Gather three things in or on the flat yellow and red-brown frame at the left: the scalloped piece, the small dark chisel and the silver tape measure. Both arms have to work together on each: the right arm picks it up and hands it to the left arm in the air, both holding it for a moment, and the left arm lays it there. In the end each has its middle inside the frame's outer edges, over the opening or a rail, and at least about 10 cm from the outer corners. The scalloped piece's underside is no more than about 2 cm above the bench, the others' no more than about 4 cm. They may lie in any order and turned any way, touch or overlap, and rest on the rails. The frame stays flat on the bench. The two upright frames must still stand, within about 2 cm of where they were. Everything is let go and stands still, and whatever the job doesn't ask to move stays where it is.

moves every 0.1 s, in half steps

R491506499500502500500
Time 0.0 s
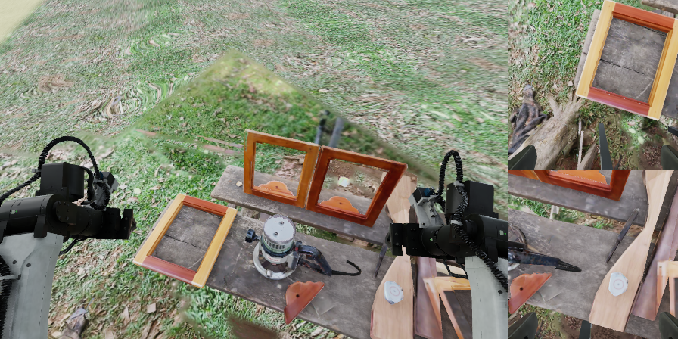C546 R596642327502588547600501494094 L417643338501588548600500498094

R482514495500506500500
R459530490500514500500
R443534484504522499500
R453520485508524498500
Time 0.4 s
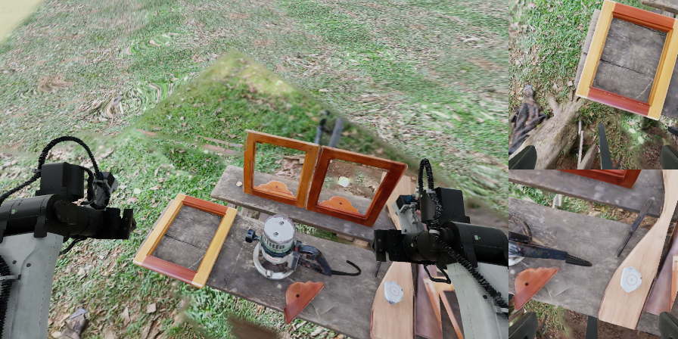C546 R588649325502590544600501494094 L417643338501588548600500498094

R459518490512530498500
R460524492512536498500
R448536489510538497500
R467520494510532499500
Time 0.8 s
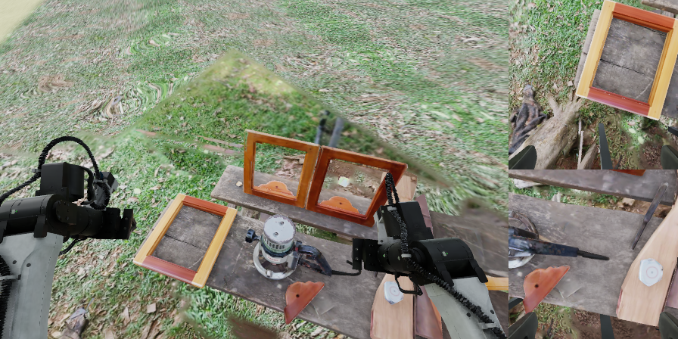C546 R577655323506590544599500487094 L417643338501588548600500498094

R474520496510536499500
R469524495512540498500
R450536486510538497500
R468522491510532499500
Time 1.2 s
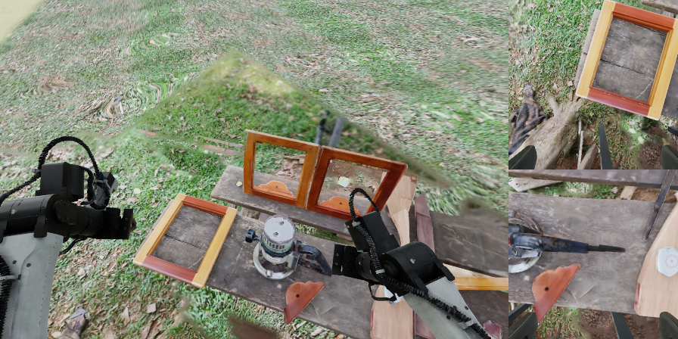C546 R568661320511589543597499477094 L417643338501588548600500498094

R475522493510538499500
R469530495510540497500
R448546489507538496500
R467536494505532496500
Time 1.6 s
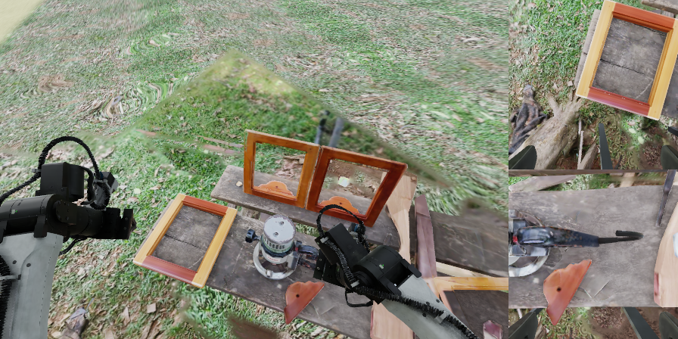C546 R559667318516589543594499467094 L417643338501588548600500498094

R474534496508536498500
R469534495510538497500
R452546488509536495500
R468536491506528494500
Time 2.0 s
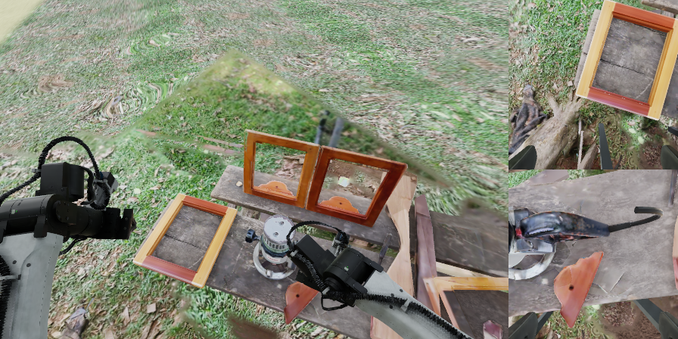C546 R550673317521589541590500456094 L417643338501588548600500498094

R475538493507532496500
R474542491509534495500
R463554489506534494500
R474542489506526494500
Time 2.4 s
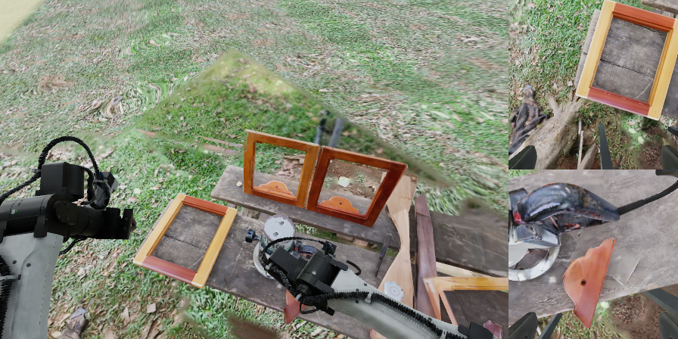C546 R544680315525588540584500446094 L417643338501588548600500498094

R479542492506528494500
R476544491508530493500
R469552489506528492500
R476542491506524492500
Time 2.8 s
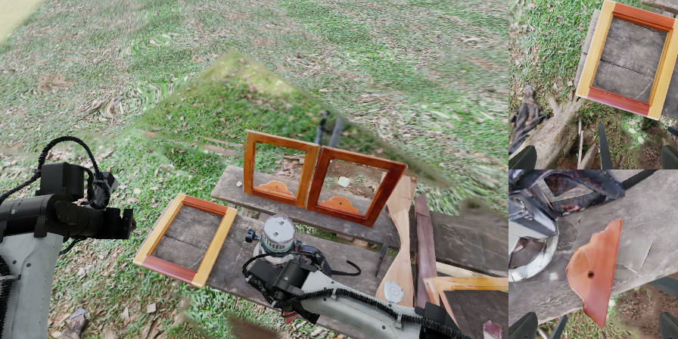C546 R536690313531588536577499437094 L417643338501588548600500498094

R482528495509522495500
R484520497507520496500
R484516497507518496500
R487512498507514496500
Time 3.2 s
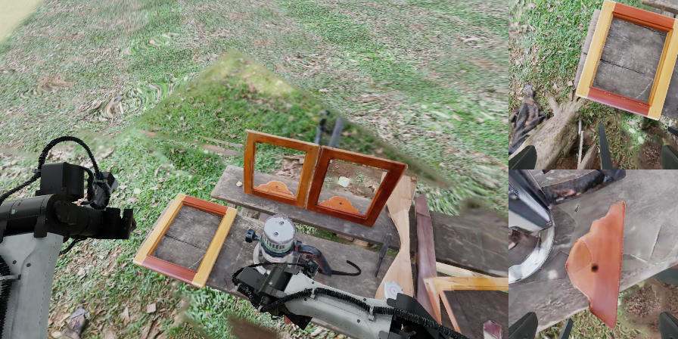C546 R533695312534588535572500430094 L417643338501588548600500498094

R487506500505512496500
R490502501505510496500
R494500500505508494500
R497500497502508493500
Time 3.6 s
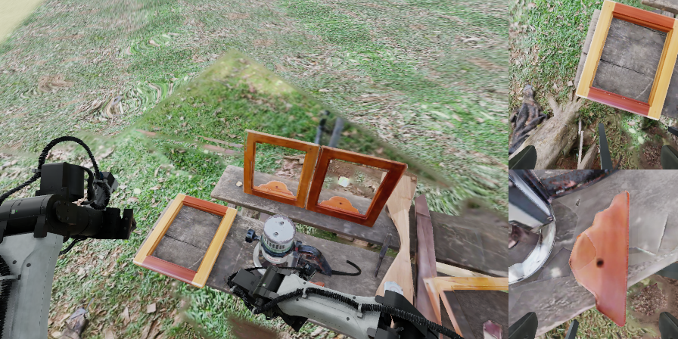C546 R530698312534587534569501428094 L417643338501588548600500498094

R495500497502506493500
R495502497502506493500
R499500496502506493500
R501496497502504493500
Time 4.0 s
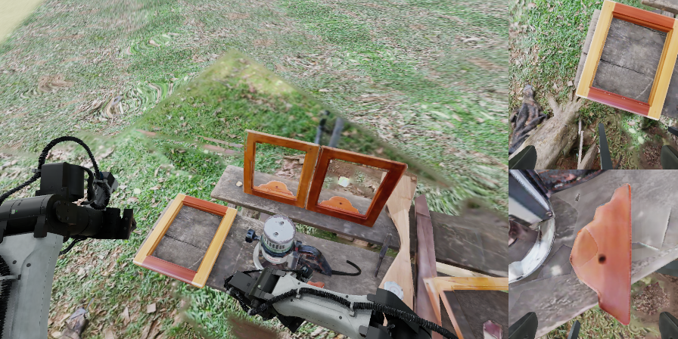C546 R529699312535587534567502426094 L417643338501588548600500498094

R504492499500504494500
R504492499500502494500
R506492498500502494500
R508492498500502492500
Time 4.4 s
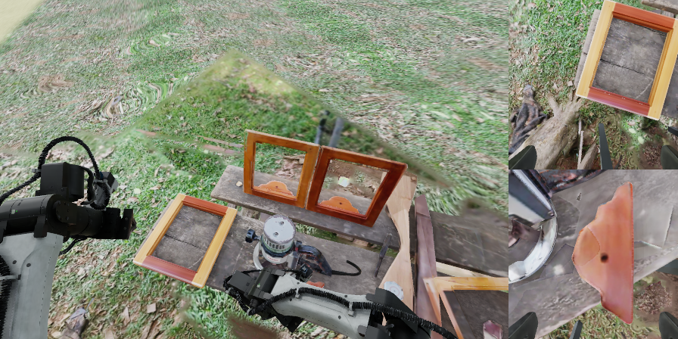C546 R528699312535587534567503426094 L417643338501588548600500498094

R509492495500502492500
R511494495500500492500
R515494493500500492500
R513496496500500492500
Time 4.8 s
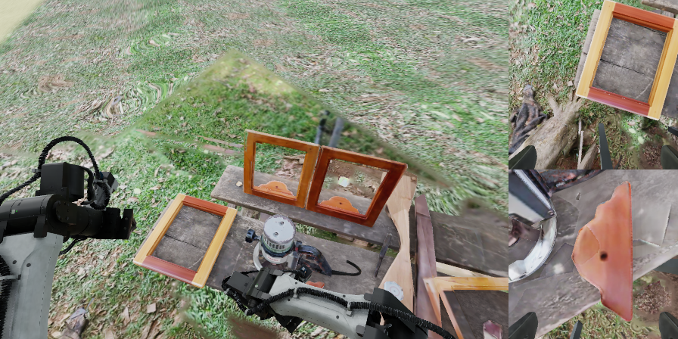C546 R528699312536587534566502425094 L417643338501588548600500498094

R512496498500500494500
R506498500
hold
hold
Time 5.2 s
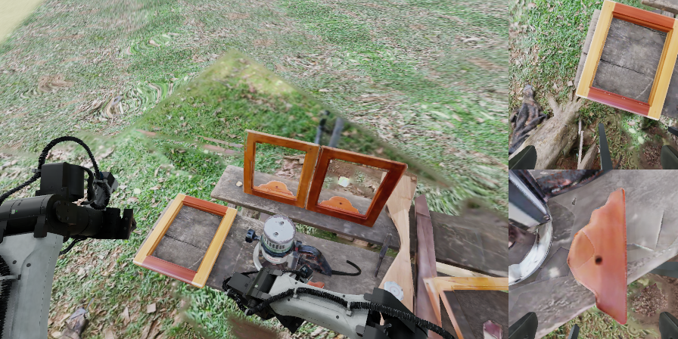C546 R530698312538586534566500425094 L417643338501588548600500498094

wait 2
R506516506
R516530512
R527550519
R532562521
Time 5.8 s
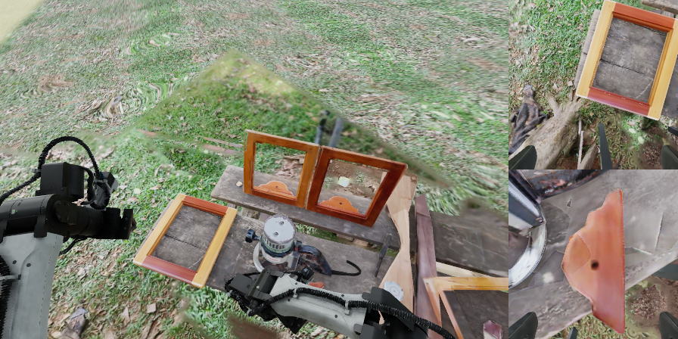C546 R532702312540585533566499425094 L417643338501588548600500498094

R527562527
R512548526502496506500
R505542524502496506500
R505540522502496506500
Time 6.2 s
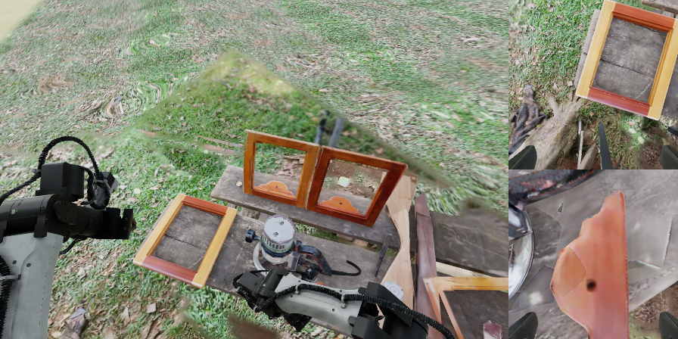C546 R535707314540586533565499424094 L417643338501588548600500498094

R508538518
R511536515
R509532516
R509530514
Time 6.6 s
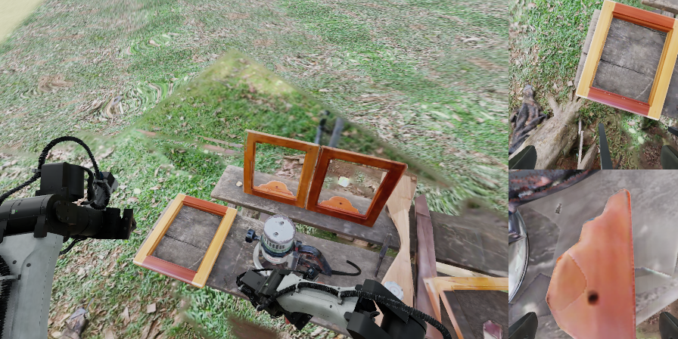C546 R537711316539586533565499424094 L417643338501588548600500498094

R509530514
R508530512
R508526512
R505520509
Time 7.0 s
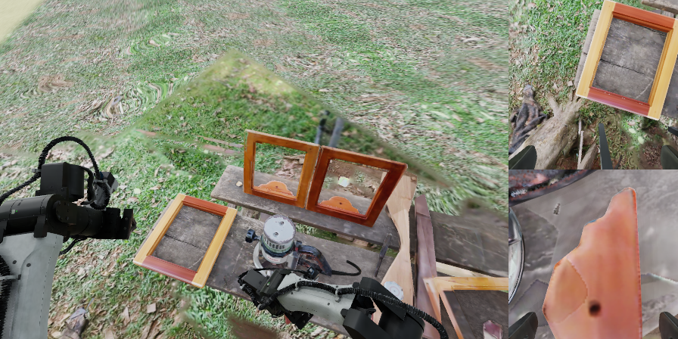C546 R537713317539586533565500424094 L417643338501588548600500498094

R504516507
R506514506
R506514505
R506514505
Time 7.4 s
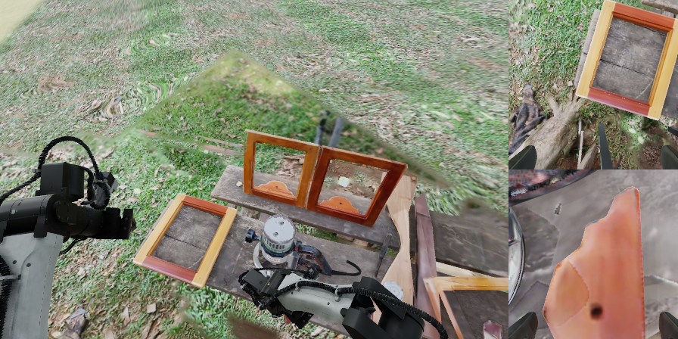C546 R537714317539586533565500424094 L417643338501588548600500498094

R506510505
R501506504
R499504503
hold
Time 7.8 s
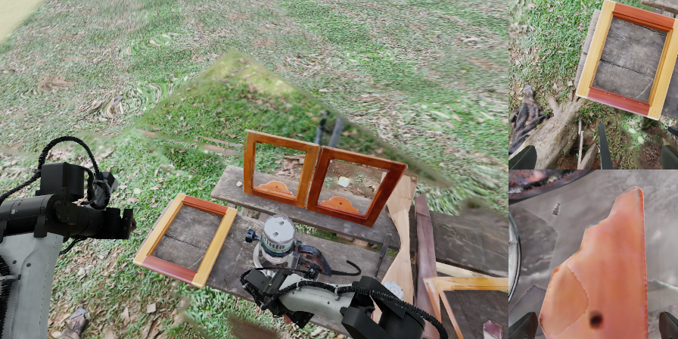C546 R538715318538586534566500425094 L417643338501588548600500498094

hold
hold
hold
R502498499500500500460
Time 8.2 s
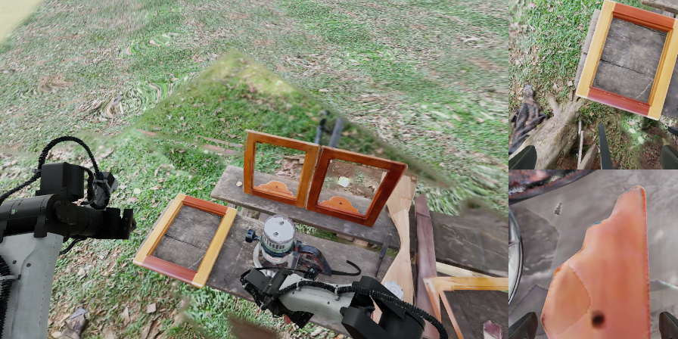C546 R538715318538586534566501425085 L417643338501588548600500498094

R502498499500500500460
R501498497500500500479
R501498497500500500484
R501498497500500500483
R501498497500500500484
R496488495 L506500500501500497500
R493476490 L513500500500500494500
R484450484 L526500502502498487500
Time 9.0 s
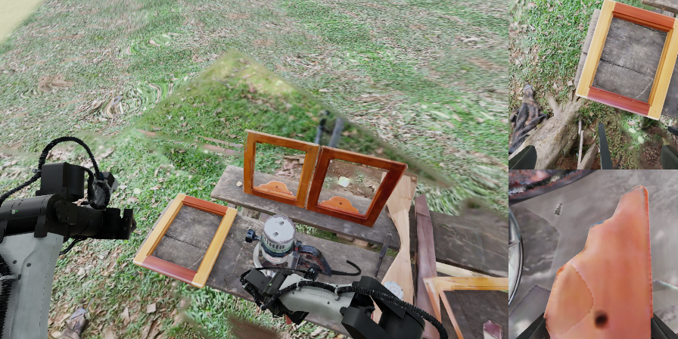C546 R538715318538586534567500425071 L417643338501588548600500498094

R478422477 L540498502502498479500
R476418482 L541498504502498479500
R474404485505502509490 L552494505504498472500
R482398483504502511490 L560494504504496467500
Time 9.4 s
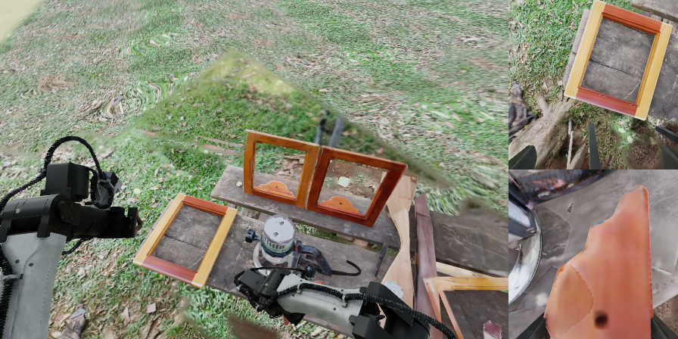C546 R535706316537586535568501427071 L422643338507588547600492499094

R485400479504502511490 L563494506504498467500
R484394482507498521490 L571490507505496461500
R486392483507496529490 L578486507507496456500
R491414486506498525490 L564484505508496464500
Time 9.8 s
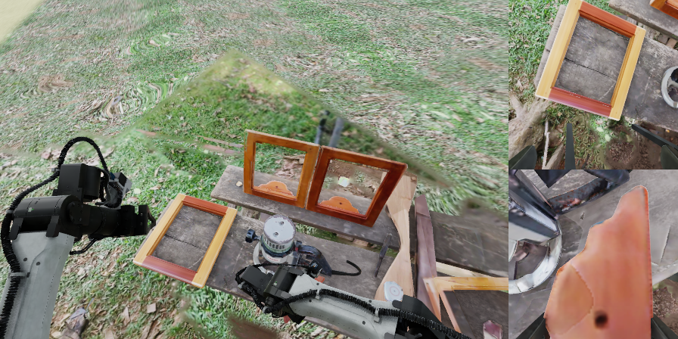C546 R533693315529587540568510428071 L431644339520586547597477501094

R487414492508492531490 L568482504508496460500
R484412495507488537490 L575476506509496455500
R482402495510484547490 L587478504507498450500
R480394496514482552490 L592476507507498448500
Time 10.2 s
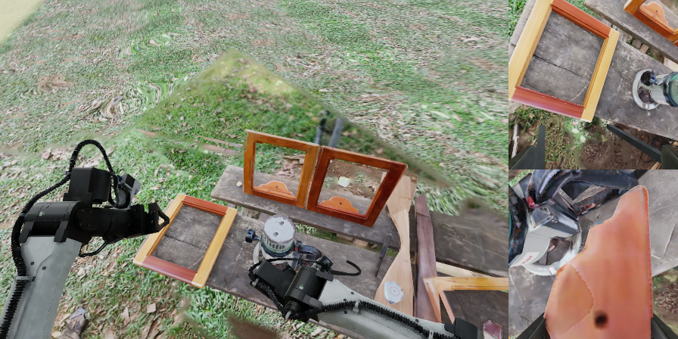C546 R533681313513588546569526432071 L441645339534581547592460503094

R479396500515480554490 L593474509504498446500
R473402502517480553490 L593470509504498444500
R470404503517478555490 L591468509504500444500
R464402505518476557490 L590466507504500444500
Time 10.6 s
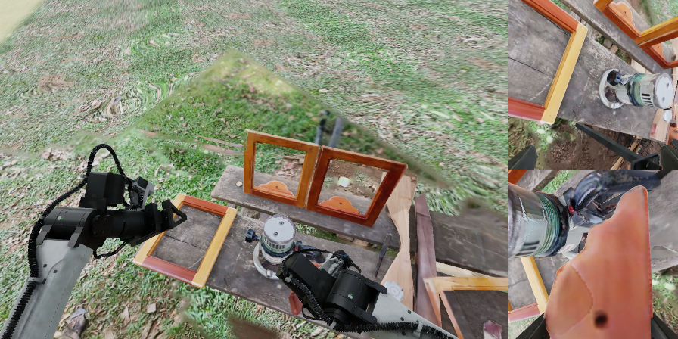C546 R534667313491584553565545439071 L453645341551573546580441505094

R462398506518476559490 L590464507504500444500
R460392506521476561490 L592462507503500442500
R456386505523474562490 L591458509501502443500
R454378506526472563490 L591456509501502443500
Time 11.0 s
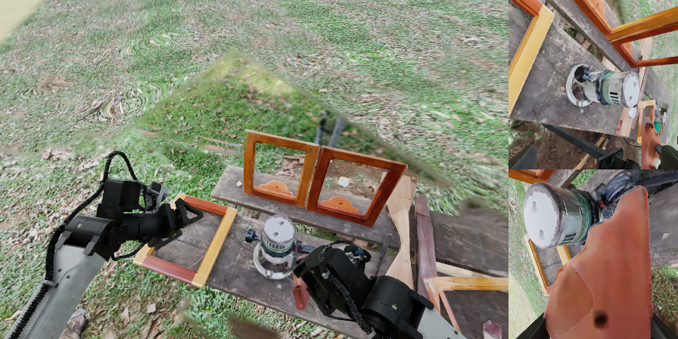C546 R534658313473578556558560445071 L464646341564563544567426509094

R450382515527472565490 L591454509501502443500
R445384526530470568490 L590454507501502443500
R438398542532470570490 L588448508501502443500
R431408553534468569490 L586444509501504443500
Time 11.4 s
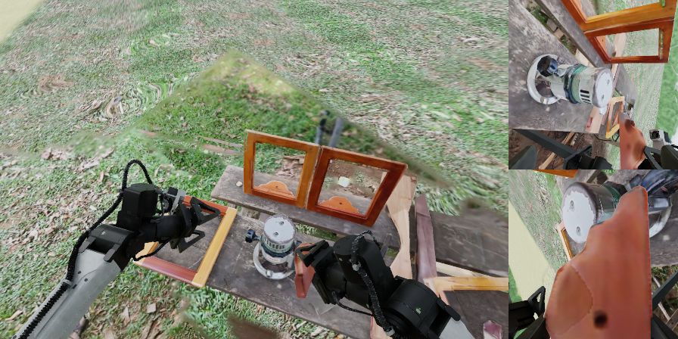C546 R533650318453565560543576451071 L478647343578548542546412514094

R424410566538466570490 L588442508501504441500
R423406574544464572490 L586442507501504443500
R429404556541468558490 L564446505503504455500
R432400551543468556490 L555446508504504459500
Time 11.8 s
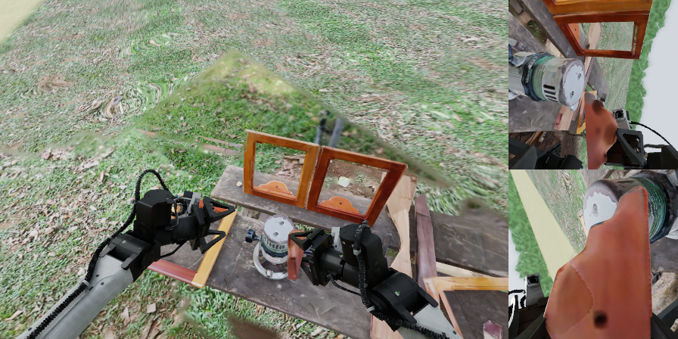C546 R529651329438551560529586457071 L489644343586531540526405517094

R438392542544470553490 L552454511503504463500
R442398543542472554490 L552466507500506466500
R456406535535478546490 L543470503500506473500
R458404526534478542490 L534468502503504476500
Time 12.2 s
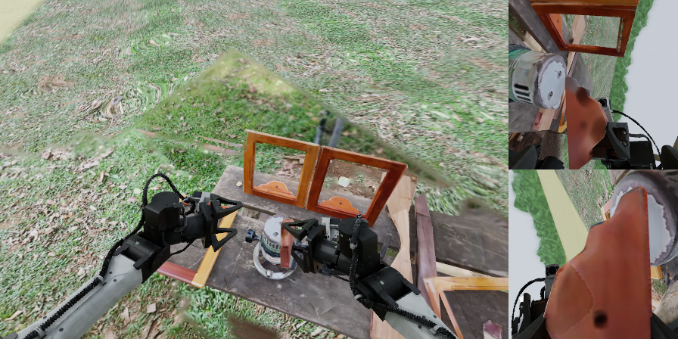C546 R524650335428537559518592464071 L496642344590522539515403520094

R462402520535478539490 L528468502504502478500
R466408517535480537490 L527474500504502480500
R469416514532482534490 L524480503503502482500
R472418511531482532490 L522480504503502484500
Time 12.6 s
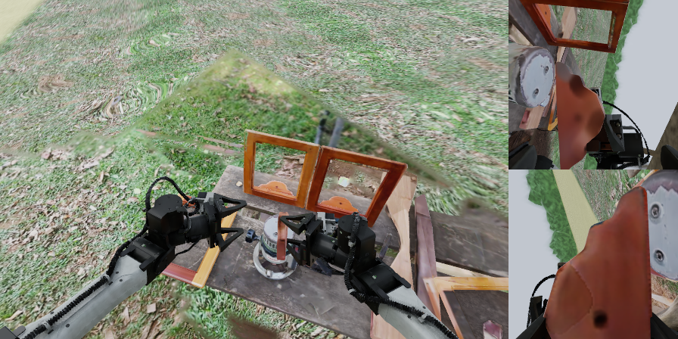C546 R522648339424529559511594468071 L499641344591516538509402520094

R475416506530482528490 L518480505505500488500
R476416505529484527490 L518480503505500488500
R476418505529484527490 L518482503503500489500
R478422503527484525490 L514486504503500491500
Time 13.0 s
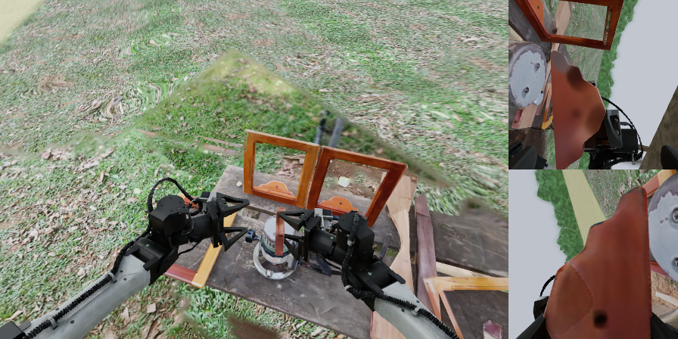C546 R521647341422523558507595471071 L501640344592512537505402521094

R480426498526484521490 L510488505504500492500
R483426493525486519490 L508488504505498494500
R484428490524486518490 L505488503505498494500
R484430490524486518490 L505490503505498494500
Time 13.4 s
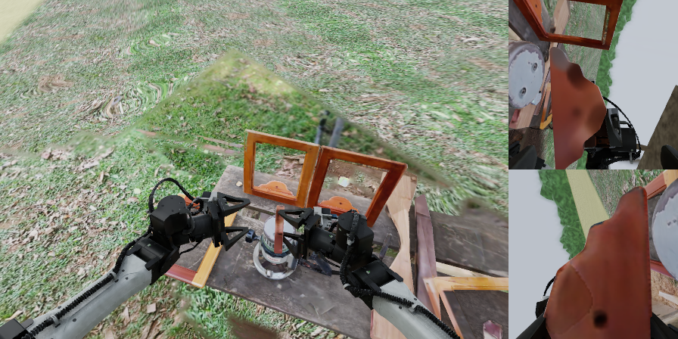C546 R520646342421521558504596472071 L501640344592511536504402521094

R484432490524486516490 L505490503505498494500
R487436492522488516490 L505490503
R489444493521492512490 L503492503
R494452495518494509490 L501496502
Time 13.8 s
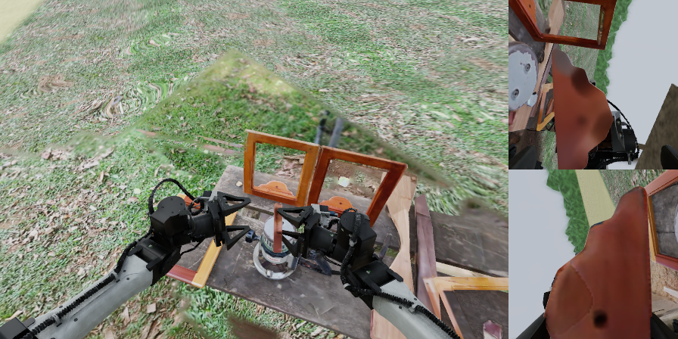C546 R518642341418514555501597476071 L502638344592508537501402519094

R497462499514496506490
R500472500510498505490
R501478502508500504490
R501484502
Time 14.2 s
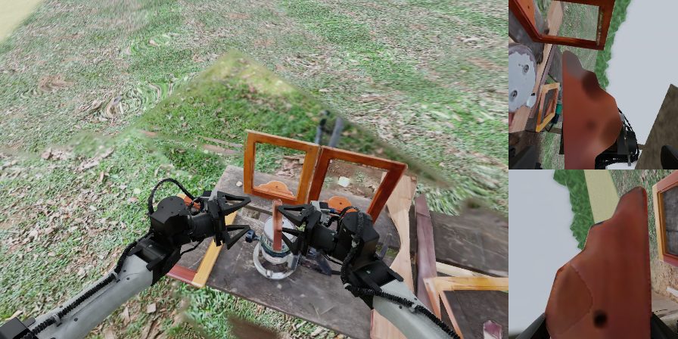C546 R518639341416510554499598480071 L502638344592508538501402519094

R501490502
R501494502
R501494502
R500494500
R501494502
hold
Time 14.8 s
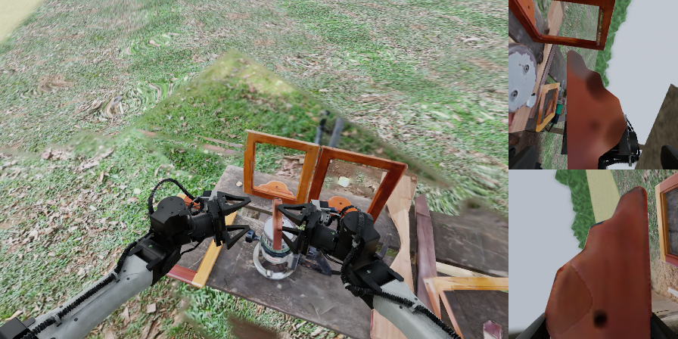C546 R518638341416509554498598481071 L502638344592508538501402519094

hold
hold
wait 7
L516502505
L531502511
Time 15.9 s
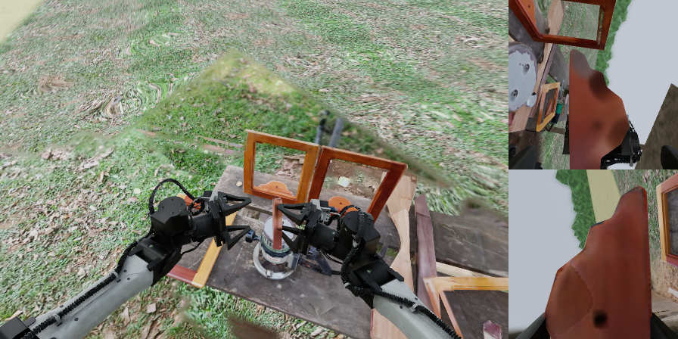C546 R518637341416509554498598482071 L503639344593509537502402520094

L552502519501498502500
L557488528504496501500
L554468531510494497500
L534460529511492495500
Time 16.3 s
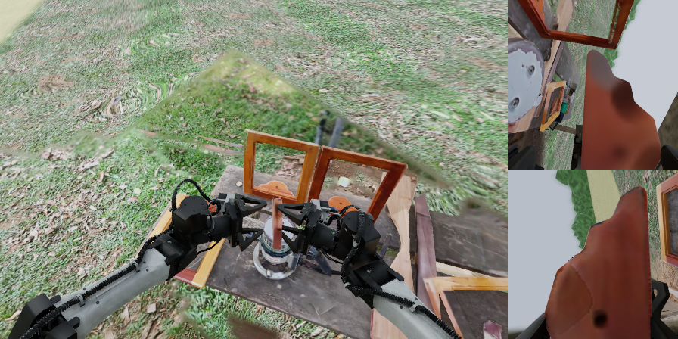C546 R518637341416509554498598482071 L512644346593513535505403523094

L527464527511492495500
L525464526511494495500
L527464525512496492500
L526462521512496492500
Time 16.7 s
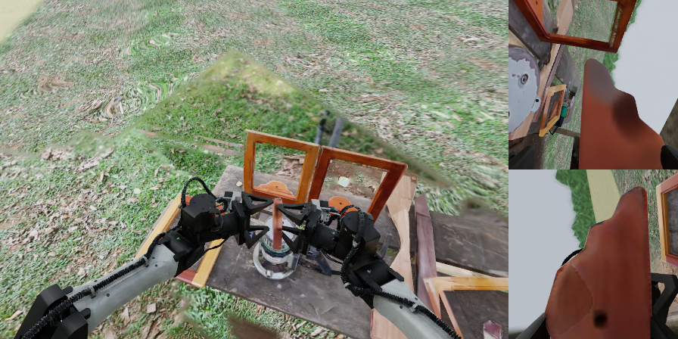C546 R518638341417509554498598481071 L516645348592514537506403523094

L521462521512496492500
L520460517510498493500
R499500496 L522460516510498493500
R496500495 L524460516510498493500
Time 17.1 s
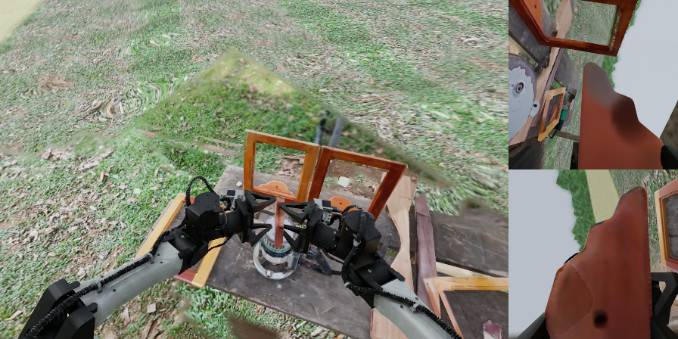C546 R519638343418509557498598481071 L518645350591514538506403523094

R496500493 L523460512510500493500
R493500490 L519460509510500493500
R490500488500494500490 L516462503510502493500
R490500488500494500490 L515462502510502493500
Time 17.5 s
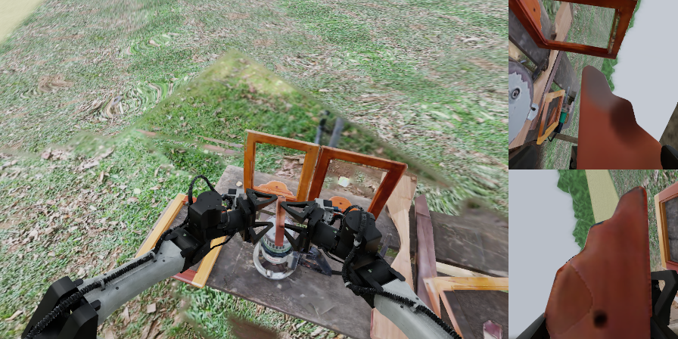C546 R520638343419509558498598481071 L519645351591514539505403522094

R490500488500494500490 L515462502510502493500
R490500488500494500490 L515462502510502493460
R493502490 L513466500508504493460
R506500505 L501484502505502496472
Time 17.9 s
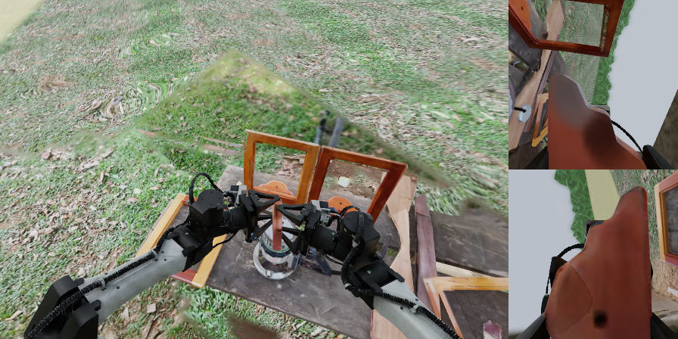C546 R518638341416510554499598481071 L520641351591511540503402519067

R507500508 L501494502501502497482
R507500508 L501494502501502497482
R507500508 L501494502502502499482
R506500506 L498494501
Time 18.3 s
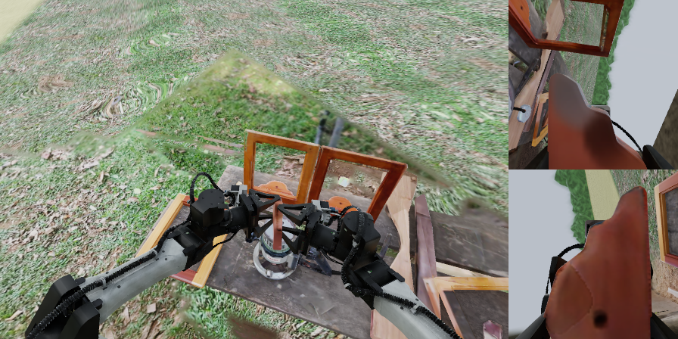C546 R518638341417510554499598481071 L521641352591511539503402519067

R506500505 L498494501
R504500505 L497494499
R504500505 L497494499
R504500505 L497494499
R504500505 L497496499
R503500503 L499494498
L499496498
L501496496
R503502503 L501498496
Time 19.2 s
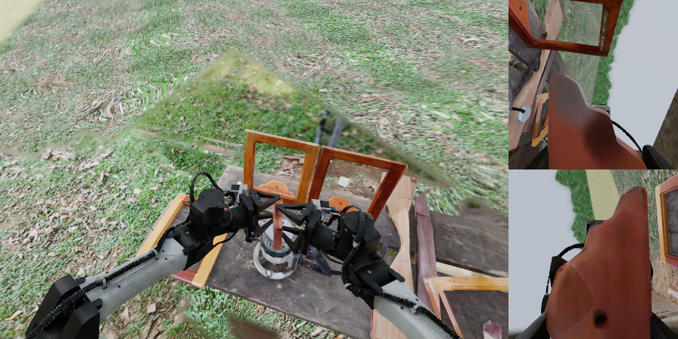C546 R518637341417509554499598482071 L521640352591510539503402519067

R503502503
R501502502
hold
hold
R503502503
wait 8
R500502500500500500524
R500502500500500500524
R500504500499500498518
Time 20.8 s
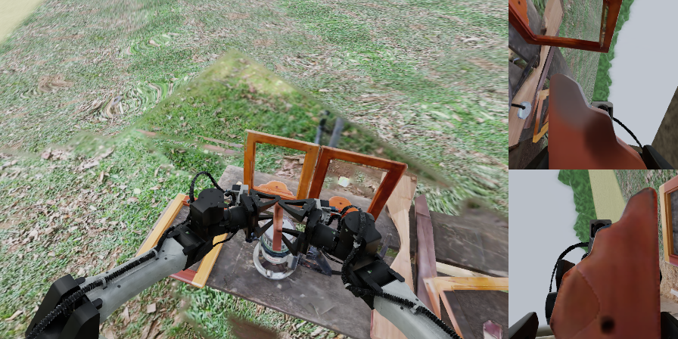C546 R518636341417507555497598482093 L521640351593510537503402519067

R500510500 L496500508
R508512493 L485500505500492500490
R519512488 L475500501500492500490
R541516477497498490500 L451508498496490508490
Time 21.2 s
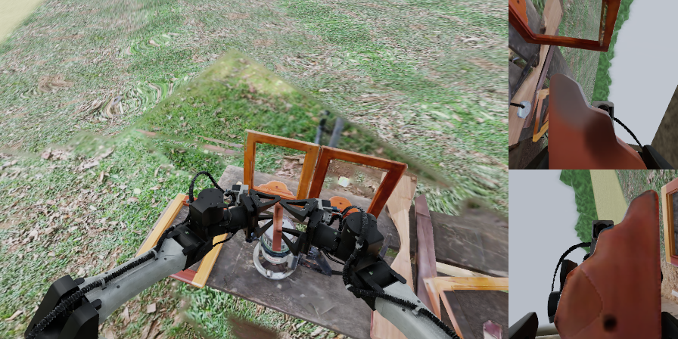C546 R520635341417506556496599484093 L521640350593510537503402518067

R558524471493498485500 L432520496494488514490
R568538464492494473500 L415540503487484527490
R570554457487490466500 L414562506482484535490
R551558461486488469500 L435572501479488534490
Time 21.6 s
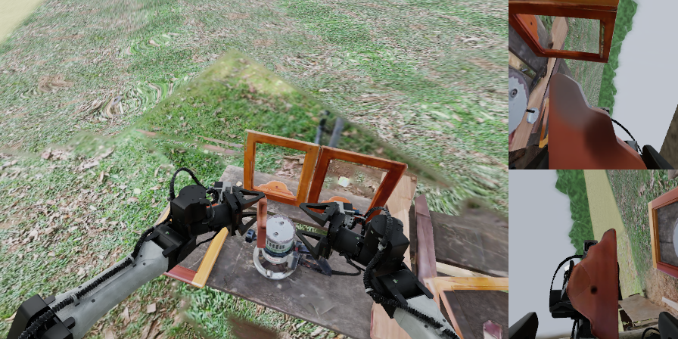C546 R532637338421513559504599483093 L509638352589516544509402518067

R548560460485486465495 L436584503475486539490
R552558459487484460495 L432586504474484544490
R547542462491484465500 L439572504476486539490
R552538459493484463500 L430560509480482538490
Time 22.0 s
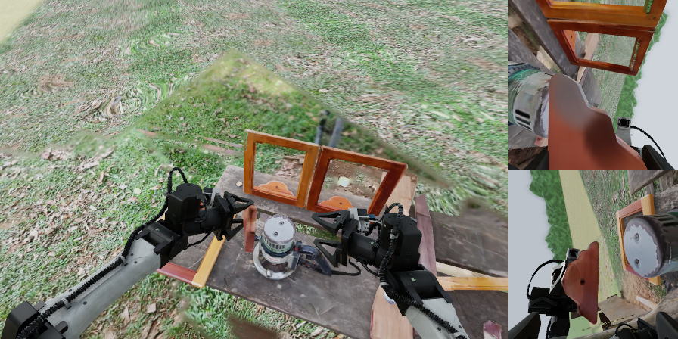C546 R542644336424529558520596478089 L501649353583534544524407528067

R552542452489480459500 L423556509481480541490
R545536457489482466500 L431548507484482536490
R547544456487482464495 L423552509483480539490
R552556452482482464495 L418560507480478542490
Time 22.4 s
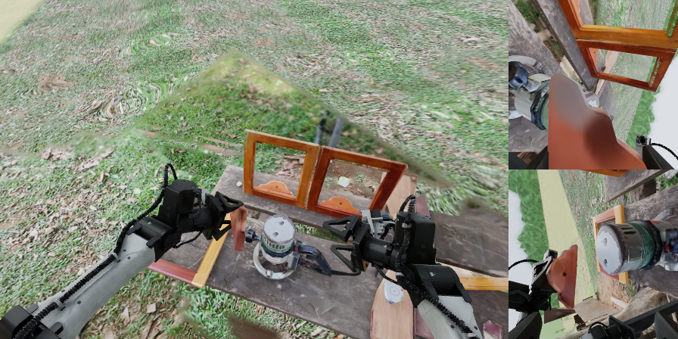C546 R552648333430543556538590478086 L492653355573548548535413535066

R546548459484484469500 L427554506482480537490
R550546457484484469500 L423560507480480542490
R553548454485482465500 L418570507478480544490
R548540460486486469500 L427566506479482540490
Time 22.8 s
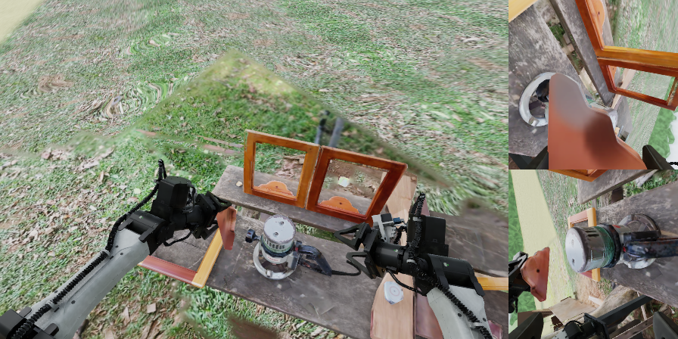C546 R561654331437556553552582476085 L483656357562560551544420540066

R556544457485486465494 L421580508474480544490
R559546454484486463494 L414588508471478547490
R553540461484488467500 L424578505473480542490
R554542458483488466500 L417578503474480544490
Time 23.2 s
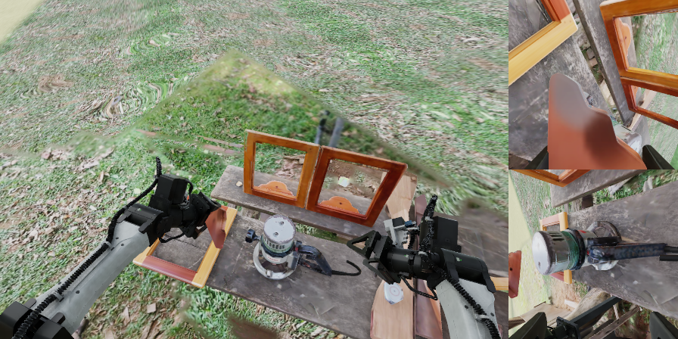C546 R571659328447568551566571475080 L474663360548571551552430549066

R558544457482486464500 L412580500473478548490
R553536461482490470500 L422572499474482544490
R556540459482488468495 L416576499473480546490
R558544457483488466495 L407578498471478549490
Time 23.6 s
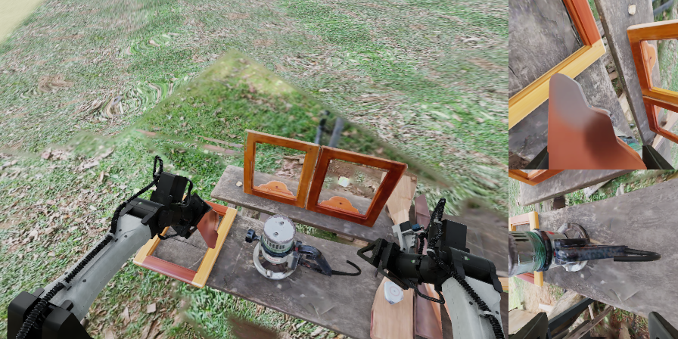C546 R581665325459577548578557474077 L465669362533580549558442556066

R549538462483488472500 L417570495473480542490
R550548459480488471500 L412576494470478545490
R551560457477488467500 L410580493469478549490
R543558457477490474500 L421572489472482544490
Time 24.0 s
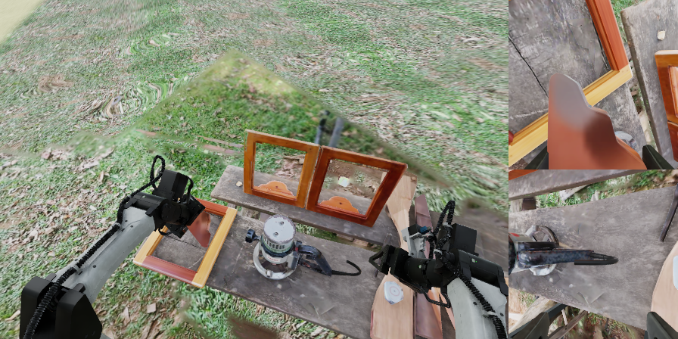C546 R590669323473585546587542474075 L456676365516587546561455565066

R548566458478490471500 L420580485471480547490
R555566462481490466500 L417586482469478549490
R546558467485492471500 L426578483472480544490
R547552471486490469500 L427580481473478546490
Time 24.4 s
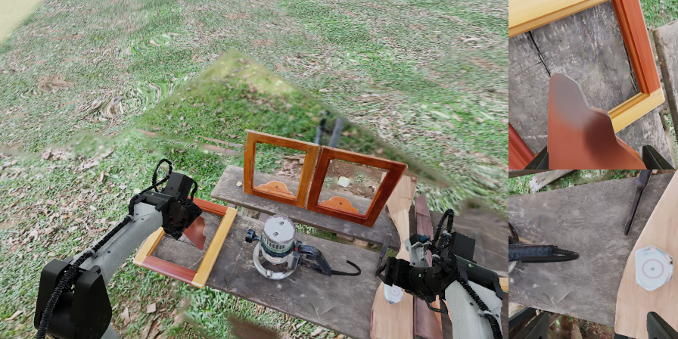C546 R598678319485591540592527473075 L450685366500591540563469571066

R546544473489490470500 L428574478474478546490
R546542473489492470500 L432574477474478544490
R536534474491492478500 L440564475476480537490
R528528477490492482500 L444556474477480534490
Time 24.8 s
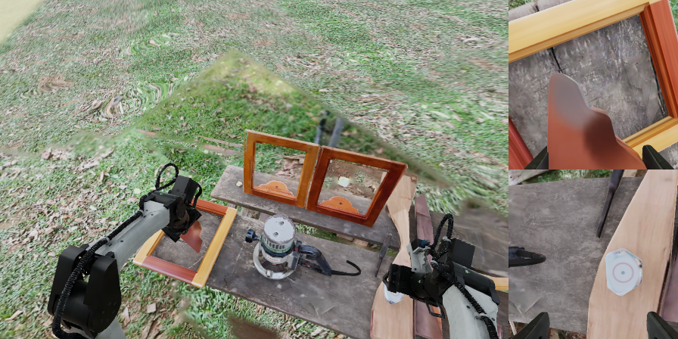C546 R605684317497592538595514474075 L445692367487593535563480575066

R524524478491492484500 L447548472479482532490
R519524479490494487500 L449546472479482532490
R514524479490494488500 L451544471480484529490
R512522479491494490500 L453540471482484529490
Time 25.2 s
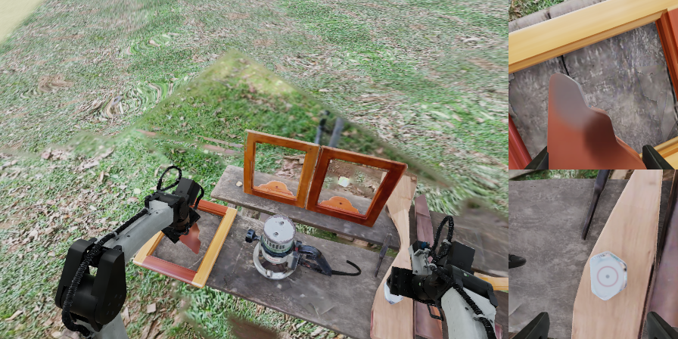C546 R608686317503593538596507475075 L442696368480592533562486577066

R510520478491494492500 L455536470481484527490
R510518478489496493500 L458538471481484527490
R510518478489496493500 L458540471481484527490
R506516479490496495500 L459534471481486525490
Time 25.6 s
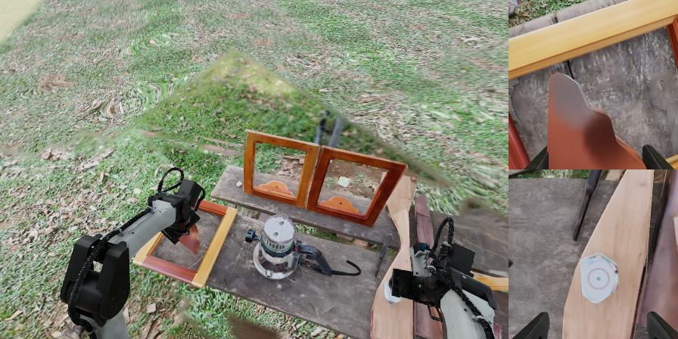C546 R610687317507592538597503475075 L440699368475592530560490579066

R502516479491494497500 L461526470482486524490
R498512480491494499500 L465522469484488522490
R496510480490496501500 L465520467483488520490
R494510481490496501500 L466522466483490520490
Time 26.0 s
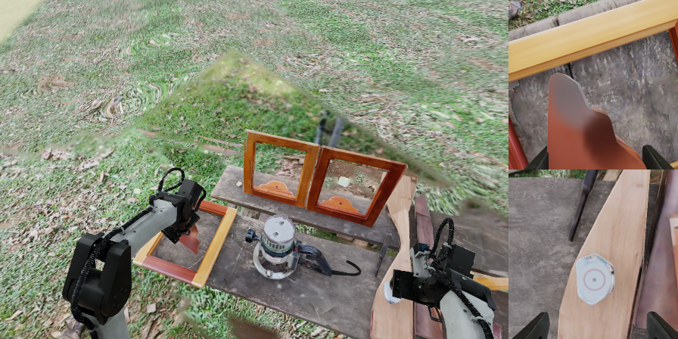C546 R611688316508592538597501475075 L440699369474592530559491580066

R494510481490496501500 L466522465483490520490
R494510481490496503500 L469520468484492517490
R492510482490498503500 L476514470486494515490
R491510484491498505500 L482508474488496510490
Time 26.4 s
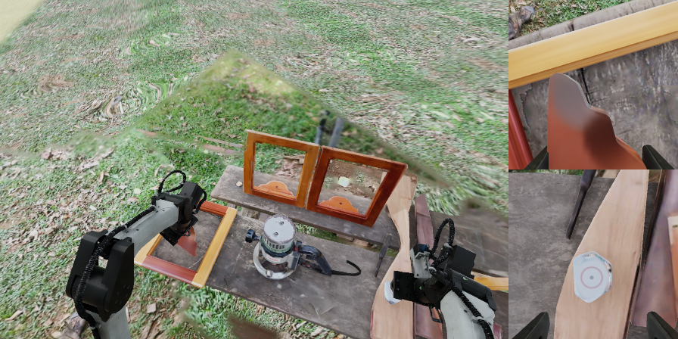C546 R611688315509593536597500477075 L437701367467591526557497582066

R491508486493500504500 L489506478492498507490
R493506492 L496504487494500502490
R496504495 L498502492
L500502494
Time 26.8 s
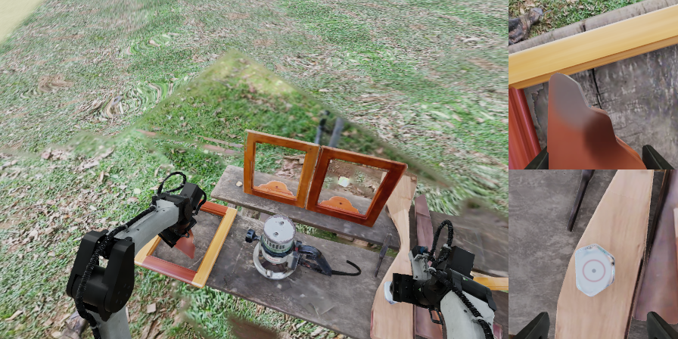C546 R611689314507594534597501477075 L435701365465591523556500583066

L501502496
hold
hold
hold
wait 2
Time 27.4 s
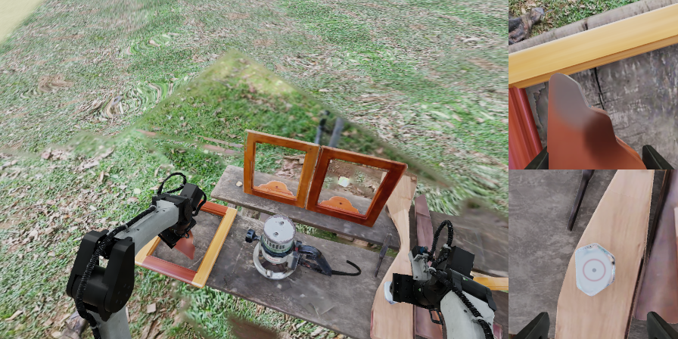C546 R610689314507594534597501477075 L435702365465591523556501583066

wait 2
L503498501
L503498501
R502518506 L503512503
R504534511500498500500 L503526503
R508552520 L504542505
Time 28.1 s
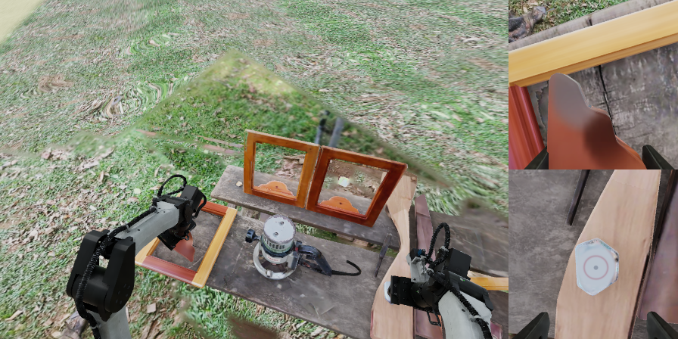C546 R610693313505595531597502477075 L435704363464591521556503583066

R514554531505496496500 L505546509
R518546536509496495500 L507546515
R518528536512496492500 L507538517
R518518538512498492500 L507534517
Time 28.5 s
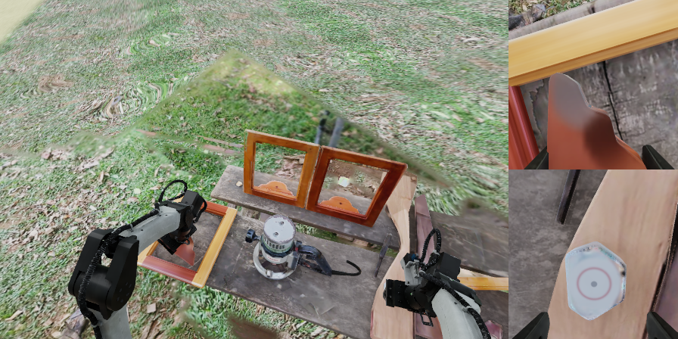C546 R610701314504596529597503477075 L435708362464591521556503583066

R516516537512498492500 L507530515
R513518534511498495500 L506530513
R509516529509498495500 L504530511
R508512527509498495500 L504528511
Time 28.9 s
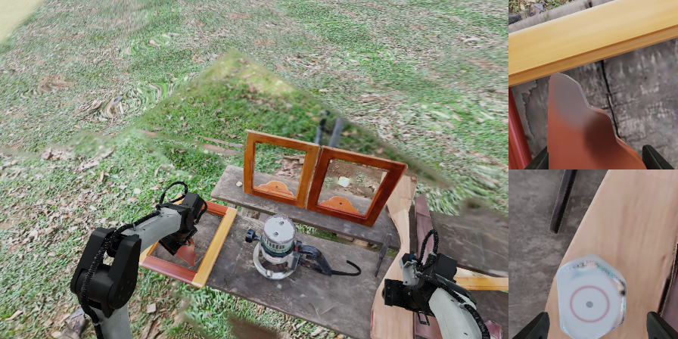C546 R612705316505595531597502477075 L435711363465591522556502583066

R508508527509498495500 L504524511
R506510525507498496500 L505524509
R506512525507498496500 L505524509
R505510524507498496500 L504524507
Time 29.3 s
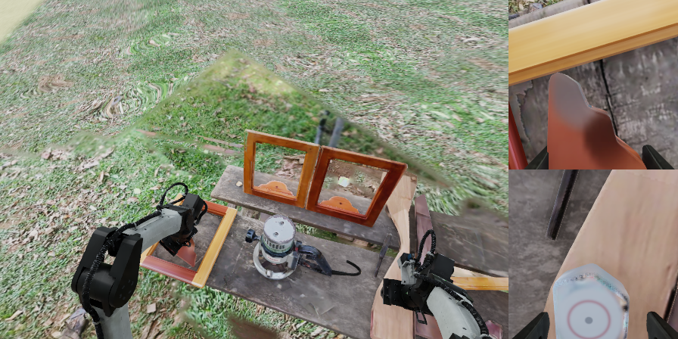C546 R612707317505595531597502478075 L435712363465591522556501583066

R507504521507500496500 L504522507
R506498519507500496500 L502518508
R506496519507500496500 L502516508
R503496518506500498500 L505516509
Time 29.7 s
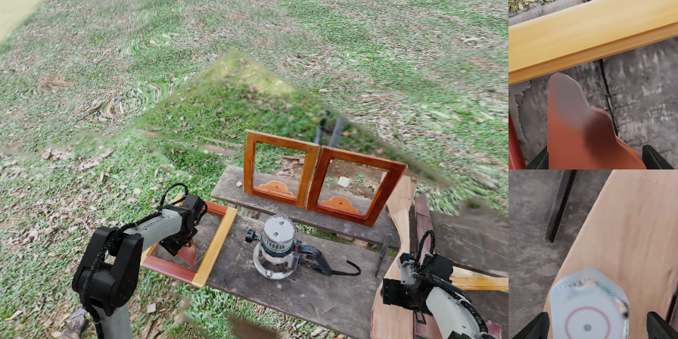C546 R612708318506595532598502478075 L435713363465591522556501583066

R503498516 L504516507
R502498514 L504512507
R504496511 L502506506
R502496508 L501500504
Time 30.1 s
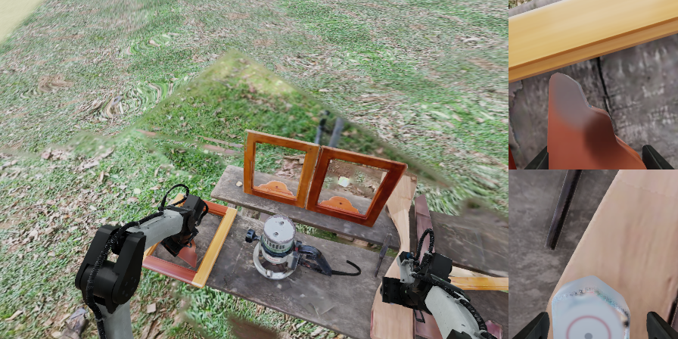C546 R612708319506594533598501478075 L435715364465591522556501583066

R501498504
hold
hold
hold
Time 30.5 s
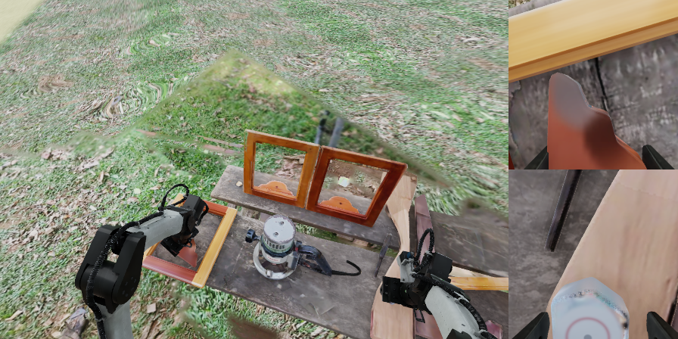C546 R613708319507594534597501478075 L435715364465591523556501583066

R500498500500500500460 L500500500499500503515
R500498500500500500460 L500500500499500503515
R500498500500500500476 L500498500501500502512
R502496499499500498484
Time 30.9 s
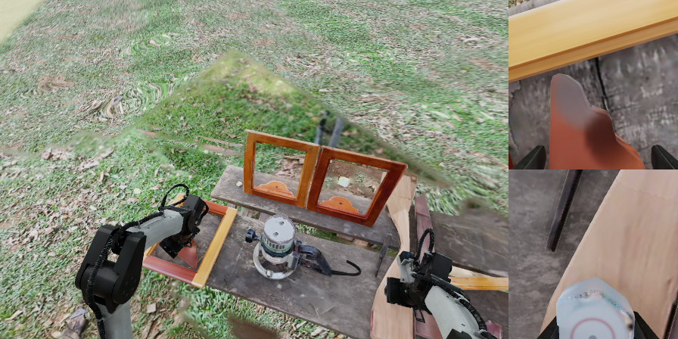C546 R612708319506594534597501478049 L435715364465591522556501583080

R502496499499500498484 L499498504
R500496500500500500484 L501498502
R500490500 L501484502
R499482498 L501472502
R499462498 L503444503504504499500
R501444496 L506418500505508496500
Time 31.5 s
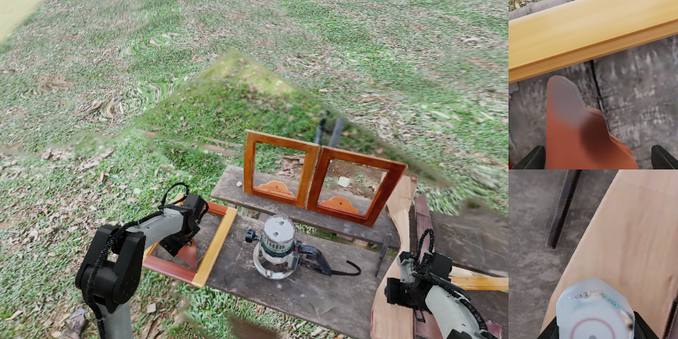C546 R612707319506595532597502478049 L436713365466591523556500583080

R497416497 L511400495510518493500
R493398498504500501490 L518386490515526489500
R480394498502500508490 L527390487520536483500
R465402496500500515490 L532408482519544479500
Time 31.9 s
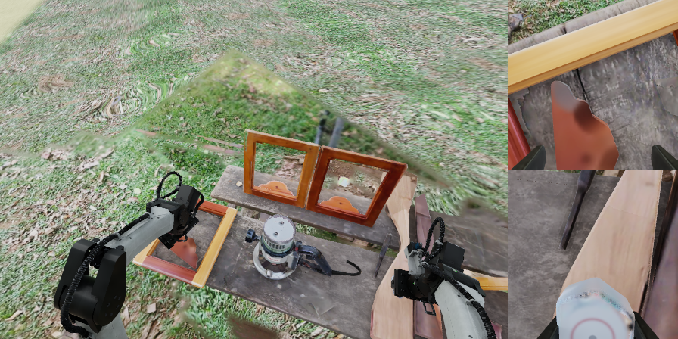C546 R613694320507594534597501477049 L438698366473589535565490575080

R444416496498500526490 L537428476519548479500
R426424498499502536490 L539434484522550476500
R413428504499504544490 L544430495528550475505
R408432508500504548490 L548424500532552473505
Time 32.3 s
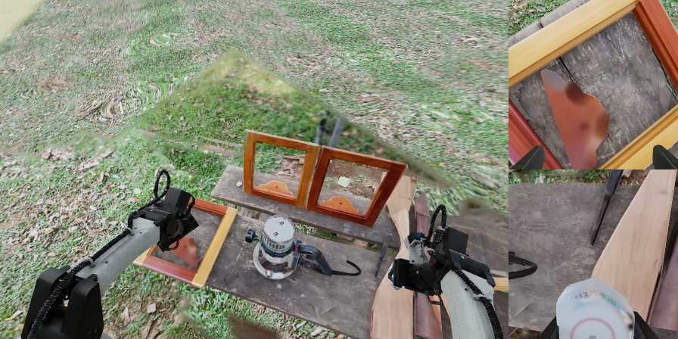C546 R605683322497594533597512477049 L442690361490588546579479558083

R404436509499504551490 L552424500533552473505
R402438509498504553490 L558428499533552473500
R402438509496506554490 L564430497533552473500
R401438512496506556490 L568430496535552470500
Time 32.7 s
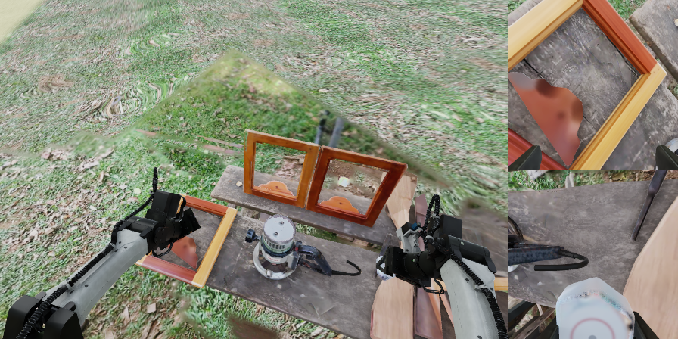C546 R594675325479592533592530475049 L449683360510583555586465536087

R399438513496506556490 L570430495537552470500
R399438513498506555490 L571426493537554470500
R397440511499506557490 L573422494539554469500
R395440514499506557490 L575420491540554469500
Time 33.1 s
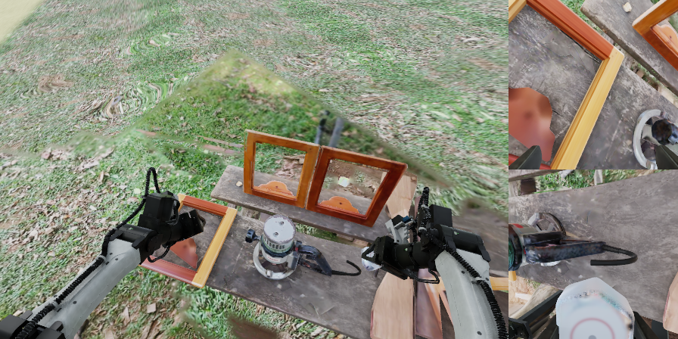C546 R582668328462587533584547472049 L457677358532574559587452512087

R394440516497504558490 L574418489540554469505
R395438520499504557490 L574416488542554468505
R396436522499504557490 L573412486542556468500
R398434521499506557490 L572410484545556469500
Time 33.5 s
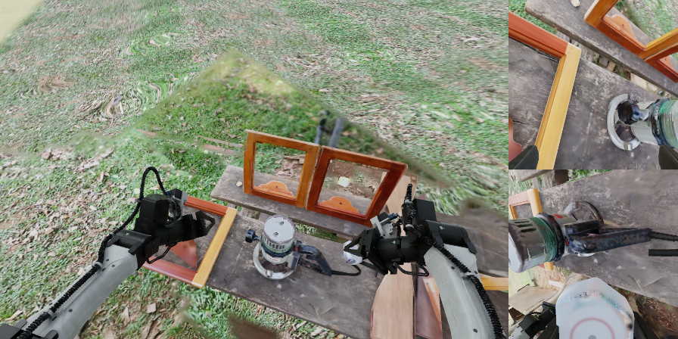C546 R568664330446578530572562468049 L466671357553562558581442488091

R400430529503506558490 L571408480545556469500
R402426535507506556490 L571406478544556467500
R402426535508506558490 L571406474544556467500
R401426533508504558490 L569406472544556467500
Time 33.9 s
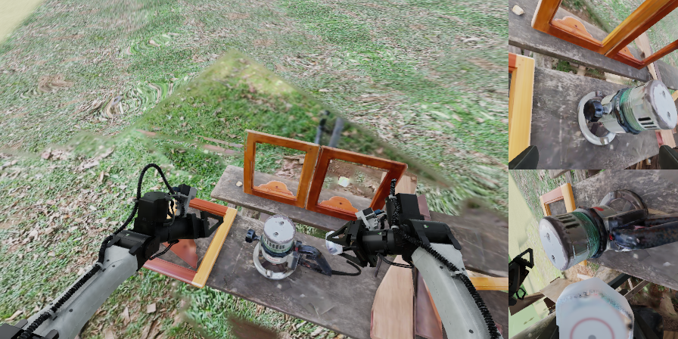C546 R554658334433567532556574464049 L475663355572547551568436463091

R402428528508504558490 L570410470544558467500
R403426524508502558490 L568416468543558470500
R405418523510502558490 L568422468541558470500
R407410523512502559490 L569420466541558470500
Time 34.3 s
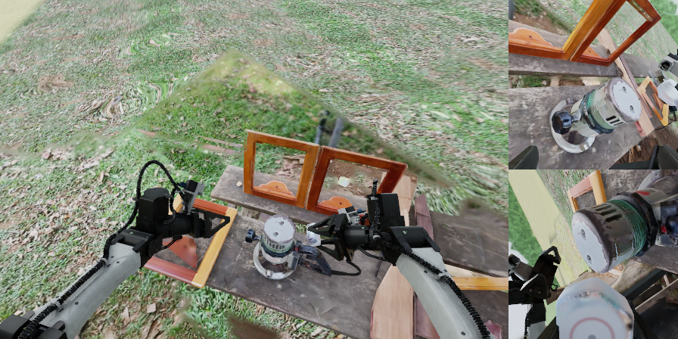C546 R541655338422552534538583459049 L483657353586532539550435443091

R407408525514500558490 L570414463543560470500
R413408523515500556490 L566408465545558469500
R436412516518498545490 L549412470540546475500
R447414512519496540490 L542416468538544475500
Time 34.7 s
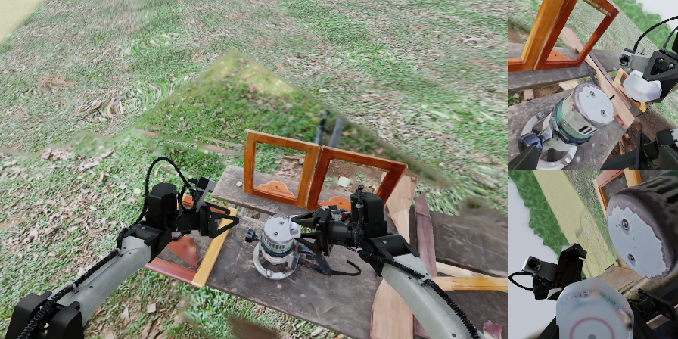C546 R529650342415537537519588456049 L491651351595519524530438428091

R455418510520496536490 L538422467537540476500
R456426505521494533490 L539428469535540479500
R463436501519494528490 L530438470528534481500
R470442503518496524490 L527438471526530483500
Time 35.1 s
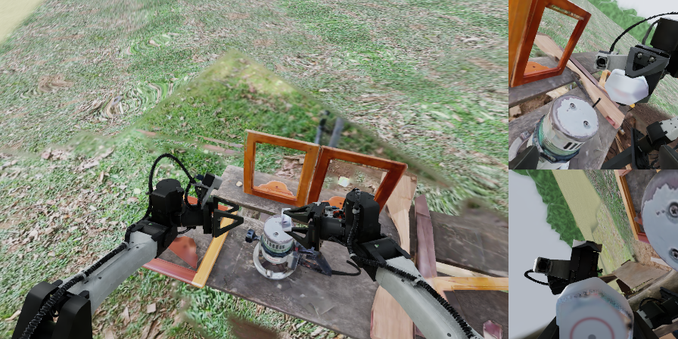C546 R523645343411526538508590457049 L496646350599510513516445418091

R476448503519496519490 L523442472522528485500
R478456505518496517490 L521446473521528485500
R481462506517498516490 L521452473519526486500
R483468507515498514490 L517456474517524486500
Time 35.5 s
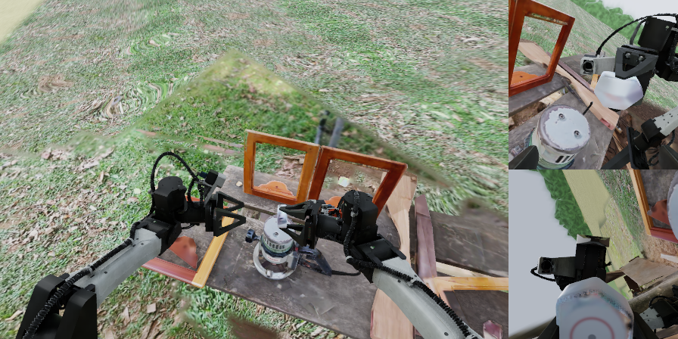C546 R520642344410520538503591458049 L499643349600506506508449414091

R483468507514500512490 L517456474515522489500
R485468507516500512490 L515454474515522489500
R489470505516500510490 L510458478513518490500
R495472504517500507490 L506464479512516492500
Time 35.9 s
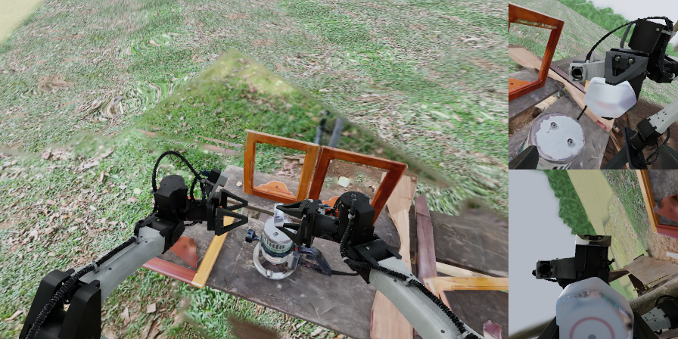C546 R518641344409518538500590457049 L501641348600503501502452412091

R497474505517500507490 L504470480508514493500
R499476503516498505490 L502472480509512495500
R499476503516498505490 L502474480507512496500
R499478503516498505490 L503474482507512496500
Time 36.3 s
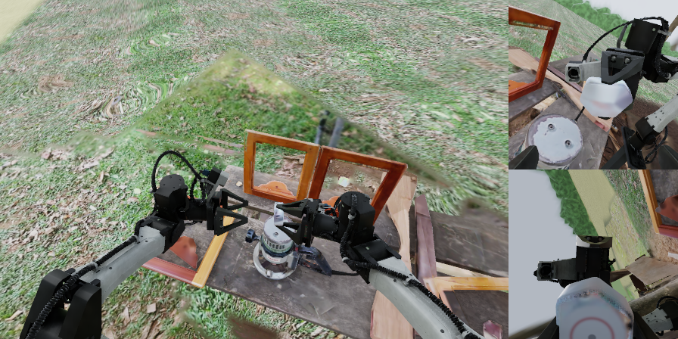C546 R518640344409517538499591458049 L501640348600502499500452412091

R499480503516498503490 L503476484507510496500
R498482501512498505490 L503484489505506496500
R498486501509498503490 L500494494
R499490498507498502490
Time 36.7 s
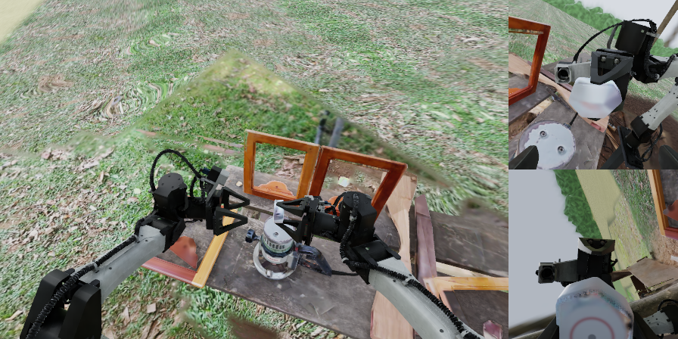C546 R518638345409513539497593463049 L501637346600500495495455411091

R499496498
hold
hold
hold
hold
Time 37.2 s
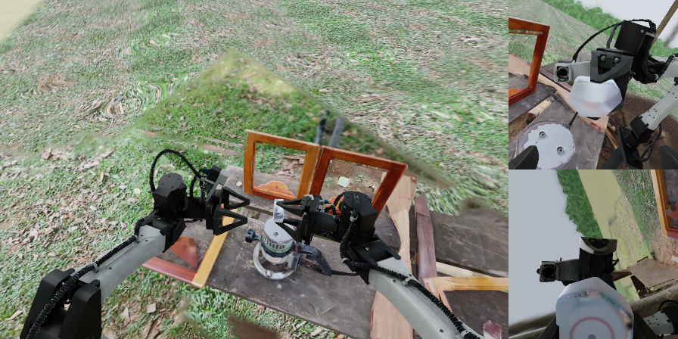C546 R517637345409512539497593464049 L501637346600500495495456411091

L516502499
L533500498
L556498499499500503500
L564498505
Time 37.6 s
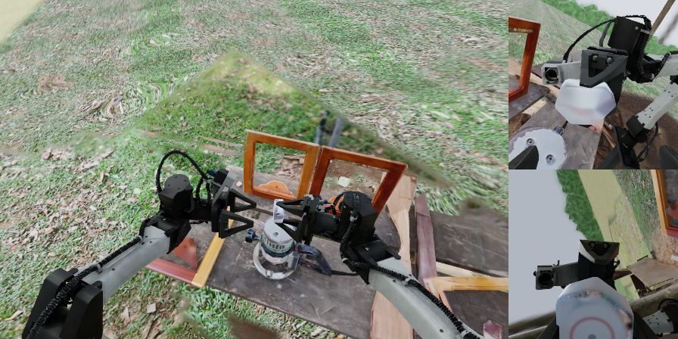C546 R517637345408512538497593464049 L507636343600499490491456411091

L564500516497492503500
L543506518495490504500
L536510520495490504500
L530510522495490504500
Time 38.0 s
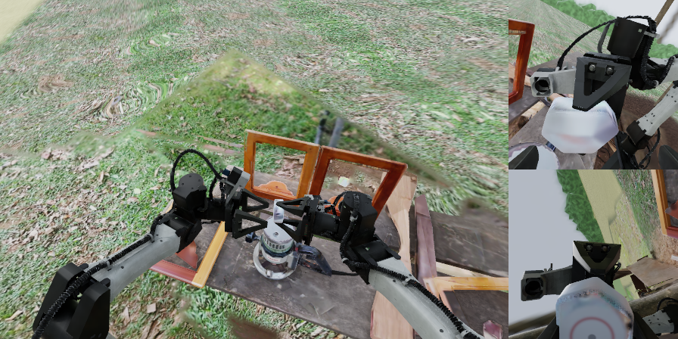C546 R517637345408512538497593464049 L514635342600499490491456411091

L531508520497490503500
L529508518497490503500
L526506517497492503500
L522508518497492503500
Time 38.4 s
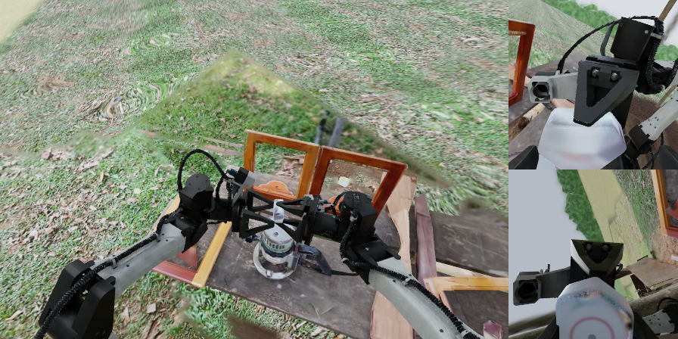C546 R517637345408512538497593464049 L518636342600500491492456411091

L524508516497492503500
L524508516497492503500
L520506517497492503500
L514506517497492503500
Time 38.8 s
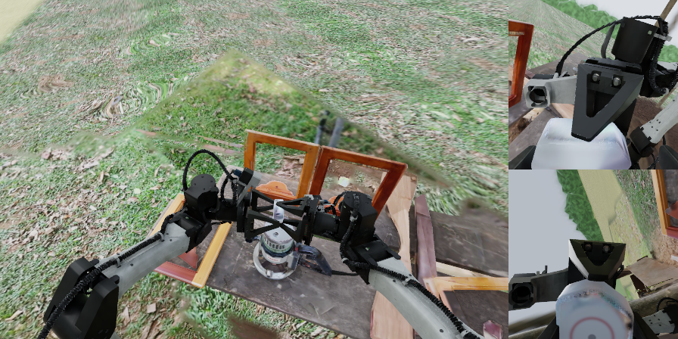C546 R517637345408512538497593464049 L520636342600500491492456411091

L507508517497492503500
L505508517497494503500
L505508515497494503500
L507508515497494503460
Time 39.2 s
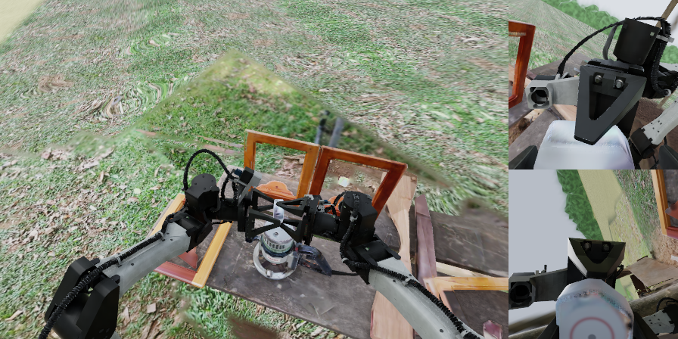C546 R517637344408512538497593464049 L521636343600500493494455411082

L504508513497494503460
L504504505499498503477
L501500497501502502482
L501500497500502500482
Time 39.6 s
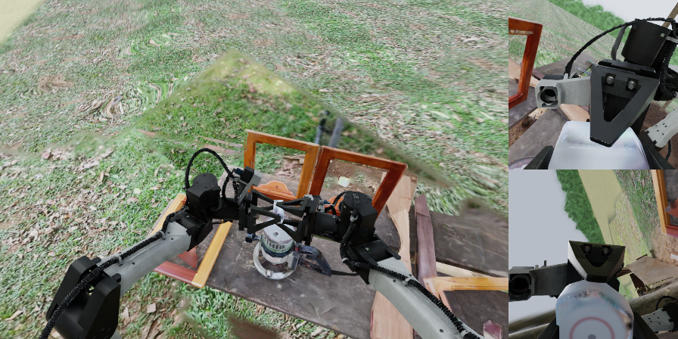C546 R517637344408512538497593464049 L521637345600501495496454411067

L501500497500502500482
hold
hold
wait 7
R500500500500502500524
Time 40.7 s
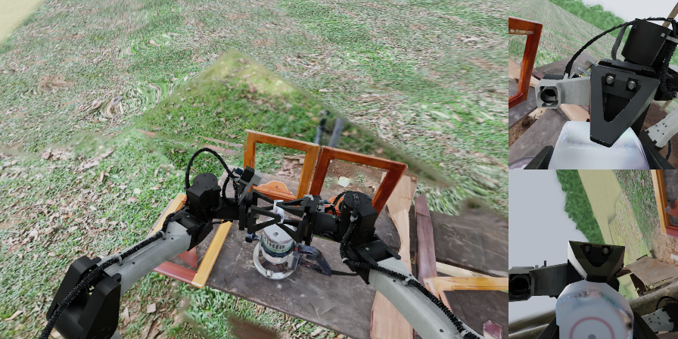C546 R517637344408512538497593464051 L521637345600501495496454411067

R500500500500502500524
R500500500500500500518
L496488499
R512498492 L484486501506498498490
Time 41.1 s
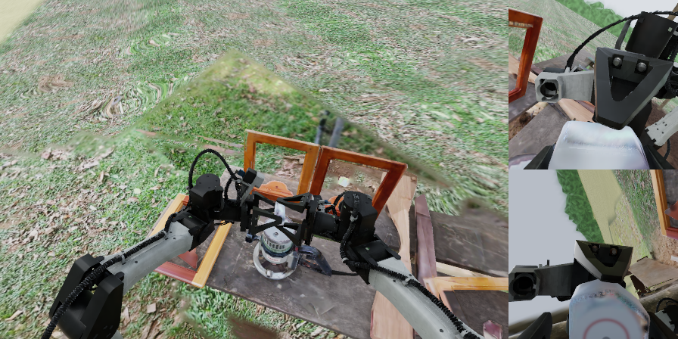C546 R518638345409512539497593464071 L522639345600502494496452412067

R524498488 L472488505506498498490
R552504484500500492500 L452500513508496506490
R574512477498500486500 L432510517510498513490
R561512475498498486500 L440508510510498513490
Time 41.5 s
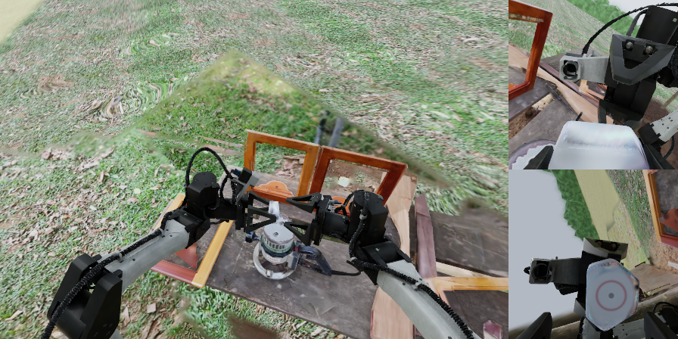C546 R525638345411515543499594465071 L517643348600507497501451413067

R559524473496494480500 L440508508514500519490
R557536476494492473500 L441504506520504523490
R556532478494492473500 L444498503522506523490
R566530484496494468493 L440514508519506528490
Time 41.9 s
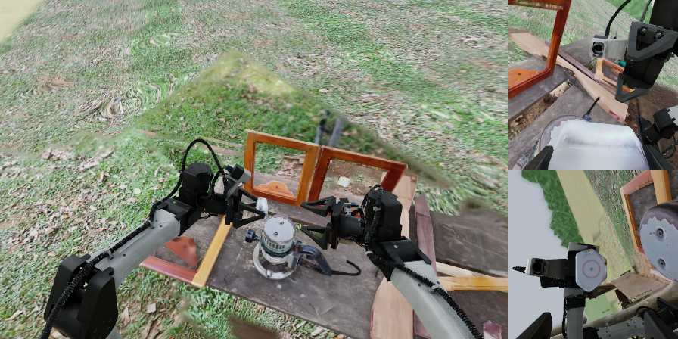C546 R536642345415528545511593464070 L510645353598519500509457410067

R566540482493492464493 L437538513515506533490
R558544484492492467495 L447546510510506532490
R562554485489494466495 L445564517507504537490
R567562485488496462500 L441576518504502541490
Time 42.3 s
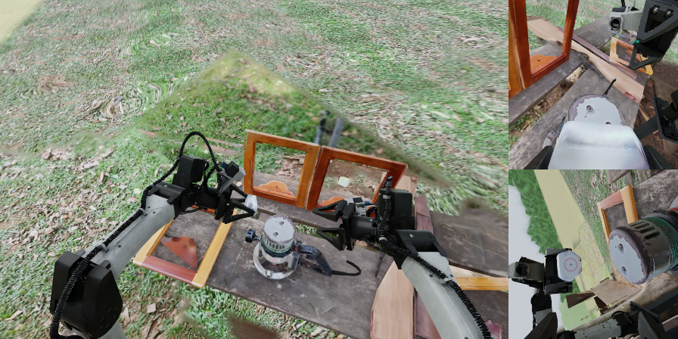C546 R545648344421542545527589463062 L502649358594535502514466407067

R564552490489498466500 L447566517503504537490
R571552493491500463500 L442562516506504538490
R575554491490502461500 L442558516506506540490
R568548491491502463500 L447550512504506534490
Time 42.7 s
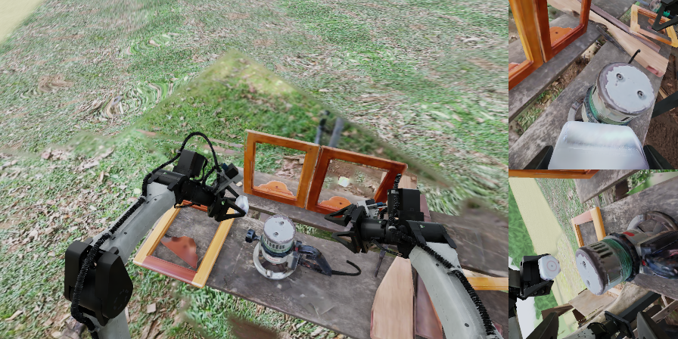C546 R556655345432557546542582461061 L495658363585552504521474406067

R571548493491502463493 L443554513503506537490
R573550494490502461493 L441558512502506539490
R570544495491502465500 L447552510501506535490
R574546496491502463500 L443552513499506536490
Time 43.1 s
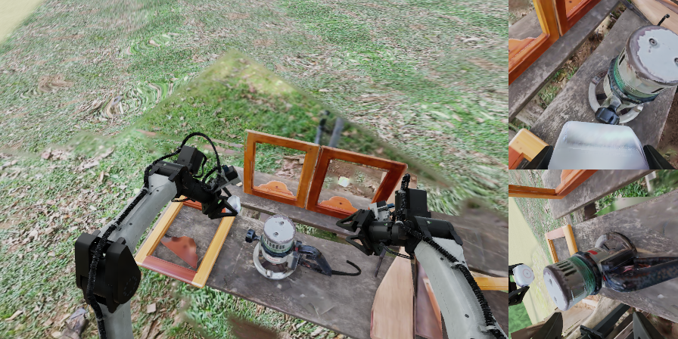C546 R566661345444569546555573459055 L489664368576565506524482405067

R579546496490502461500 L442554514499508538490
R573542498491502465500 L445548513498508534490
R575546498491504463493 L440554510497508537490
R577548497490504461493 L438556509495508539490
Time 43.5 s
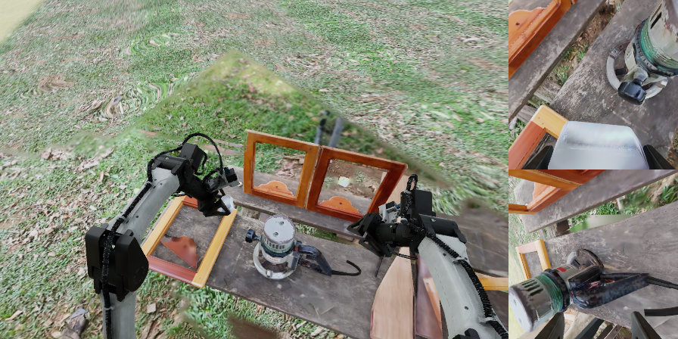C546 R578668346460579546568559456050 L482671374561579508524491403067

R570546497489504466500 L444548507496508535490
R575556498489506464500 L442554508495508537490
R577564499490506461500 L442558508495510539490
R571562499491506465500 L447554504494508535490
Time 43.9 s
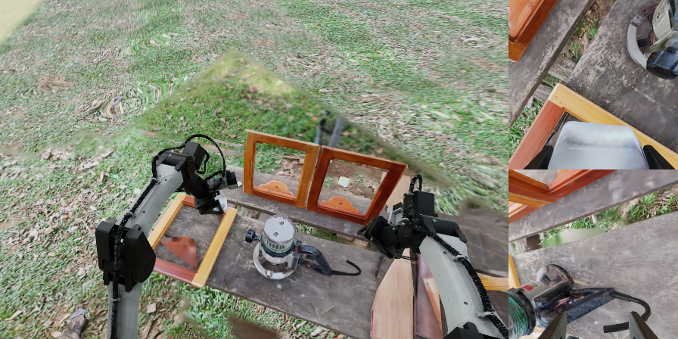C546 R587674346477586545576545453048 L476678379547588510522499403067

R573570500493506463500 L446562502493510538490
R579572505494506460500 L448566500492510540490
R571566505494506462500 L454560500493510538490
R576566508494506462500 L455566497491512538490
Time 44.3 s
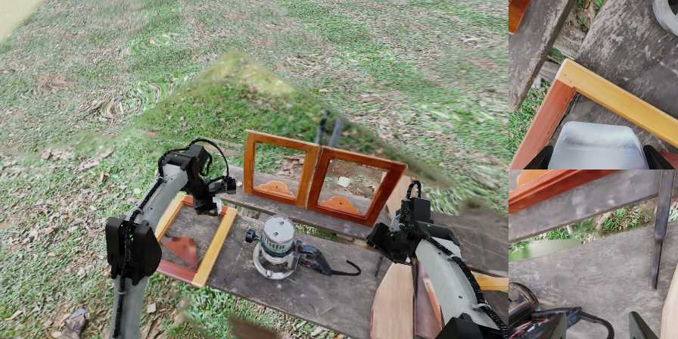C546 R596683346494590543582529451048 L469686383531594510520504402067

R574562508496506461500 L456564495491512538490
R571560507495508464500 L464560492492514536490
R556546504495506472500 L472546486490512528490
R550538505497506476500 L476540484491510524490
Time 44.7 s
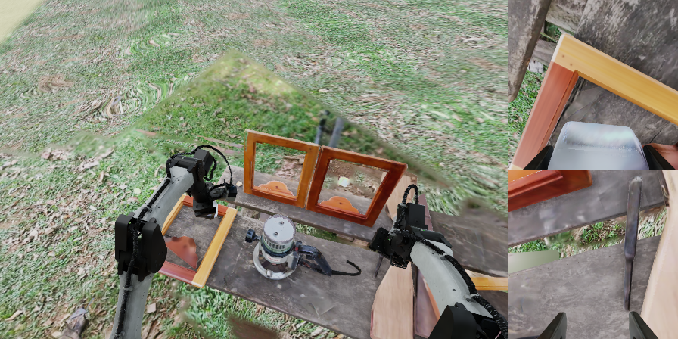C546 R604689347509590542585515449048 L466694384518598509515506401067

R545534503498506480500 L477534486492510521490
R544536499497506482500 L477534486492508521490
R539536496495506485500 L479534488491508519490
R535532498496504487500 L481534487491508518490
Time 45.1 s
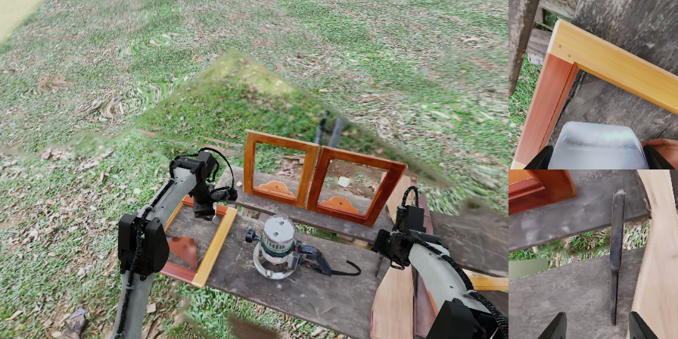C546 R608692348517589542585509448048 L464697385510599509512508401067

R530530497496504487500 L484532488490508516490
R524526497495504491500 L486524488492506513490
R524528495495504491500 L486520488493506511490
R524528495495504491500 L486520488493506511490
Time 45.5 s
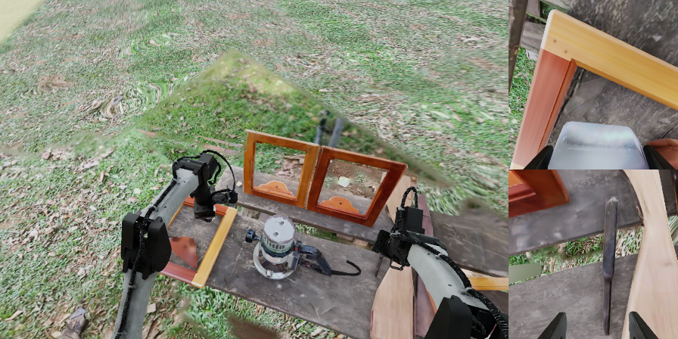C546 R611694349521588543585505448048 L463699385507599508510508401067

R523530493493504492500 L486522488493506513490
R520528492494504494500 L487522485491506511490
R517524493494504495500 L489522485490506509490
R514520491495504497500 L488520483490504507490
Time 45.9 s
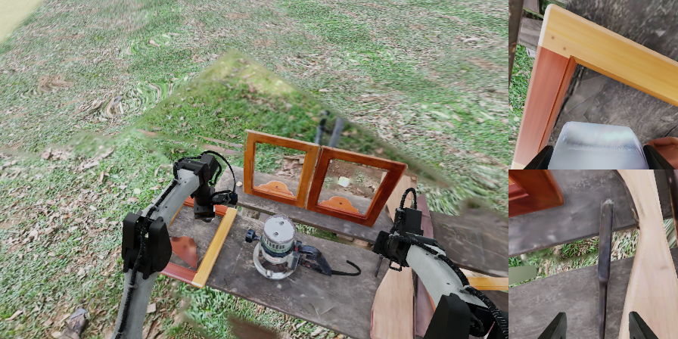C546 R612695349524587543585502448048 L462700385504600508509508401067

R512520490494504500500 L489516485492504507490
R512520490494504500500 L491512484492504507490
R510520491494504500500 L491514484492504507490
R508518491496504499500 L491512486493504504490
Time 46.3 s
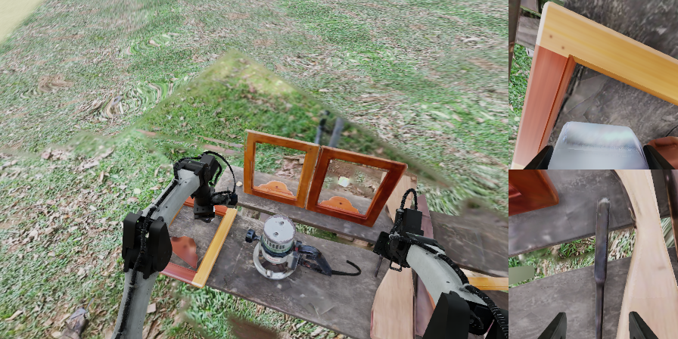C546 R613696348524588541585501447048 L462700385504600508508508401067

R504512492 L494512487493502504490
R503504497 L496510487492502502490
L496508487492500502490
L496506487494500502490
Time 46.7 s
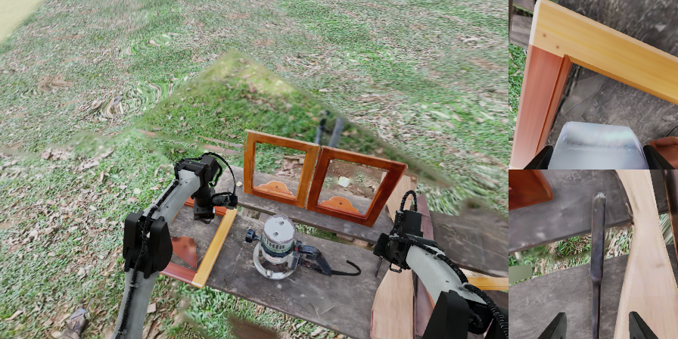C546 R613697348525588540584500446048 L462701385503600507507507400067

L497502490
L498500492
L498498494
L499498496
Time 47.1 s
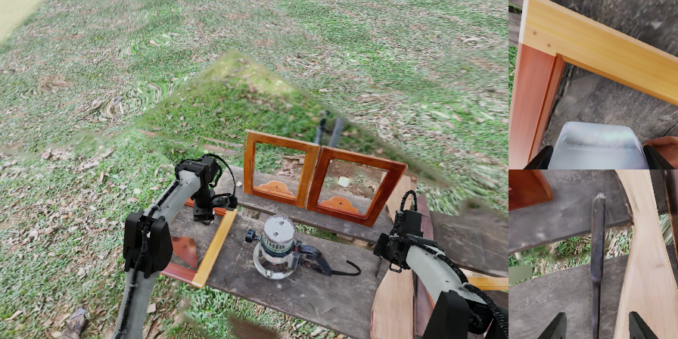C546 R613697348525588540584500446048 L461703384502600505507505400067

L499494498
L500492500
L500494500
L500492500
L500494500
L501492502
L501492502
L501492502
L501492502
R505514511495502504495 L497506499498500501490
R512528519492504507495 L497522497494500502490
R520544531488504508492 L494538494490500503490
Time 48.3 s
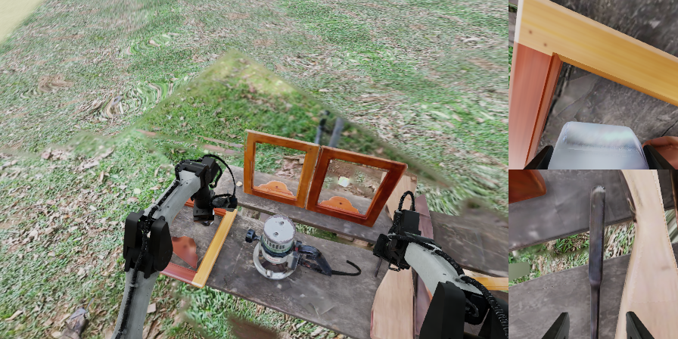C546 R615702349524590536584499446043 L461703383502600504507504400067

R522542537492506509495 L493550492489500504490
R518536538494504508500 L493560492489500504490
R511520530498502507500 L493562492489500504490
R507514529504502505500 L495562497490500503490
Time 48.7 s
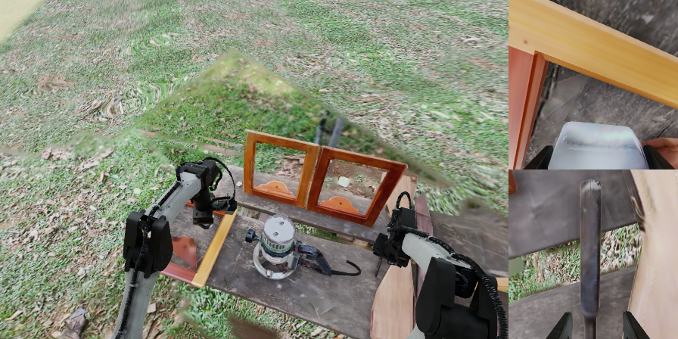C546 R618710352523593529583497444039 L460706381501600500507500400067

R504510526506500505500 L497558505
R504512526506500505500 L499556509
R503512524506500505500 L499554511
R503506524508500504500 L499552511
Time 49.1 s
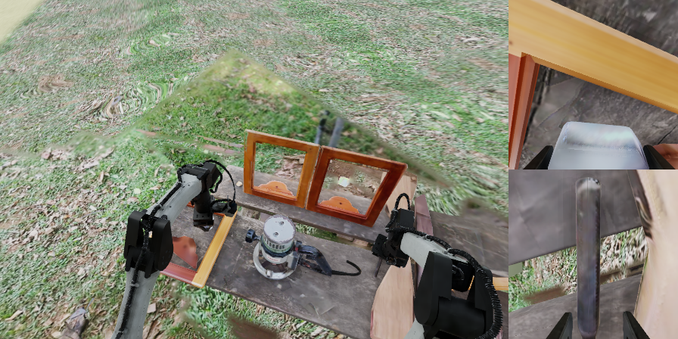C546 R619714353523593528582497443039 L460708381500600499507499400067

R501504525508500504500 L499550511
R501504523508500504500 L499550509
R500508521506500505500 L499550509
R500504521506500505500 L499548509
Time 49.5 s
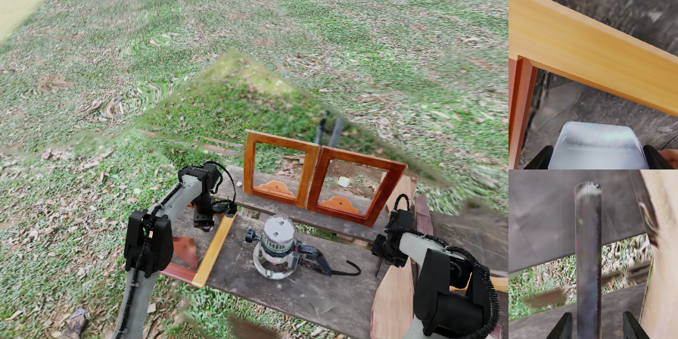C546 R620716354523593529582497443039 L460710381500600499507499400067

R497500518506498505500 L499544509
R497494518506498505500 L499542509
R497492516506498505500 L498540507
R496492514506498505500 L498540507
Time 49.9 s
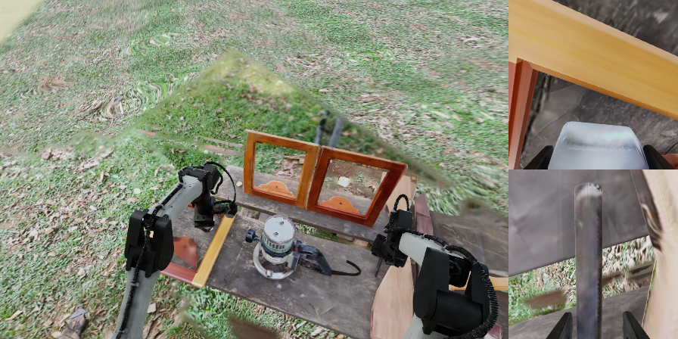C546 R620716355523593529582497443039 L461712381500600499507499400067

R496492514506498505500 L497536505
R496494514504498505500 L497522503
R497494509 L497506503
R497498505 L499498504
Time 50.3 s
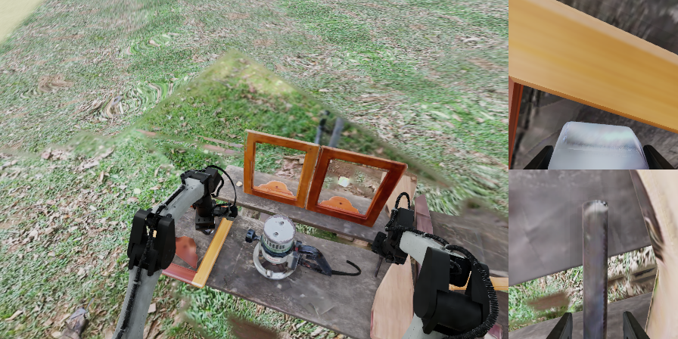C546 R620715357522592531582500443039 L461716381500600497507498400067

R497502497 L499498504
R496504495 L499498504
R498502494 L501498502
R498502494
R498502494
R499502496
R499502496
R499502496
R499502496
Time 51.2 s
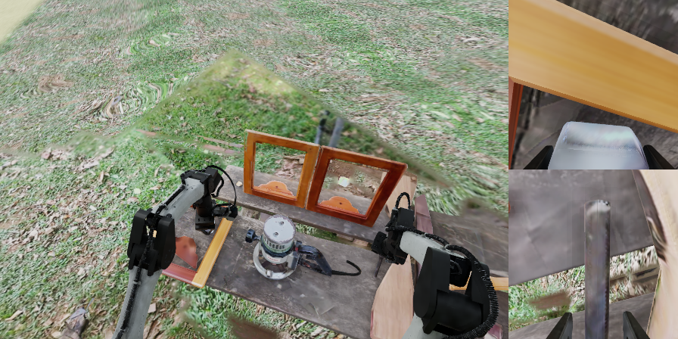C546 R620715357521593532583501444039 L461716381500600498507498400067

R499502496498502501466 L501498502500500500515
R499502496500502500466 L500498500500500500515
R499500498499500498485 L500498500500500500512
R499500498500500500489 L499498496
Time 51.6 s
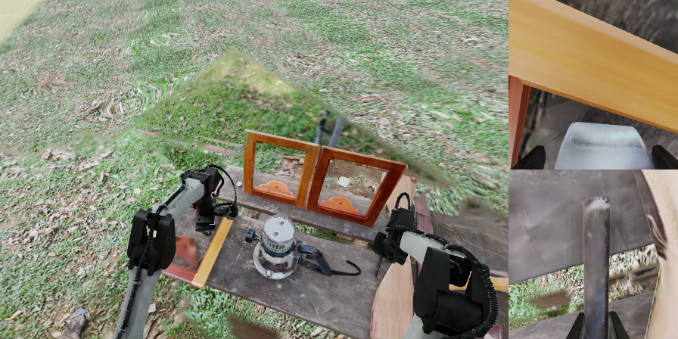C546 R620715357521593531583500444018 L461716382500600499507499400081

R499500498500500500489 L498498494
R497500499500500500489 L498498494
R499492498 L498484494
R499486496 L498472494500500500500
R496466495 L500444494503494497500
R496446495 L502418493504490492500
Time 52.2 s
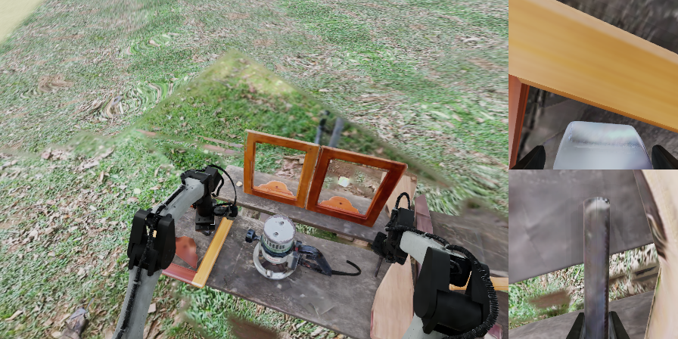C546 R619715356521593530583500444018 L461715382500600498507498400081

R490416495 L508396491504480486500
R486390496505500503490 L513378490506468479500
R479370500511498507490 L518380484504458472495
R472360505516500512490 L522390476500450466495
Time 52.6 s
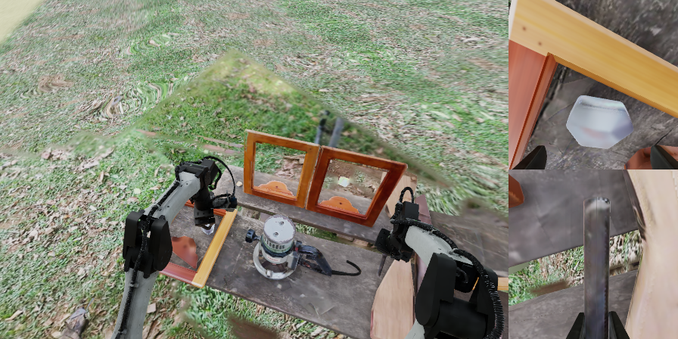C546 R618708354519595526583499444018 L462705382504600502515501401079

R455370504517498520490 L524402476496446461495
R441382498517496528490 L528410475496446459500
R429392495515494535490 L529414472493446456500
R421394495516494539490 L531418472492446454500
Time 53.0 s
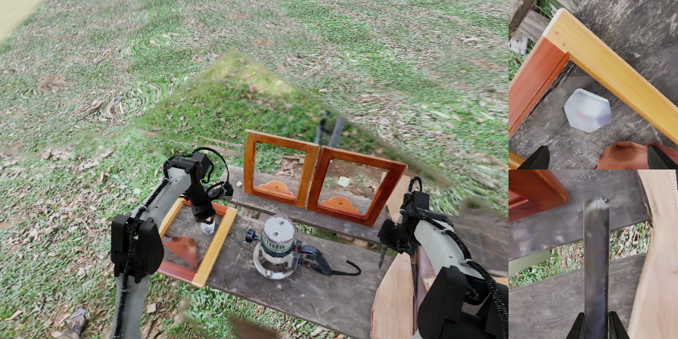C546 R612692354506595531582513445018 L464693380520598504540496408074

R418390498519494540490 L537420476492448454495
R413388498521492542490 L540422479493450452495
R433408500518494530490 L536434489498462461500
R430408499518494532490 L540436487498462459500
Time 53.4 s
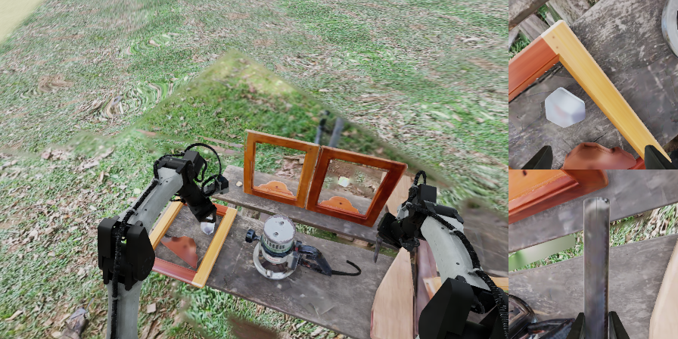C546 R603682353489593534580529447018 L467687375533594504556484419070

R427406500519494534490 L545432488497460457500
R437416501519494528490 L537442491499468463500
R429406499522494531490 L539432492500466458495
R420402500523492535490 L545430490498464454495
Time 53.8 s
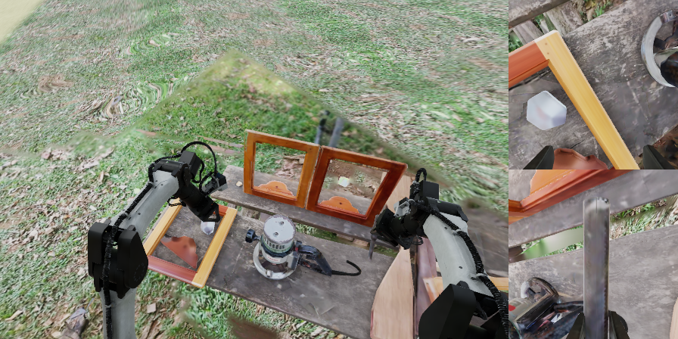C546 R596676353477590536576540449018 L470683372543590506565474429066

R433414500520494529490 L537438493498470461500
R423412501522492531490 L542430493500470458500
R413412498521492535490 L546426492498468454500
R398410494523492541490 L550424485494464447494
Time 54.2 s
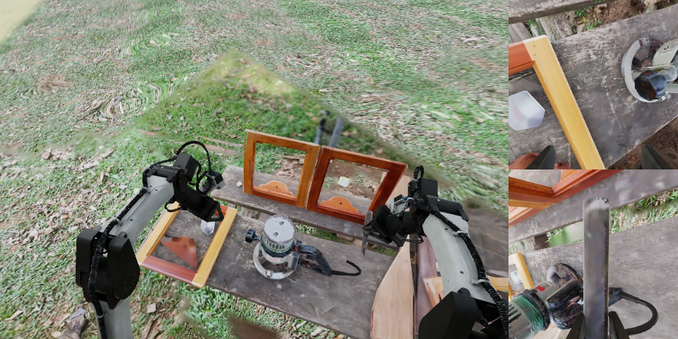C546 R588671353466586539571550451018 L473680369552585509570463439065

R389410493524490545490 L553416483493462444494
R414424493521492535490 L544424495498472454500
R414434493520492538490 L545422496498474453500
R410440494521494540490 L548422493495474451500
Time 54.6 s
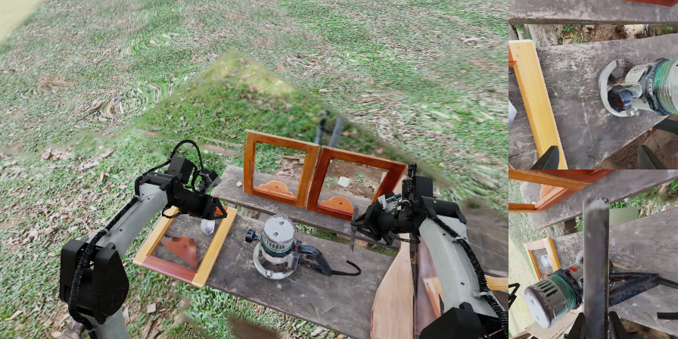C546 R576663352453578541564563455018 L477674367563576515572449453060

R424448497521494533490 L541434491495480458500
R416436499524492537490 L545424488496478455495
R411426505529492539490 L550416486495478451495
R426434504527494532490 L546426486497484457500
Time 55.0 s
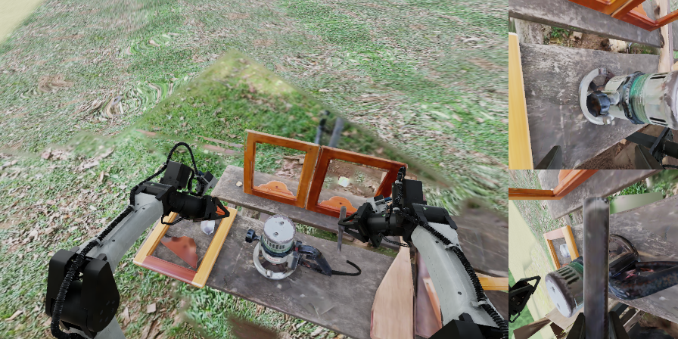C546 R565661350441569542554573457018 L481670364572566520569434469055

R418430500526492536490 L548416487496484453500
R415424502529492539490 L550414485495482449500
R427432502527492533490 L543426484497486457500
R420426500528490537490 L547416483496486453500
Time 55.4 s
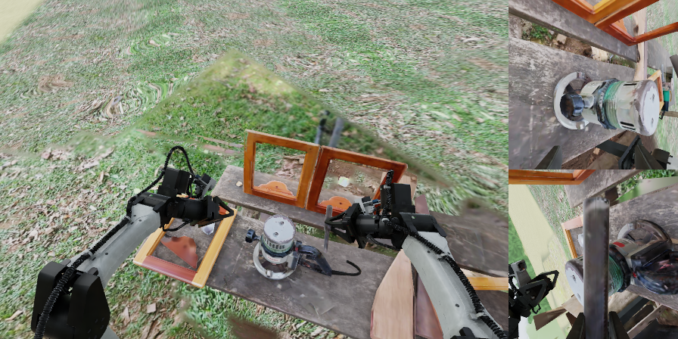C546 R555658349433560543544580459018 L485666361579556524561423481055

R415418502530490541490 L550408485495484449500
R429426499530490535490 L541420485497490457500
R421418495531490539490 L544412480496490453500
R417410496533490540490 L546406479493488450500
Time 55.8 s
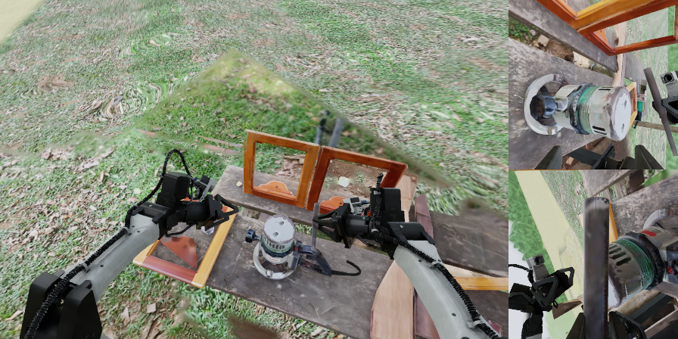C546 R545656349425549545533586461018 L490661359584546529550413493055

R432416496532490534490 L538416480495492458500
R423410495533488538490 L541408477494492454500
R425406496533490540490 L541404477495490451500
R435412493534490535490 L537416476495492458500
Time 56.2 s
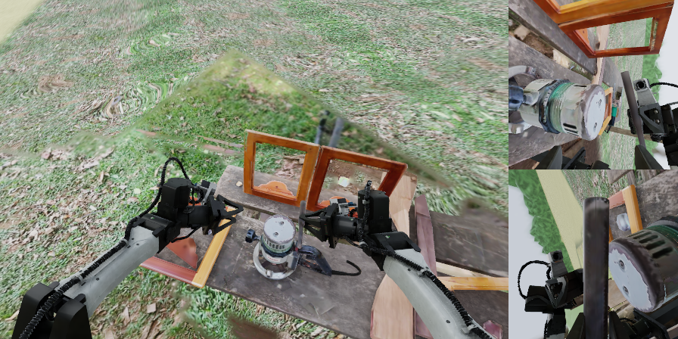C546 R535653349419537545521590463018 L495656355588535531535407505055

R434408489534490534490 L535410477495492458500
R445404490535492533490 L529410485498492461500
R448408489535492531490 L526416483497490463500
R457412488536494527490 L522422485500492466500
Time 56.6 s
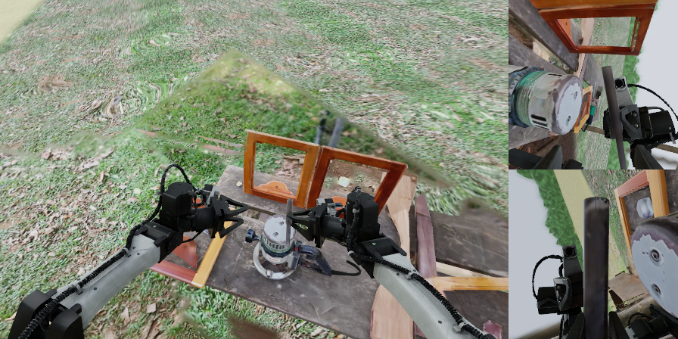C546 R526650349414527543512593466018 L499651353591526532522404514055

R466416492534496523490 L519426486501492468500
R472420492534496521490 L515428489504492472500
R477426493531498520490 L515430489504494474500
R479432492531500518490 L515430487504494474500
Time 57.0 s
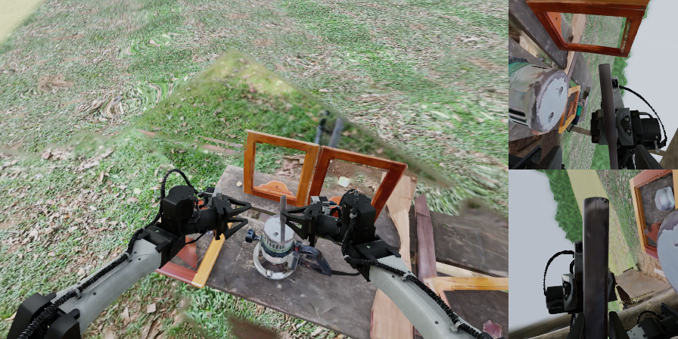C546 R522646348412519543506595469018 L502648352592521534514403520055

R481438493528500516490 L512434486505496475500
R481440493528500514490 L510436486506496477500
R484440495528500514490 L508436487507496477500
R488444495527500513490 L507440487511496480500
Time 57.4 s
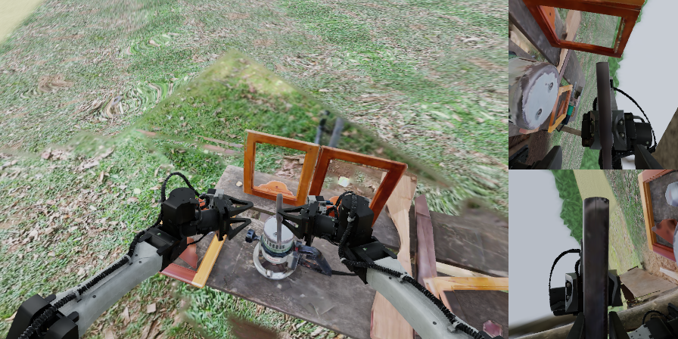C546 R520644348411516542503596470018 L503646351592517535509403525055

R492450496526500511490 L503444489511498482500
R495454497526502509490 L501444491514498485500
R497456497524502509490 L501446491514498485500
R497458497523502507490 L501448491515500487500
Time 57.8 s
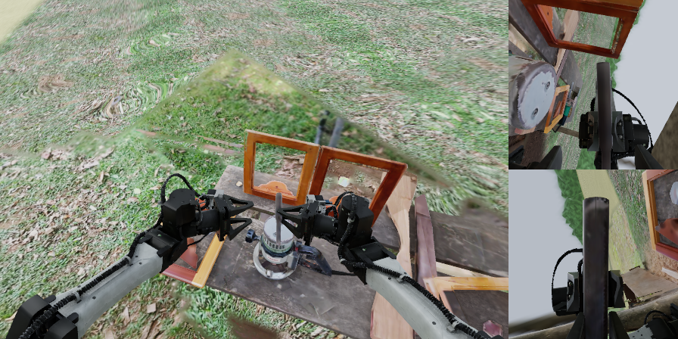C546 R519643348411514542502596471018 L504645351592516536507404525055

R497458497523500507490 L501448489515500487500
R497456497523500507490 L501454491513500490500
R499458496521500506490 L500466494510500491500
R499464496518500505490 L502482499506500494500
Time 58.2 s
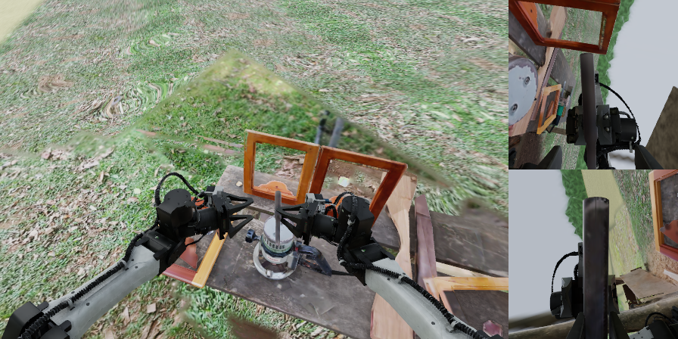C546 R519642348410511543500597476018 L504639349592509537502402520055

R501468496514500504490 L501496502
R501476496511500503490
R501486497507500502490 L501506502
L501506502
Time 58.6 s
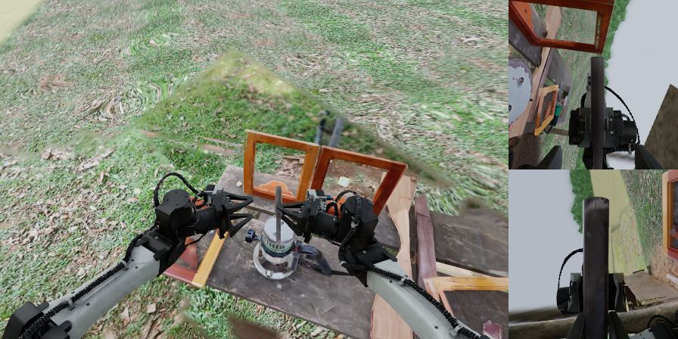C546 R519638347410507543498598482018 L504638349593508537501402518055

L501506502
R501506502 L501506502
R501506502 L501506502
R501506502 L501506502
R501506502 L501506502
R500504500 L501506502
R501504502 L501506502
R501504502 L501506502
R500504500 L501506502
R501504502 L515504508
R500504500 L530502516
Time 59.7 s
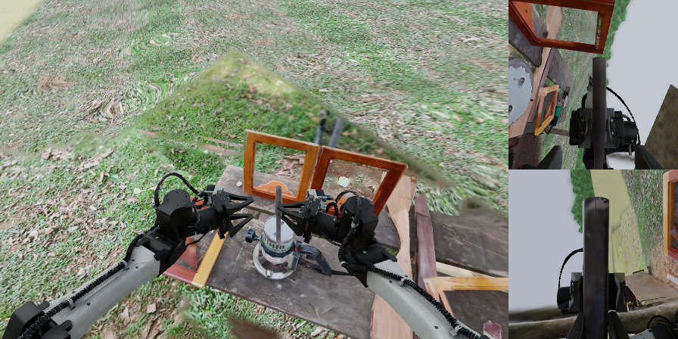C546 R519638347410506543498598482018 L504639349593508537501402519055

L550500524501500502500
R500504500 L558484530
L554470531508500498500
L537468524510498497500
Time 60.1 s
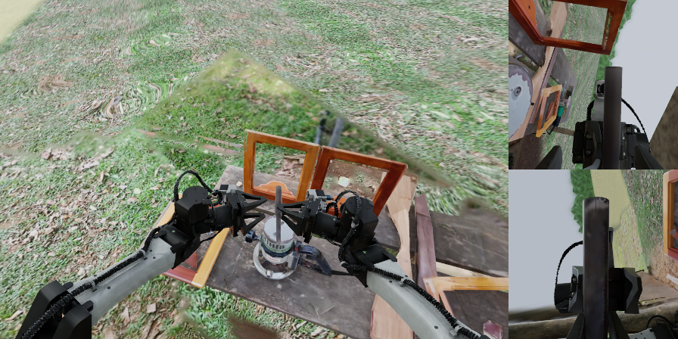C546 R519638347410506543498598482018 L513642353593511535503402521055

L530474522508498498500
L527476519508498498500
L527476519508498498500
L526478515508498498500
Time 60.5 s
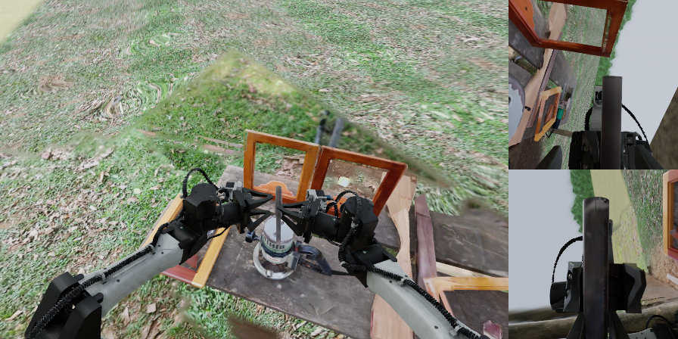C546 R519638347410506543498598482018 L517642355593511536504402521055

L523476514507498496500
L521474514507500496500
L521474514507500496500
L521472514509500495500
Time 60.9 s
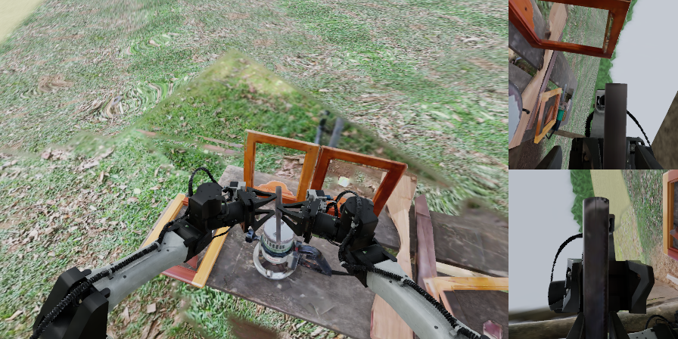C546 R519638347410506543498598482018 L519643356593512536504402521055

L516472512509500495500
L513472508507500496500
L509470508507498496500
L507470508509500495500
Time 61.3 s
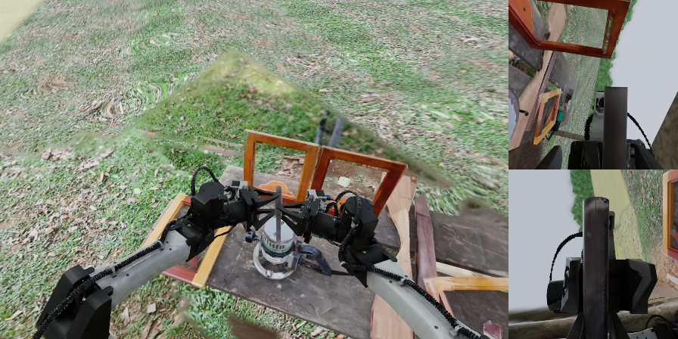C546 R519638347410506543498598482018 L520643356592512536504402521055

L506472506507500496500
L506472506507500496460
L506476505507500496460
L503486503506500498465
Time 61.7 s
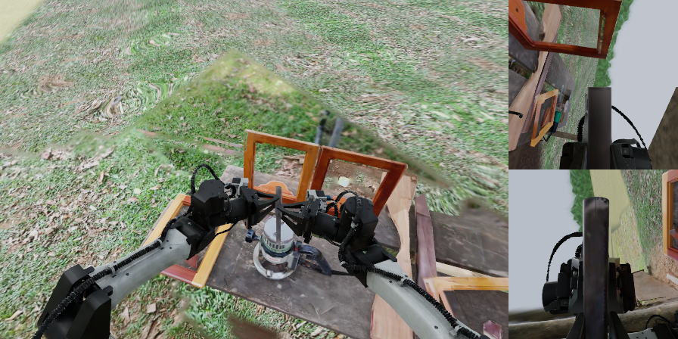C546 R519638347410506543498598482018 L521640357593510537503402519018

L503494501502500499483
L503494501502500499484
L501494502502500499484
L500494500
L500494500
L500494500
L500494500
L500494500
L500494500
L500494500
L500494500
L500494500
L500496500
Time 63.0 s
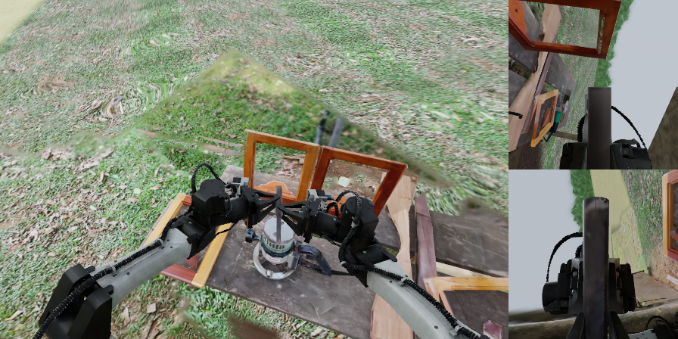C546 R519638347410506544498598482018 L521640357593510537503402519018

L500496500
L500496500
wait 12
R500502500498500501524
R500502500498500501524
R500502500498500501518
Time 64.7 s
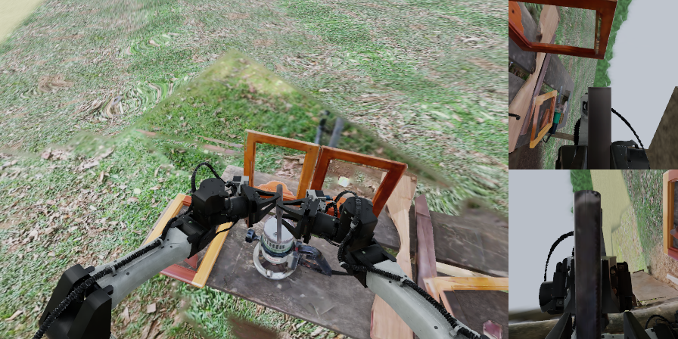C546 R518638347410506543498598482040 L521639358593509537502402518018

R506502505 L499506498
R509502503 L488510495
R515500500 L477510493
R521500493 L452518494497498509490
R528500489499502498500 L429528495495498518490
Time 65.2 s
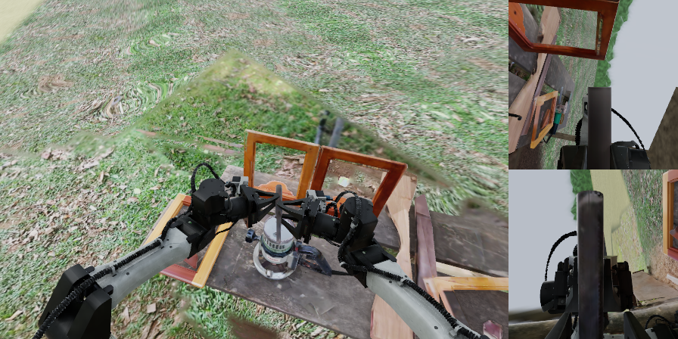C546 R519638347410507544498598482040 L520640358592510538503402518018

R537500484499500496500 L411538503494496529490
R540496479500498494500 L405546504492496536490
R533498479502498493500 L426550498490500535490
R533502477501496489500 L434556496487502540490
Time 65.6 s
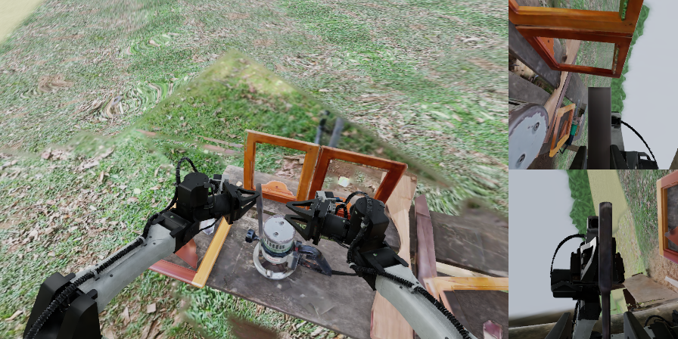C546 R524637346412509546500598481040 L507645363586524544516404521018

R537502476502496485500 L433552500488502542490
R535502479502496485500 L437540499490504537490
R535494479503496482500 L430550505489502537490
R535484479505496482500 L427564506486500542490
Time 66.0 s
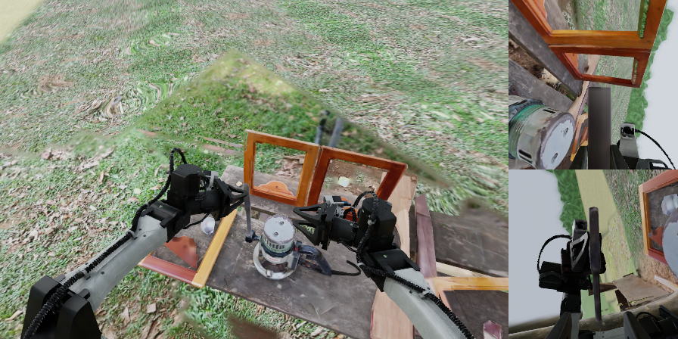C546 R530641344413517546507597477041 L498648366580538546531407522018

R532478482507496483500 L437568505483500539490
R533480479509496481500 L430578511481496541490
R533484479506494477500 L424588513478496544490
R529486480504494480500 L430582509479496540490
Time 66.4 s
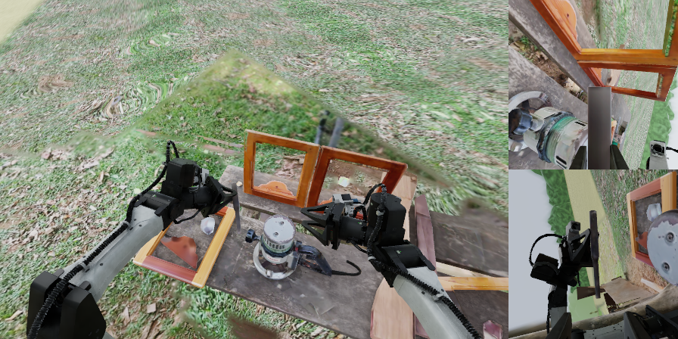C546 R534640343415524547515596478041 L490652370572550547544414524018

R531486480506496479500 L425580509480494542490
R531494478504496478500 L423580507478494544490
R529492480502496480500 L430572505479496540490
R533488484504496478500 L423576507480496542490
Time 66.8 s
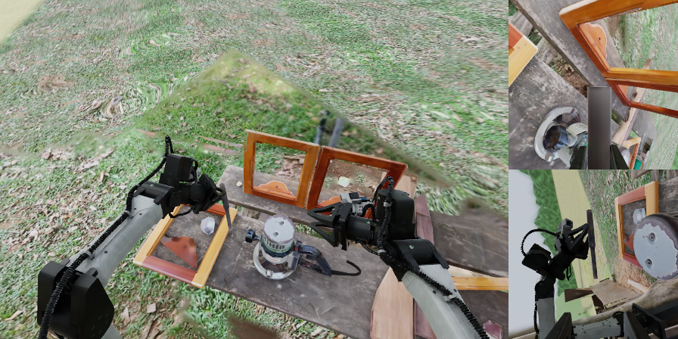C546 R539639341418532547524594478041 L481659376559564549558424529018

R535492485503498476500 L418580505478494544490
R534498487502498479500 L425574500476494539490
R537506491499500475500 L421576502477494541490
R539510492498502473500 L417576503476494543490
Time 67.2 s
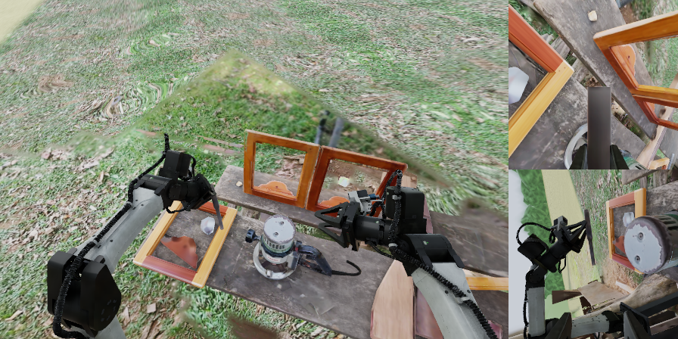C546 R544637339421540547535592480041 L470667381543576549570438535018

R536508495499502475500 L424570499476494539490
R537508493499502475500 L420576498475492541490
R539508492498502473500 L415580495474492544490
R538506494497502478500 L424572492476494539490
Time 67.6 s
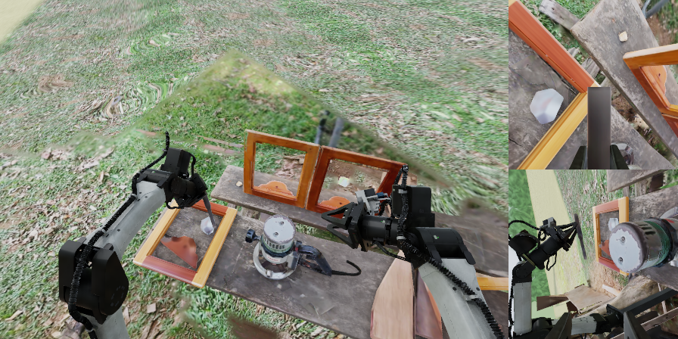C546 R548638338427548548544587479041 L461673386527583549578452539018

R539506492499502475500 L422582493475492541490
R539508492497502476500 L422588491474490544490
R534506494497500478500 L432580490475492539490
R532506494498500480500 L433588487475492541490
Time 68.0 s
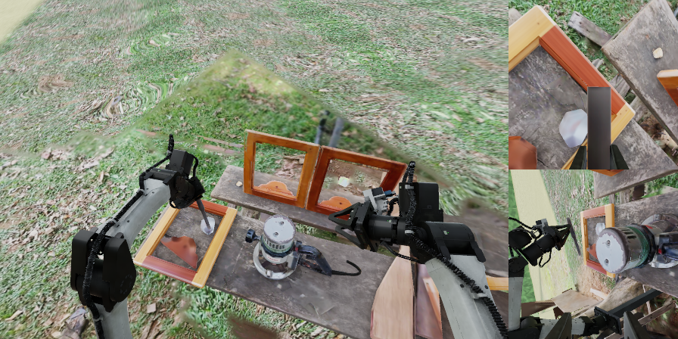C546 R552638338432555548551583479041 L454681390512587547583465544018

R529506493498500482500 L434586483475490541490
R527504494497500484500 L438582482476490539490
R522502495498500486500 L447568479479492532490
R520500498498500488500 L454560479481494527490
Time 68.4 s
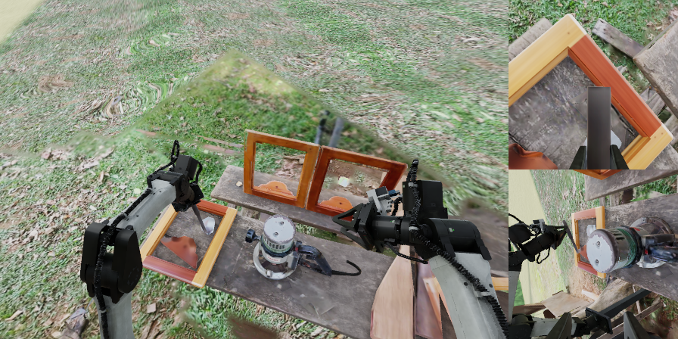C546 R555638337436560548558579478041 L447691391495590543585481549018

R518502497499500490500 L456552480482494524490
R516500499500502492500 L459552481482496524490
R515500500500502494500 L462556480482496522490
R515498500500500494500 L466552479481496521490
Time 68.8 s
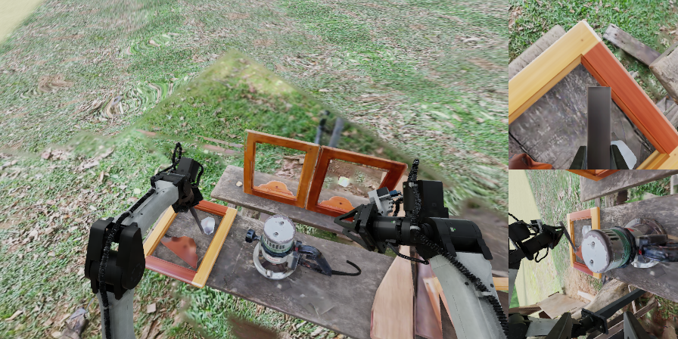C546 R556639336438562548560577478041 L444694392488590542585488551018

R515496500 L468544479483496518490
R515494500 L470542478483496518490
R513496500500500494500 L472540477484498517490
R511496501 L473538479484498517490
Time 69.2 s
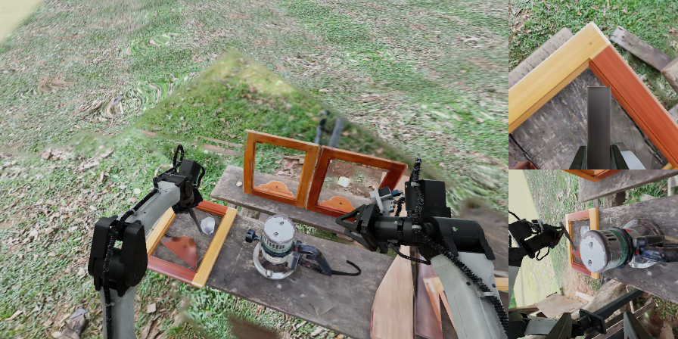C546 R557639336439563548561576478041 L442697393483590541585492552018

R509498501 L476534476483498514490
R509496501 L479532473483500512490
R507498502 L481530472482500510490
R506498500 L481526472484500509490
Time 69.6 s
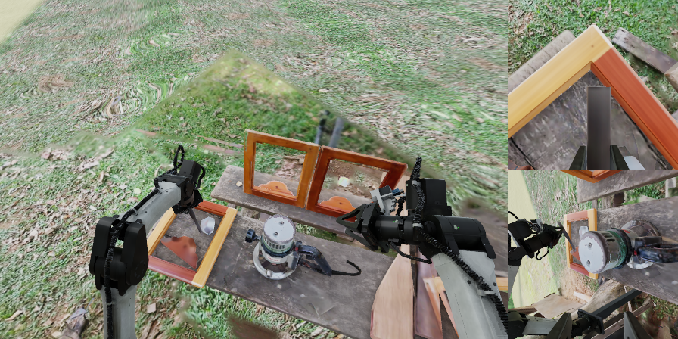C546 R558639336440564548562575478041 L441698393482590540585494553018

R504500499 L483526472484500509490
L483526472484500509490
L483526472484500509490
L485524471485500507490
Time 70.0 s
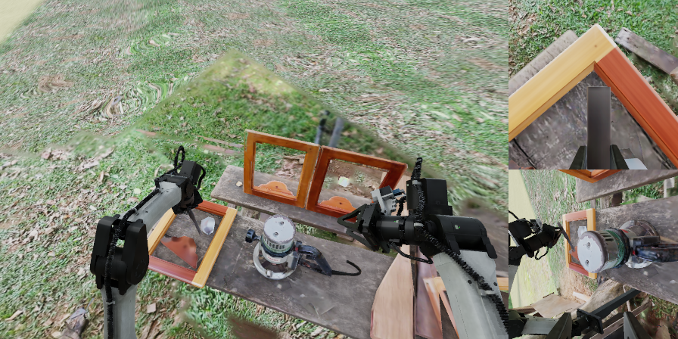C546 R558639336440564548562575478041 L441699393480590539585497552018

L488518474487498504490
L492514480490498503490
L495512483492498502490
L496510489
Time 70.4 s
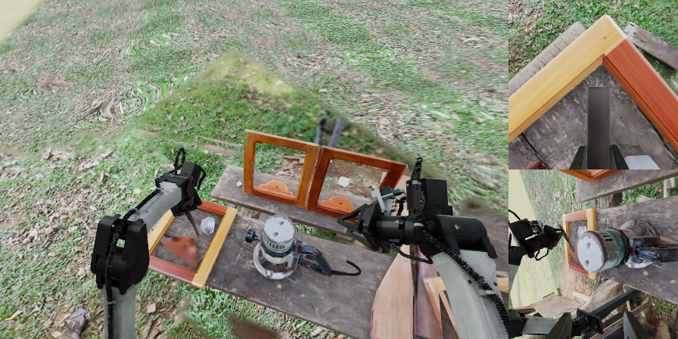C546 R558639336440564548562575478041 L440700390478591535585500552018

L498508492
L499506496
hold
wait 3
L503516503
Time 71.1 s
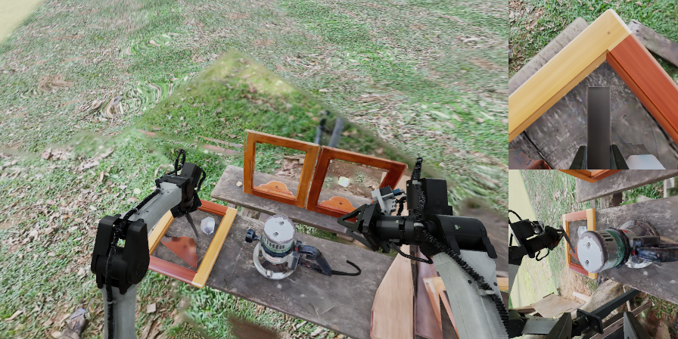C546 R558639336440564548562575478041 L439701389478591534585501552018

L504530505
L505544509
L507546515
L509536522510498497490
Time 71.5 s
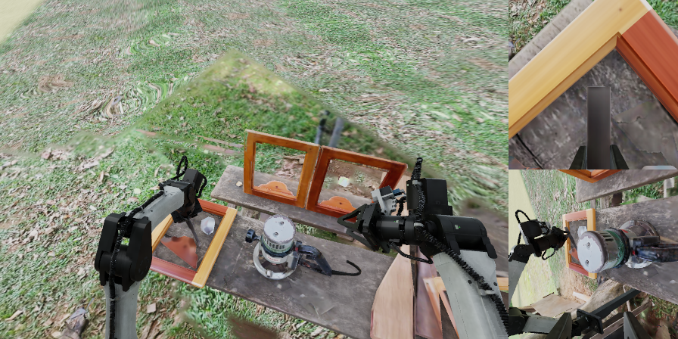C546 R558639336440564548562575478041 L439709387477593529585505552018

L510522524511498496490
L510512526513498496490
L510508524511498496490
L508510520511498496490
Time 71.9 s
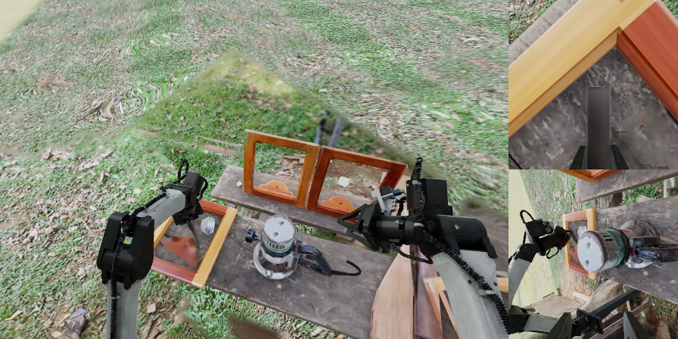C546 R558639336440564548562575478041 L439713388477592531585504552018

L508512518510498497490
L507510517510498497490
L508506518510498497490
L507508517510498497490
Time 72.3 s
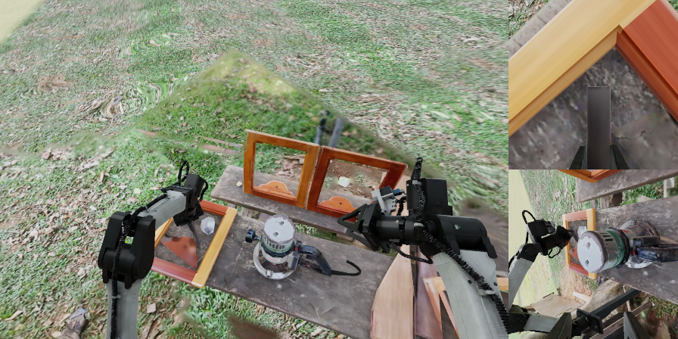C546 R558639336440564548562575478041 L439714389477592532585503553018

L507506515508500498490
L508506512505500496490
L507506510
L507506510
L509506510
L509506510
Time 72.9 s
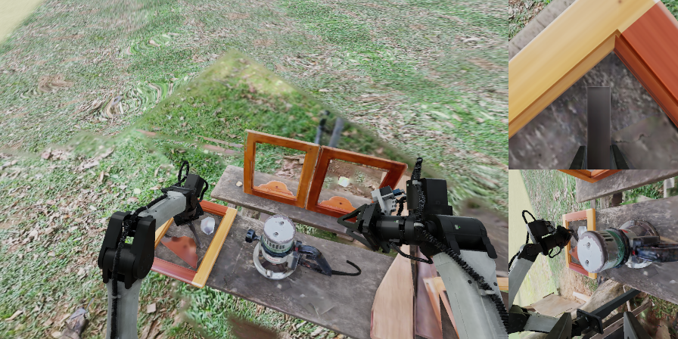C546 R558639336440564548562575478041 L439715390476591533585503553018

L509504508
L508504506
L508504504
L507504502
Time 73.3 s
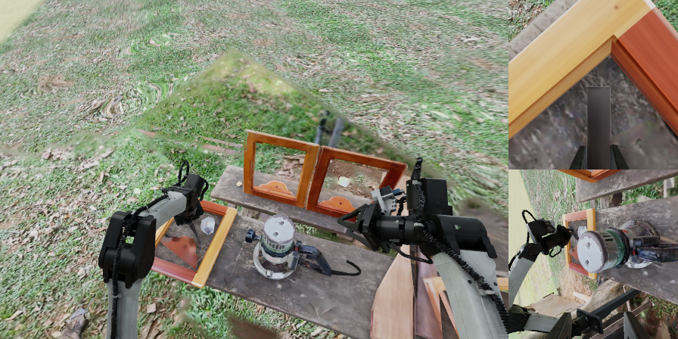C546 R558639336440564548562575478041 L439715391476591534585502553018

L506502500
L506502500
L506502498
L506502498
L504502499
L504502499
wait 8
L502502499500500500515
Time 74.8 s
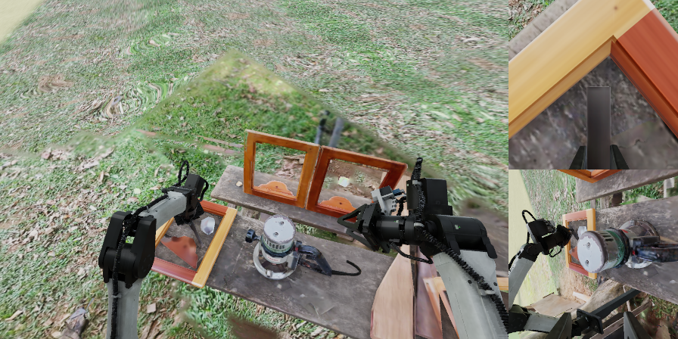C546 R558639336440564548562575478041 L439715391477591534585502553018

L502500499500500500515
L502500499500500500513
L492488502
L489484504504498505500
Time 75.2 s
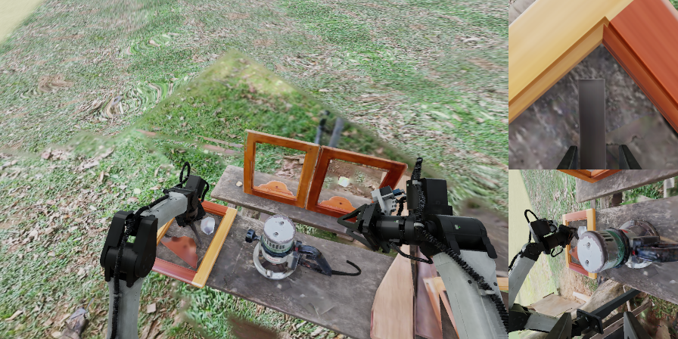C546 R558639336440564548562575478041 L441717390480592533585500552031

L490484503504498505500
L490472503504498505500
L490460503504498505500
L494428494504498505500
L499396484504498505500
L508366460506498505511
L517344440508498504511
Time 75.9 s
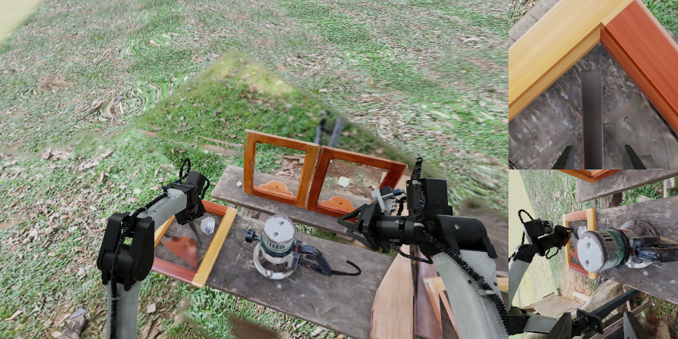C546 R558639336440564548562575478041 L443708388480592533586500552039

L522340418506496505515
L523352399502496506510
L521372385498494507515
L517384380496494508510
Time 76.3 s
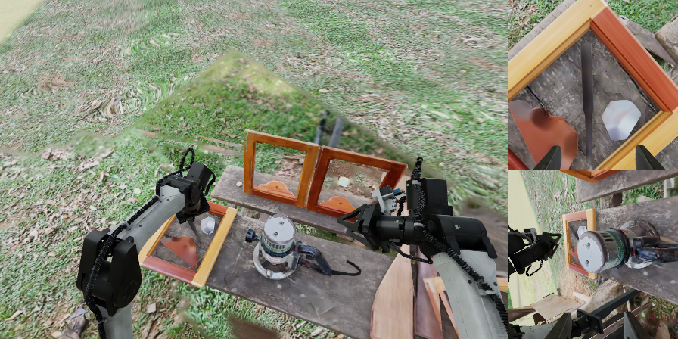C546 R558639336440564548562575478041 L450688378482591537586496551056

L509398386494494508512
L503408394494492508507
L492428421495492510506
L488438441499492509500
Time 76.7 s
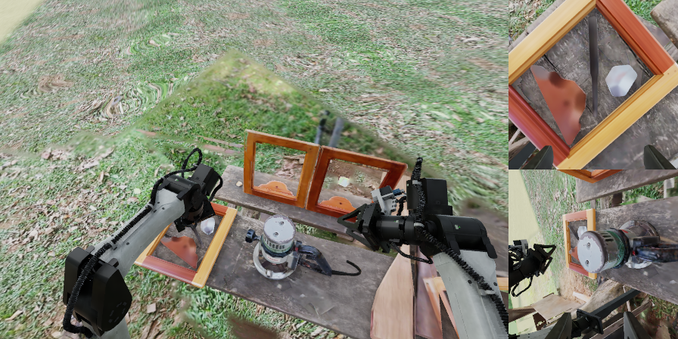C546 R558639336440564548562575478041 L456675364481592535586498551069

L480454462500492508500
L477464474502494506500
L478466482504496505500
L481466487506496505500
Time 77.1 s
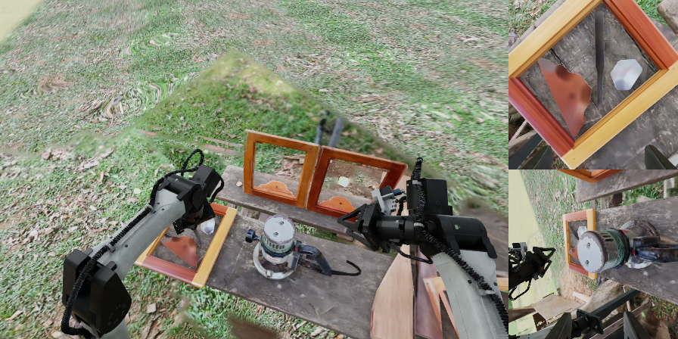C546 R558639336440564548562575478041 L456674361480592533585500552070

L481466487506496505500
L481466487506496505500
L484468490506498505500
L488478495
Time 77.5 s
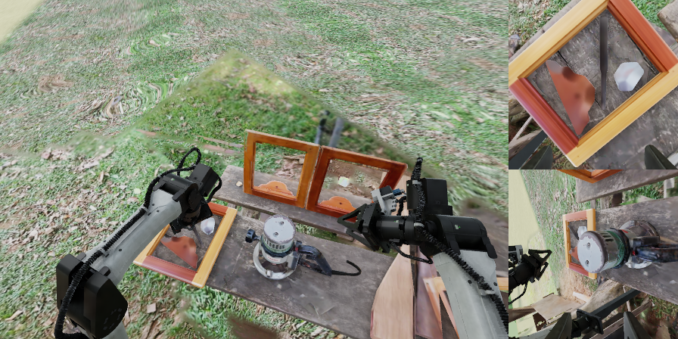C546 R558639336440564548562575478041 L454671360478591534585500553070

L493492498
L497504499
L500506500
L501506502
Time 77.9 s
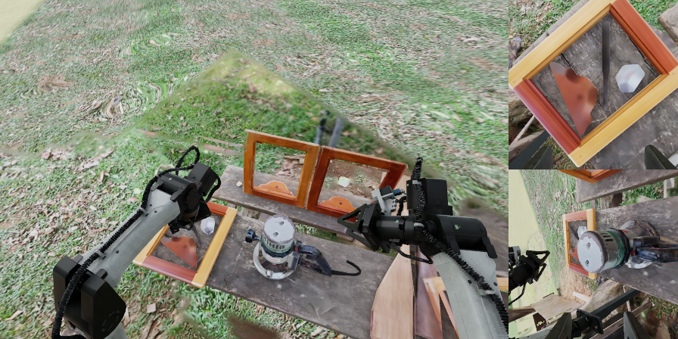C546 R558639336440564548562575478041 L453669360477591535585500553070

L503506501
L503506501
L501506502
L501506502
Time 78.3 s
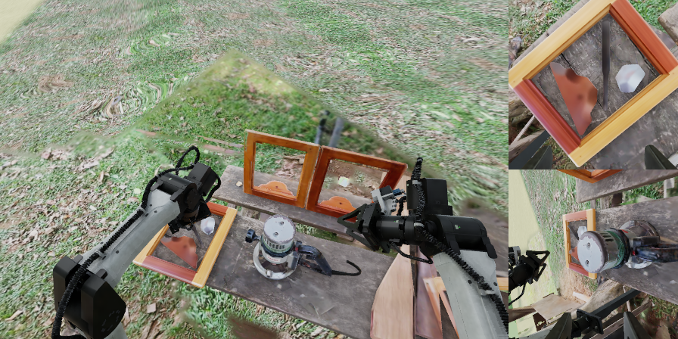C546 R558639336440564548562575478041 L453669360477591535585500553070

L501506502
L501506502
L503506501
L503506501
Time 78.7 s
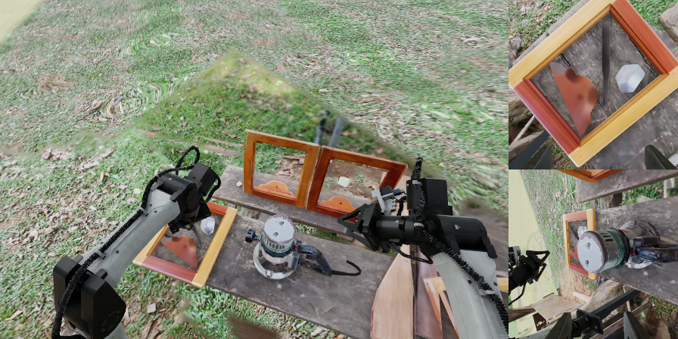C546 R558639336440564548562575478041 L453669360477591535585500553070

L501506502
L501506502
L503506501
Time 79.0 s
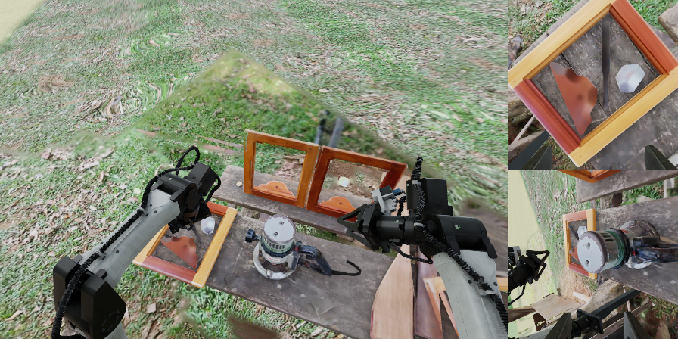C546 R558639336440564548562575478041 L453669360477591535585500553070

L500506500
L500506500
L500506500
L499506498
L499506498
L499506498
done
